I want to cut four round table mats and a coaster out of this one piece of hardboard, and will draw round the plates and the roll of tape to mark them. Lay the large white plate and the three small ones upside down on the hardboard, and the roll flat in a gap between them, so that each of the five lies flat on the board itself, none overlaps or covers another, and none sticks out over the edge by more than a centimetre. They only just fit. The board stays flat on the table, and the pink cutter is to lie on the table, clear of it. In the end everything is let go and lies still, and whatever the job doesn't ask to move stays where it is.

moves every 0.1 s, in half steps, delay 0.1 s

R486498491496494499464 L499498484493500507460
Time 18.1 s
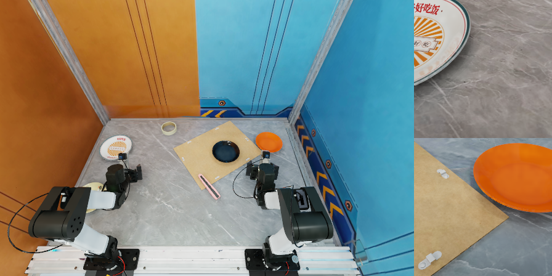C550 R564701380516538591599497484092 L404706380488545588599509509093

R472496486490488499464 L496496470487500516460
R449492474484480496481 L492490446479498527460
R434488467480472494500 L489488429473498535475
R425492462473468493500 L486498415465498541484
R427496460470466493500 L480510407456496544500
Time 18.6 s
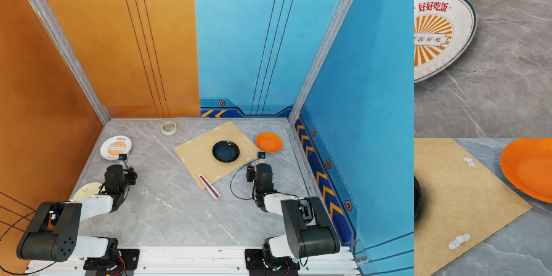C550 R556700376508544589600496494057 L403702374483549586598519509031

R425496462469466491500 L478520401450496547500
R425496462469466491500 L476522400449496548500
R425496459467466490500 L475514401450496549500
R427496457469466491500 L472502404453494549500
R428494456470466490500 L470494408457494551500
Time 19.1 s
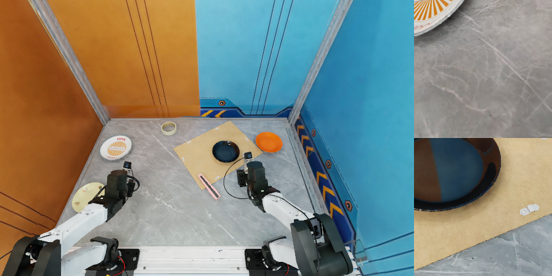C550 R539698368489561579598493519057 L403702356469563571589546498029

R428492453470466490500 L468490405457492551500
R428490453470466490500 L466490404456492552500
R428486453472466491500 L463488401456492552500
R431488453470466493500 L461484401459490552500
R431492453469466491500 L459482400462488552500
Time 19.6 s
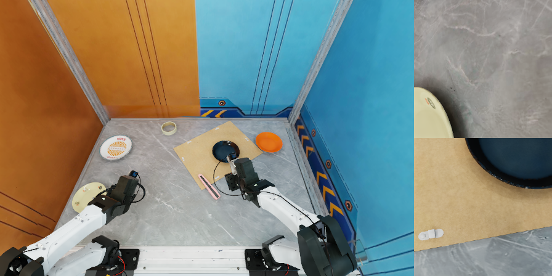C550 R526696361477572566592493539057 L402701343454568558575564484029

R431498450467466490500 L459480411467488547500
R432500449469468491500 L459480425473488541500
R453500459476476493500 L462480445483490531500
R462498465479478493500 L466478452487492530500
R466496469482480493500 L472476455489494528500
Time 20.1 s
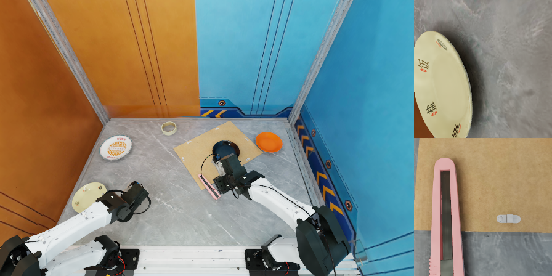C550 R513695354469582548583498556057 L400700330440567545561574472029

R469494474486482494500 L475478463489494525500
R479494482489488497500 L468484479493494521500
R492496489493494499500 L463490491497494517500
R497496494496496499500 L463494497499496516500
R496494496 L465500499499500516500
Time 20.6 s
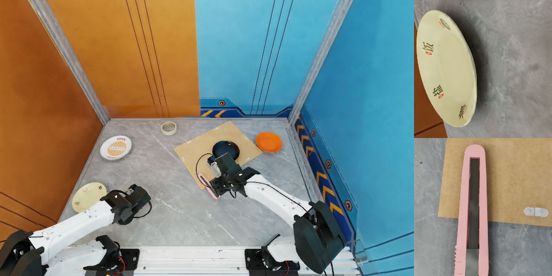C550 R509695350468586540579500562057 L397700327435565540558576471029

R496494499 L467502499496502516500
R496494499 L469502500497502514500
R496494499 L470502501497502514500
R497496500 L473500501497502514500
L477498497497502514500
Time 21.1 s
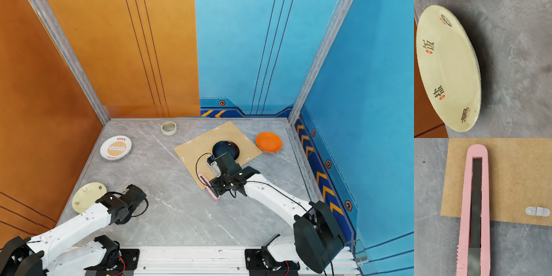C550 R509695350468586540578500562057 L394702328434564540557577470029

L482494496496500513500
L482494493497500511500
L480494491497498511500
L482494490497498511500
L484494490497500511500
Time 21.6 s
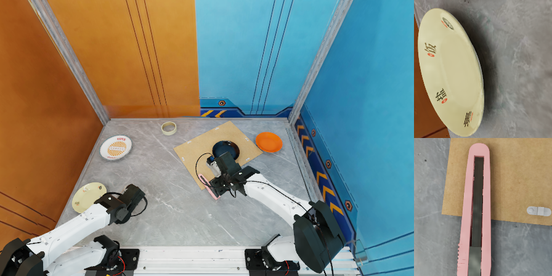C550 R509695350468586539578500563057 L393702329434563541555578470029

L489496491497500508500
L493498493497500506500
L496498496
hold
hold
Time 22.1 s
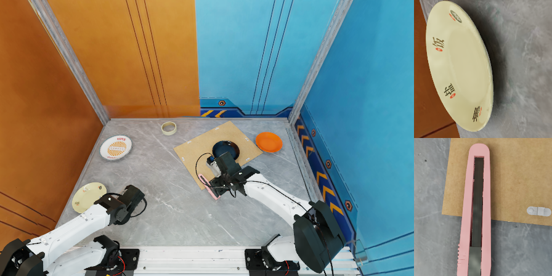C550 R509695350468586539578500563057 L392701328431561540552580470029

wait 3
R486522511500504500500
R473544521500508500500
R463562531500512500500
R465562538504516501500
R477542534506516503500
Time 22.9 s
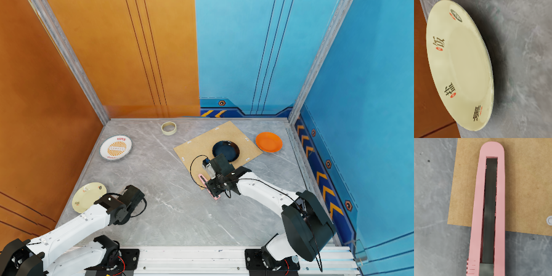C550 R503704352470588536578501563057 L392701328431560540552580469029

R484536532508516503500
R489532528508514503500
R491538525507512501500
R496538518504512501500
R501530513503512500500
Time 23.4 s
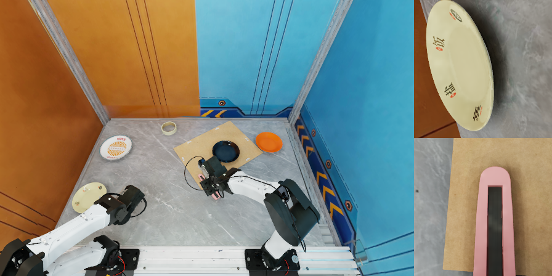C550 R499710357470587539580501560057 L392701328431560540552580469029

R506526508503510500500
R507528507501508499500
R508530506501508499500
R511534503500508497500
R511532503501508499500
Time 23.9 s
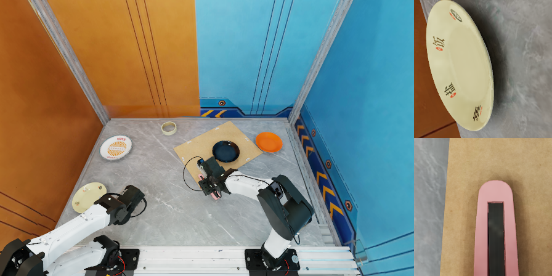C550 R498713358470586540581501559057 L392701328431560540552580469029

R511528503501506499500
R513524501501506499500
R513518499500506497500
R514516497500506497500
R516516496500506497500
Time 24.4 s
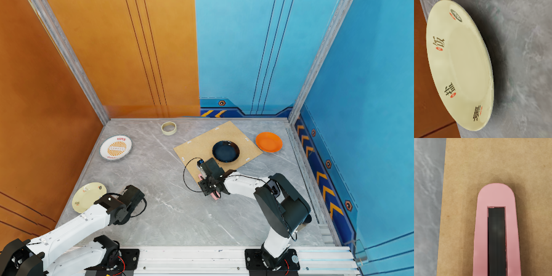C550 R497714359469586541581501558057 L392701328431560540552580469029

R516516496500506497500
R514514497500506497500
R508506500
R504502504
hold
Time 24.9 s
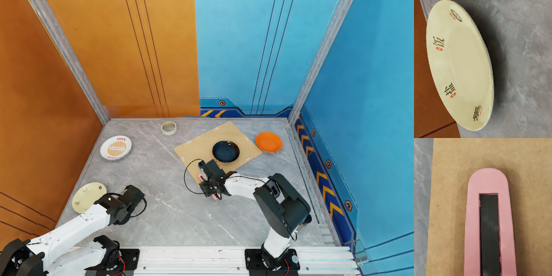C550 R499716358471586541582500557057 L392701328431560540552580469029

hold
hold
hold
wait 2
R500500497499500499460
R501500499499500499460
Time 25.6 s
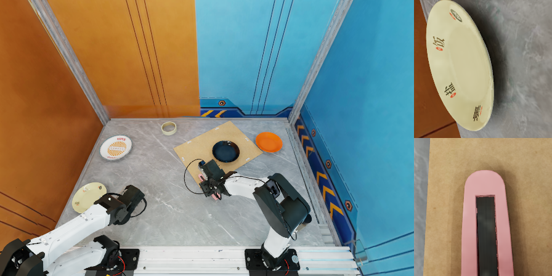C550 R499716359471586542583500556038 L392701328431560540552580469029

R501500499500500500463
R501500499499500499473
R493488490499498499473
R486476483500498500473
R469470463499496499490
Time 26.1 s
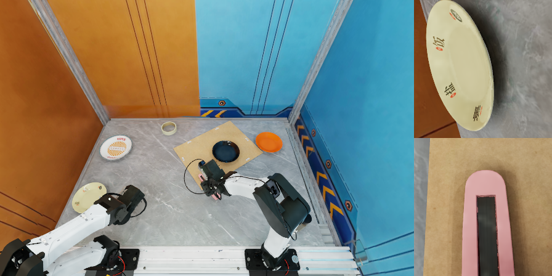C550 R499716359472586542583500556029 L392701328431560540552580469029

R449462443499492501490
R451462450500492503490
R449462455501494504490
R452462466503498506490
R452460472506498506490
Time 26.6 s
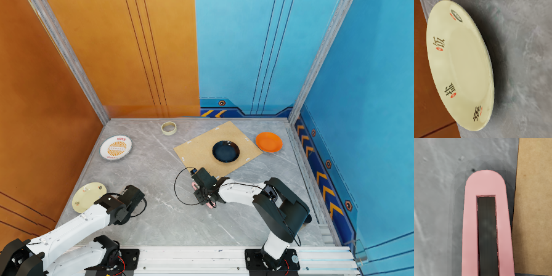C550 R491716347472589537579499561029 L392701328431560540552580469029

R459460482507498507490
R467470490507500507490
R473476496507502507490
R473480496507502507490
R472484494506500508490
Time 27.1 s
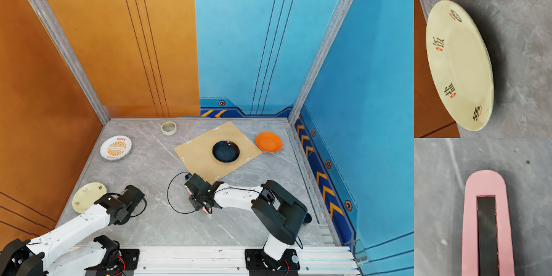C550 R486716341471588537578499563029 L392701328431561540552580469029

R472488497506500508490
R479488504507500507490
R483494506506500506490
R487500507504502504490
R490506507504502504490
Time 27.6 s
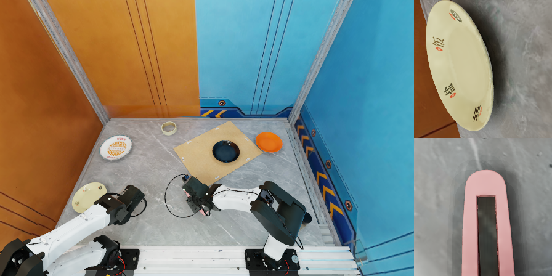C550 R484715340470588537577500563029 L392701328431561540552580469029

R492506506
R492502506504500504490
R490496504504500504490
R493496504
R494498503
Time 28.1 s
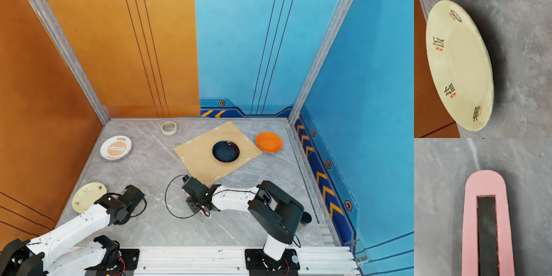C550 R483717341469587538578500563029 L392701328431561540552580469029

R494498503
R494498503
R496498501
hold
hold
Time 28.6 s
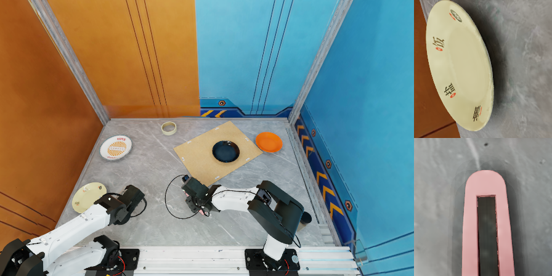C550 R483716341468587539578500563029 L392701328431561540552580469029

R500500500500500500515
R500500500500500500515
R500500500500500500513
hold
hold
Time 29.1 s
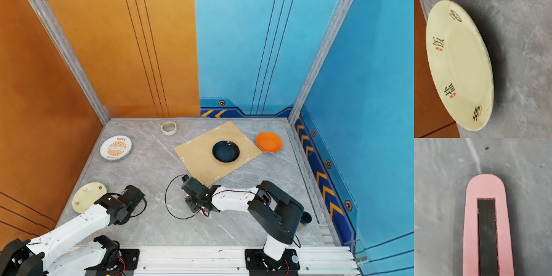C550 R482716341468586539578500563042 L392701328431561540552580469029

hold
R504466496
R507432493
R503412497
R493394504
R493420507
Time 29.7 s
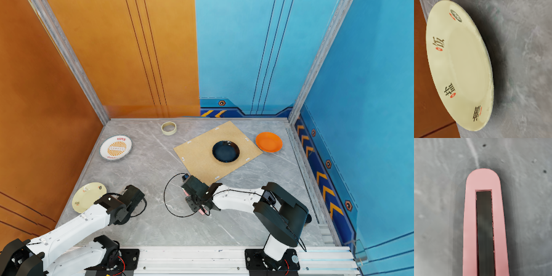C550 R483711341469587539578500563042 L392701328431561540552580469029

R503456500
R508480494
R506480497
R501478501
R497476503
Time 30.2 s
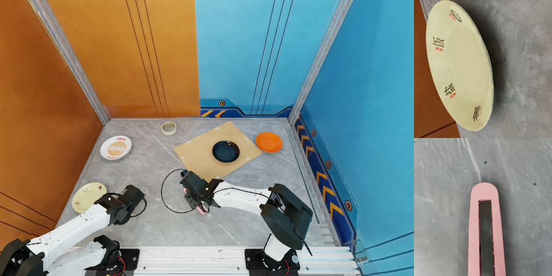C550 R483706341470587538578500563042 L392701328431561540552580469029

R496476504
R496484504
R497494503
hold
hold
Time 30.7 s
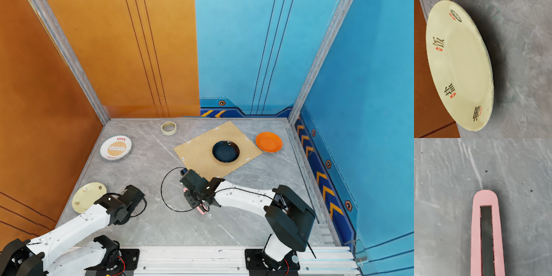C550 R483703341468586539578500563042 L392701328431561540552580469029

hold
L486520508
L470538516
L459554524
L462558530
L480538537506508500500
L486526542508510500500
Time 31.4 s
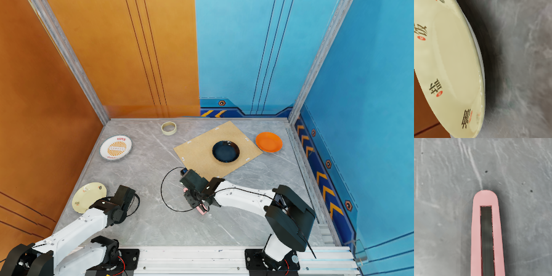C550 R483702341468586539578500563042 L384709328429561534553579469029

L486518542510510499500
L479520535507508499500
L483516531507508499500
L491512528507508499500
L494508525507508499500
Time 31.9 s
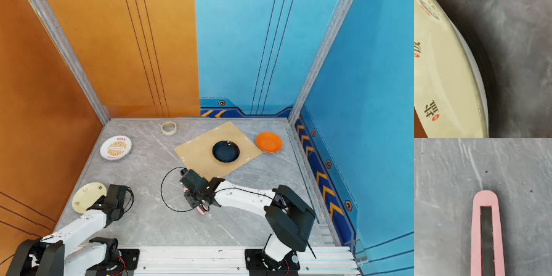C550 R483702341468586539578500563042 L379713333430561536553579468029

L493508521507506499500
L490508518507506499500
L489510517507504499500
L489508517507504499500
L493506516506504500500
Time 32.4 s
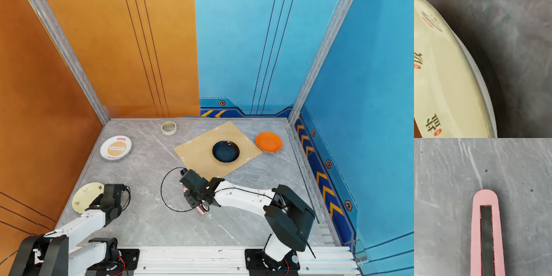C550 R483703341468586539578500563042 L377714335430562536553579468029

L499504513508504500500
L503502511508504500500
L503502506507504499500
L503504506506502500500
L501504504506502500500
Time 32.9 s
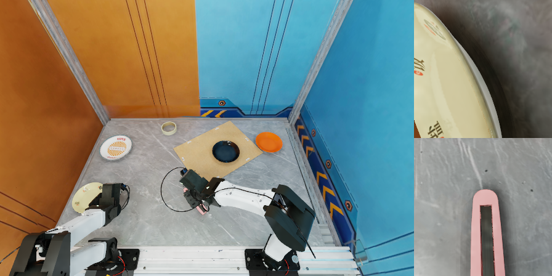C550 R483703341468586539578500563042 L376714336430561538552579468029

L501502504
L501500504
L501498504
hold
hold
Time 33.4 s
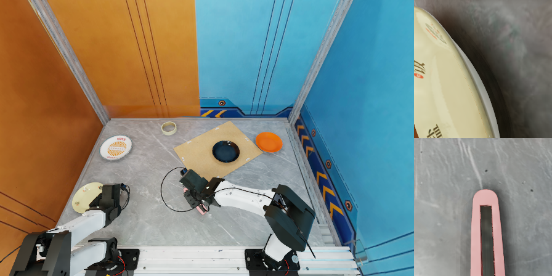C550 R483703341468586539578500563042 L376714337430560539552580470029

hold
hold
L501500499499500499471
L501502499499500499471
L500500497500500500489
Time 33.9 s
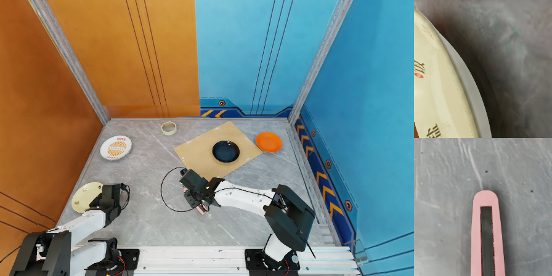C550 R482703341468586539578500563042 L376715337431561540552579469005

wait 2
L499496501
L499496501
L499496501
L507476507501496496496
L516458513501496490496
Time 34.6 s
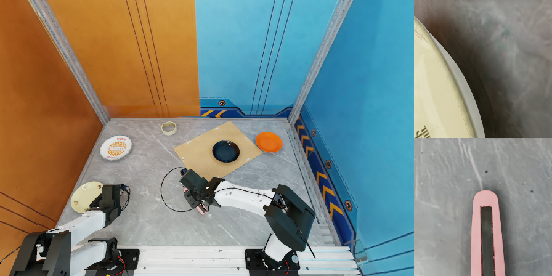C550 R482703341468586539578500563042 L376715336431561539553579469005

L540434531503492475496
L561424544504488462496
L576436543500484452496
L581458530494482446496
L578478519489482446496
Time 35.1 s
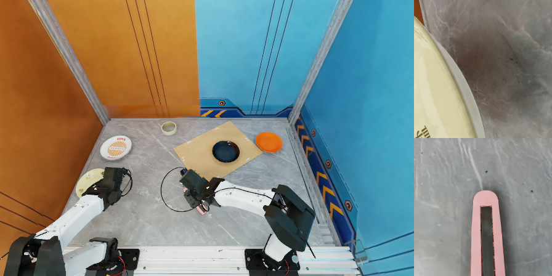C550 R482703341468586539578500563042 L387699348443571541568569477005

L575482516489482446496
L559490509492486458496
L562488514493486459496
L568486520493486456496
L557486520494488463496
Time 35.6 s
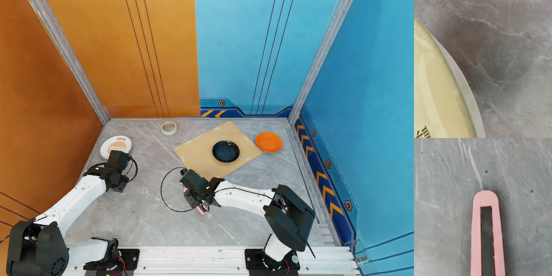C550 R482703341468586539578500563042 L397694352458583536585550482005

L562482526497488460496
L569482527496488456496
L559486523496492465496
L566484530497490460496
L572484530496490456496
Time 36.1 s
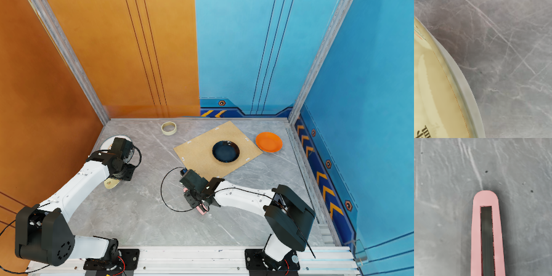C550 R482703341468586539578500563042 L408690360476591535595529490005

L561488524497492463496
L568486531499492459496
L573484531497490455496
L564484530497492463496
L572482535499492459496
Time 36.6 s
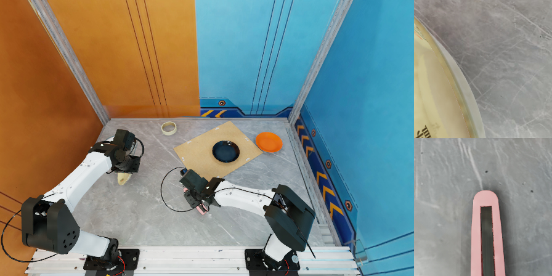C550 R482703341468586539578500563042 L417687366493594535599509496005

L578484535500492455496
L565486531499494462496
L572484535500494458496
L581480544501492453496
L569480541503494460496
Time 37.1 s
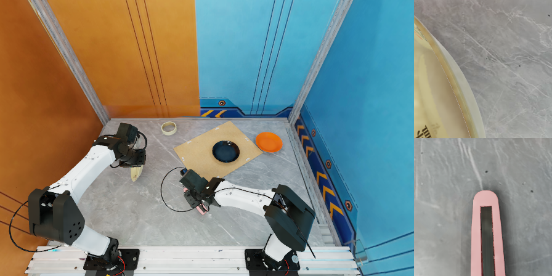C550 R482703341468586539578500563042 L427685371509594534599489503005

L576478548504494456496
L583476552506492452496
L595474561507490445496
L605470565509490441496
L606468567509490438496
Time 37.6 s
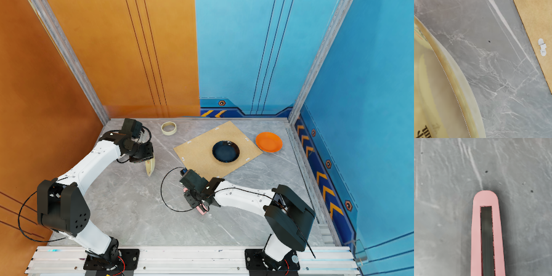C550 R482703341468586539578500563042 L440685379529588537592464512005

L607464571510490436496
L607462571511490435496
L609460572511490435496
L609458572511490435496
L607462571511492435496
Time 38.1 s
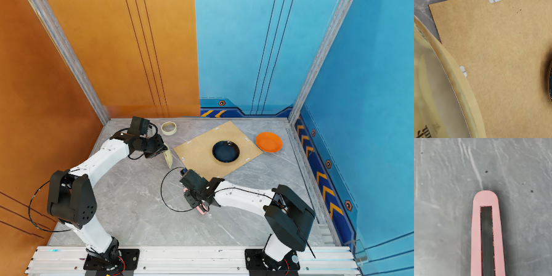C550 R482703341468586539578500563042 L454683389548576544577439520005

L605464568511492435496
L603466567511492435496
L603468564511492435496
L599468560511494438496
L576466545513498451496
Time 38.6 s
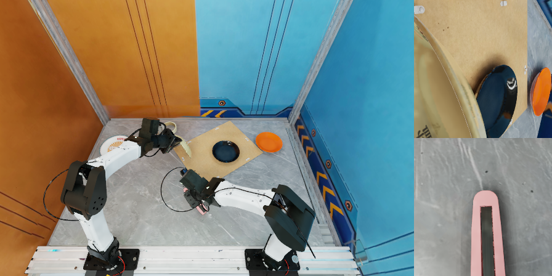C550 R482703341468586539578500563042 L470683401564556552551418526005

L566462538514500455496
L558460535514500458496
L552464530514502463496
L537478523511502475496
L520484517511502483496
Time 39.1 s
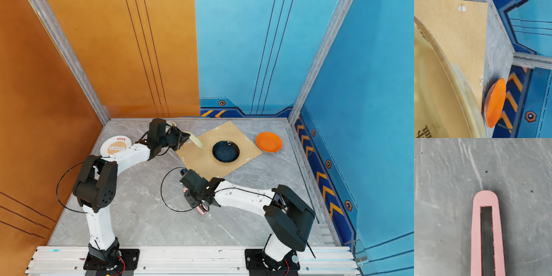C550 R482703341468586539578500563042 L479682408570541558530409528005

L508486514513502487496
L503492514514502492496
L503498514511502494496
L499500516510502496496
L496500518510500496496
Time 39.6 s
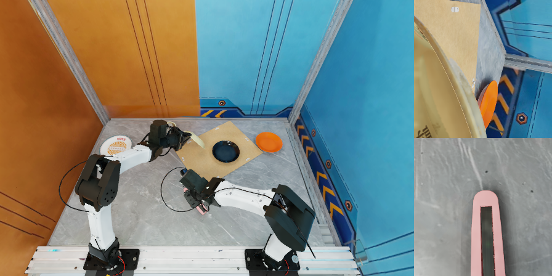C550 R482703341468586539578500563042 L479683409571538559527408527005

L494498517513500496496
L496494516513500496496
L497492514510502496496
L501488513510502496496
L501488513511504494496
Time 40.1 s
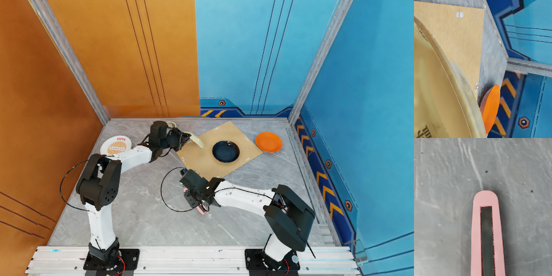C550 R482703341468586539578500563042 L479685409570538560527408527005

L501488513511504494496
L501488510510504496496
L504486504507504496496
L506486500506504497496
L507490499504504499496
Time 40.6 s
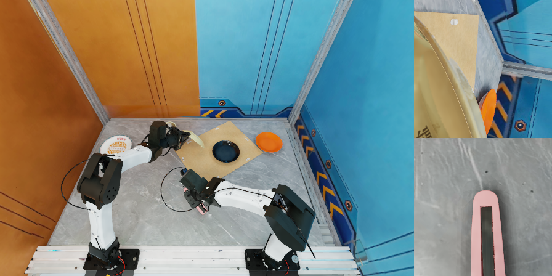C550 R482703341468586539578500563042 L478684411570535562526406524005

L506494497
L503498497
hold
hold
hold
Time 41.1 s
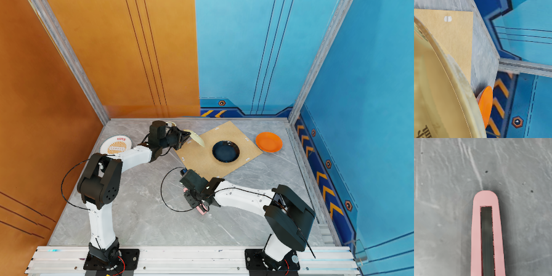C550 R482703341468586539578500563042 L479683411571534562525406523005

L499508504
L497518508
L494524511500498500496
L494522511
L494518508
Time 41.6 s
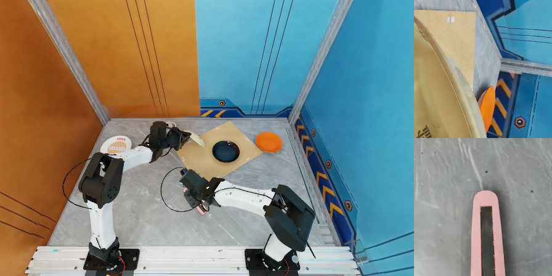C550 R482703341468586539578500563042 L479686412571534561526406523005

L493516507
L493518507
L493524504
L492528503
L492524500
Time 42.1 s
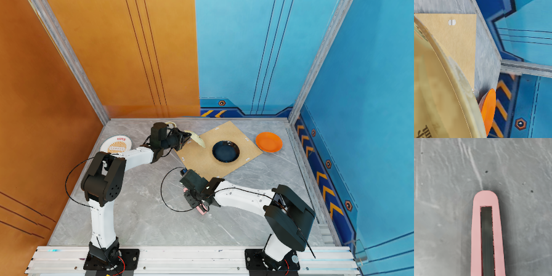C550 R482703341468586539578500563042 L479687413571533562525406521005

L492520500
L493514501
L493512501
L493512501
L493514501
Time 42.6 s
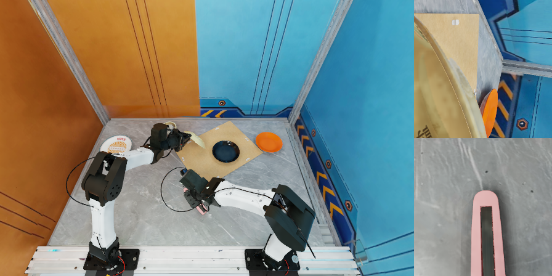C550 R482703341468586539578500563042 L479688412571533562525406521005

L493514501
L493512501
L496506501
hold
hold
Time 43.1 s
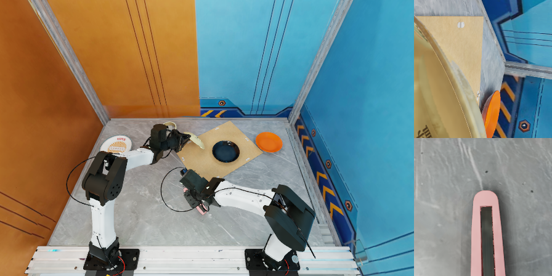C550 R482703341468586539578500563042 L478690413571534562525406522005

hold
L496502496497500503540
L493506493494500506540
L487512487491500508531
L482518482489500514505
L475526474484500518500
L472530469483500520500
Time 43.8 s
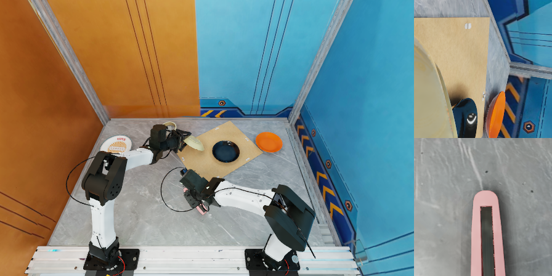C550 R482703341468586539578500563042 L477692412570537561528407524047

L468532467482498521500
L468532467480498523500
L468532470483498523500
L466536469484498521500
L466538469487498518500
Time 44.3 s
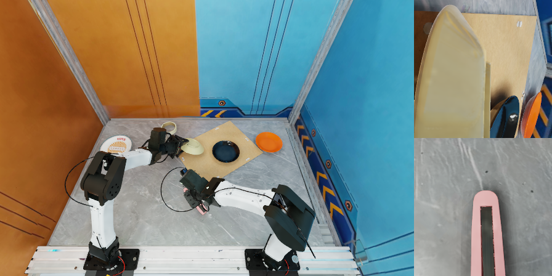C550 R482703341468586539578500563042 L472703407565552556538415535047

L468542470489498517500
L473534476491500514500
L477526480494500511500
L479522482494500508500
L479524482496498507500
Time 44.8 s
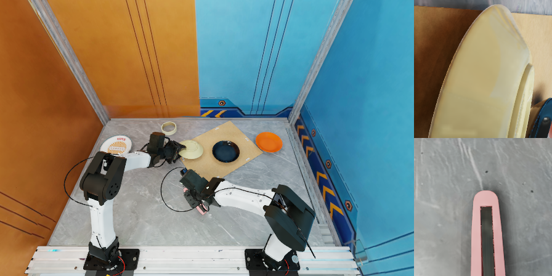C550 R482703341468586539578500563042 L468710404562558553543418538047

L480514483497498506500
L483504486
L482488487
L482476487
L472468477
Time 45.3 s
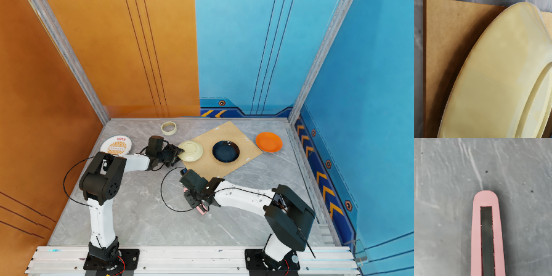C550 R482703341468586539578500563042 L466714401561560552544420540047

L469460472
L459442459
L451432448
L463450452
L480472463494504503500
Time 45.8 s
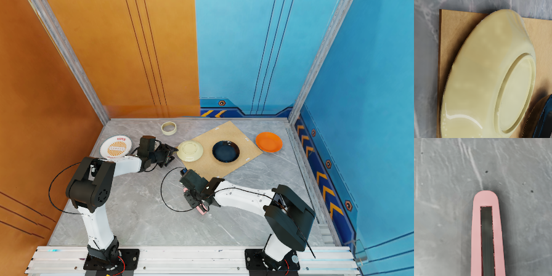C550 R482703341468586539578500563042 L458706397559558556543418538047

L497498472492506503500
L501512470489506503500
L501510473489506503500
L501506476490504501500
L501502482493504501500
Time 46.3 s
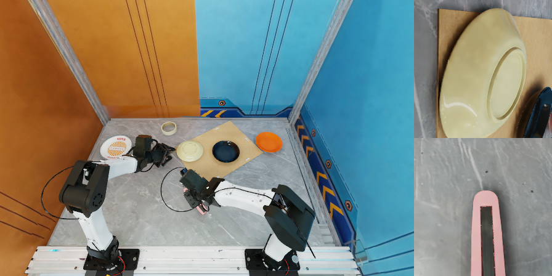C550 R482703341468586539578500563042 L456704396560558555544419538047

L500498486
L501494493
L501496496
hold
hold
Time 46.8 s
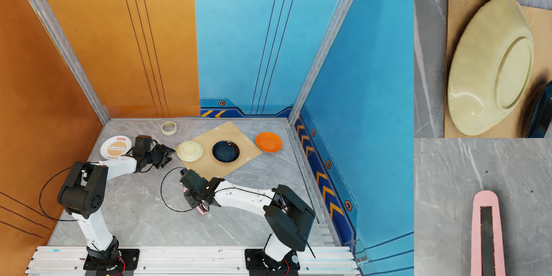C550 R482703341468586539578500563042 L456704393560560553545420539047

hold
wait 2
R514498506506494494486 L483498497500492500481
R528498514511488489486 L466496491500484500481
R547496524518480479493 L438492486501472499489
R565494534526476475500 L414486493504460499500
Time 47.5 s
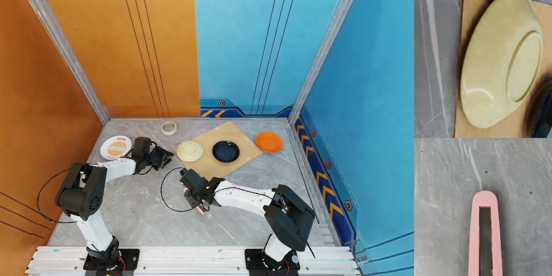C550 R483703342469586539575497566029 L454705390559561553545421542029

R555490527523480477500 L426484506507464499500
R559488528527476476500 L426482508508462500500
R559486531530472473500 L421484506508458500500
R555492527524478476500 L432488506507464499500
R557488531527478476500 L424484506507460499500
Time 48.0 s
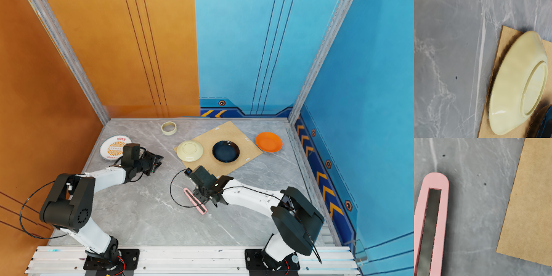C550 R493702347474585545564481574029 L441703386548561563536421549029

R559488534530474473500 L418482506508458500500
R552490527525480477500 L431486504507464499500
R555488530527478476500 L421486503507462499500
R557486534530474473500 L417486501507458499500
R549488527525478477500 L428490501506464500500
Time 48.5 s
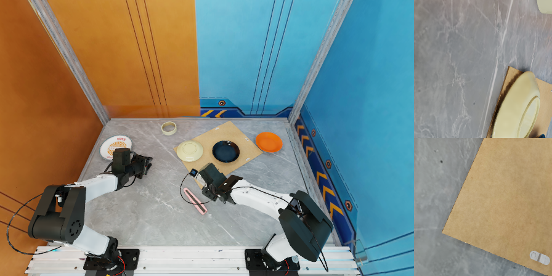C550 R503701352477582553549462579029 L428702383534559573525420554029

R554486531527476476500 L422486498506462500500
R555484533530472473500 L417484498508460500500
R548488528525478477500 L426490497506464500500
R551488528526476475500 L421490497506462500500
R548486531528472475500 L415488494506458500500
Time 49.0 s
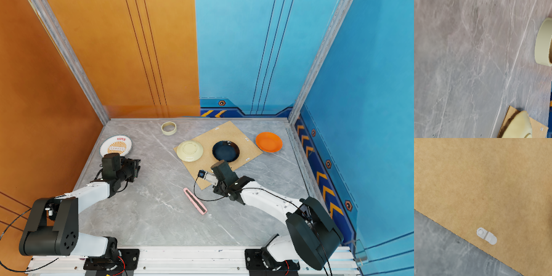C550 R512700357480577560534448578029 L417700380521558579515419556029

R544488524524478479500 L426492494506464500500
R547486527525476477500 L419490493506460500500
R544484530527470476500 L412488491506458500500
R537488523523474480500 L424490494506464500500
R542486526525472477500 L419490490506462500500
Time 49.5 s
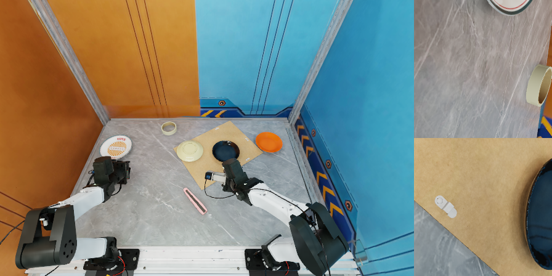C550 R522699363483572567516435574029 L404699377505557582504418557029

R540484528528468477500 L415492486504460501500
R530484521524472482500 L426494489503464500500
R532484524525472480500 L425492490504464501500
R525482523524472482500 L431496490503466500500
R528484520524472482500 L428498487503466500500
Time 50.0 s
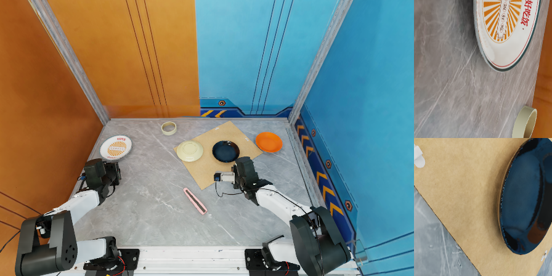C550 R530699368482566573497426567029 L392698374491555583494417555029

R521484516520480486500 L443498491503472500500
R503494514514484492500 L460502506503480500500
R491500517510488496500 L472508517503486500500
R493510518508492497500 L475510523501488501500
R496514518504496499500 L474512525501488501500
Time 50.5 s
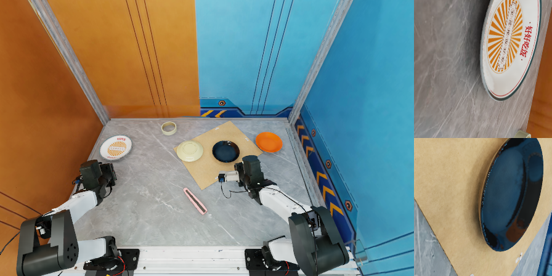C550 R533698371479562576486422560029 L386699373484556581489417555029

R499508518506496500500 L473502527506488503500
R499504518506498500500 L474494531508490503500
R499502521506498500500 L474490534508490503500
R496502521506498500500 L474490534508490503500
R499494518507498501500 L476488530508490503500
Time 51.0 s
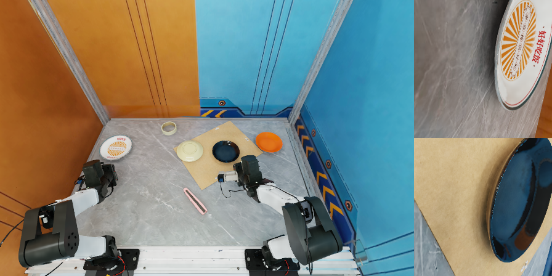C550 R533702373479563575484422561029 L386703375483557580488418556029

R497486517510498501500 L477486523508490503500
R499480516510500501500 L477484520507490501500
R499484513507500501500 L479486518506490503500
R499488510 L479486518506490503500
R499486510 L479488518506490503500
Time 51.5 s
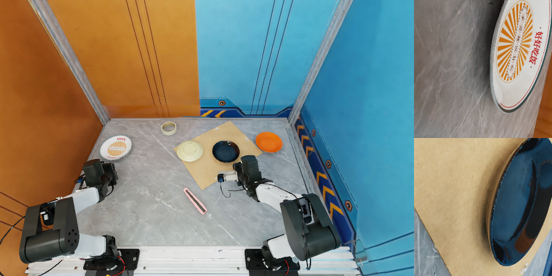C550 R533702374479562575484422560029 L385702376482556581488417555029

R500488508 L482490516504492501500
R499490507 L486492508504494501500
R501496504 L492496503
hold
hold
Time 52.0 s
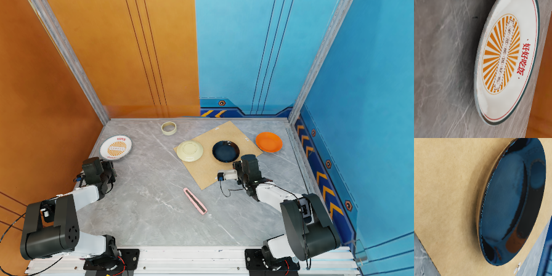C550 R532701376478560577484420558029 L383701378479554581487416552029

L501504499
L501504499
L501504499
L501504499
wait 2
R493520516
R489538531
R484552547
R483546548
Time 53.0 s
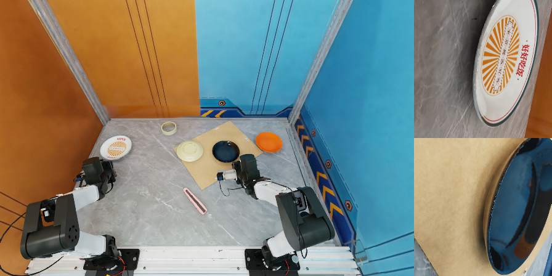C550 R532706378479562575484422560029 L383701378479554581487416552029

R484518541508498503500
R484504541510498504500
R486498540508498503500
R487504538507500501500
R490508530
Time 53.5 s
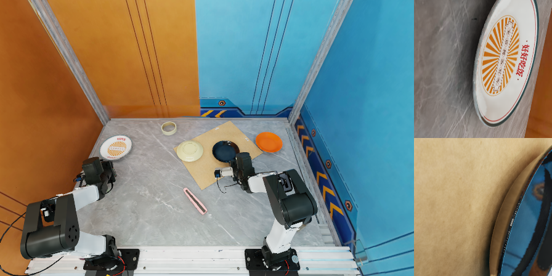C550 R529712386478561576484421559029 L382701378479554581487416552029

R494508517
R494504514
R494502514
R494504517
R494506517
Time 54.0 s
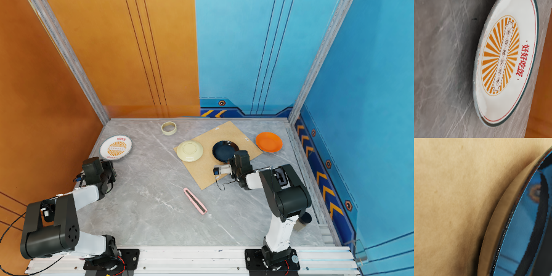C550 R528713390478560577484420558029 L382701378479554581487416552029

R493506516
R496506510
R497504503
R499504499
R499504499
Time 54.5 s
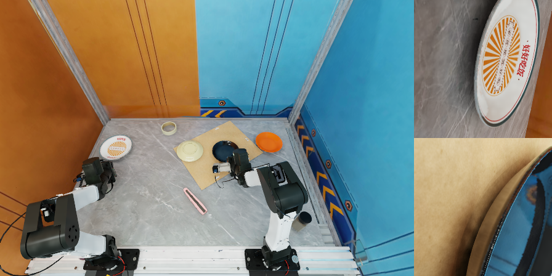C550 R527714393478560577484420558029 L382701378479554581487416552029

R499504499
R499504499
R499504499
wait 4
R501500499500500500472
R501500499500500500472
R501500499500500500489
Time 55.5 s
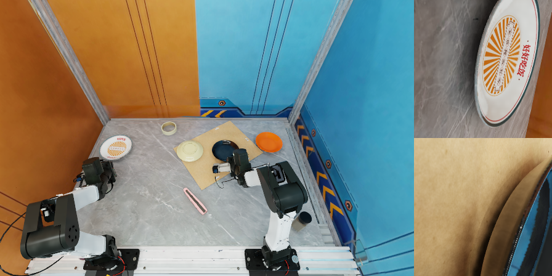C550 R527715393478560577484420558009 L383701378479554581487416553029

R500498500500500500495
R500498500500500500495
R500498500500500500495
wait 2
R501484504500504506495
R501470507499510510495
R501458518497518523495
R500444528499528533495
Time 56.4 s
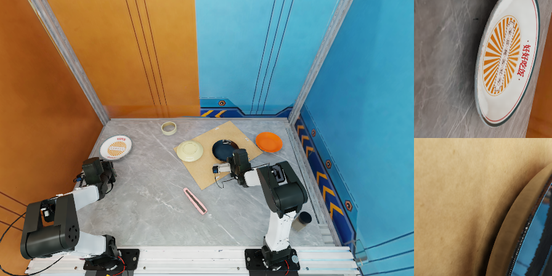C550 R528715393478562575486422560006 L383701378479554581487416553029

R503436534501534541495
R504436535500536545495
R506440534499538547495
R510444535499540547495
R510446535499540547495
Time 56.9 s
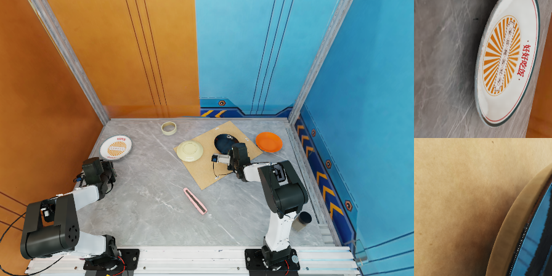C550 R527708399479559578517424562006 L383701378479554581487416553029

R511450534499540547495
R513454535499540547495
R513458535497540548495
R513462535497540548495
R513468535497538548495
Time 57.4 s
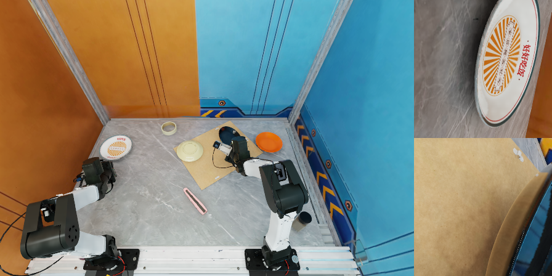C550 R527701405482555581550434556004 L383701378479554581487416553029

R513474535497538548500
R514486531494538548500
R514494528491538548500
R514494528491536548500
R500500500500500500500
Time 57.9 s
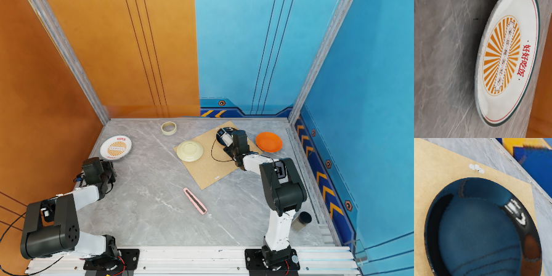C550 R528695412484550585576451543000 L383701378479554581487416553029

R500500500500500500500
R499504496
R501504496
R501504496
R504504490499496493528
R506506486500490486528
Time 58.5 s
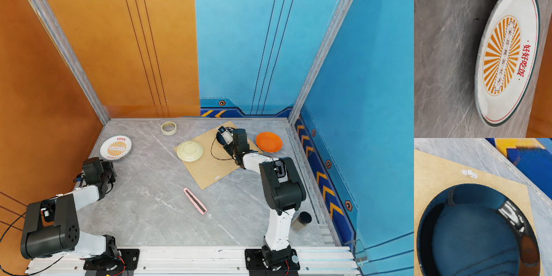C550 R528694413485550585576451543009 L383701378479554581487416553029

R510506476500482475519
R513508467500476466500
R518502462500474460500
R517494460503470458500
R516492459503468458500
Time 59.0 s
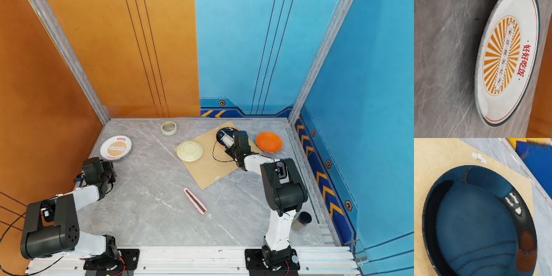C550 R530696410485552584562439549028 L383701378479554581487416553029

R514498458501468456500
R514504458499468456500
R514508458497468455500
R516508456497468455500
R517510455497468455500
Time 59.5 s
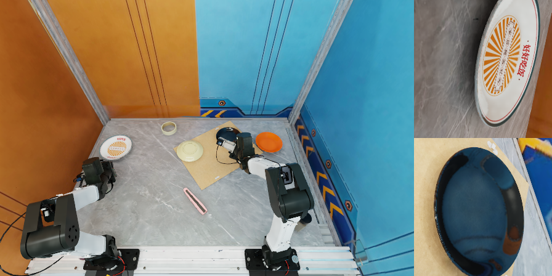C550 R533695404484554582535425556028 L383701378479554581487416553029

R517510455497468455500
R517510455497468455500
R517510455497468455500
R516510453497468455500
R510518470497474466500
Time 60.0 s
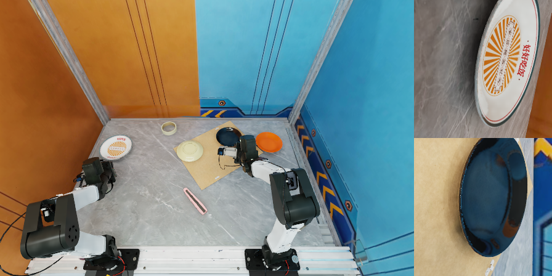C550 R536696399485557580504419559028 L383701378479554581487416553029

R504522487496482479500
R501526499494490489500
R500530503494494494500
R499530507494494497500
R497520511
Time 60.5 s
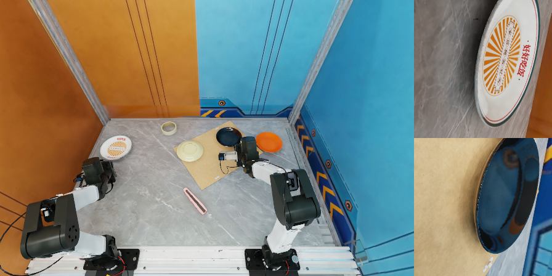C550 R537700398486561578490421560028 L383701378479554581487416553029

R496510516
R496504518
R496500516
R499500510
R499498507
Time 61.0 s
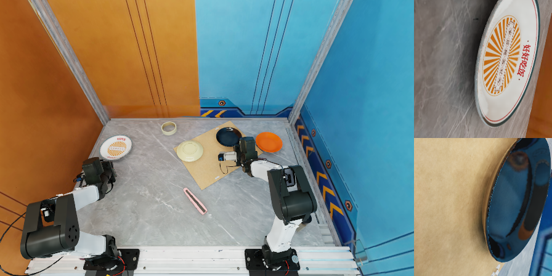C550 R536701399486561578489421560028 L383701378479554581487416553029

R497498506
R497500506
R499500504
hold
hold
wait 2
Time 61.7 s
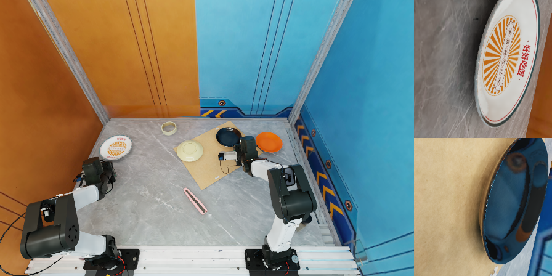C550 R536701400484561578489420560028 L382701378479554581487416553029

hold
hold
R497518517
R494538534
R490554547
R490554547
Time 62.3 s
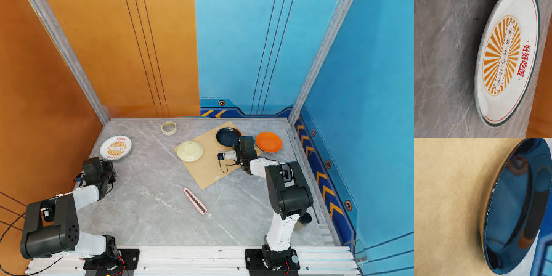C550 R535707404484562577489421560028 L382701378479554581487416553029

R493530535
R493512535
R493504535
R493506535
R493514527
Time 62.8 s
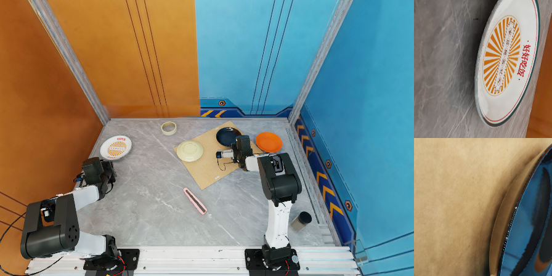C550 R534712412484560578489420559028 L382701378479554581487416553029

R496514516
R497510511
R497506511
R496506516
R496508516
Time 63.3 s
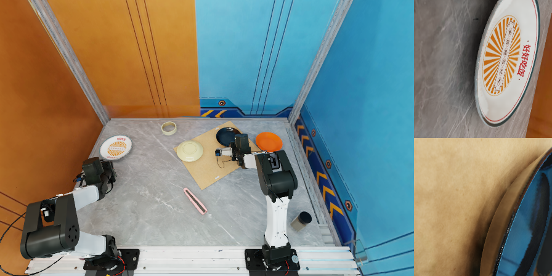C550 R533713415484560578489420559028 L382701378479554581487416553029

R496512513
R497512506
R499510499
R500510494
R500508494
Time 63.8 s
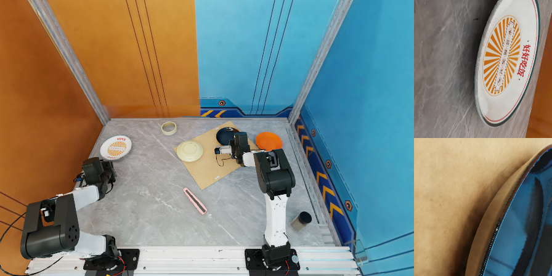C550 R533714418484559579489419558028 L382701378479554581487416553029

R500510494
R500510494
R500510494
R500510494
R500508494
R499506496
R500504497
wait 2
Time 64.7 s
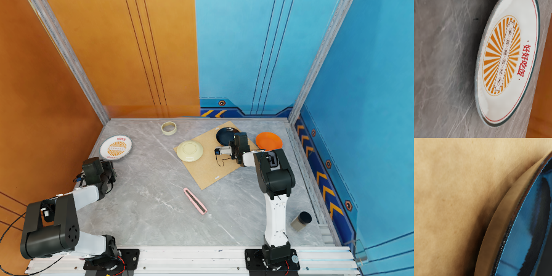C550 R533715418484560578489420559028 L382701378479554581487416553029

hold
R500500500500502500472
R500500500500502500472
R500500500500502500490
R501494504
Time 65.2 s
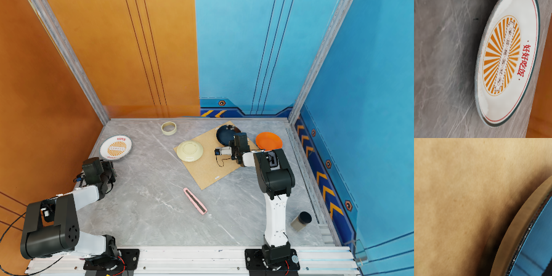C550 R533716417484562577489421561005 L382701378479554581487416553029

R501488504
R500488506
R500488506
R500488506
R499474507504504507496
R499460510504508513496
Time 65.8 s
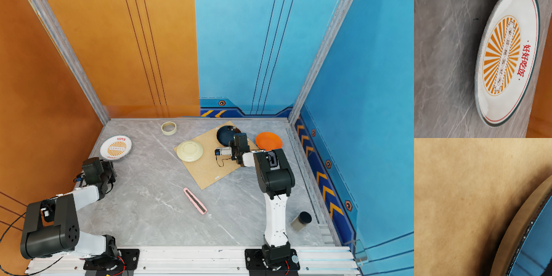C550 R533716417485562577490422562005 L382701378479554581487416553029

R500450514503518523496
R500438520503526534496
R500432523503532540496
R501430521503534542496
R501430521503536545496
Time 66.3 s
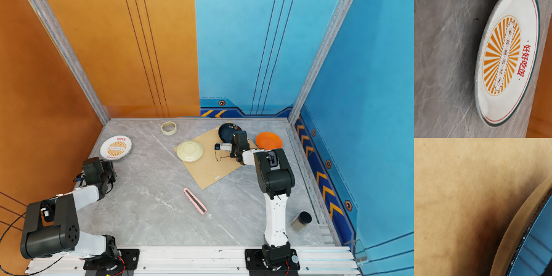C550 R533713420486561578509422562005 L382701378479554581487416553029

R501432518503536545496
R503432520504536547496
R501432518504536547496
R500432520506536548496
R499432521506536548496
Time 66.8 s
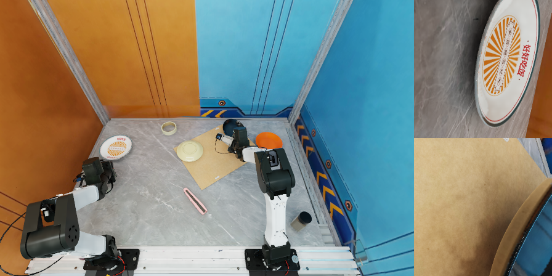C550 R534708423488559580542430558005 L382701378479554581487416553029

R499432521506536548496
R499434521506534548496
R499438518506534548496
R499442518504534550496
R499444518504534550496
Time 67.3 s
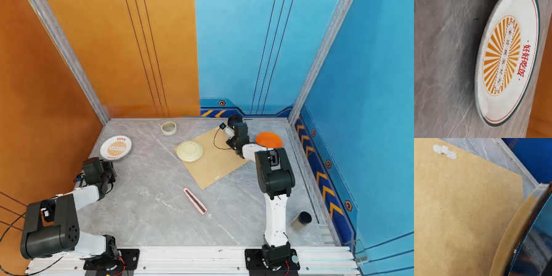C550 R534703427491556583571446545005 L382701378479554581487416553029

R499446518506532548496
R499448518506532548496
R499454518506532548496
R497454520504532550496
R497458520504532550496
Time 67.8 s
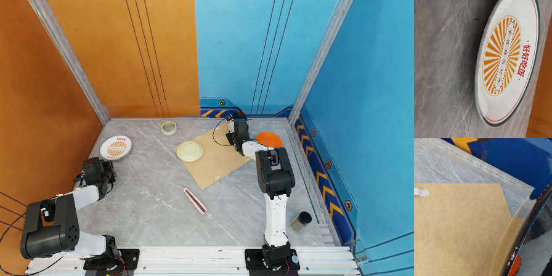C550 R535696431493551585593471525005 L382701378479554581487416553029

R499464518504532550496
R499472518503530548496
R499476518503530548496
R499478518503530548496
R499482518503530548496
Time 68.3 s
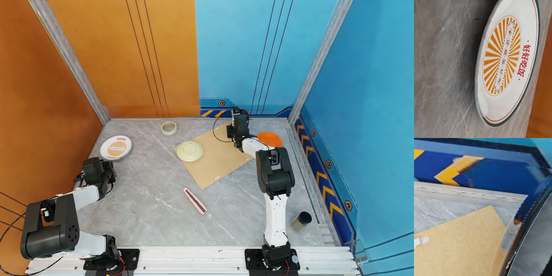C550 R535691434494547588600497508005 L382701378479554581487416553029

R499484518503530548496
R500484520503528548496
R500482520503528548496
R500480520503528548496
R500480520504528550496
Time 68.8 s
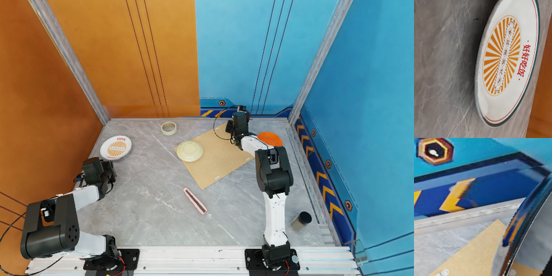C550 R535688437497545589596527490005 L382701378479554581487416553029

R500482520504528550496
R500484520504528550496
R500484520504528550496
R500482520506526548496
R499482518506526548496
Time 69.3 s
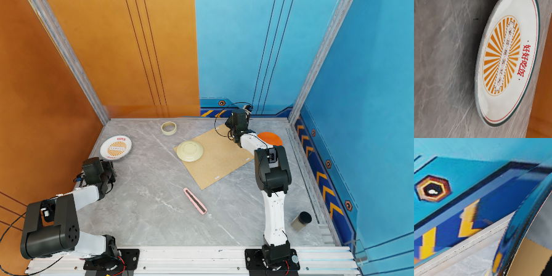C550 R536685441499541591580555476005 L382701378479554581487416553029

R499482518506526548496
R500482520506526548496
R500482520506526548496
R500482520507526550496
R500484517507526550496
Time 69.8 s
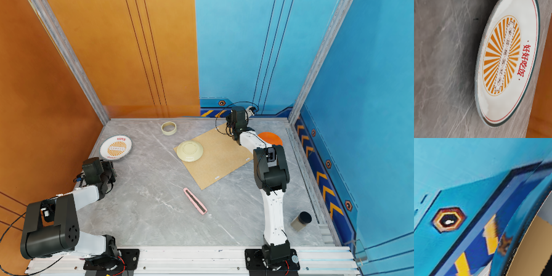C550 R536681444501538592554577467005 L382701378479554581487416553029

R500484517506524551496
R499484518507524550496
R500482520507524550496
R501484518507524550496
R500486517506522545496
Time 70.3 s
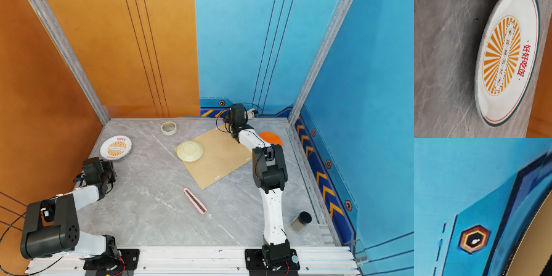C550 R536679447504535594522591465005 L382701378479554581487416553029

R500488514506520540496
R491498508504510527496
R483508503501504516496
R479514501500498506496
R476514501
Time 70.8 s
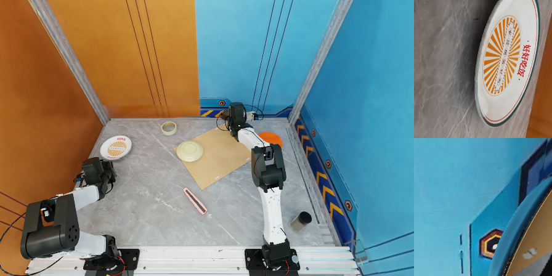C550 R535678449505534594499594466005 L382701378479554581487416553029

R479514501500494500496
R479514501501494499496
R480512500503492500496
R479514501503492500496
R482514501501492499496
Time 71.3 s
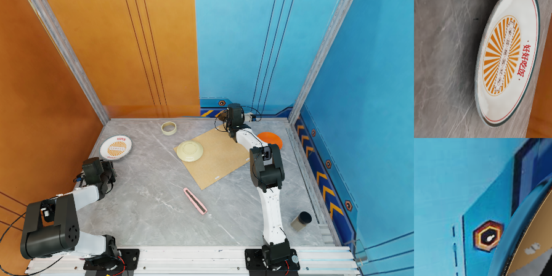C550 R533679449503534594498594466005 L382701378479554581487416553029

R483514500501494499496
R486514500500494497496
R489512500
R489512500
R489510500
R490510499
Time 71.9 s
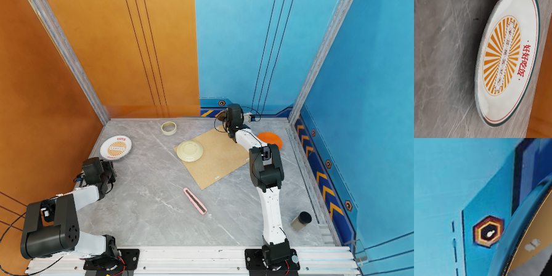C550 R532680449502534594498594466005 L382701378479554581487416553029

R493510499
R497506500
hold
hold
R503496500
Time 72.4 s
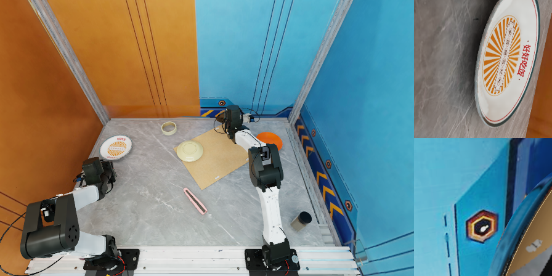C550 R530681449500534594500594466005 L382701378479554581487416553029

R503496500
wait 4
R496504507
R491510514
R490514518
R487508521
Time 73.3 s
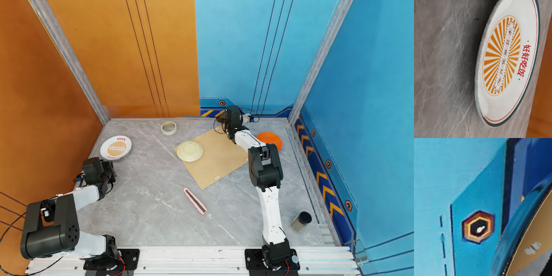C550 R530684450500535594500594465005 L382701378479554581487416553029

R487494516
R490490510
R494498506
R497502506
R497506506
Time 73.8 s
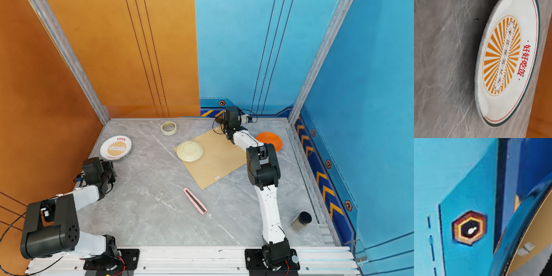C550 R529686451500535594500594465005 L382701378479554581487416553029

R497506506
R497504503
R497504503
R497504503
R497504503
R497504503
R499504501
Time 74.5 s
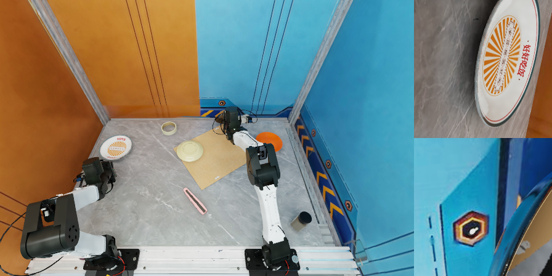C550 R529686452500534594500594466005 L382701378479554581487416553029

R499504501
hold
hold
hold
hold
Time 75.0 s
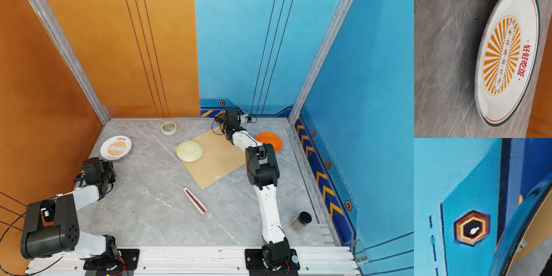C550 R529686452500533594500594467005 L382701378479554581487416553029

R501504499
hold
R501504499
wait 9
R501506493497500500540
R503508486494500500540
R503514475489500500531
R500514466487500501505
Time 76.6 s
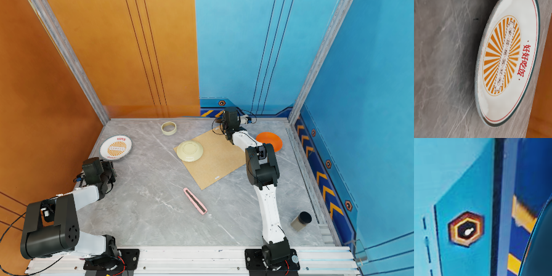C550 R529688451501536593500593464046 L382701378479554581487416553029

R499516456484500501500
R497502452484500501500
R497492452486498503500
R497486455487500504500
R499494456489500506500
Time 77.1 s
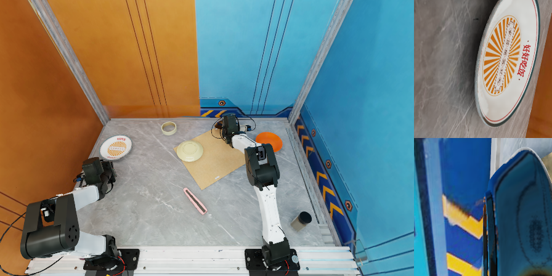C550 R529700444502551586501586449048 L382701378479554581487416553029

R496508456487498504500
R494518458490498504500
R493522462493498504500
R493510470
R493496479503498506500
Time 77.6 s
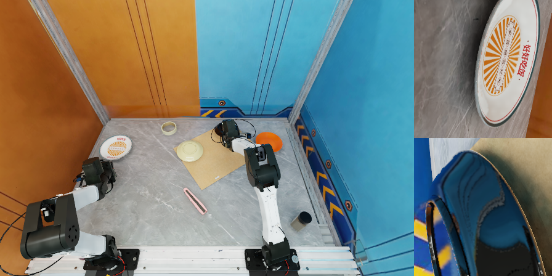C550 R529713435503562578501578438048 L382701378479554581487416553029

R493482487508498506500
R493490482506496506500
R492490477504496504500
R493490473
R492484469
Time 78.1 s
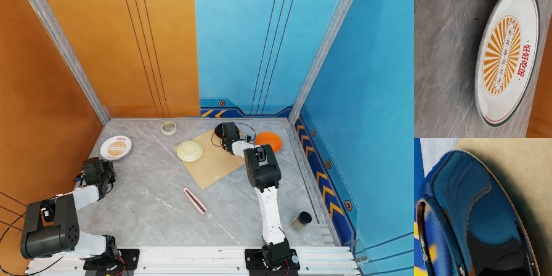C550 R529712434502559580500580441048 L382701378479554581487416553029

R492480466
R493470459
R493462453
R496442436
R497424426
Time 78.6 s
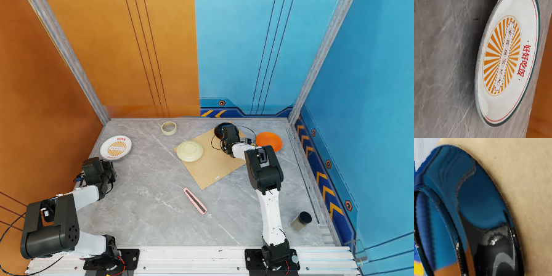C550 R529712427502562578501578438048 L382701378479554581487416553029

R497428446507500504500
R499440473508500503500
R501466490507502501500
R506486492
R506488492
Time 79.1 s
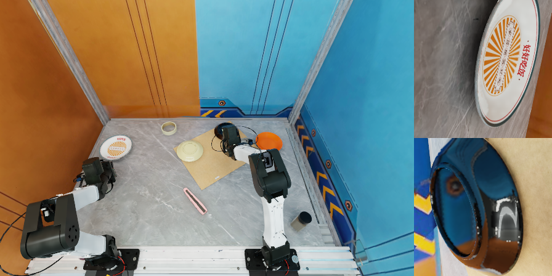C550 R528704421500561580500580439048 L382701378479554581487416553029

R506488492
R504484493
R501478499
R500476503506500503500
R500486503
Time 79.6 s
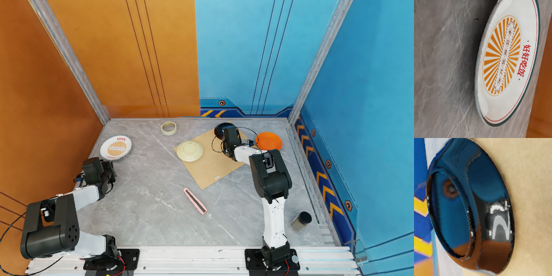C550 R529703420501560580500580440048 L382701378479554581487416553029

R500496503
hold
hold
hold
hold
R497504500
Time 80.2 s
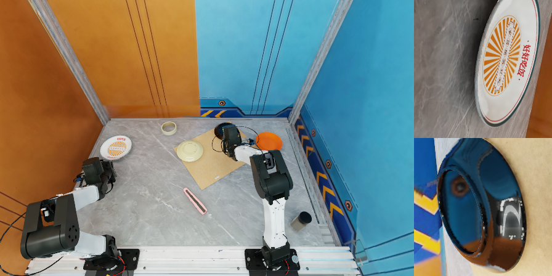C550 R528702420501559580500580441048 L382701378479554581487416553029

R497504500
R499504499
R500504500
R499504499
R497504500
R497504500
R499504499
hold
R499504499
R521502484500502500481
R542500472499504499481
R562492458499506499489
R578468459506508500500
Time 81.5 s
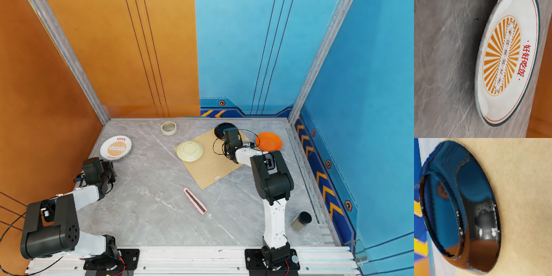C550 R531706416501562578500578438029 L382701378479554581487416553029

R579456463508508500500
R575458465510506499500
R571468463507504499500
R568476461506502497500
R571476458504502496500
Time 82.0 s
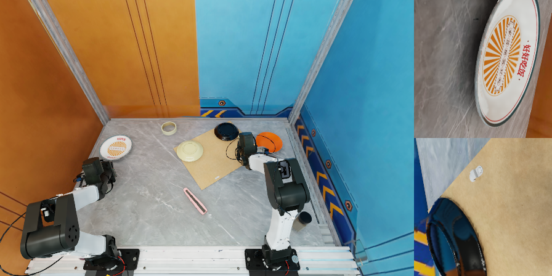C550 R547703406506562579494579439029 L382701378479554581487416553029

R572474459504502496500
R571472461504502496500
R569474459504502496500
R569478456504502496500
R567482456504502496500
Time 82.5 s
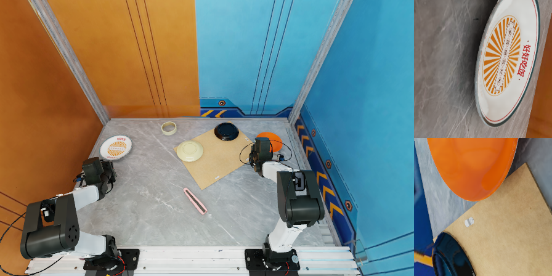C550 R562700397511561578490579440029 L382701378479554581487416553029

R568482458503502494500
R561482465
R554482469503500494500
R542488472
R525492480
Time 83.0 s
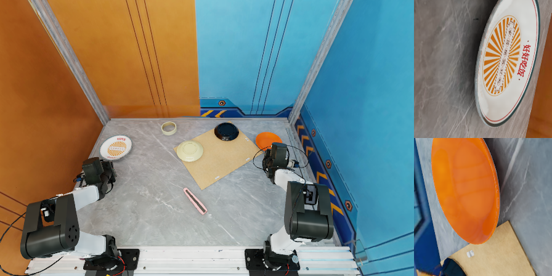C550 R577697388515560579487580442029 L382701378479554581487416553029

R514502497
R506508511
R504512518
R507516521
R508512523
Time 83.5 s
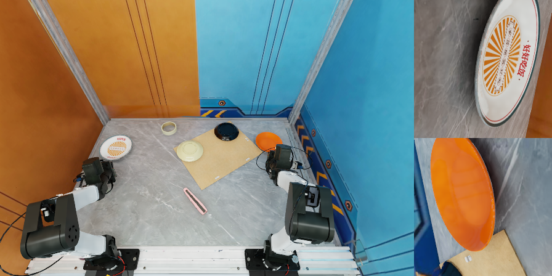C550 R578700387514561578488579440029 L382701378479554581487416553029

R510504527
R511498531
R511494531504498496500
R511488528504498496500
R510486521504498496500
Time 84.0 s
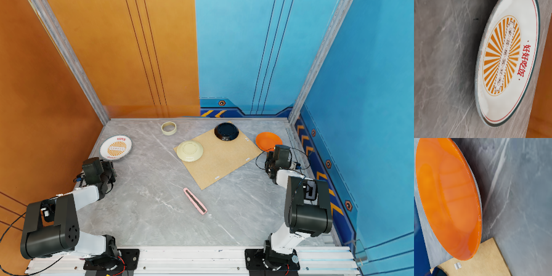C550 R579703389514562577488579439029 L382701378479554581487416553029

R510488518504500496500
R508490517504498496500
R507490516
R507490513
R504492510
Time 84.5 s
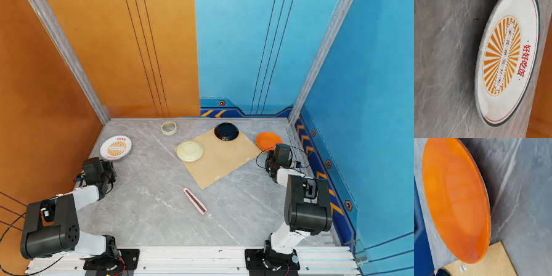C550 R580701391514560578489580441029 L382701378479554581487416553029

R501496504
hold
hold
hold
L496520521
L491540542
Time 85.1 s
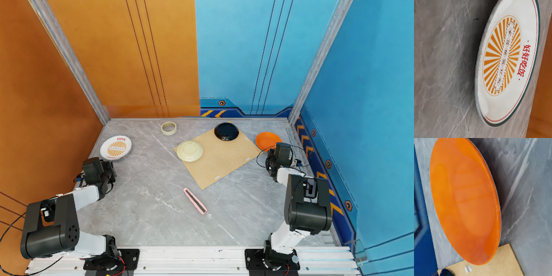C550 R580701392514560579490580441029 L382701378479554581487416553029

L486552562
L483538574507500501500
L487504564514500503500
L487490561514500503500
L489490557513500501500
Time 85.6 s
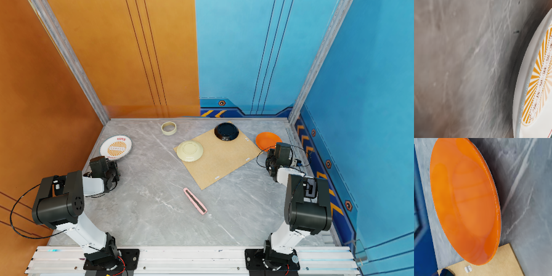C550 R580701392514560579490580441029 L380714386479559578486419557029

L489496554510500501500
L491504545507500501500
L494502531
L496496530
L494492528
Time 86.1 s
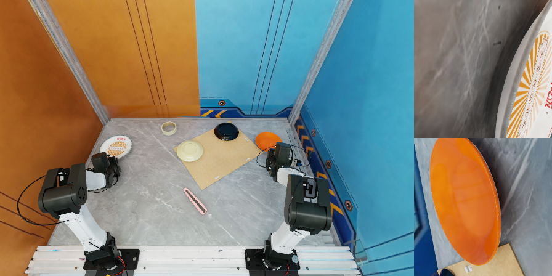C550 R580701392514560579490580441029 L379716393479556580487417555029

L496492530
L496494530
L496498527
L497498525
L499498518
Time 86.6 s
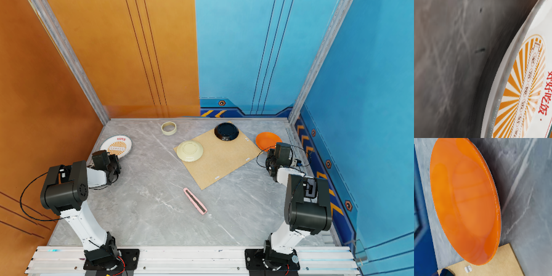C550 R580701392514560579490580441029 L378716397479555581487417554029

L499496513
L501496510
L501496510
L500496508
L500496508
L500496508
L501498507
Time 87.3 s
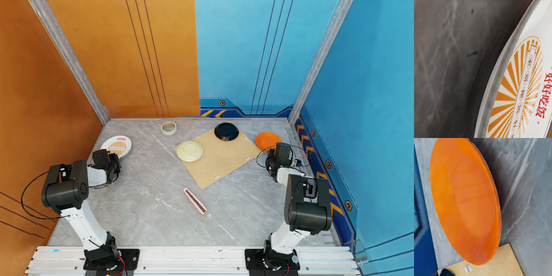C550 R580701392514560579490580441029 L377715399479555581487416553029

L501498504
hold
hold
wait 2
L500500500500500500472
L500500500500500500472
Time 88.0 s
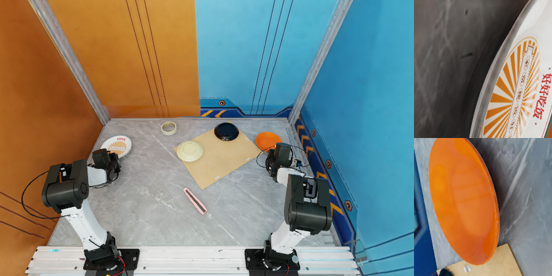C550 R580701392514560579490580441029 L377715399479554581487416553020

L500500500500500500489
hold
L500496500
L500496500
L500496500
L500496500
L508476500500506506496
L518456501500510508496
L540432500499522521496
L559412503499532530496
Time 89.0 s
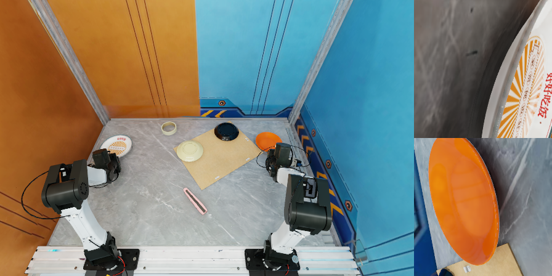C550 R580701392514560579490580441029 L379714398480557580490418556004

L572404507501538538496
L572412507500540542496
L568424506500538545496
L565432503500538545496
L562434503501538547496
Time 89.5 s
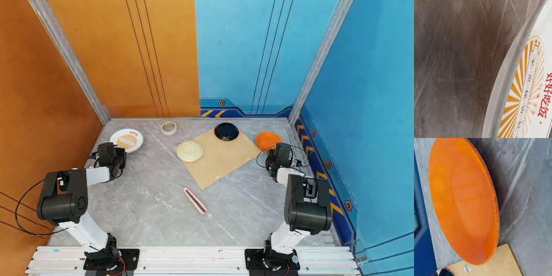C550 R580701392514560579490580441029 L394702399489554583522420555004

L564430504504538547496
L564428507507538547496
L566428507507538547496
L566430507510538547496
L565432506510536547496
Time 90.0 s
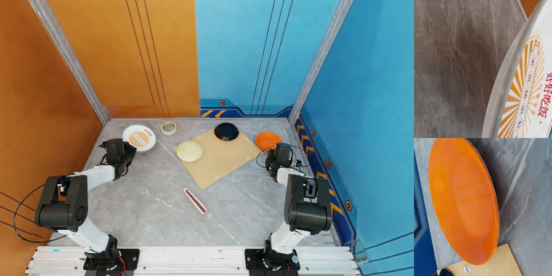C550 R580701392514560579490580441029 L407696399497554584551428548004

L565434506510536547496
L564434507513536547496
L564434507514536545496
L564434507515536547496
L565436506517536545496
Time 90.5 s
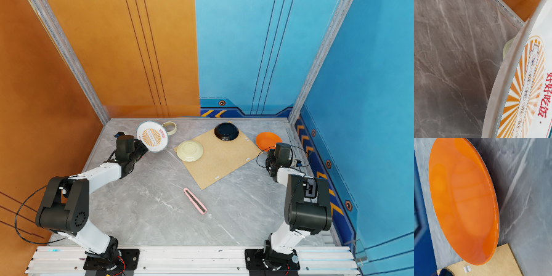C550 R580701392514560579490580441029 L421691400505553585578445530004

L566434507518538544496
L565436506518536544496
L565436506520536542496
L566440507521536544496
L568444509521536544496
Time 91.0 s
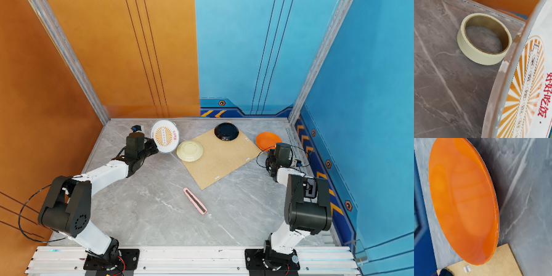C550 R580701392514560579490580441029 L436686400514551585594465506004

L568448509521536544496
L568454509520534542496
L568464509518534544496
L568474509518534544496
L568476509518534544496
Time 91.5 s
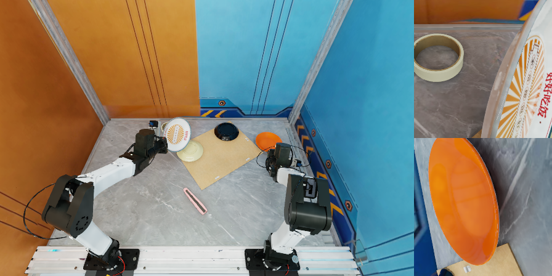C550 R580701392514560579490580441029 L451679401523547585597492478004

L569474510521534544496
L572470510523534542496
L572468510524534541496
L571470509525534540496
L571472509525534540496
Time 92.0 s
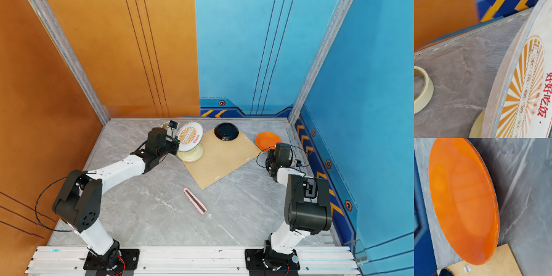C550 R580701392514560579490580441029 L466677401531546583588519456004

L572474507525534540496
L575472510528534540496
L576470509530536538496
L575472507530536538496
L575472507530536538496
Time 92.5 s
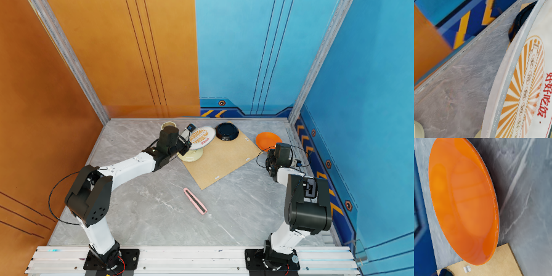C550 R580701392514560579490580441029 L479677402538545581570543443004

L578472507531536537496
L581474504530536535496
L582478503531536534496
L582480503531538534496
L581480502531538534496
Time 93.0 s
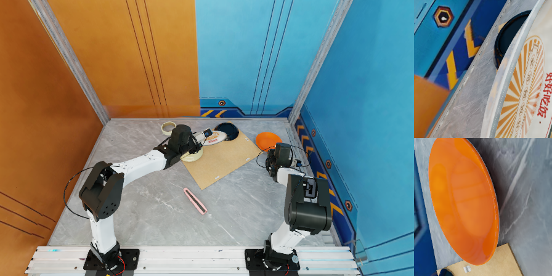C550 R580701392514560579490580441029 L494676403546542578542568439004

L582478503532538533496
L582478500534538531496
L583478499535538533496
L585482497535538533496
L586482499535538533496
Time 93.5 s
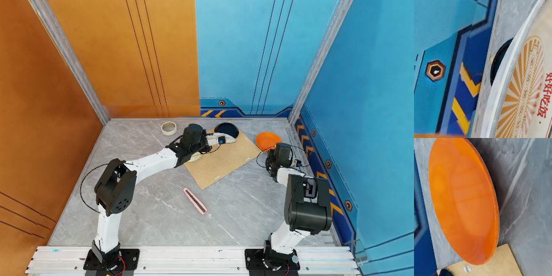C550 R580701392514560579490580441029 L507676404553540575515582445004

L583482499535538530496
L582484497535538530496
L574486497535536527496
L558486496528528520496
L551486494524526516496
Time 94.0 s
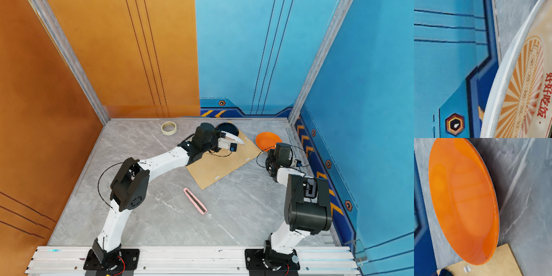C550 R580701392514560579490580441029 L522676404560538570488591461004

L545482494521522513496
L544480496520520511496
L534480494516516507496
L525488494510512501496
L517494494506510500496
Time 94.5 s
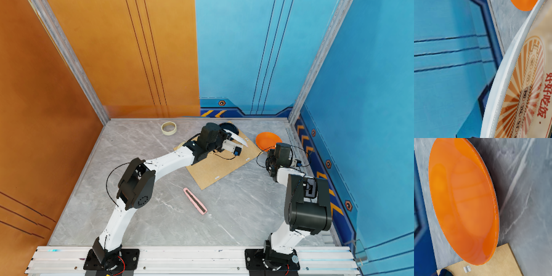C550 R580701392514560579490580441029 L528677404564537568474593473004

L514500497506508497496
L513502496504506496496
L513504496503506494496
L511502497504506493496
L511500497504504493496
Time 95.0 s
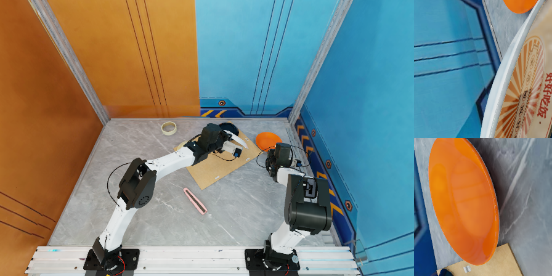C550 R580701392514560579490580441029 L529679404564538567473592473004

L511498497503504494496
L513496496503504494496
L510492499504504493496
L510492499504504493496
L510494499503504494496
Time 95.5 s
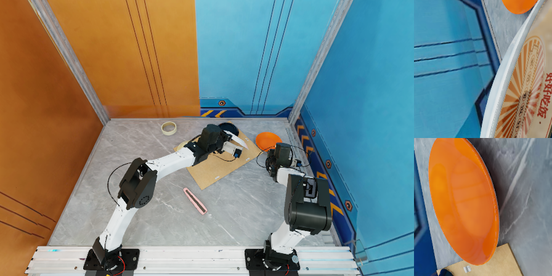C550 R580701392514560579490580441029 L529679404564537567474593474004

L508496497
L506500497
L503498497
hold
hold
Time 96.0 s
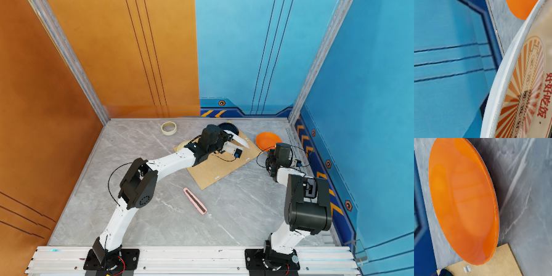C550 R580701392514560579490580441029 L530679404566535566475594475004

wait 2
L500512497
L500522494500502500496
L501526493
L501518496
L503510497
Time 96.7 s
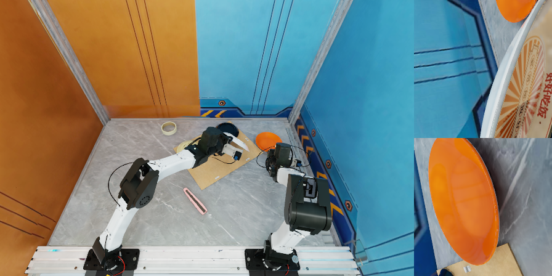C550 R580701392514560579490580441029 L530683403566537565474593474004

L503508500
L501512501
L501512501
L500514503
L501516501
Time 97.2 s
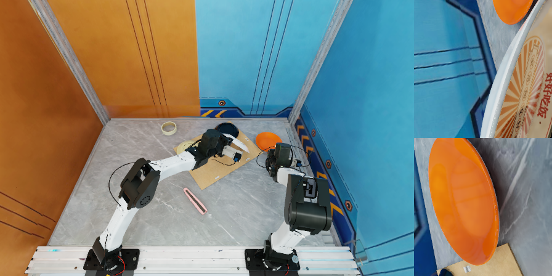C550 R580701392514560579490580441029 L530685403567536566475593475004

L501512501
L501508501
L501506501
L501506501
L500504500
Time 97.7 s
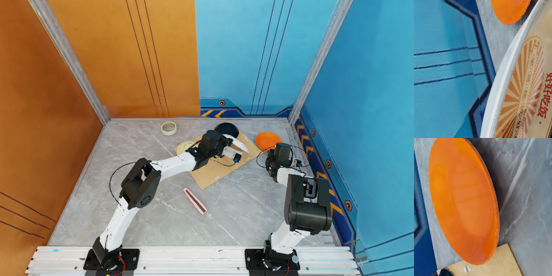C550 R580701392514560579490580441029 L530686403567535566475594476004

L499504501
L500504500
hold
L500504500
L499504501
L499504501
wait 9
L496508496497502503540
L493512493494502506540
L489520489491502508532
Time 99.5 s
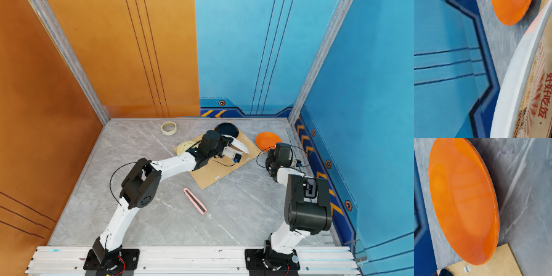C550 R580701392514560579490580441029 L530686403567535565475594476043

L484530482487500513506
L479540476486500517500
L473546470483500520500
L469550469480500523500
L468544470480500523500
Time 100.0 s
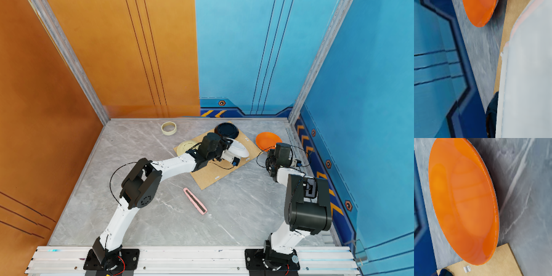C550 R580701392514560579490580441029 L528695400564546562467589468048

L468540470483500520500
L469544469484500518500
L469546469484500516500
L473542470487500513500
L477534475491500508500
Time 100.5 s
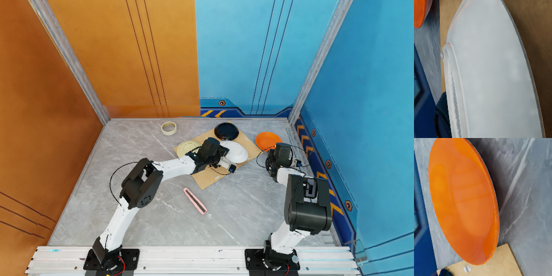C550 R580701392514560579490580441029 L523707396559558557458582460048

L480528477493500507500
L483518480
L487508484
L487496484
L487488484
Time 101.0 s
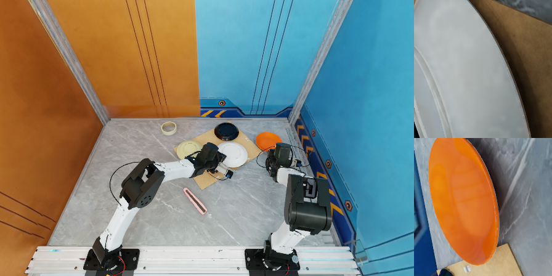C550 R580701392514560579490580441029 L521714393557562555456579457048

L482484479
L477478475
L470470467
L466460463
L455442452
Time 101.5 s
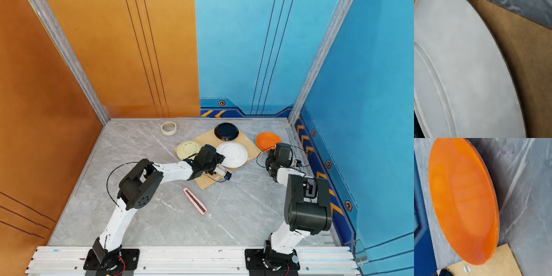C550 R580701392514560579490580441029 L518713390557561555456579458048

L446424443
L459430456
L476444473
L489470486
L487492484
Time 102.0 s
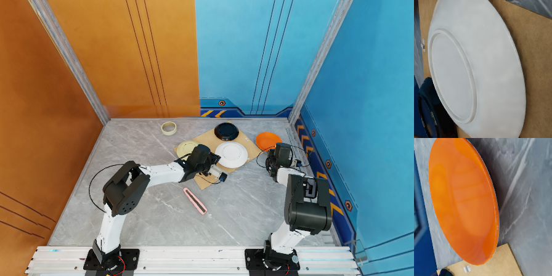C550 R580701392514560579490580441029 L513704385558559556457580459048

L487494484
L487494484
L489490489
L494484494
L499484499
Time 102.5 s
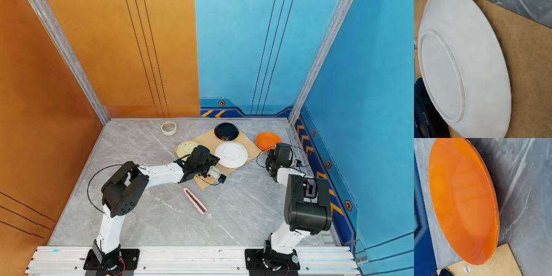C550 R580701392514560579490580441029 L511705383557562555455579457048

L499494499
hold
L499504501
hold
hold
L490500510497492494478
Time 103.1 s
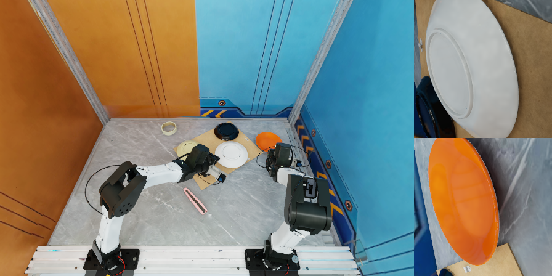C550 R580701392514560579490580441029 L511703383557561555456579458048

L479498518494484489478
L465494530490474482488
L453484544489466475500
L445472561487458467500
L442464566487456465500
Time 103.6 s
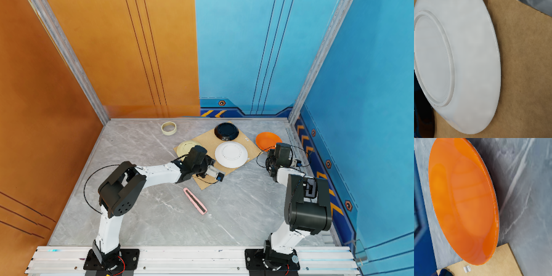C550 R580701392514560579490580441029 L505706385554563556467577445027

L443466565489454463500
L443470559487456465500
L442472558487456465500
L440470559487454465500
L440470559487454465500
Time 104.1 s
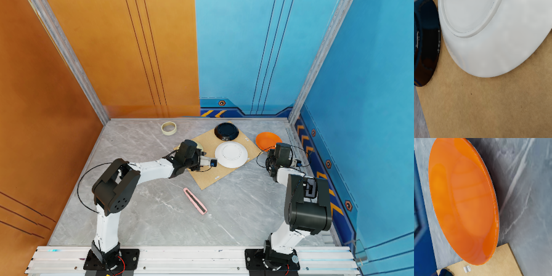C550 R580701392514560579490580441029 L496703393550560562494574433027

L440470559489454466500
L440470559489454466500
L439470561489454466500
L439466564490452465500
L439464564490452465500
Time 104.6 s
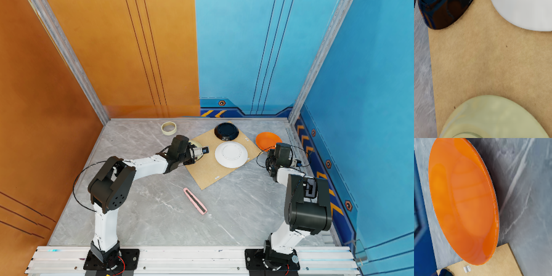C550 R580701392514560579490580441029 L484702402542560568529563428027

L440462565489452466500
L440464565489454466500
L439470564487454467500
L436480561486454469500
L435486559482454470500
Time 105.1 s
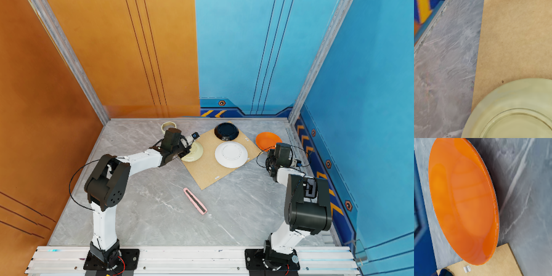C550 R580701392514560579490580441029 L473697412535557574559548435027

L433494558482454470500
L432502556479454470500
L432516554477454472500
L432526554476454473500
L433528552475456474500
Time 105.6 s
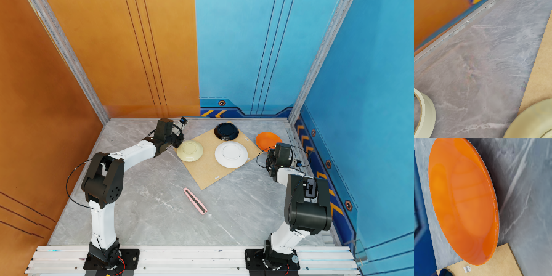C550 R580701392514560579490580441029 L464691420528558577580530448027

L432526551475456474500
L431524552475454474500
L431524549476456473500
L436526544476458476500
L445532532479466482500
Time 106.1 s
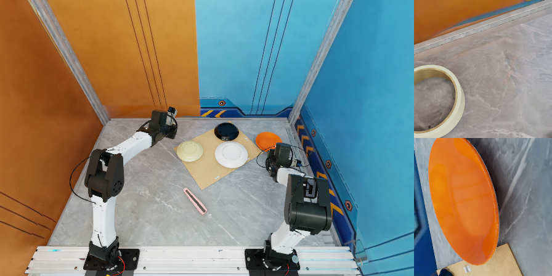C550 R580701392514560579490580441029 L454689429520562576594508468027

L465544530484478490500
L477552525489486497500
L486554528490492501500
L486550528493494501500
L486540528497494503500
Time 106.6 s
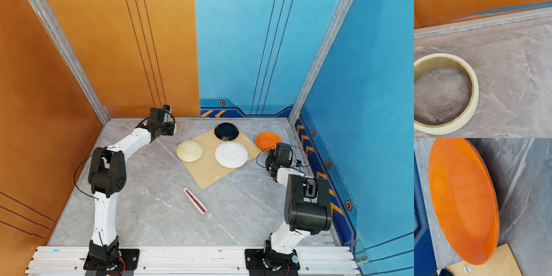C550 R580701392514560579490580441029 L450692432517566573597499478027

L484536527497494503500
L484534530499494504500
L486534531
L484532524499496504500
L483530520499496504500
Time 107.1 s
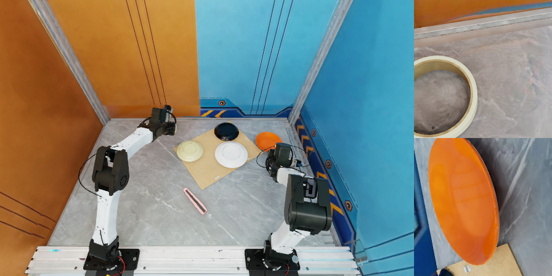C550 R580701392514560579490580441029 L451695435517566573598499478027

L480526517499496504500
L480526517
L482526518499496504500
L483526517
L483524514
L489514508
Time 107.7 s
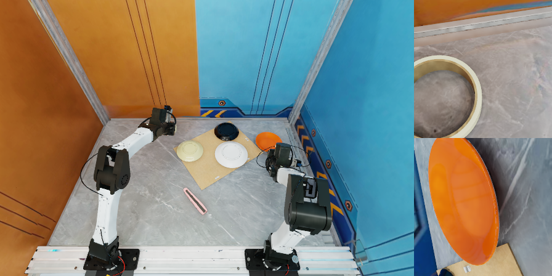C550 R580701392514560579490580441029 L449697436516567572598499479027

L494502506
L501492504
L501492501
L503496500
hold
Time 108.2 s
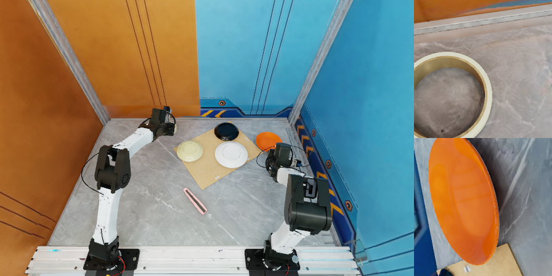C550 R580701392514560579490580441029 L448699437514568572598500481027

hold
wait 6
R503520517
R506538534
R510554550
R511548559
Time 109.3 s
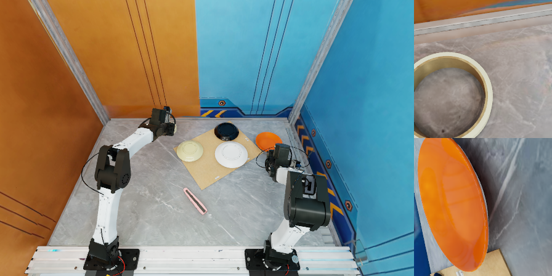C550 R580706393514562577489578439029 L448699437514568572598500480027

R510516555510502499500
R511498557513502499500
R510492555511502497500
R510498552510502499500
R507504544507502499500
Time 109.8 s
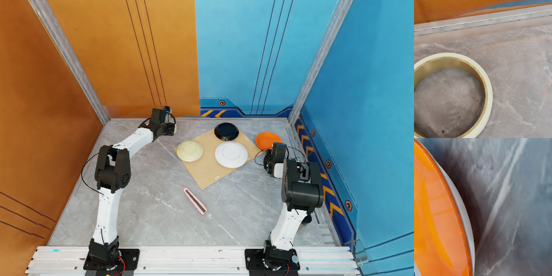C550 R581713401514562577489578439029 L448699437514567572598500480027

R506504531
R507498530
R507496530
R507496533
R506498531
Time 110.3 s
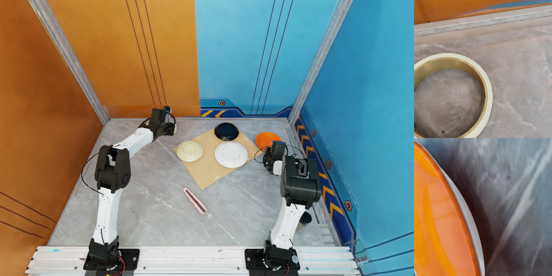C550 R582714405514561578489579440029 L448698437514567572598500480027

R506500531
R506500525
R504500518
R504500513
R503500511
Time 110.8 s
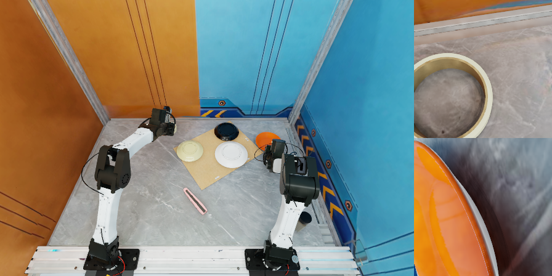C550 R583715408514561578489580440029 L448698437514567572598500480027

R503500511
R503500511
R504498510
R504496507
R503494506
R503496503
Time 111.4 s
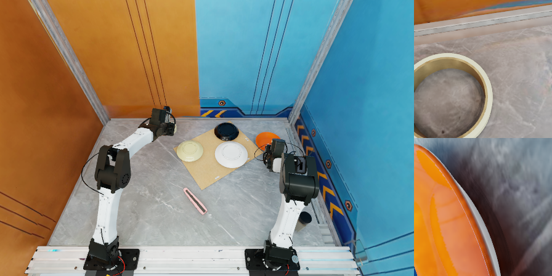C550 R583715409515560578489580441029 L448698437514567572598500480027

hold
hold
hold
R499502499500498500472
R499502499500498500472
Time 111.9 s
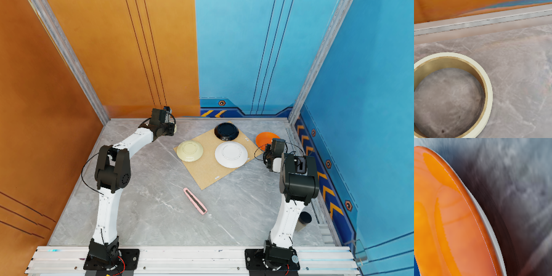C550 R583714409515560579489580441011 L448699437514568572598500480027

R499502499500498500490
R497498500
R497496500
R497496500
R497496500
R497496500
R492478500500494494496
R484460496500488489496
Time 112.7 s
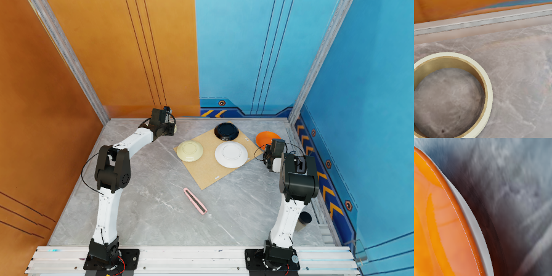C550 R583715409515560578489580441005 L448699437514568572598500480027

R475442491499478479496
R463422489500468469496
R452418486501462465496
R449430480500460460496
R449452474496458459496
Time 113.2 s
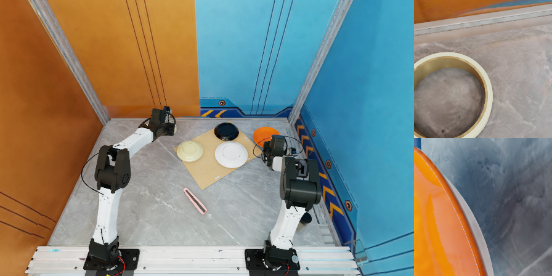C550 R578703409512556582512581443005 L448699437514568572598500480027

R452464472494458458496
R452468472494458458496
R451464473497460458496
R449460474499460456496
R451462476501460456496
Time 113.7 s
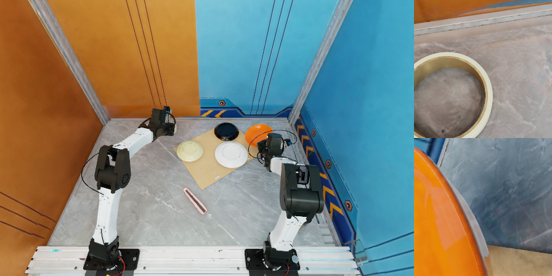C550 R570698406506556583542574447005 L448699437514568572598500480027

R453464476501460456496
R455468474501460456496
R455470474503460455496
R452470474504460456496
R452470474504460456496
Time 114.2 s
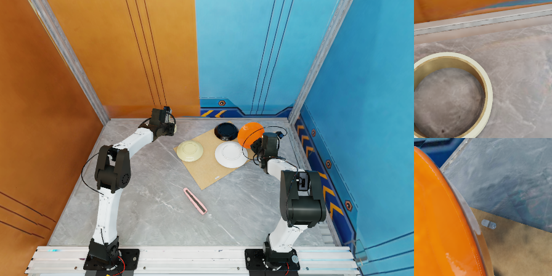C550 R561692403500553585573558464005 L448699437514568572598500480027

R452470474504460456496
R452472474507460456496
R453474473507460456496
R452476474507462456496
R453474476509462458496
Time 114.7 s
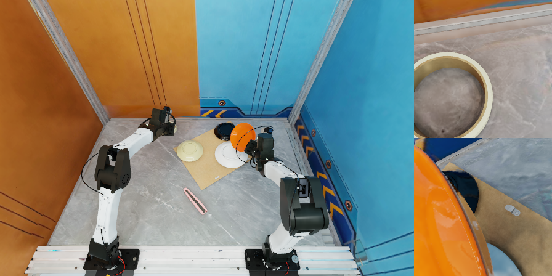C550 R552688400493551586592537486005 L448699437514568572598500480027

R452476474510462456496
R455478474510462456496
R455480474510464456496
R453478476511464458496
R453480473511464458496
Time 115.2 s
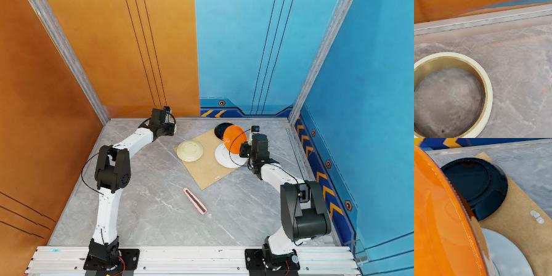C550 R544685397487549586599514507005 L448699437514568572598500480027

R455480474513464459496
R458482474514466458496
R456482476514466458496
R456482476517466458496
R458478477518466459496
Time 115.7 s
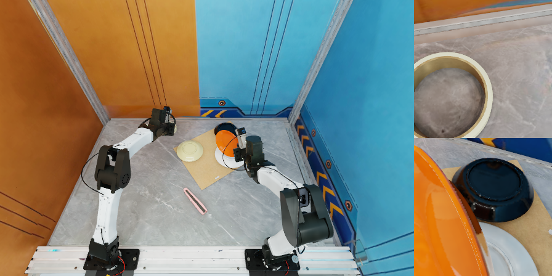C550 R534683393479547585594485532005 L448699437514568572598500480027

R458478477520466458496
R458476480521466459496
R455474480524466459496
R456476482526466460496
R456474482526468460496
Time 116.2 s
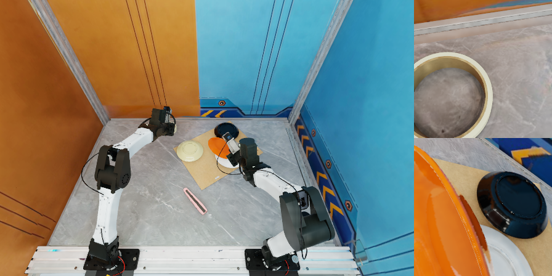C550 R525682390472546584577458549005 L448699437514568572598500480027

R458472483527468462496
R456472482530468462496
R459474482530468462496
R459474482530470462496
R458474483530470462496
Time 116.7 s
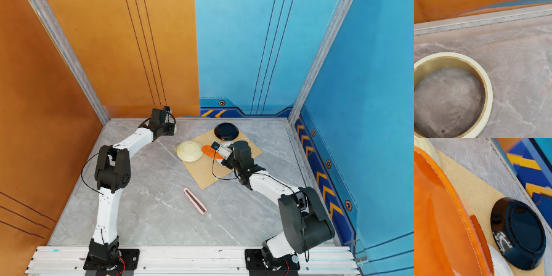C550 R516682386465544582551435557005 L448699437514568572598500480027

R458474483531470463496
R460476483531470463496
R460480483533472462496
R460482483533472462496
R458484483533472462496
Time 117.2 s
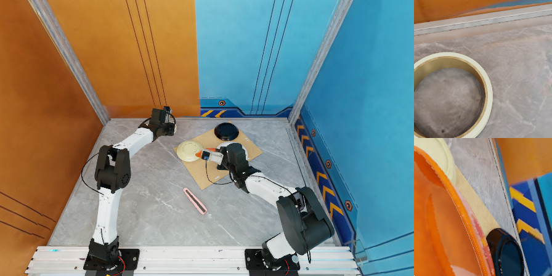C550 R508681383458541581525419554005 L448699437514568572598500480027

R459488484531472463496
R460492486533474465496
R460496486531474463496
R473502490524482473496
R477502491521484476496
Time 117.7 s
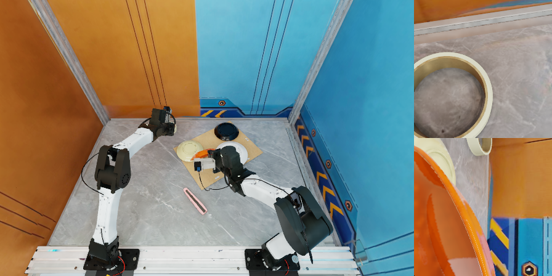C550 R500679380451537579496408540005 L448699437514568572598500480027

R480502494521486479496
R483502494516490484496
R489508497510494490496
R496514499506498494496
R500520500
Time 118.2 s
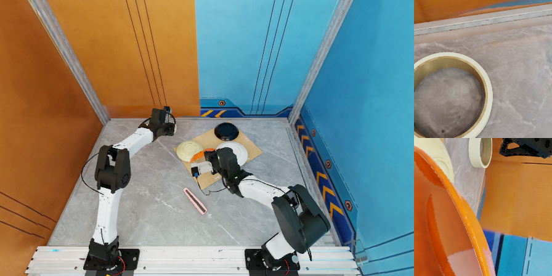C550 R497679379448535578482406530005 L448699437514568572598500480027

R501524499
R501522499
R500514500
R499506501
hold
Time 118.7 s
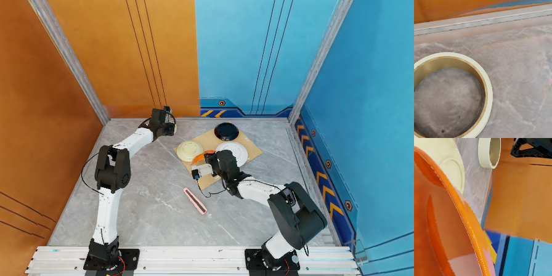C550 R497683379449536578480407530005 L448699437514568572598500480027

hold
hold
hold
hold
hold
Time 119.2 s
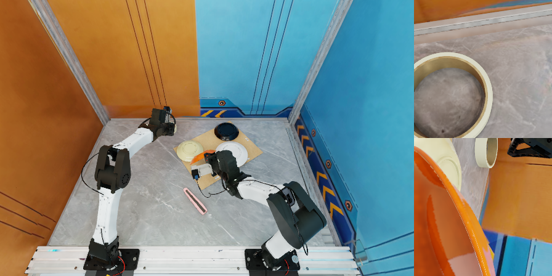C550 R497683379449535578481406529005 L448699437514568572598500480027

hold
hold
hold
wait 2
R497510500
R496520501
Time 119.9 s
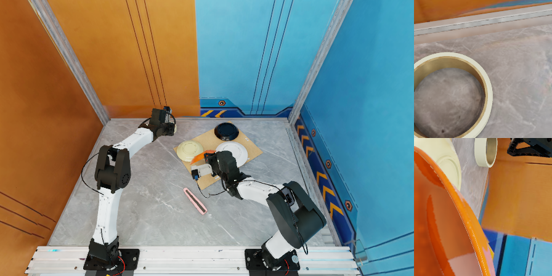C550 R497683379449534579481406529005 L448699437514568572598500480027

R494524503
R497516503
R499508504
R499504504
R499508504
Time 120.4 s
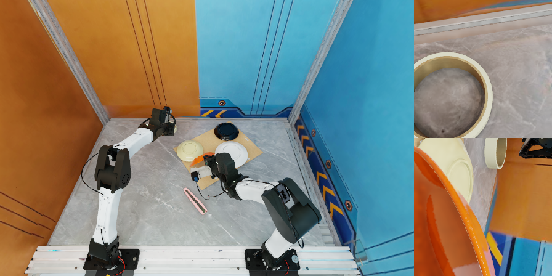C550 R496688379449536578481407530005 L448699437514568572598500480027

R500512503
R500512500
R500506500
R500504500
hold
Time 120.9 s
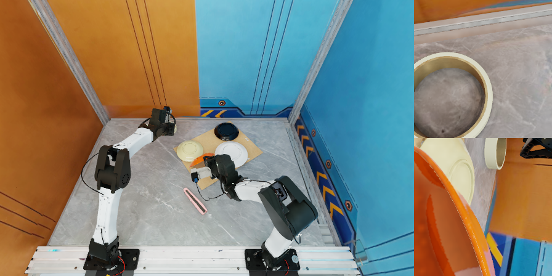C550 R496690380449534579482406529005 L448699437514568572598500480027

hold
hold
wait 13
R503506497497498497540
R507508493494500497540
R510514487489500494531
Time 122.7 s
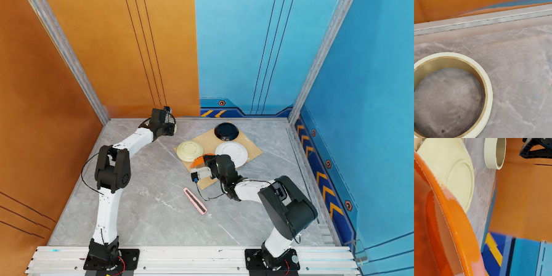C550 R496690380449534579482406529043 L448699437514568572598500480027

R513520482486500491505
R517526475482500490500
R521524470482500490500
R523532466479500487500
R523540466477498486500
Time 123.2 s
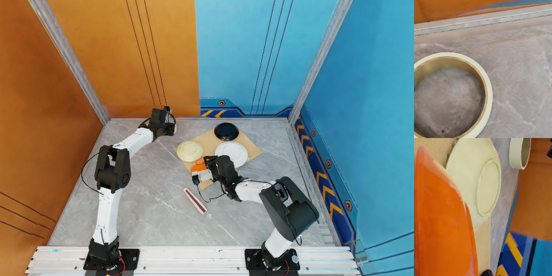C550 R498695376451545575476411538048 L448699437514568572598500480027

R524548465477498486500
R526554463479498487500
R524554465483498489500
R520552469484498490500
R517544475487498493500
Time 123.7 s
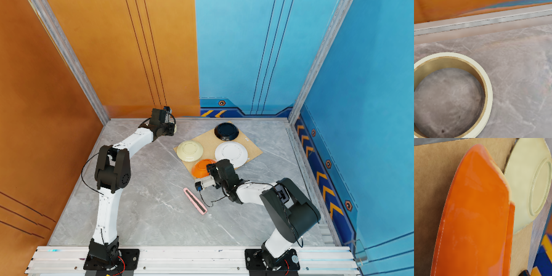C550 R501705371455556569470417548048 L448699437514568572598500480027

R514542477492498494500
R514540477493498496500
R511532480
R510514487
R509500489
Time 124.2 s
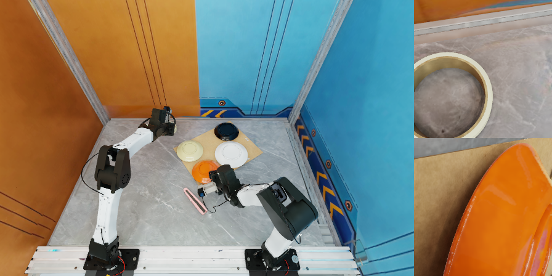C550 R504713367457561566468421552048 L448699437514568572598500480027

R510490487
R510482484
R514472475
R520464469
R530454453
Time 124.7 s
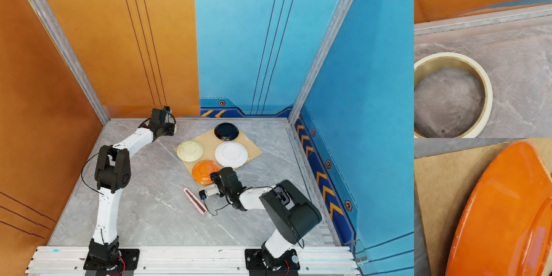C550 R506710364456559568469419550048 L448699437514568572598500480027

R540450438
R533472448493498496500
R523500463490498493500
R514526477486498491500
R511530480487498493500
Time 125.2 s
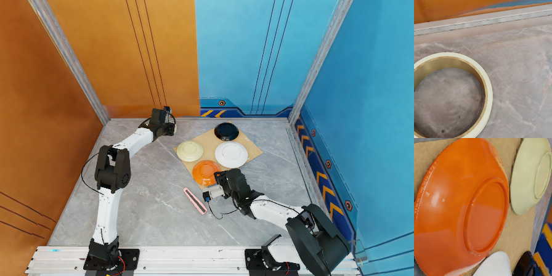C550 R509700358455555570471417547048 L448699437514568572598500480027

R510522484492498494500
R509520486492498494500
R507516490493498496500
R504508493
R500502494
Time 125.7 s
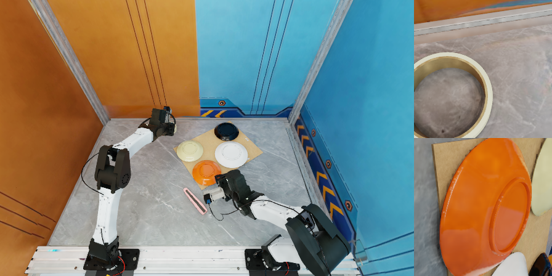C550 R511703356457560567468420551048 L448699437514568572598500480027

hold
hold
R499494501
R499494501
R500494503
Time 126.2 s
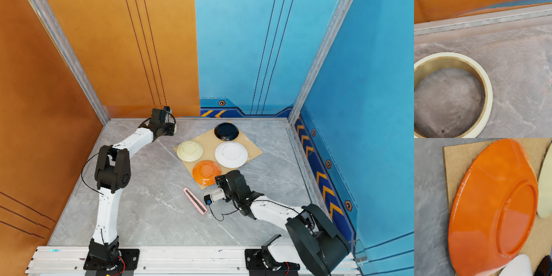C550 R511704356456561566467421551048 L448699437514568572598500480027

R500494503
R500496503
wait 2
L506516520
L513530541
L517546559
L517578562
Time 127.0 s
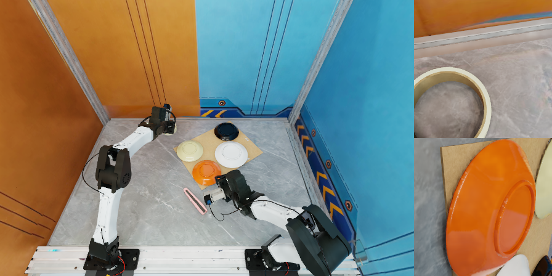C550 R511704356456561566467420551048 L449695441515564575598500480027

L508602534486500503500
L504608521482500504500
L504594516484500504500
L507576521490502504500
L506574517492502503500
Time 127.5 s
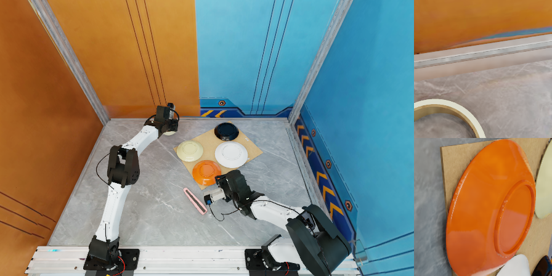C550 R511704356456561566467420551048 L452702450515564576598500480027

L501572510489500503500
L501574507489500503500
L501574504489500503500
L501574504489500503500
L501576504489500503500
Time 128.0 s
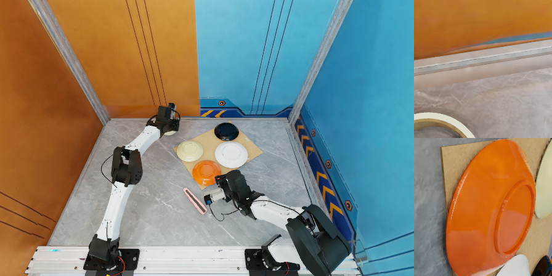C550 R511704356456561566467420551048 L452705452515564576598500480027

L500576506489500503500
L500572503489500503500
L500566500489500503500
L499562496489502503500
L499560496489502503500
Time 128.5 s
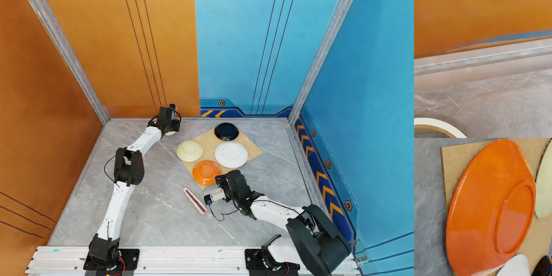C550 R511704356456561566467420551048 L453707454515564575598500480027

L499558496489500503500
L499558496489500503500
L499554493492500503500
L499542493492500503500
L499520496
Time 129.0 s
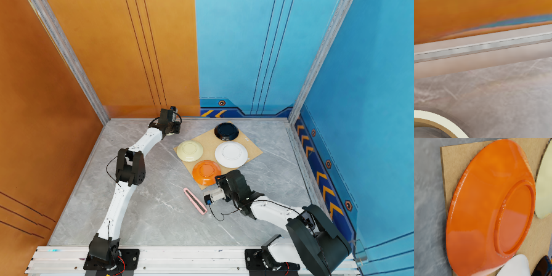C550 R511704356456561566467420551048 L452714453515567573598500480027

L501508499
hold
L501494501
L500494503
L500494503
L501494501
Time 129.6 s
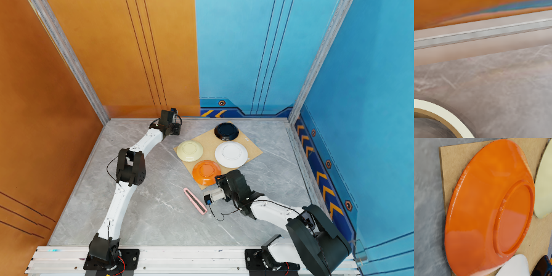C550 R511703356456560566467420551048 L452715453514568572598500480027

hold
hold
hold
L500500500500500500473
L500500500500500500473
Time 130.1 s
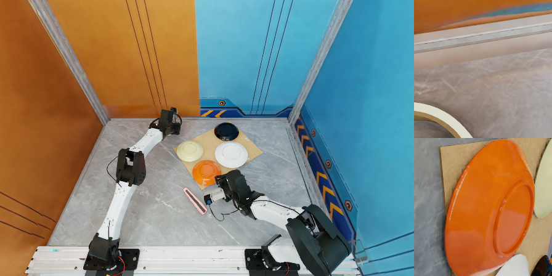C550 R511703356456560566467420551048 L452715453514567572598500480010

L500502500500502500490
L499502499500502500491
L499502499500500500491
L501504499
hold
L514488492500504500491
L528472483500506500491
L550460470499510499491
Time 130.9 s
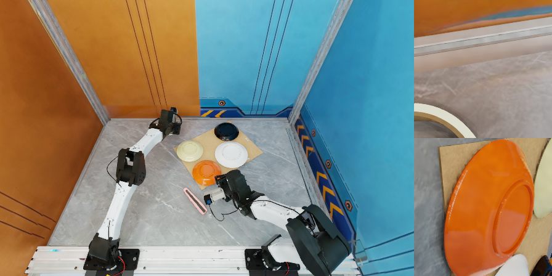C550 R511703356456560566467420551048 L452714453514567573598500480010

L571450461497514500491
L589438453499516499491
L574438463501514499491
L568430466503512497491
L564424468506512497491
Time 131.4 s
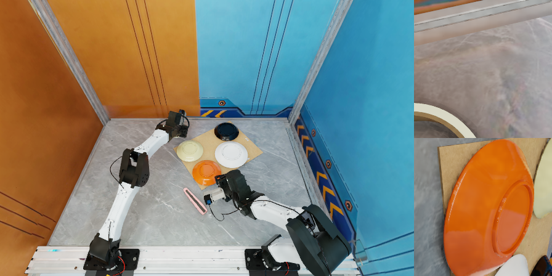C550 R511703356456560566467420551048 L465714446520570569596501472010

L567418468507512496491
L550416476507508496491
L559414475508510494491
L568414472508512494491
L579410469511514494491
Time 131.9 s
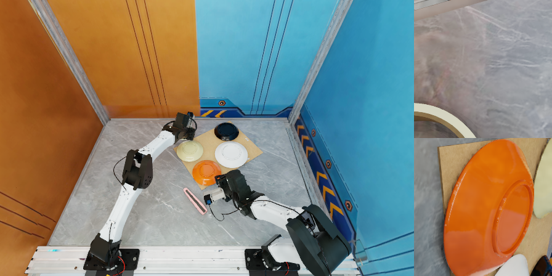C550 R511703356456560566467420551048 L476714440524572565594501465010

L562408477513510493491
L568406477513510493491
L575408473511512492491
L586410468511514492491
L565416477511510492491
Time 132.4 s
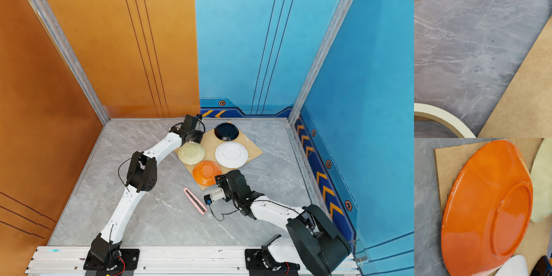C550 R511703356456560566468420551048 L489712434529572563590501457010

L564432476510510493491
L561444476507510493491
L559446480507508493491
L557450483507508493491
L540470489506504494491
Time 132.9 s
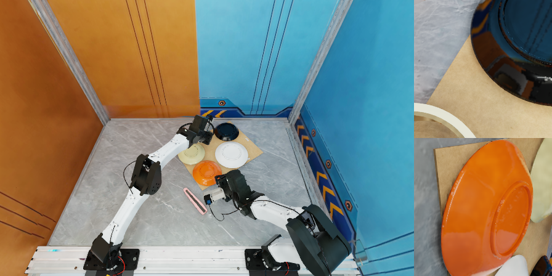C550 R511703356456560566468420551048 L503703428537568564586501449010

L531500489501504499491
L524516490
L523516492499502499491
L520508494
L518496499503502497491
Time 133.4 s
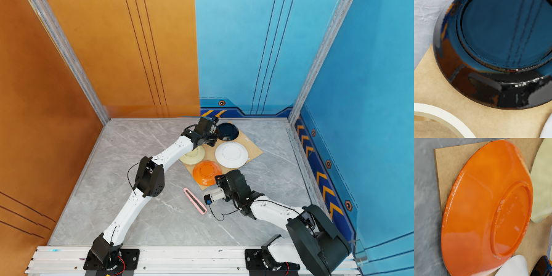C550 R511703356456560566468420551048 L508707425538569561584501446010

L518492499
L523492497
L525494497504502496491
L523492500504502496491
L516486504504500496491
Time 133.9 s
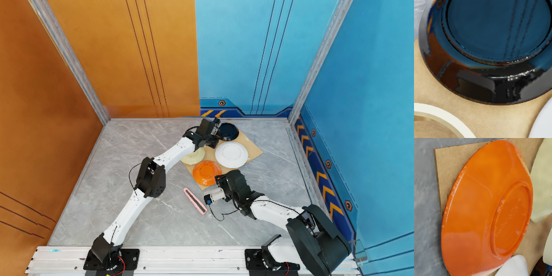C550 R511703356456560566468420551048 L510709424539570560584501445010

L510480507506500494491
L507478507506498494491
L507480507504498496491
L508480506504498496491
L507480507504498496491
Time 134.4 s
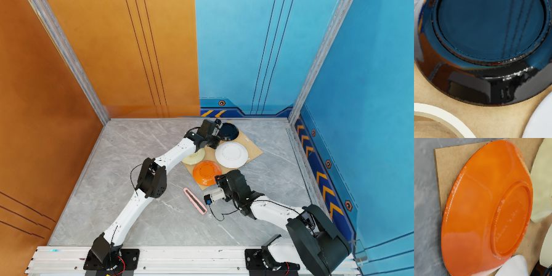C550 R511703356456560566468420551048 L512709424540569561583501445010

L501488504
hold
hold
hold
hold
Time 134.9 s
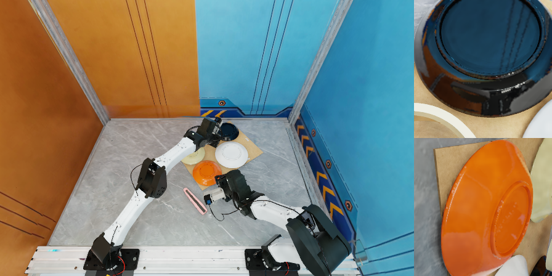C550 R511703356456560566468420551048 L512706424541567562584500445010

L499506499
L499506499
L499506499
L497516500
L497522503
L496528504
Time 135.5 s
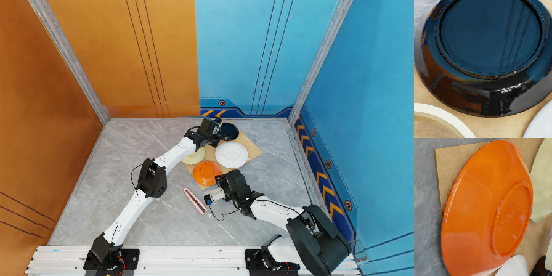C550 R511703356456560566468420551048 L512707424540567562584500445010

L497528503
L500528503
L503522503
L504522504
L503520503
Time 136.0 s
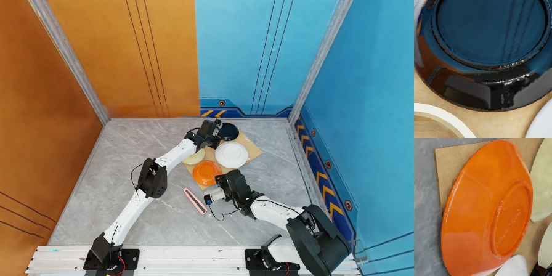C550 R511703356456560566468420551048 L512710424540568561584500445010

L503518503
L503518503
L503516503
L501514501
L501512501
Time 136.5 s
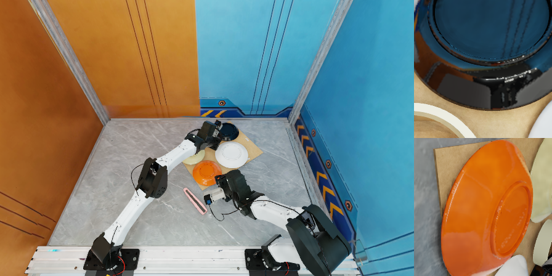C550 R511703356456560566468420551048 L512712424540568561584500445010

L501510501
L503504503
L503504503
L500504503
L500506500
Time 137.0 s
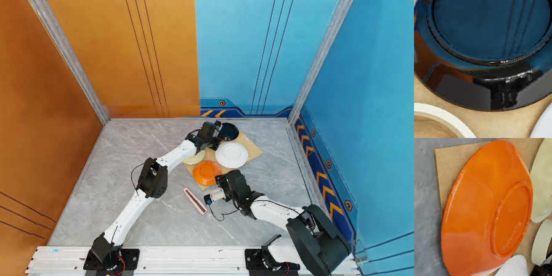C550 R511703356456560566468420551048 L512713424540568562584500445010

hold
hold
hold
L499500499499500501514
L499500499499500501509
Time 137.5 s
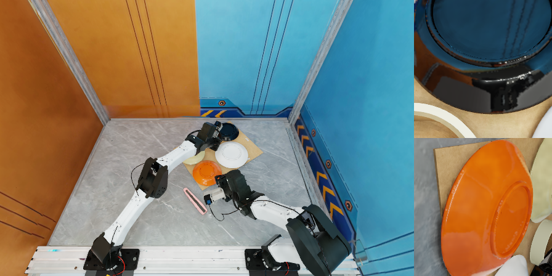C550 R511703356456560566468420551048 L513714425541567562584500445011

L499500499499500501507
hold
hold
hold
hold
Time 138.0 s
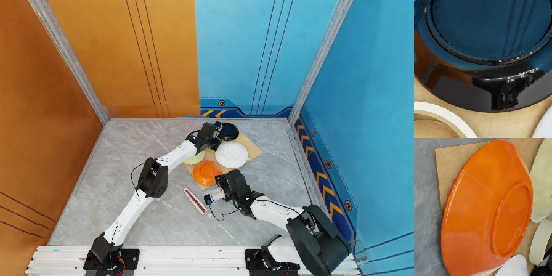C550 R511703356456560566468420551048 L512714424540568562584500445019

L490464487
L483432475
L468412450
L458390435
L462382442507500493500
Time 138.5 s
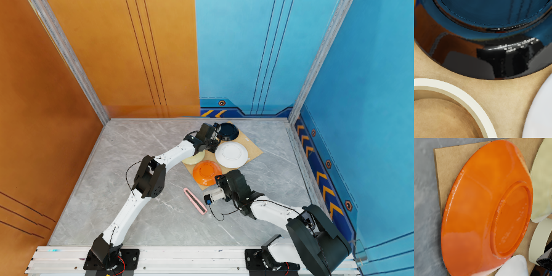C550 R511703356456560566468420551048 L508713419537572558584501445019

L473378459514500489500
L490404482516500487500
L497436492511500492500
L503456500510500493500
L503464500507500493500
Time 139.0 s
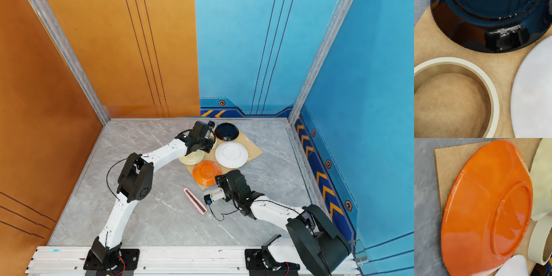C550 R511703356456560566468420551048 L503702412538571559584501445019

L503464500507500493500
L503464500507500493500
L503464500507500496500
L504462501507500496500
L504470501506500494500
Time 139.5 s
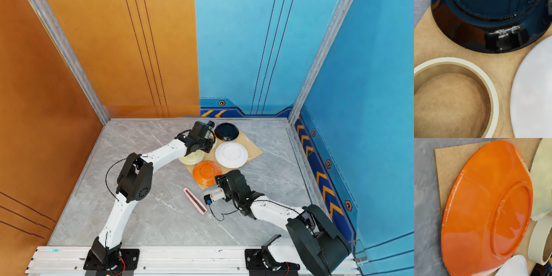C550 R511703356456560566468420551048 L503699411539569560584500445019

L501484501
hold
L497512500
L497514500
L499512499
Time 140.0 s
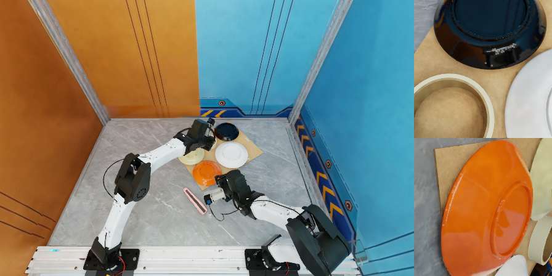C550 R511703356456560566468420551048 L504696412541567562584500445019

L499512499
L499512499
L499510499
L500508500
L500510500
L500508500
L500508500
L500508500
L500508500
L500508500
L500508500
R499498513496508504460 L479506499501500501500
R497494528493516510460 L459502496503502500500
R494490545487524518473 L432496491506504497500
R497488557484532521494 L415460500514504492500
R499490547484528518500 L432422514523504486500
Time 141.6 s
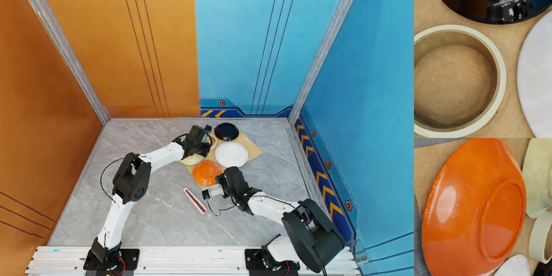C550 R509702362457560568478421557000 L494707407537574557584500445019

R500494545483530520500 L438404520527506482500
R501500544480532520500 L442412513528510483500
R504504538480528517500 L449436503521510487500
R504504541480530517500 L439442504520510489500
R504504544477532520500 L435442506521510487500
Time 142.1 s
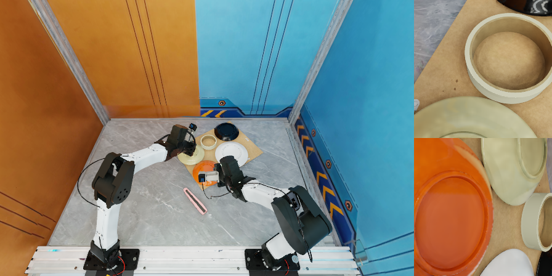C550 R507700372461561569497424565000 L481701408541567562584499445019

R503506537480528517500 L443444503520510489500
R503506540479530518500 L436438504523510489500
R503508540477532520500 L435436503525512489500
R504508535479528516500 L445442498521512490500
R506508540480530517500 L439442501523512492500
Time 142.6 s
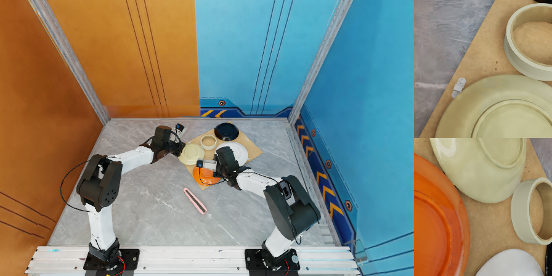C550 R506698382465563570518432571000 L467699407545563564583498444019

R506510540476532518500 L438442500524512490500
R504512535479528516500 L445448496521512490500
R504512538477530517500 L438448494521512490500
R504514538476532518500 L435444497524514490500
R504514535479528516500 L446448494521514493500
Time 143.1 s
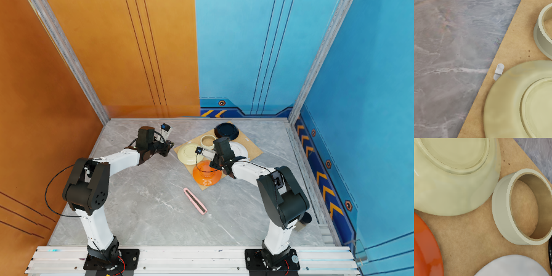C550 R504698392470566569540443572000 L452696406548558566582497443019

R506516540477532517500 L445448496521512493500
R504518544475536520500 L449450491523514494500
R501518555472540525500 L466456491520512494500
R503520557470542527500 L483460494518510496500
R504524555467542527500 L503460497517510497500
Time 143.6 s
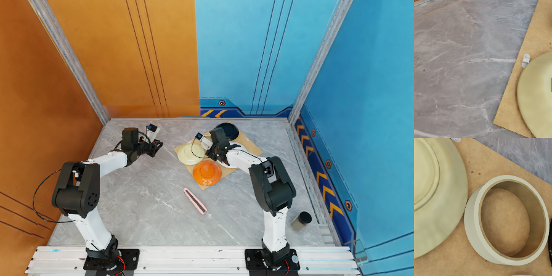C550 R503698404473569567560457568000 L441694406551554568581497442019

R504526552467542527500 L508464494514510497500
R501528549467542527500 L507464496513508499500
R500532545466542528500 L504464496513508499500
R499534547466542528500 L503468497511506500500
R499536547465542530500 L501480499507504499500
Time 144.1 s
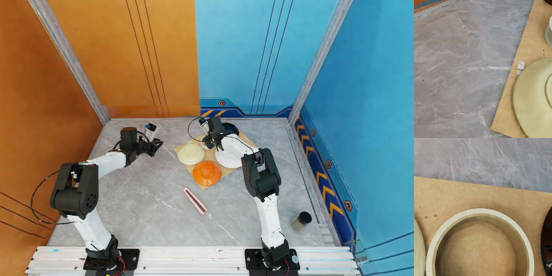C550 R501699421478573564584481551000 L442690406554549568579500438019

R500536537466538525500 L497496500
R501536527467534524500 L497506500
R503546506472522514500 L496508501
R506556492477512508500 L499506501
R507566482483504503500 L499506501
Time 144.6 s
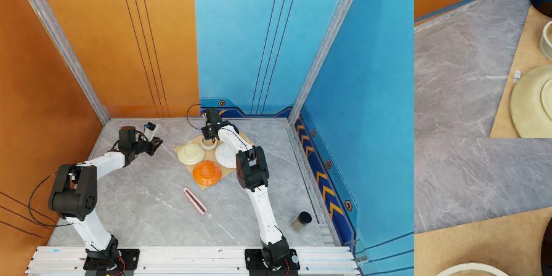C550 R501702430479577561594497535000 L442688405555548569578500438019

R506566486487500501500 L499506501
R506570489490498499500 L499506501
R503568494493498499500 L499506501
R503554494494498500500 L499504501
R506540500 L499504501
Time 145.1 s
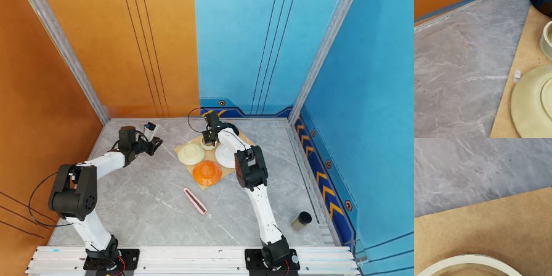C550 R502710429480579557594500534000 L442688405555548569578500438019

R510528507 L499506501
R511522511 L499504501
R511516514 L500504500
R507508513 L500504500
R506506508496496499500 L500504500
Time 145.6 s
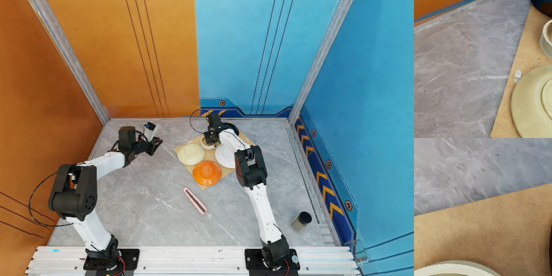C550 R504714432480579557595500532000 L442688405555548569578500438019

R507510507496494499500 L500504500
R508514503494494497500 L500504500
R507520496493494496500 L500504500
R506520492493494496500 L500504500
R503522489492494494500 L500504500
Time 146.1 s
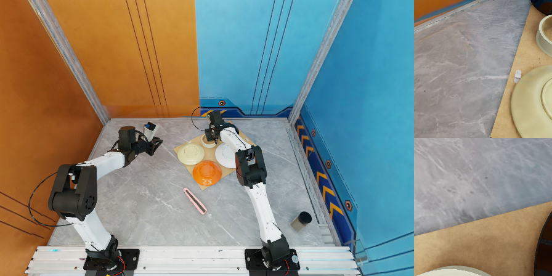C550 R505712435479578559595501532000 L442688405555548569578500438019

R503520489492494494500
R503520489493494496500
R503520489493494496500
R503520489493496496500
R504520490493496496500
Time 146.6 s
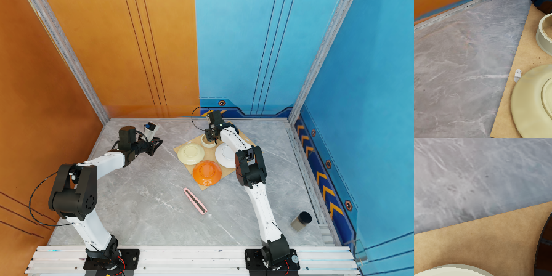C550 R505712435479579558594501534000 L442689405555548569578500438019

R503516492494498497500
R503510494
R500494500
R499490501
R499492501
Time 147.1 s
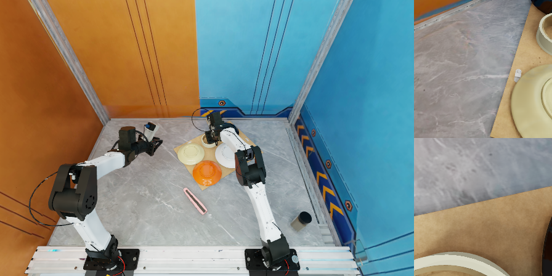C550 R505716433479581554594500535000 L442689405554548569578500438019

R500492503
R500492503
R499492501
R499492501
R499492501
R499492501
R499492501
R499492501
R499492501
R499492501
R499492501
R499492501
R494474494
R490454484
R496438487
R504422493503504500500
R524432507504508501500
R540444517504510501500
R557460523504512501500
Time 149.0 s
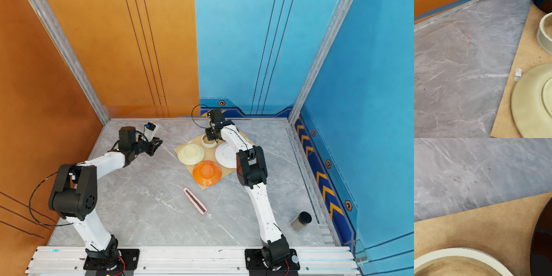C550 R506708433479580556594501535000 L442689405554548569578500438019

R569466530504516501500
R572472533506516500500
R564476533507514501500
R559486531506512500500
R557494531504512501500
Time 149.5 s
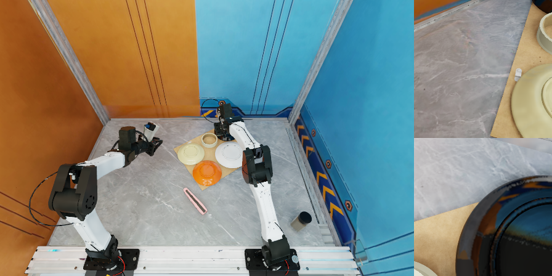C550 R520704439484579559597501526000 L442689405554548569578500438019

R558498535506512500500
R561514533503512500500
R557538528499512499500
R551552526497510500500
R538552521497508500500
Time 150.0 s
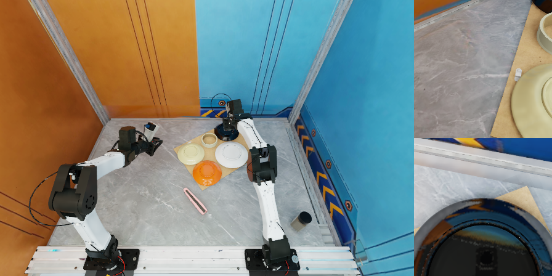C550 R530700444487576564598501519000 L442689405554548569578500438019

R523550517
R508544514
R501546510
R500550506
R501554501
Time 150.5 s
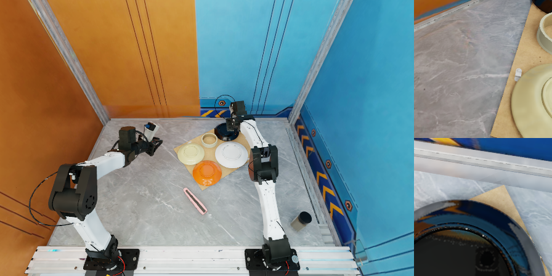C550 R535705446489576565599501516000 L442689405554548569578500438019

R501548504
R503544506
R503544506
R503546506
R503548503
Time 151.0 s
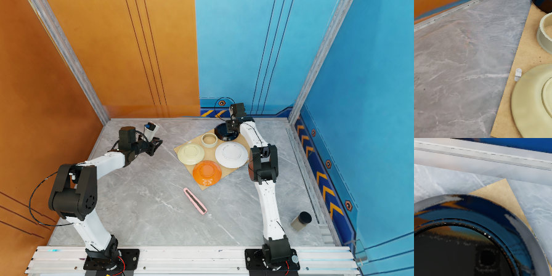C550 R534706446489575565599501516000 L442689405554548569578500438019

R503548500
R503546500
R504540501
R504538501
R504540501
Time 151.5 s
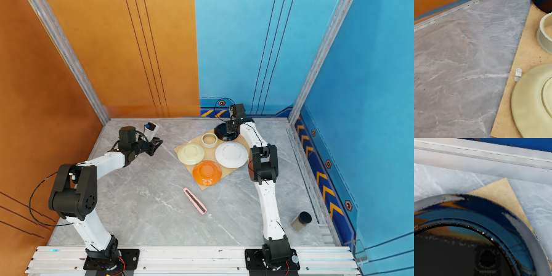C550 R535707447489575566599501516000 L442689405554548569578500438019

R503540500
R501532499
R500518497
R500510497
R499510496
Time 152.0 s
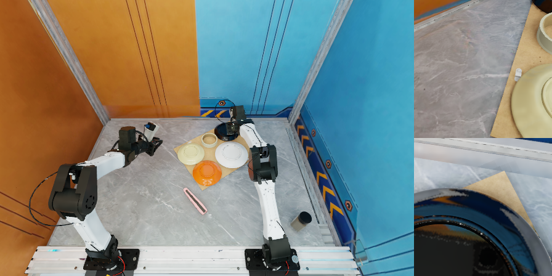C550 R535711447489575565599501516000 L442689405554548569578500438019

R499510496
R499510496
R499508496
R499508496
R500508497
R499508496
R499508496
R500508497
R499508496
R499508496
R500508497
R500508497
R500508497
R500508497
R504508496
R507508496
R510508496
R514508494
R517508494
R520508492
R518508490
R517508489494502497500
R518508487493502496500
R518508487493502496500
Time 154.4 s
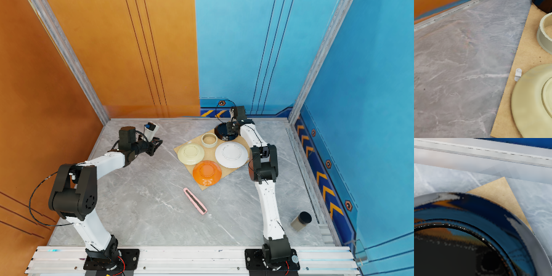C550 R535711448487574566599502517000 L442689405554548569578500438019

R518508487493502496500
R517508486493502496500
R516508487493502496500
R516508487493502496500
R523508489493502496500
R527508490493502496500
R533506490493502496500
R537506492493502496500
R541506493493504496500
R545504494494504494500
R544504493494506494500
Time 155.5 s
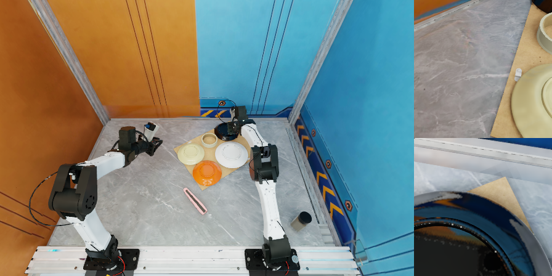C550 R536711448485574566598503519000 L442689405554548569578500438019

R541506493493506493500
R535506493493508493500
R534506494494508492500
R533506493494508492500
R533504493496508493500
R533504493496508493500
R533504493496508493500
R535506493494508492500
R541504493494508492500
R545504492494508492500
R550504493496508493500
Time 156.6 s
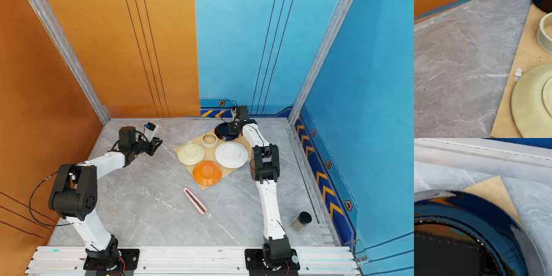C550 R537711448484574565598503519000 L442689405554548569578500438019

R554504492494508494500
R554504492493508493500
R552504490494508492500
R547504490494508492500
R544504490494510492500
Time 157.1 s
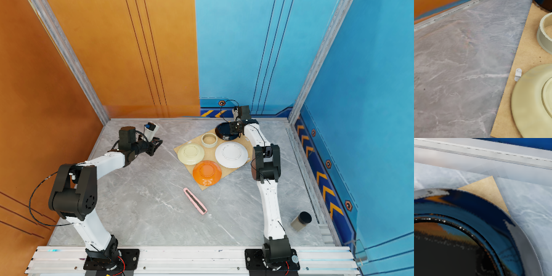C550 R539711448483574566598504520000 L442689405554548569578500438019

R544504490494510492500
R545504492493510490500
R545504492493510490500
R545504492493510490500
R545504492494510492500
R545504486494510492500
R544504482493510490500
R544504482493510490500
R545502483492510491500
R545504483492510491500
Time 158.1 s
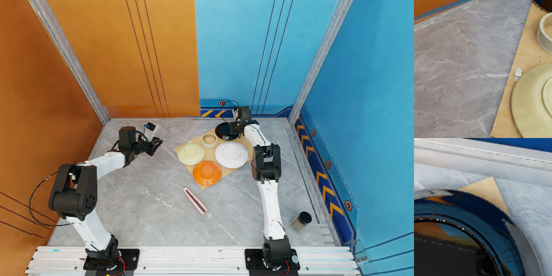C550 R539711448483573567598504521000 L442689405554548569578500438019

R545504483490510490500
R545504483490510490500
R545504483490510490500
R545504483490510490500
R545504483490510490500
R534502486490510490500 L514502486497498503481
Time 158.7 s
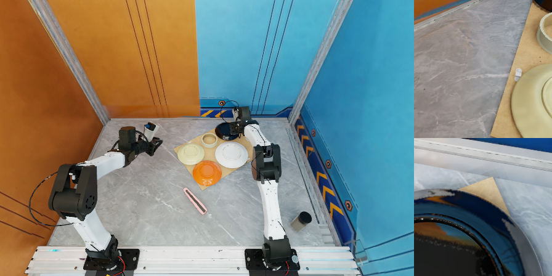C550 R539711448483573567598504521000 L442689405554548569578500438019

R525502489490510490500 L528506469493496504481
R517502492490510490500 L543510449490494507495
R507502496492510491500 L554512429486492508500
R503500500494510492500 L541504436489490508500
R506494500496508493500 L535500439490488507500
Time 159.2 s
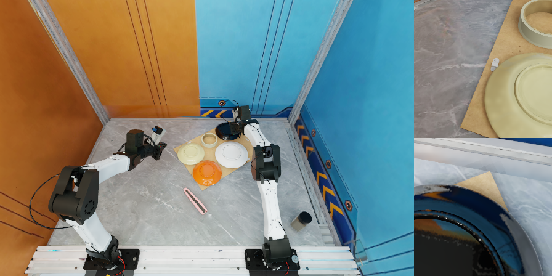C550 R539711447485575565598503519000 L452691398553554566578500438000

R506488500497508494500 L534506438489486508500
R504484499499506496500 L526512441486486508500
R504472499500506497500 L533510436486486508500
R503458500500506497500 L533510434484484510500
R503454500500506497500 L524512439486486508500
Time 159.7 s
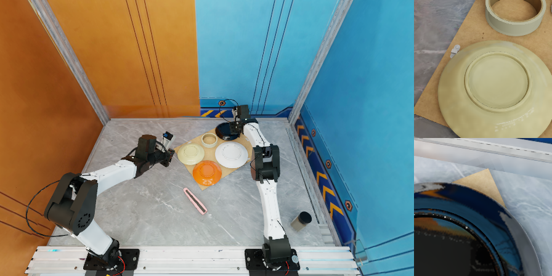C550 R539711447487576563598502519000 L461692389548560564580499440000

R501434499503506497500 L527514436487486510500
R500412497507504499500 L527516434486484511500
R497406500511504500500 L517516441486484511500
R493392490516504501500 L524514436486484511500
R489382483517504503500 L521510439487482510500
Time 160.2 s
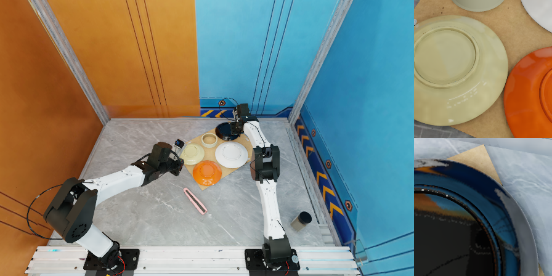C550 R540711444489581558598501517000 L471694377543567560582499443000

R486374477518504501500 L518504448490482510500
R483366486525502503500 L518496456493484507500
R480360491528502503500 L511488469494486506500
R476360499533502504500 L506488475496486504500
R476360510535502504500 L503492477496488504500
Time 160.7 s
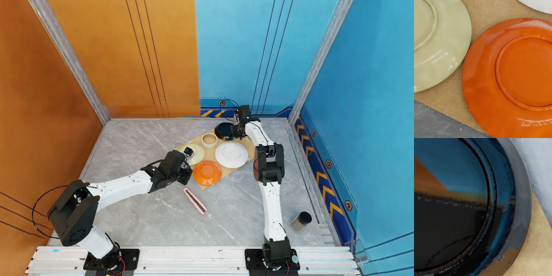C550 R541709433491585551599501516000 L479696367537573557585499447000

R477368517535502504500 L497496483497490506500
R480374523535502504500 L494496489499492504500
R483376523535502504500 L490496496500494503500
R482376518534502506500 L487496499501494504500
R480374520535502504500 L489496500501496504500
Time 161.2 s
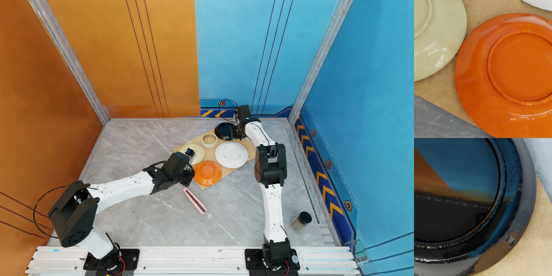C550 R540707429491586551599501516000 L480696365534575557586499449000

R479370521537502506500 L490496499501496504500
R479374524537502506500 L493494499
R482378530535502504500 L496494499
R483382534535502504500 L499492499
R483384534534502506500 L500490500
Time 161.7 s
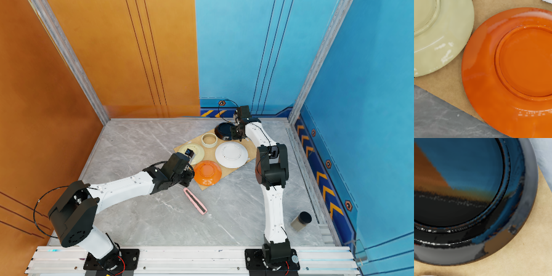C550 R540705427491585552599501516000 L478697365531576557587501451000

R483384534534500506500 L500490500
R483384534534500506500 L501492501
R484390532533500504500 L501496501
R489408528527500504500
R493440521518502501500
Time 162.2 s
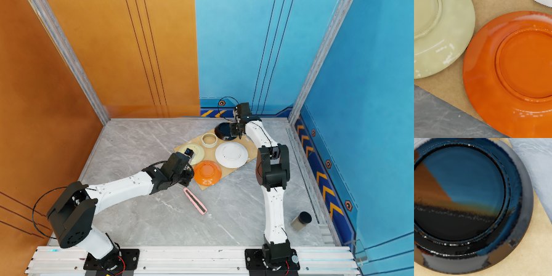C550 R538696430490580559599501516000 L478696365532575558587501451000

R501476513508502500500
R503504503
R503514497
R501514499
R501514499
R500514497
R500514497
R500514497
R500514497
R500512497
R500512497
R500512497
R500512497
R500512497
R500512497
R500512497
R500512497
R500510497
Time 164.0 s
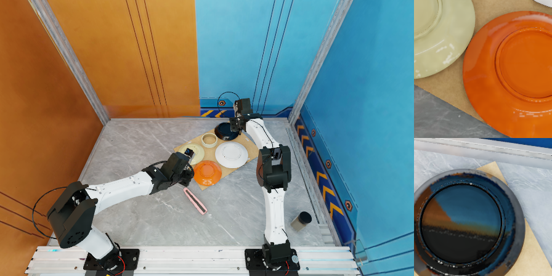C550 R537689432490575565599500515000 L478696365532575558587501451000

R501508499
R501504499
hold
hold
hold
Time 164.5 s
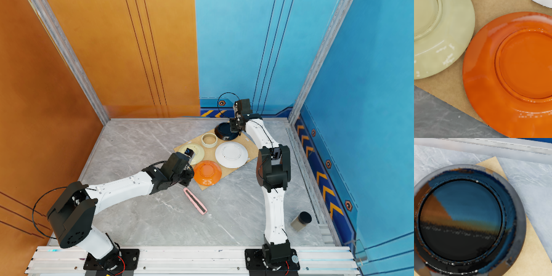C550 R537690432490576564599500515000 L478696365532575558587501451000

hold
L506520508
L508540517
L511560525
L511576528
L507580527
L503574525
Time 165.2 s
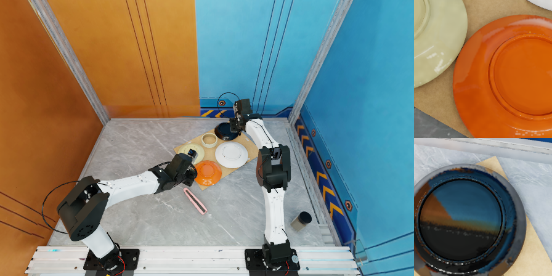C550 R537690432490576564599500515000 L482702368533574558587500451000

L499558518
L497554511
L494550506
L492548503
L487548499496500504500
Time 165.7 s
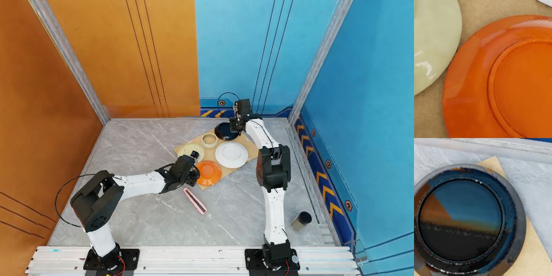C550 R537690432490576564599500515000 L484709372534573559587499451000

L486546497496500504500
L489540497496500504500
L492536500496498507500
L496532501496498507500
L500528503496498507500
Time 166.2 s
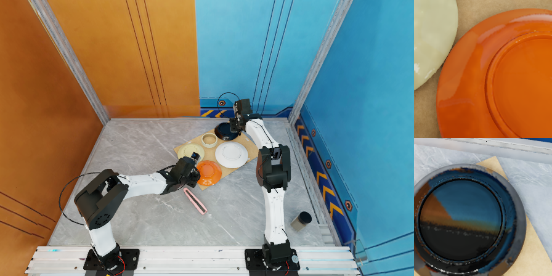C550 R537690432490576564599500515000 L485712372535573559587499450000

L506522506497498506500
L507516507
L501516504
L496520501497498506500
L493522499496498507500
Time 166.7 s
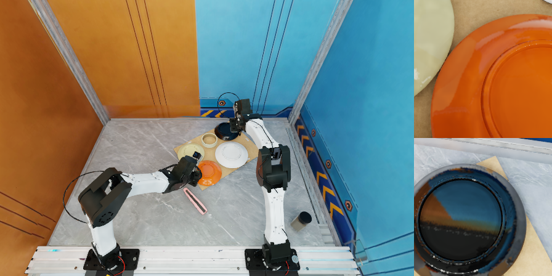C550 R537690432490576564599500515000 L486712373535573559587499450000

L492522497496498507500
L492522497496498507500
L492522497496498507500
L492520497497498506500
L494514497
L493514496
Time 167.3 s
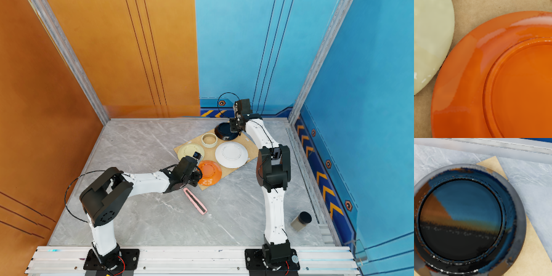C550 R537690432490576564599500515000 L486714374534573559587500451000

L494512494
L494512494
L497512494
L497512494
L497510494
L497510494
L497510494
L497510494
L497510494
L500510494
L503510497
L506510497
L507508499
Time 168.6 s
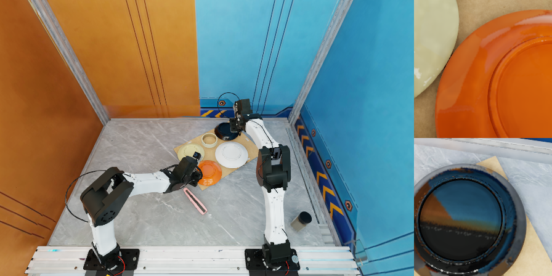C550 R537690432490576564599500515000 L486714374533573560588501452000

L506508497
L503508494
L501506493
L501506493
L501506493
L501506493
L501506493
L501506493
L501506493
R496520518 L494484489496502501540
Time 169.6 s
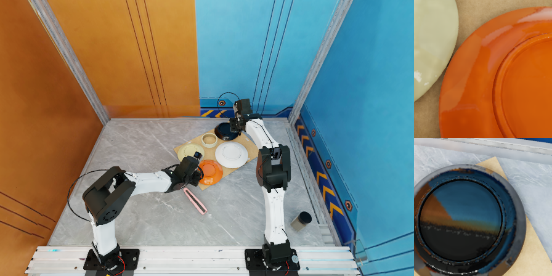C550 R537690432490576564599500515000 L486714375532573560588501452000

R494540537 L489462483496502501540
R493560552499498501500 L484442476497502500540
R494572554 L483414480504502496531
R494574548 L483384489513498490524
R494570542 L482374493516498487509
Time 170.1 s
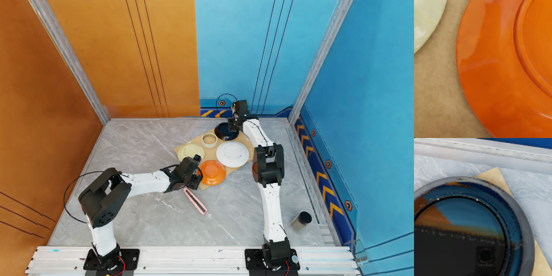C550 R536699440490576564599500515000 L484714369529580552586501450065

R497560525 L479378493516496490500
R500550514 L477390491514496492500
R501528507 L483410500514496492500
R503520506 L487412504516496490500
R503520503 L491412508517496489500
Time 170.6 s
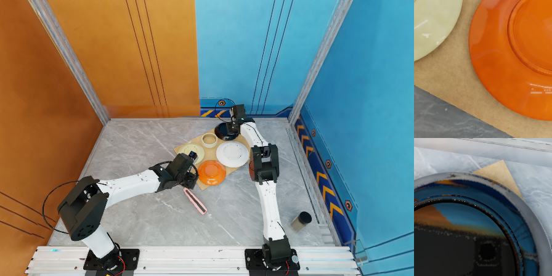C550 R535709444490577563599501516000 L479702363529581551586501449069

R503524500 L493408510518496487500
R504520501 L496404513520496486500
R504516501 L500410517521496484500
R504516501 L504412518521496484500
R504520499 L506412520521496484500
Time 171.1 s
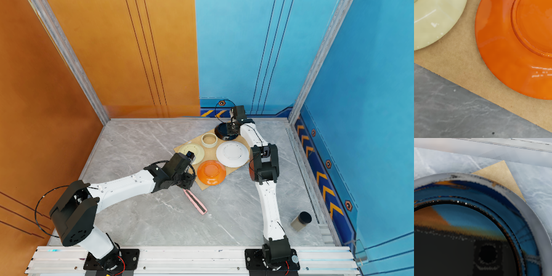C550 R535710444489576564599501516000 L477699361528582550586502449069

R504524499 L504410521521496484500
R506526497 L504406521523494483500
R504522499 L504408521523494483500
R504522499 L506414523523494483500
R506520497 L506420525523496483500
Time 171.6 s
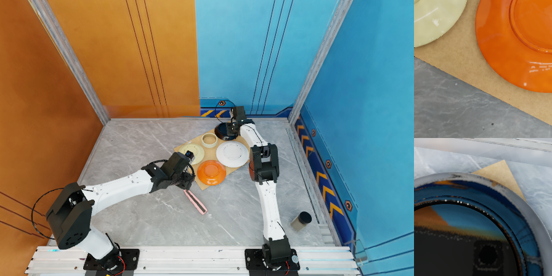C550 R535710445489576564599501516000 L476696359528582550586502449069

R506522497 L506424528523496483500
R506522497 L507424530523496483500
R504516499 L508424528523496483500
R506516494 L508424528523496483500
R506516492493500499500 L510430527521496484500
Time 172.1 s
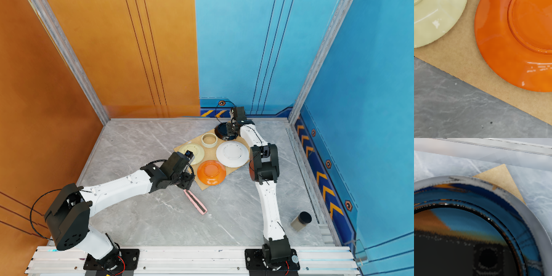C550 R535711445489575565599501516000 L476694359529581550586501449069

R504516490493500499500 L507448524517496489500
R504516490493502499500 L503474520511496494500
R503514492493502499500 L497494511506496500500
R503516492493502499500 L496502507
R503514492493500499500 L496504504
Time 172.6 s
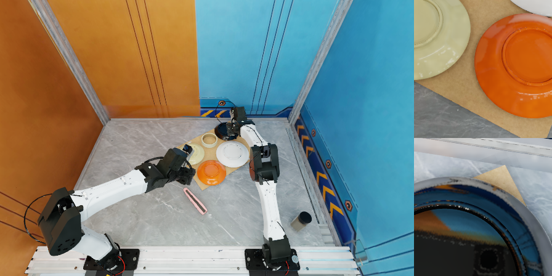C550 R535711446488575565599501517000 L478686362533575558587500450069

R503514492493500499500 L497506503
R503514492493500499500 L497506500
R503514492494500500500 L497506500
R501514493 L499506499
R501514493 L499506499
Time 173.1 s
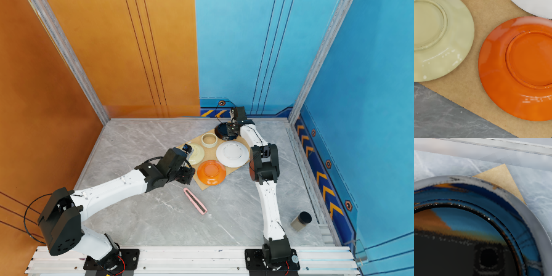C550 R535711445488575565599501517000 L478686363533574558587500451069

R501514493 L499506499
R501512493 L499506499
R501512493 L499506499
R501512493 L500506497
R501512493 L500506497
R501512493 L500506497
R501512493 L500506497
R501512493 L500506497
R507512490 L500506497
R511512489 L500506497
R514512486 L500506497
R518512484 L499506499
R524512482494502497500 L500506497
R527512482494502497500 L500504497
R531512480493504496500 L499504499
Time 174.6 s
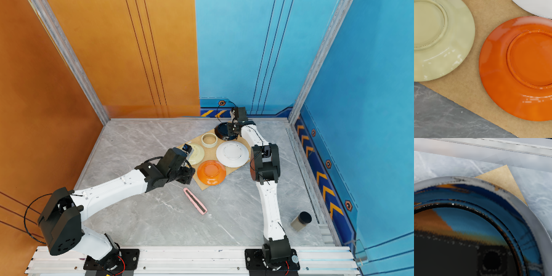C550 R536711445486574566598503518000 L478686363533574558587500451069

R534512477493504496500
R538512476493504493500
R542512475493506493500
R540512477492506491500
R534512480493506493500
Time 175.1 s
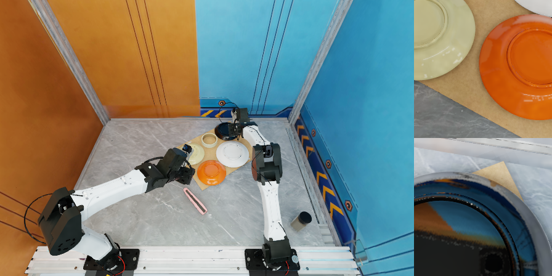C550 R537711444484573566598504519000 L478686363532575558587500451069

R533512482490506493500
R533512482490508493500
R533512482490508493500
R533512482490508493500
R533512482490508493500
R533510482490508493500
R537510477490508493500
R541510473490508493500
R544510470490508493500
R547510468490508493500
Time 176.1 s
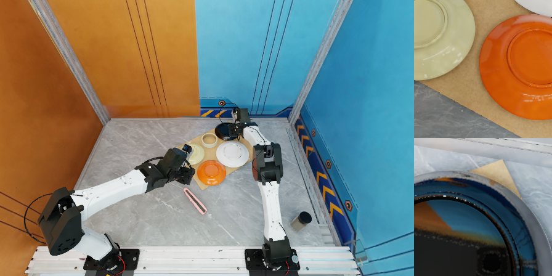C550 R537711444484573566598504520000 L478686363532575558587500451069

R544510473490508493500
R541510476492508491500
R535510479492508491500
R534512480492508491500
R534512480492508491500
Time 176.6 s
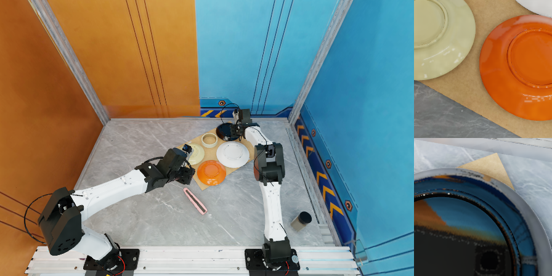C550 R539711442484573566598504520000 L478686363532575558587500451069

R534510480492508491500
R534512480492508491500
R534510480493508493500
R528510483492508494500
R520510486490508493500
R514510489490508493500
R507508490490508493500
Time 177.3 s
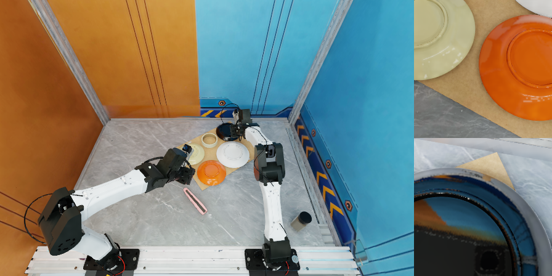C550 R539711442484574565598504520000 L478686363533575558587500451069

R506502494494508494500
R507492496497508494500
R507478496497508494500
R506462497497508494500
R507444484497506494500
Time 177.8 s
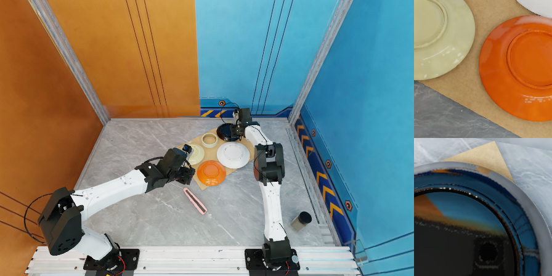C550 R540711440486577562598503519000 L478686363533575558587500451069

R507428476499504496500
R507430467497502497500
R510432459493500496500
R510436465497498497500
R509434475503496497500
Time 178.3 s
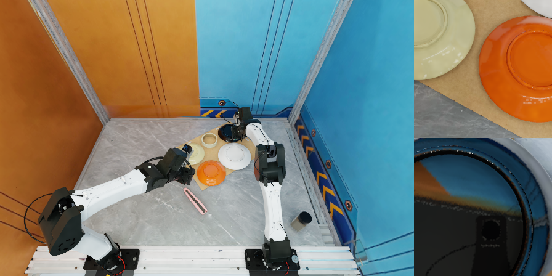C550 R542712432488586550598503518000 L478686363533575558587500451069

R504428490510496499500
R499408510520496500500
R494394523525496500500
R493392524528496500500
R494394520525496500500
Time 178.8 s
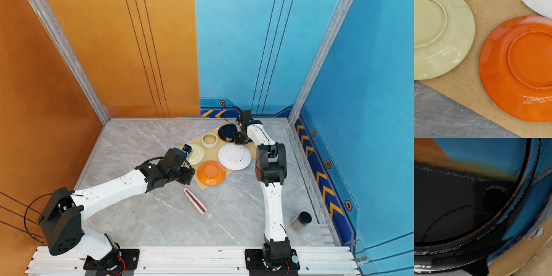C550 R544717425490591539598503518000 L478686363532575558587500451069

R494398520525494500500
R494400523527496501500
R493402527527496501500
R491402531528498503500
R491402534530498501500
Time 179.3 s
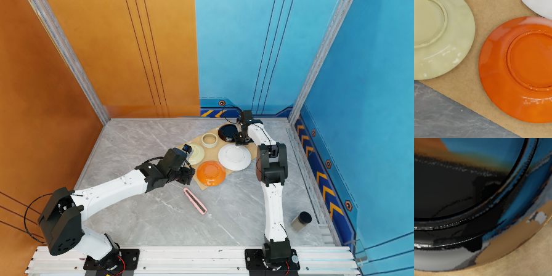C550 R544716423490592537598503519000 L478686363532575558587500451069

R491402534530498501500
R491402534530498501500
R491406534530498501500
R493420533527498501500
R493446527521498501500
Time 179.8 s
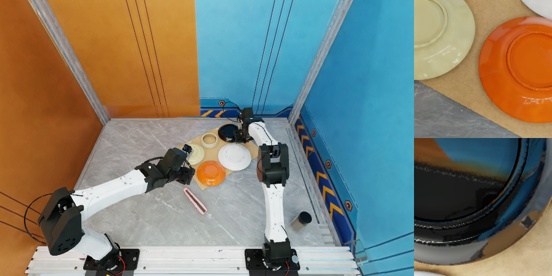C550 R544709424490590542598502520000 L478686363532575558587500451069

R494476520513498501500
R496500510
R497508503
R500510500
R500510500
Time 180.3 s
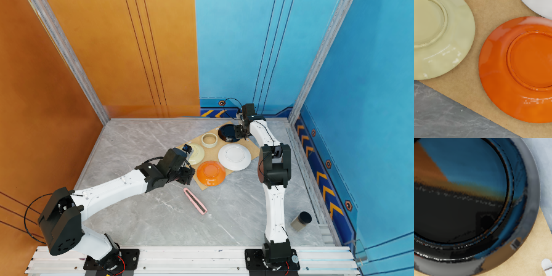C550 R544703427489586550598501520000 L478686363532575558587500451069

R500510497
R499508499
R499508499
R501508499
R501508499
R499508499
R499508499
R499508499
R501506499
R500506500
R499506499
R499506499
R510506527508502503500
R518506555521504504500
R522504579533504507500
R531492596541506507500
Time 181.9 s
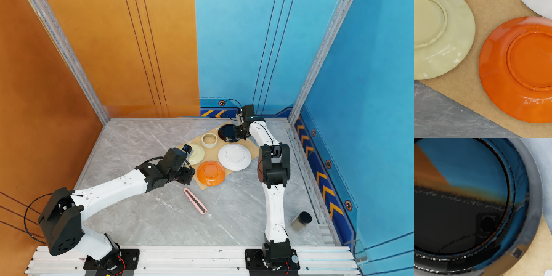C550 R544706430488585552598501520000 L478686363532575558587500451069

R535484603547506507500
R532480606549504507500
R525486602548504509500
R518488592545502509500
R513480575540502506500
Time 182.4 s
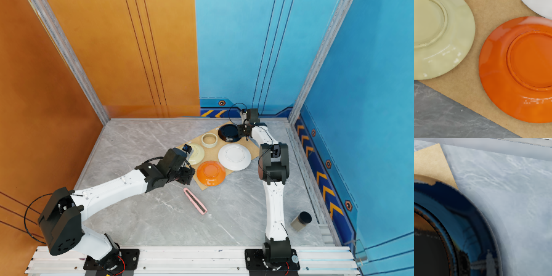C550 R550712444488573567598501517000 L478686363532575558587500451069

R506480554531502506500
R500480540524502504500
R499484530520502503500
R499496521514502503500
R500504514511502503500
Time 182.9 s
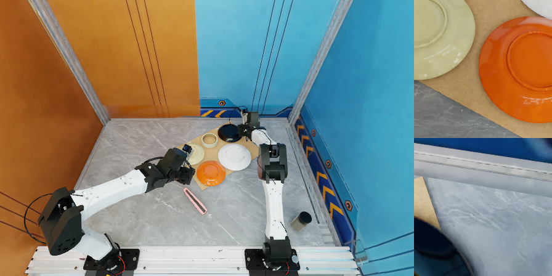C550 R551714451487565575598500517000 L478686363532575558587500451069

R500506511508502503500
R500502508506502503500
R499496510506502503500
R496494507506502503500
R493494504506502503500
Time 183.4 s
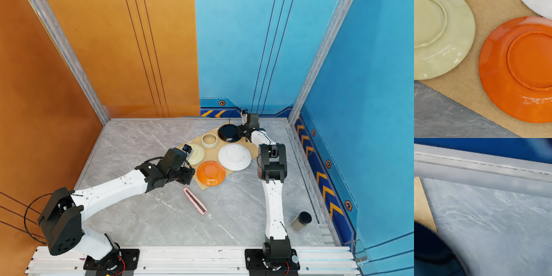C550 R551716451487564576598500517000 L478686363532575558587500451069

R492494503506502503500
R490494501506502503500
R489494500
R486492497
R484488499
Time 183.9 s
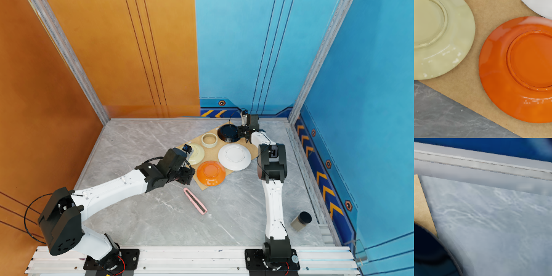C550 R551717451487563577599499517000 L478686363532575558587500451069

R484486499
R484486499
R484486499
R484486499
R484486499
R486486497
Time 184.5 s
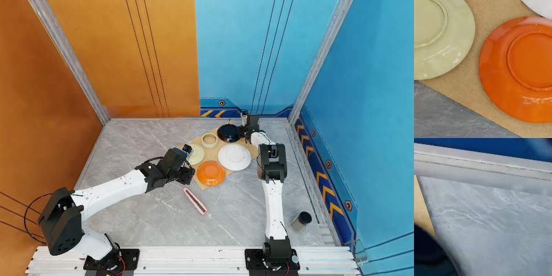C550 R551717451488562577599499516000 L478686363532575558587500451069

R486486497
R486486497
R487488499
R487488499
R490488499
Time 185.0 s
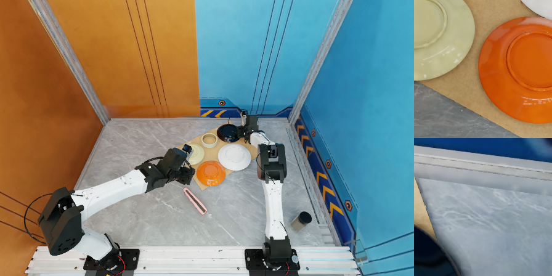C550 R550717451489562578599500515000 L478686363532575558587500451069

R496490499
R500492500
R503494500
R503496500
R504496501
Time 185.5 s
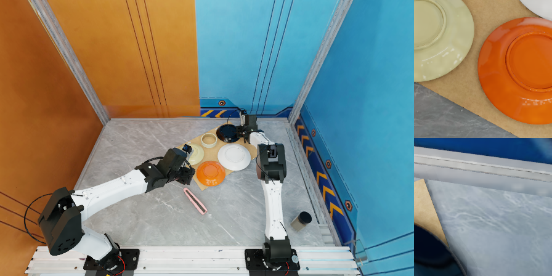C550 R549716451487562577599500516000 L478686363532575558587500451069

R504498501
R504498501
R504498501
R504498501
R504498501
R504498501
R504498501
R504498501
R521486504
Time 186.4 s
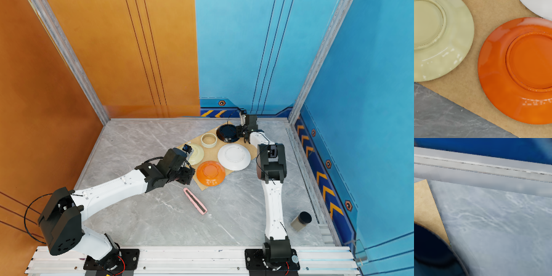C550 R549716451486562577599501516000 L478686363532575558587500451069

R538474507
R545456506499502499500
R547438507
R547418504500504494500
R542406497501504493500
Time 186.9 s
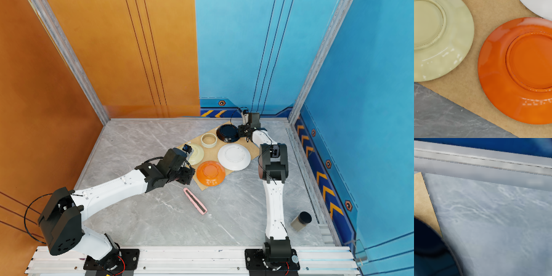C550 R552713450484565574598504518000 L478686363532575558587500451069

R534416480499502493500
R530432465496502493500
R524458451493504493500
R521486439489504491500
R509506441486504491500
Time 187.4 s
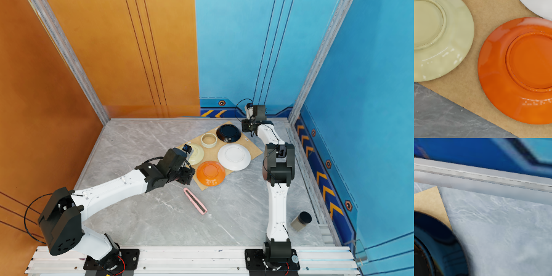C550 R553700442483568572598504519000 L478686363532575558587500451069

R499510445489504491500
R486510455492504491500
R477506460494506492500
R483498480499506490500
R490498487500508492500
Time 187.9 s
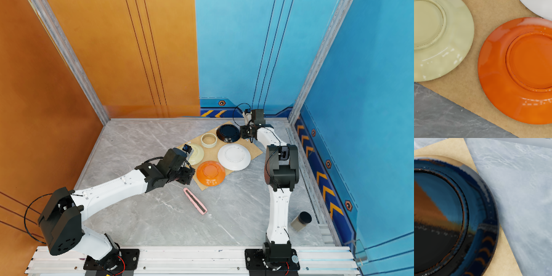C550 R549702432482573566598505522000 L478686363532575558587500451069

R500500492501510493500
R503504489501512493500
R507502493501512493500
R506494503504512493500
R506490506507510493500
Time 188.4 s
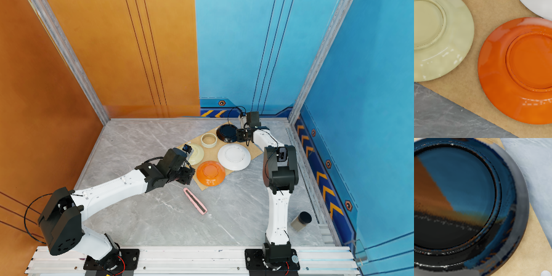C550 R544704427482576563597505522000 L478686363532575558587500451069

R508492506506512494500
R508494503504512493500
R507494504506512494500
R508494506506510494500
R514494509507510493500
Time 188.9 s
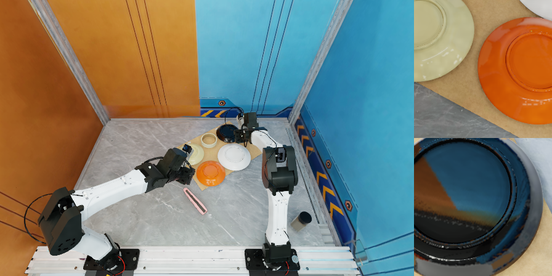C550 R541704425482576562597505522000 L478686363532575558587500451069

R517490514507510493500
R520490514507510493500
R518490516507510493500
R518490516507510493500
R517490514507510496500
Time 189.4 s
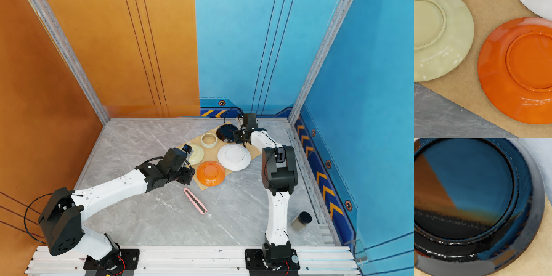C550 R542704425484576563598503520000 L478686363532575558587500451069

R511492511506506497500
R506494508504504499500
R503496506
hold
hold
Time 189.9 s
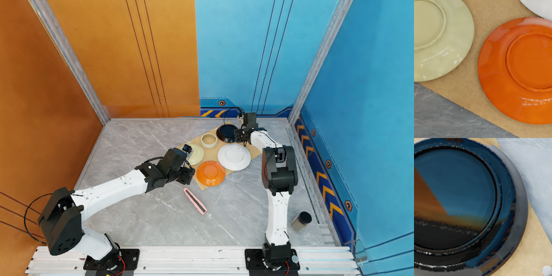C550 R543703426488575565598501518000 L478686363532575558587500451069

hold
R486490486
R472480472
R459476456499498499500
R452480446497496500500
R456494442493494499500
R463510438490494499500
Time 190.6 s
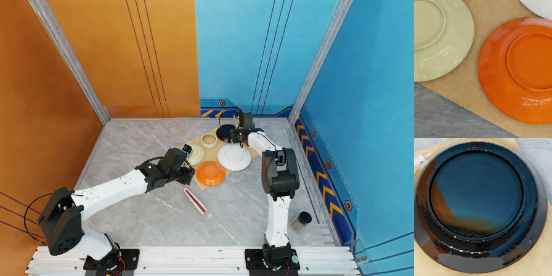C550 R535696420486573566598501520000 L478686363532575558587500451069

R468522436489494497500
R469528432486492497500
R466532435486490497500
R466534438487490496500
R475552449489494497500
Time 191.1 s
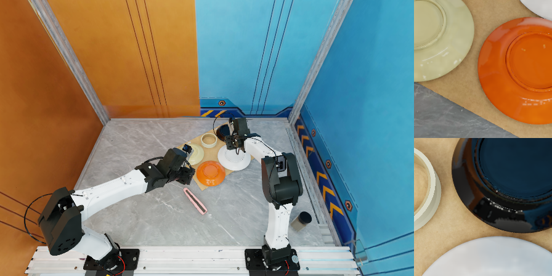C550 R528698409483576562597501526000 L478686363532575558587500451069

R482560462492496497500
R492556477493498499500
R496548490
R497546497
R499552496
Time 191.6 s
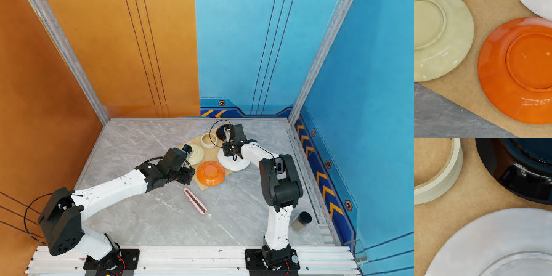C550 R526703405482577561596501528000 L478686363532575558587500451069

R499554490492500497500
R499558490492500497500
R500562489490500496500
R500568489489500497500
R501570487487500496500
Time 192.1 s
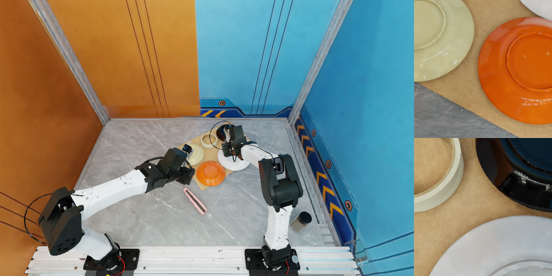C550 R525704406481576563596501527000 L478686363532575558587500451069

R499570487487500496500
R500564486489498497500
R500558486489498497500
R500554486489498497500
R501552487489498497500
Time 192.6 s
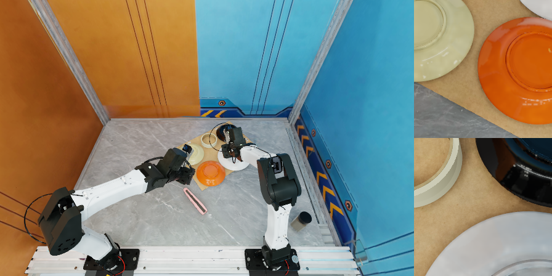C550 R525707406481576563596501527000 L478686363532575558587500451069

R501552487489498497500
R501552484487498496500
R501548484489498497500
R500530489492498497500
R500516492
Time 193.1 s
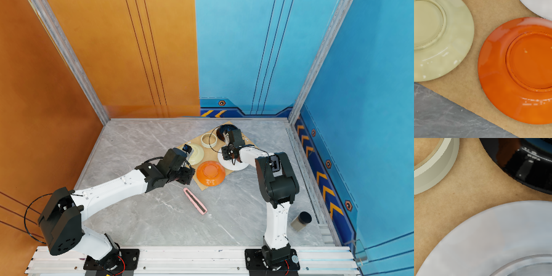C550 R525711405482577561596501527000 L478686363532575558587500451069

R500514492
R500514492
R500514492
R500514492
R500514492
R494514492
R490514490
R484514490
R480512491
R479512490
R475512489494500500500
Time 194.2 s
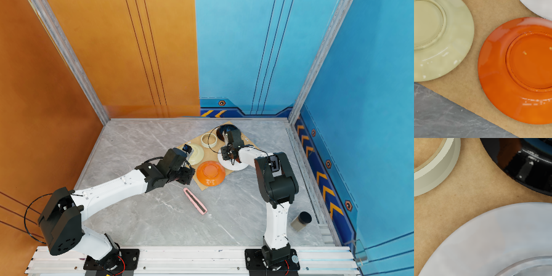C550 R525711405483577561596499527000 L478686363532575558587500451069

R475512489493500501500
R470512487492500503500
R466512489493498504500
R463512486492498506500
R462512484492496506500
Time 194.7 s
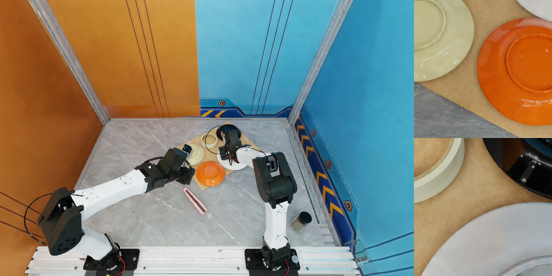C550 R523711406486577563597497525000 L478686363532575558587500451069

R459512484492496506500
R465514484490496504500
R473514484490496504500
R482514484490498504500
R484514484490498504500
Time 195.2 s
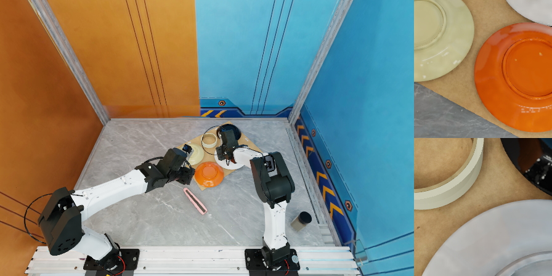C550 R520711406485576563597497526000 L478686363532575558587500451069

R484514484490498504500
R484514484490498504500
R484514484490498504500
R484514484490498504500
R482512482490498504500
R480512477490496504500
R480512477490496504500
R480512477490496504500
R482514479490496504500
R484514479490498504500
R486512480490498504500
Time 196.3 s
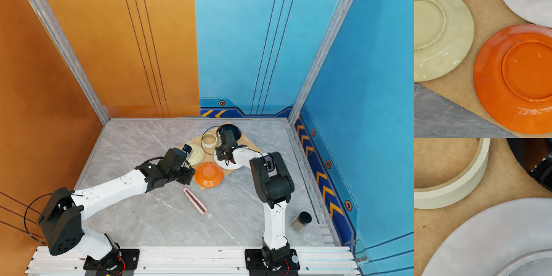C550 R519711405485576563596497526000 L478686363532575558587500451069

R487512482490498504500
R489512480490498504500
R489512480490498504500
R490512482492498503500
R490512482490496501500
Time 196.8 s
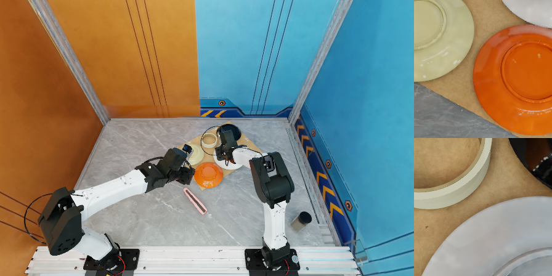C550 R518711405485577563597499526000 L478686363532575558587500451069

R494512480490496501500
R499512479490496501500
R504512476490496501500
R509510475490496501500
R509512475490496501500
R506512475490496501500
R507512476492496500500
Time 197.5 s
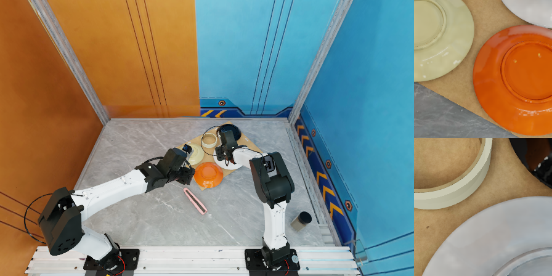C550 R518711405484576563597499526000 L478686363532575558587500451069

R507512476490496499500
R507512476490496499500
R507512476489498500500
R507512476489498500500
R506512475489496500500
R517510480490496499500
R528510486490496499500
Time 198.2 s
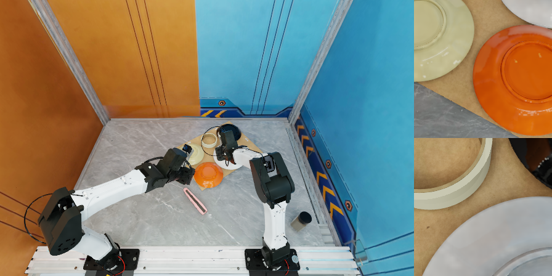C550 R518711405483576563597500526000 L478686363532575558587500451069

R527480484490496499500
R521450482490496499500
R521408482490500496500
R521368490
R518352479507498499500
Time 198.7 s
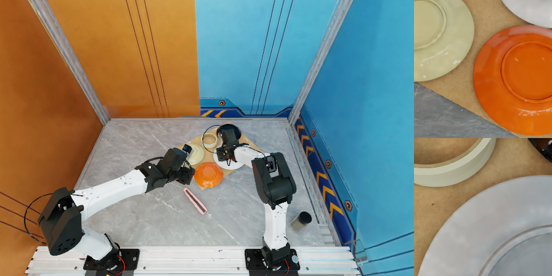C550 R519710401482582555596502528000 L478686363532575558587500451069

R513350465516496501500
R511382441520488503500
R509420426520482503500
R504450445516484501500
R496456453520480503500
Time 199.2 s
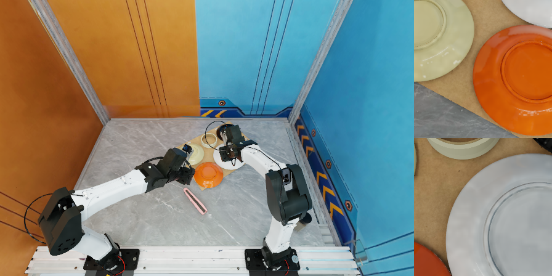C550 R521697386479583551594503534000 L478686363532575558587500451069

R492450458525476506500
R494446469528480506500
R490440470533478507500
R487440473535478510500
R490446476531480509500
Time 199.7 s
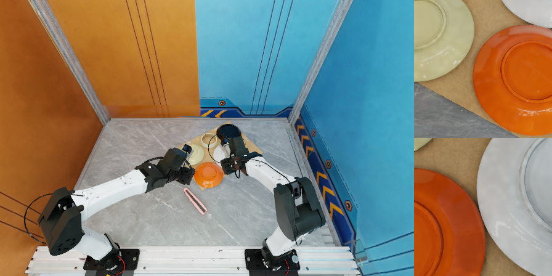C550 R521699374472583548590504544000 L478686363532575558587500451069

R490450482530484507500
R490450493530488507500
R492458489528492506500
R494456494527494507500
R494450508528496509500
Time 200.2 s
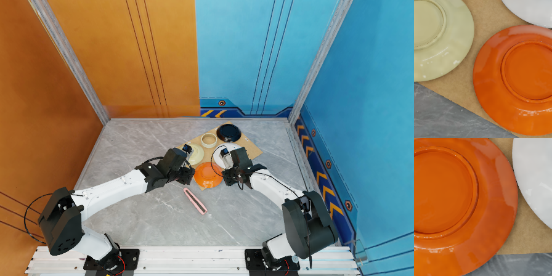C550 R520701363467582547585505552000 L478686363532575558587500451069

R496450516527498507500
R494452517527498507500
R494454514525498506500
R496456516525500506500
R497454517525500506500
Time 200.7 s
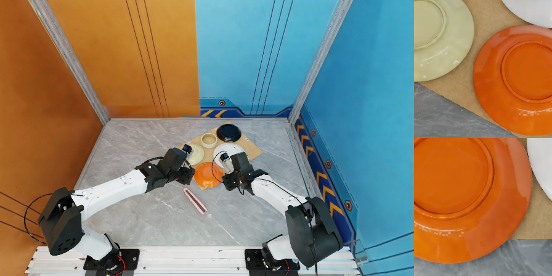C550 R519703360466581547584505554000 L478686363532575558587500451069

R497456517525502506500
R499452521525502506500
R499450527525504506500
R500448534525504506500
R500448534525504506500
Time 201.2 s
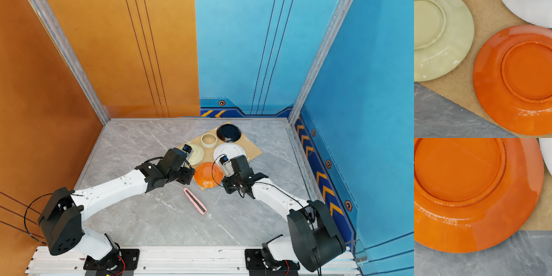C550 R519703357465581547583505555000 L478686363532575558587500451069

R501450533525504506500
R501450533525504506500
R500456528521504504500
R501472521514504503500
R501486513507502501500
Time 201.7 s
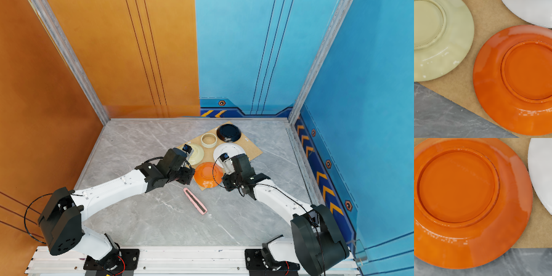C550 R518698360463576554584502555000 L478686363532575558587500451069

R503492508
R501496504
R500496503
R501498501
hold
R494522508
R486546514
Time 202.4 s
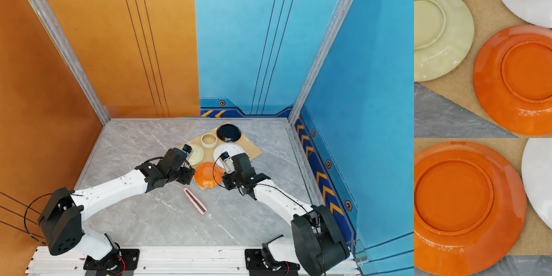C550 R518697361463574555584501554000 L478686363532575558587500451069

R483574517
R483590511
R487566507
R484546507
R484538507
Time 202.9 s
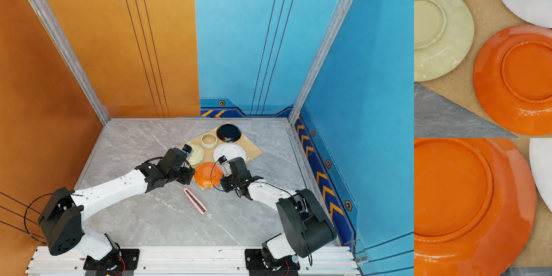C550 R517709364464575555584501554000 L478686363532575558587500451069

R487536501
R493538496
R494532494
R490528496
R487528496
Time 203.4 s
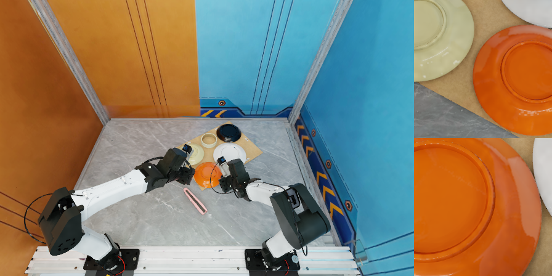C550 R516712366463573557584500554000 L478686363532575558587500451069

R486524497
R484518499
R483514503
R482510507
R480506511
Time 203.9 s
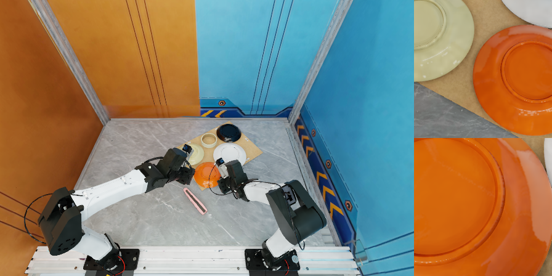C550 R515715365463574556584500555000 L478686363532575558587500451069

R479504513
R482504507
R484506504
R487508501
R490508501
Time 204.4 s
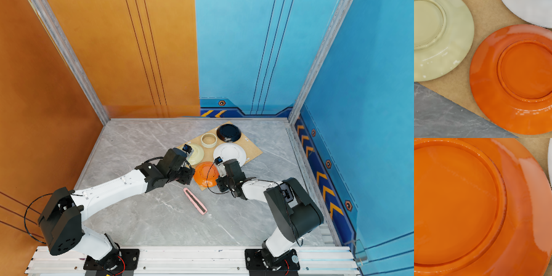C550 R513714367463574557584500554000 L478686363532575558587500451069

R490508501
R490508501
R492508500
R496510496
R500510494
R501510493
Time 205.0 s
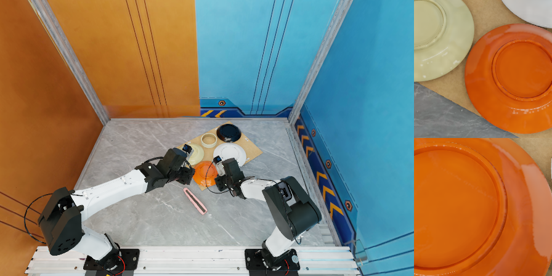C550 R511714368463573557584501554000 L478686363532575558587500451069

R503510492
R503510492
R503510492
R503510492
R503510492
R503510492
R501508493
R501508493
R511504486
R521498479
R534476469
R542452463
R533416473
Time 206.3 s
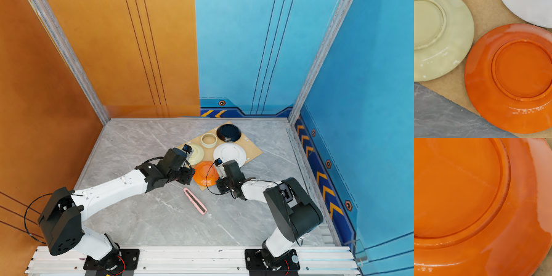C550 R514716364465577553584502553000 L478686363532575558587500451069

R523398480510498504500
R516402476507498501500
R511402477507498501500
R509404486508498503500
R509412489508498503500
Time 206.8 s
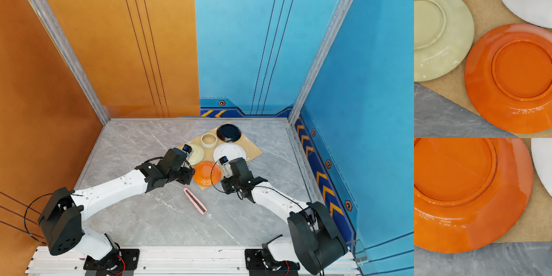C550 R518702358465577553585502553000 L478686363532575558587500451069

R506436494507498501500
R503454500508498503500
R501464507510498504500
R499462513513498504500
R497460514514498506500
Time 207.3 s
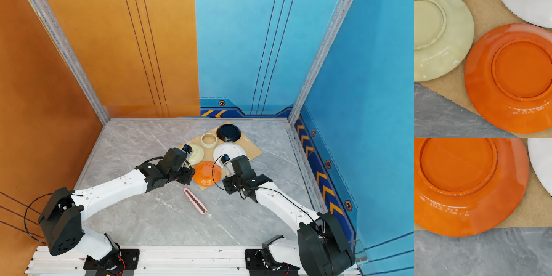C550 R520697355466579551585502553000 L478686363532575558587500451069

R496458516514498506500
R496460516514498506500
R494470514511498506500
R497484508507500501500
R499492507
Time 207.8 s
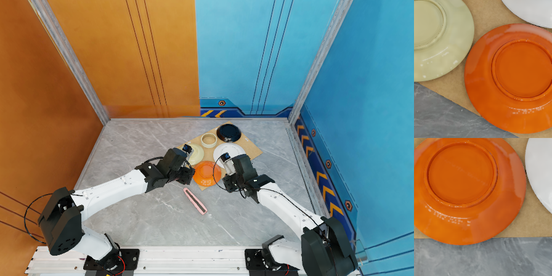C550 R519693356464576554584501554000 L478686363532575558587500451069

R499494507
R499494507
R500496506
R500498503
hold
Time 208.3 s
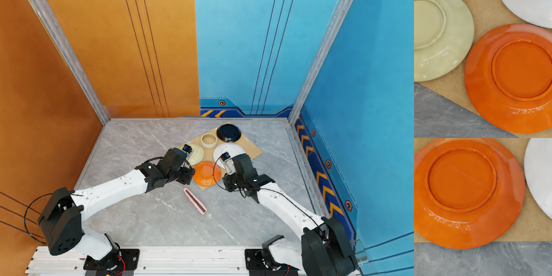C550 R519692357463575555584501554000 L478686363532575558587500451069

hold
hold
R510488487500500500540
R517476475500500500540
R523466460500500500540
R528468452496500499531
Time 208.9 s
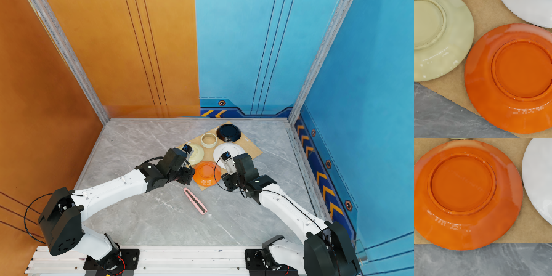C550 R519689356462573558584500554043 L478686363532575558587500451069

R523488460492500497524
R516508473487500496509
R509520480487500496500
R507522484487500496500
R506518489490500496500
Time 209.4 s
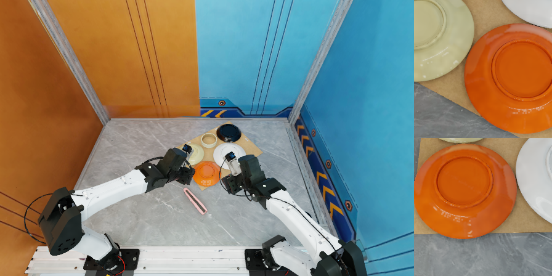C550 R522684352463572559584500554070 L478686363532575558587500451069

R506518489492498497500
R503514492493500499500
R503510494
R500508494
R499506496
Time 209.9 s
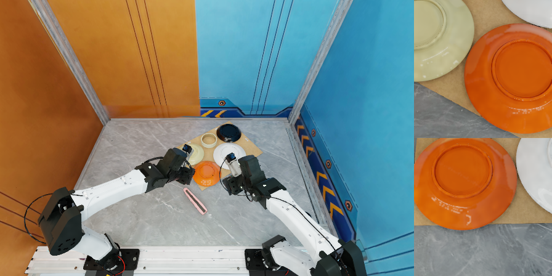C550 R523686351464574557585500553070 L478686363532575558587500451069

R499504499
hold
hold
hold
hold
hold
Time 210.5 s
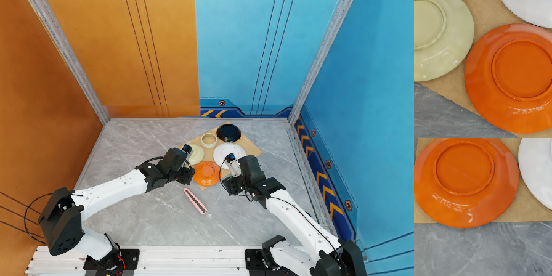C550 R523686350463574556584501554070 L478686363532575558587500451069

hold
hold
hold
hold
hold
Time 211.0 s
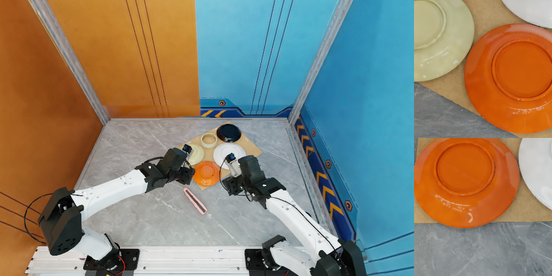C550 R523686350463574556584501554070 L478686363532575558587500451069

hold
hold
hold
hold
hold
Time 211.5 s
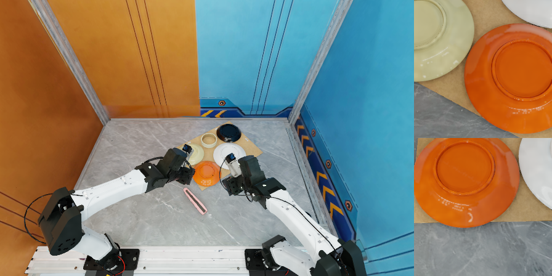C550 R523686350463574556584501554070 L478686363532575558587500451069

done
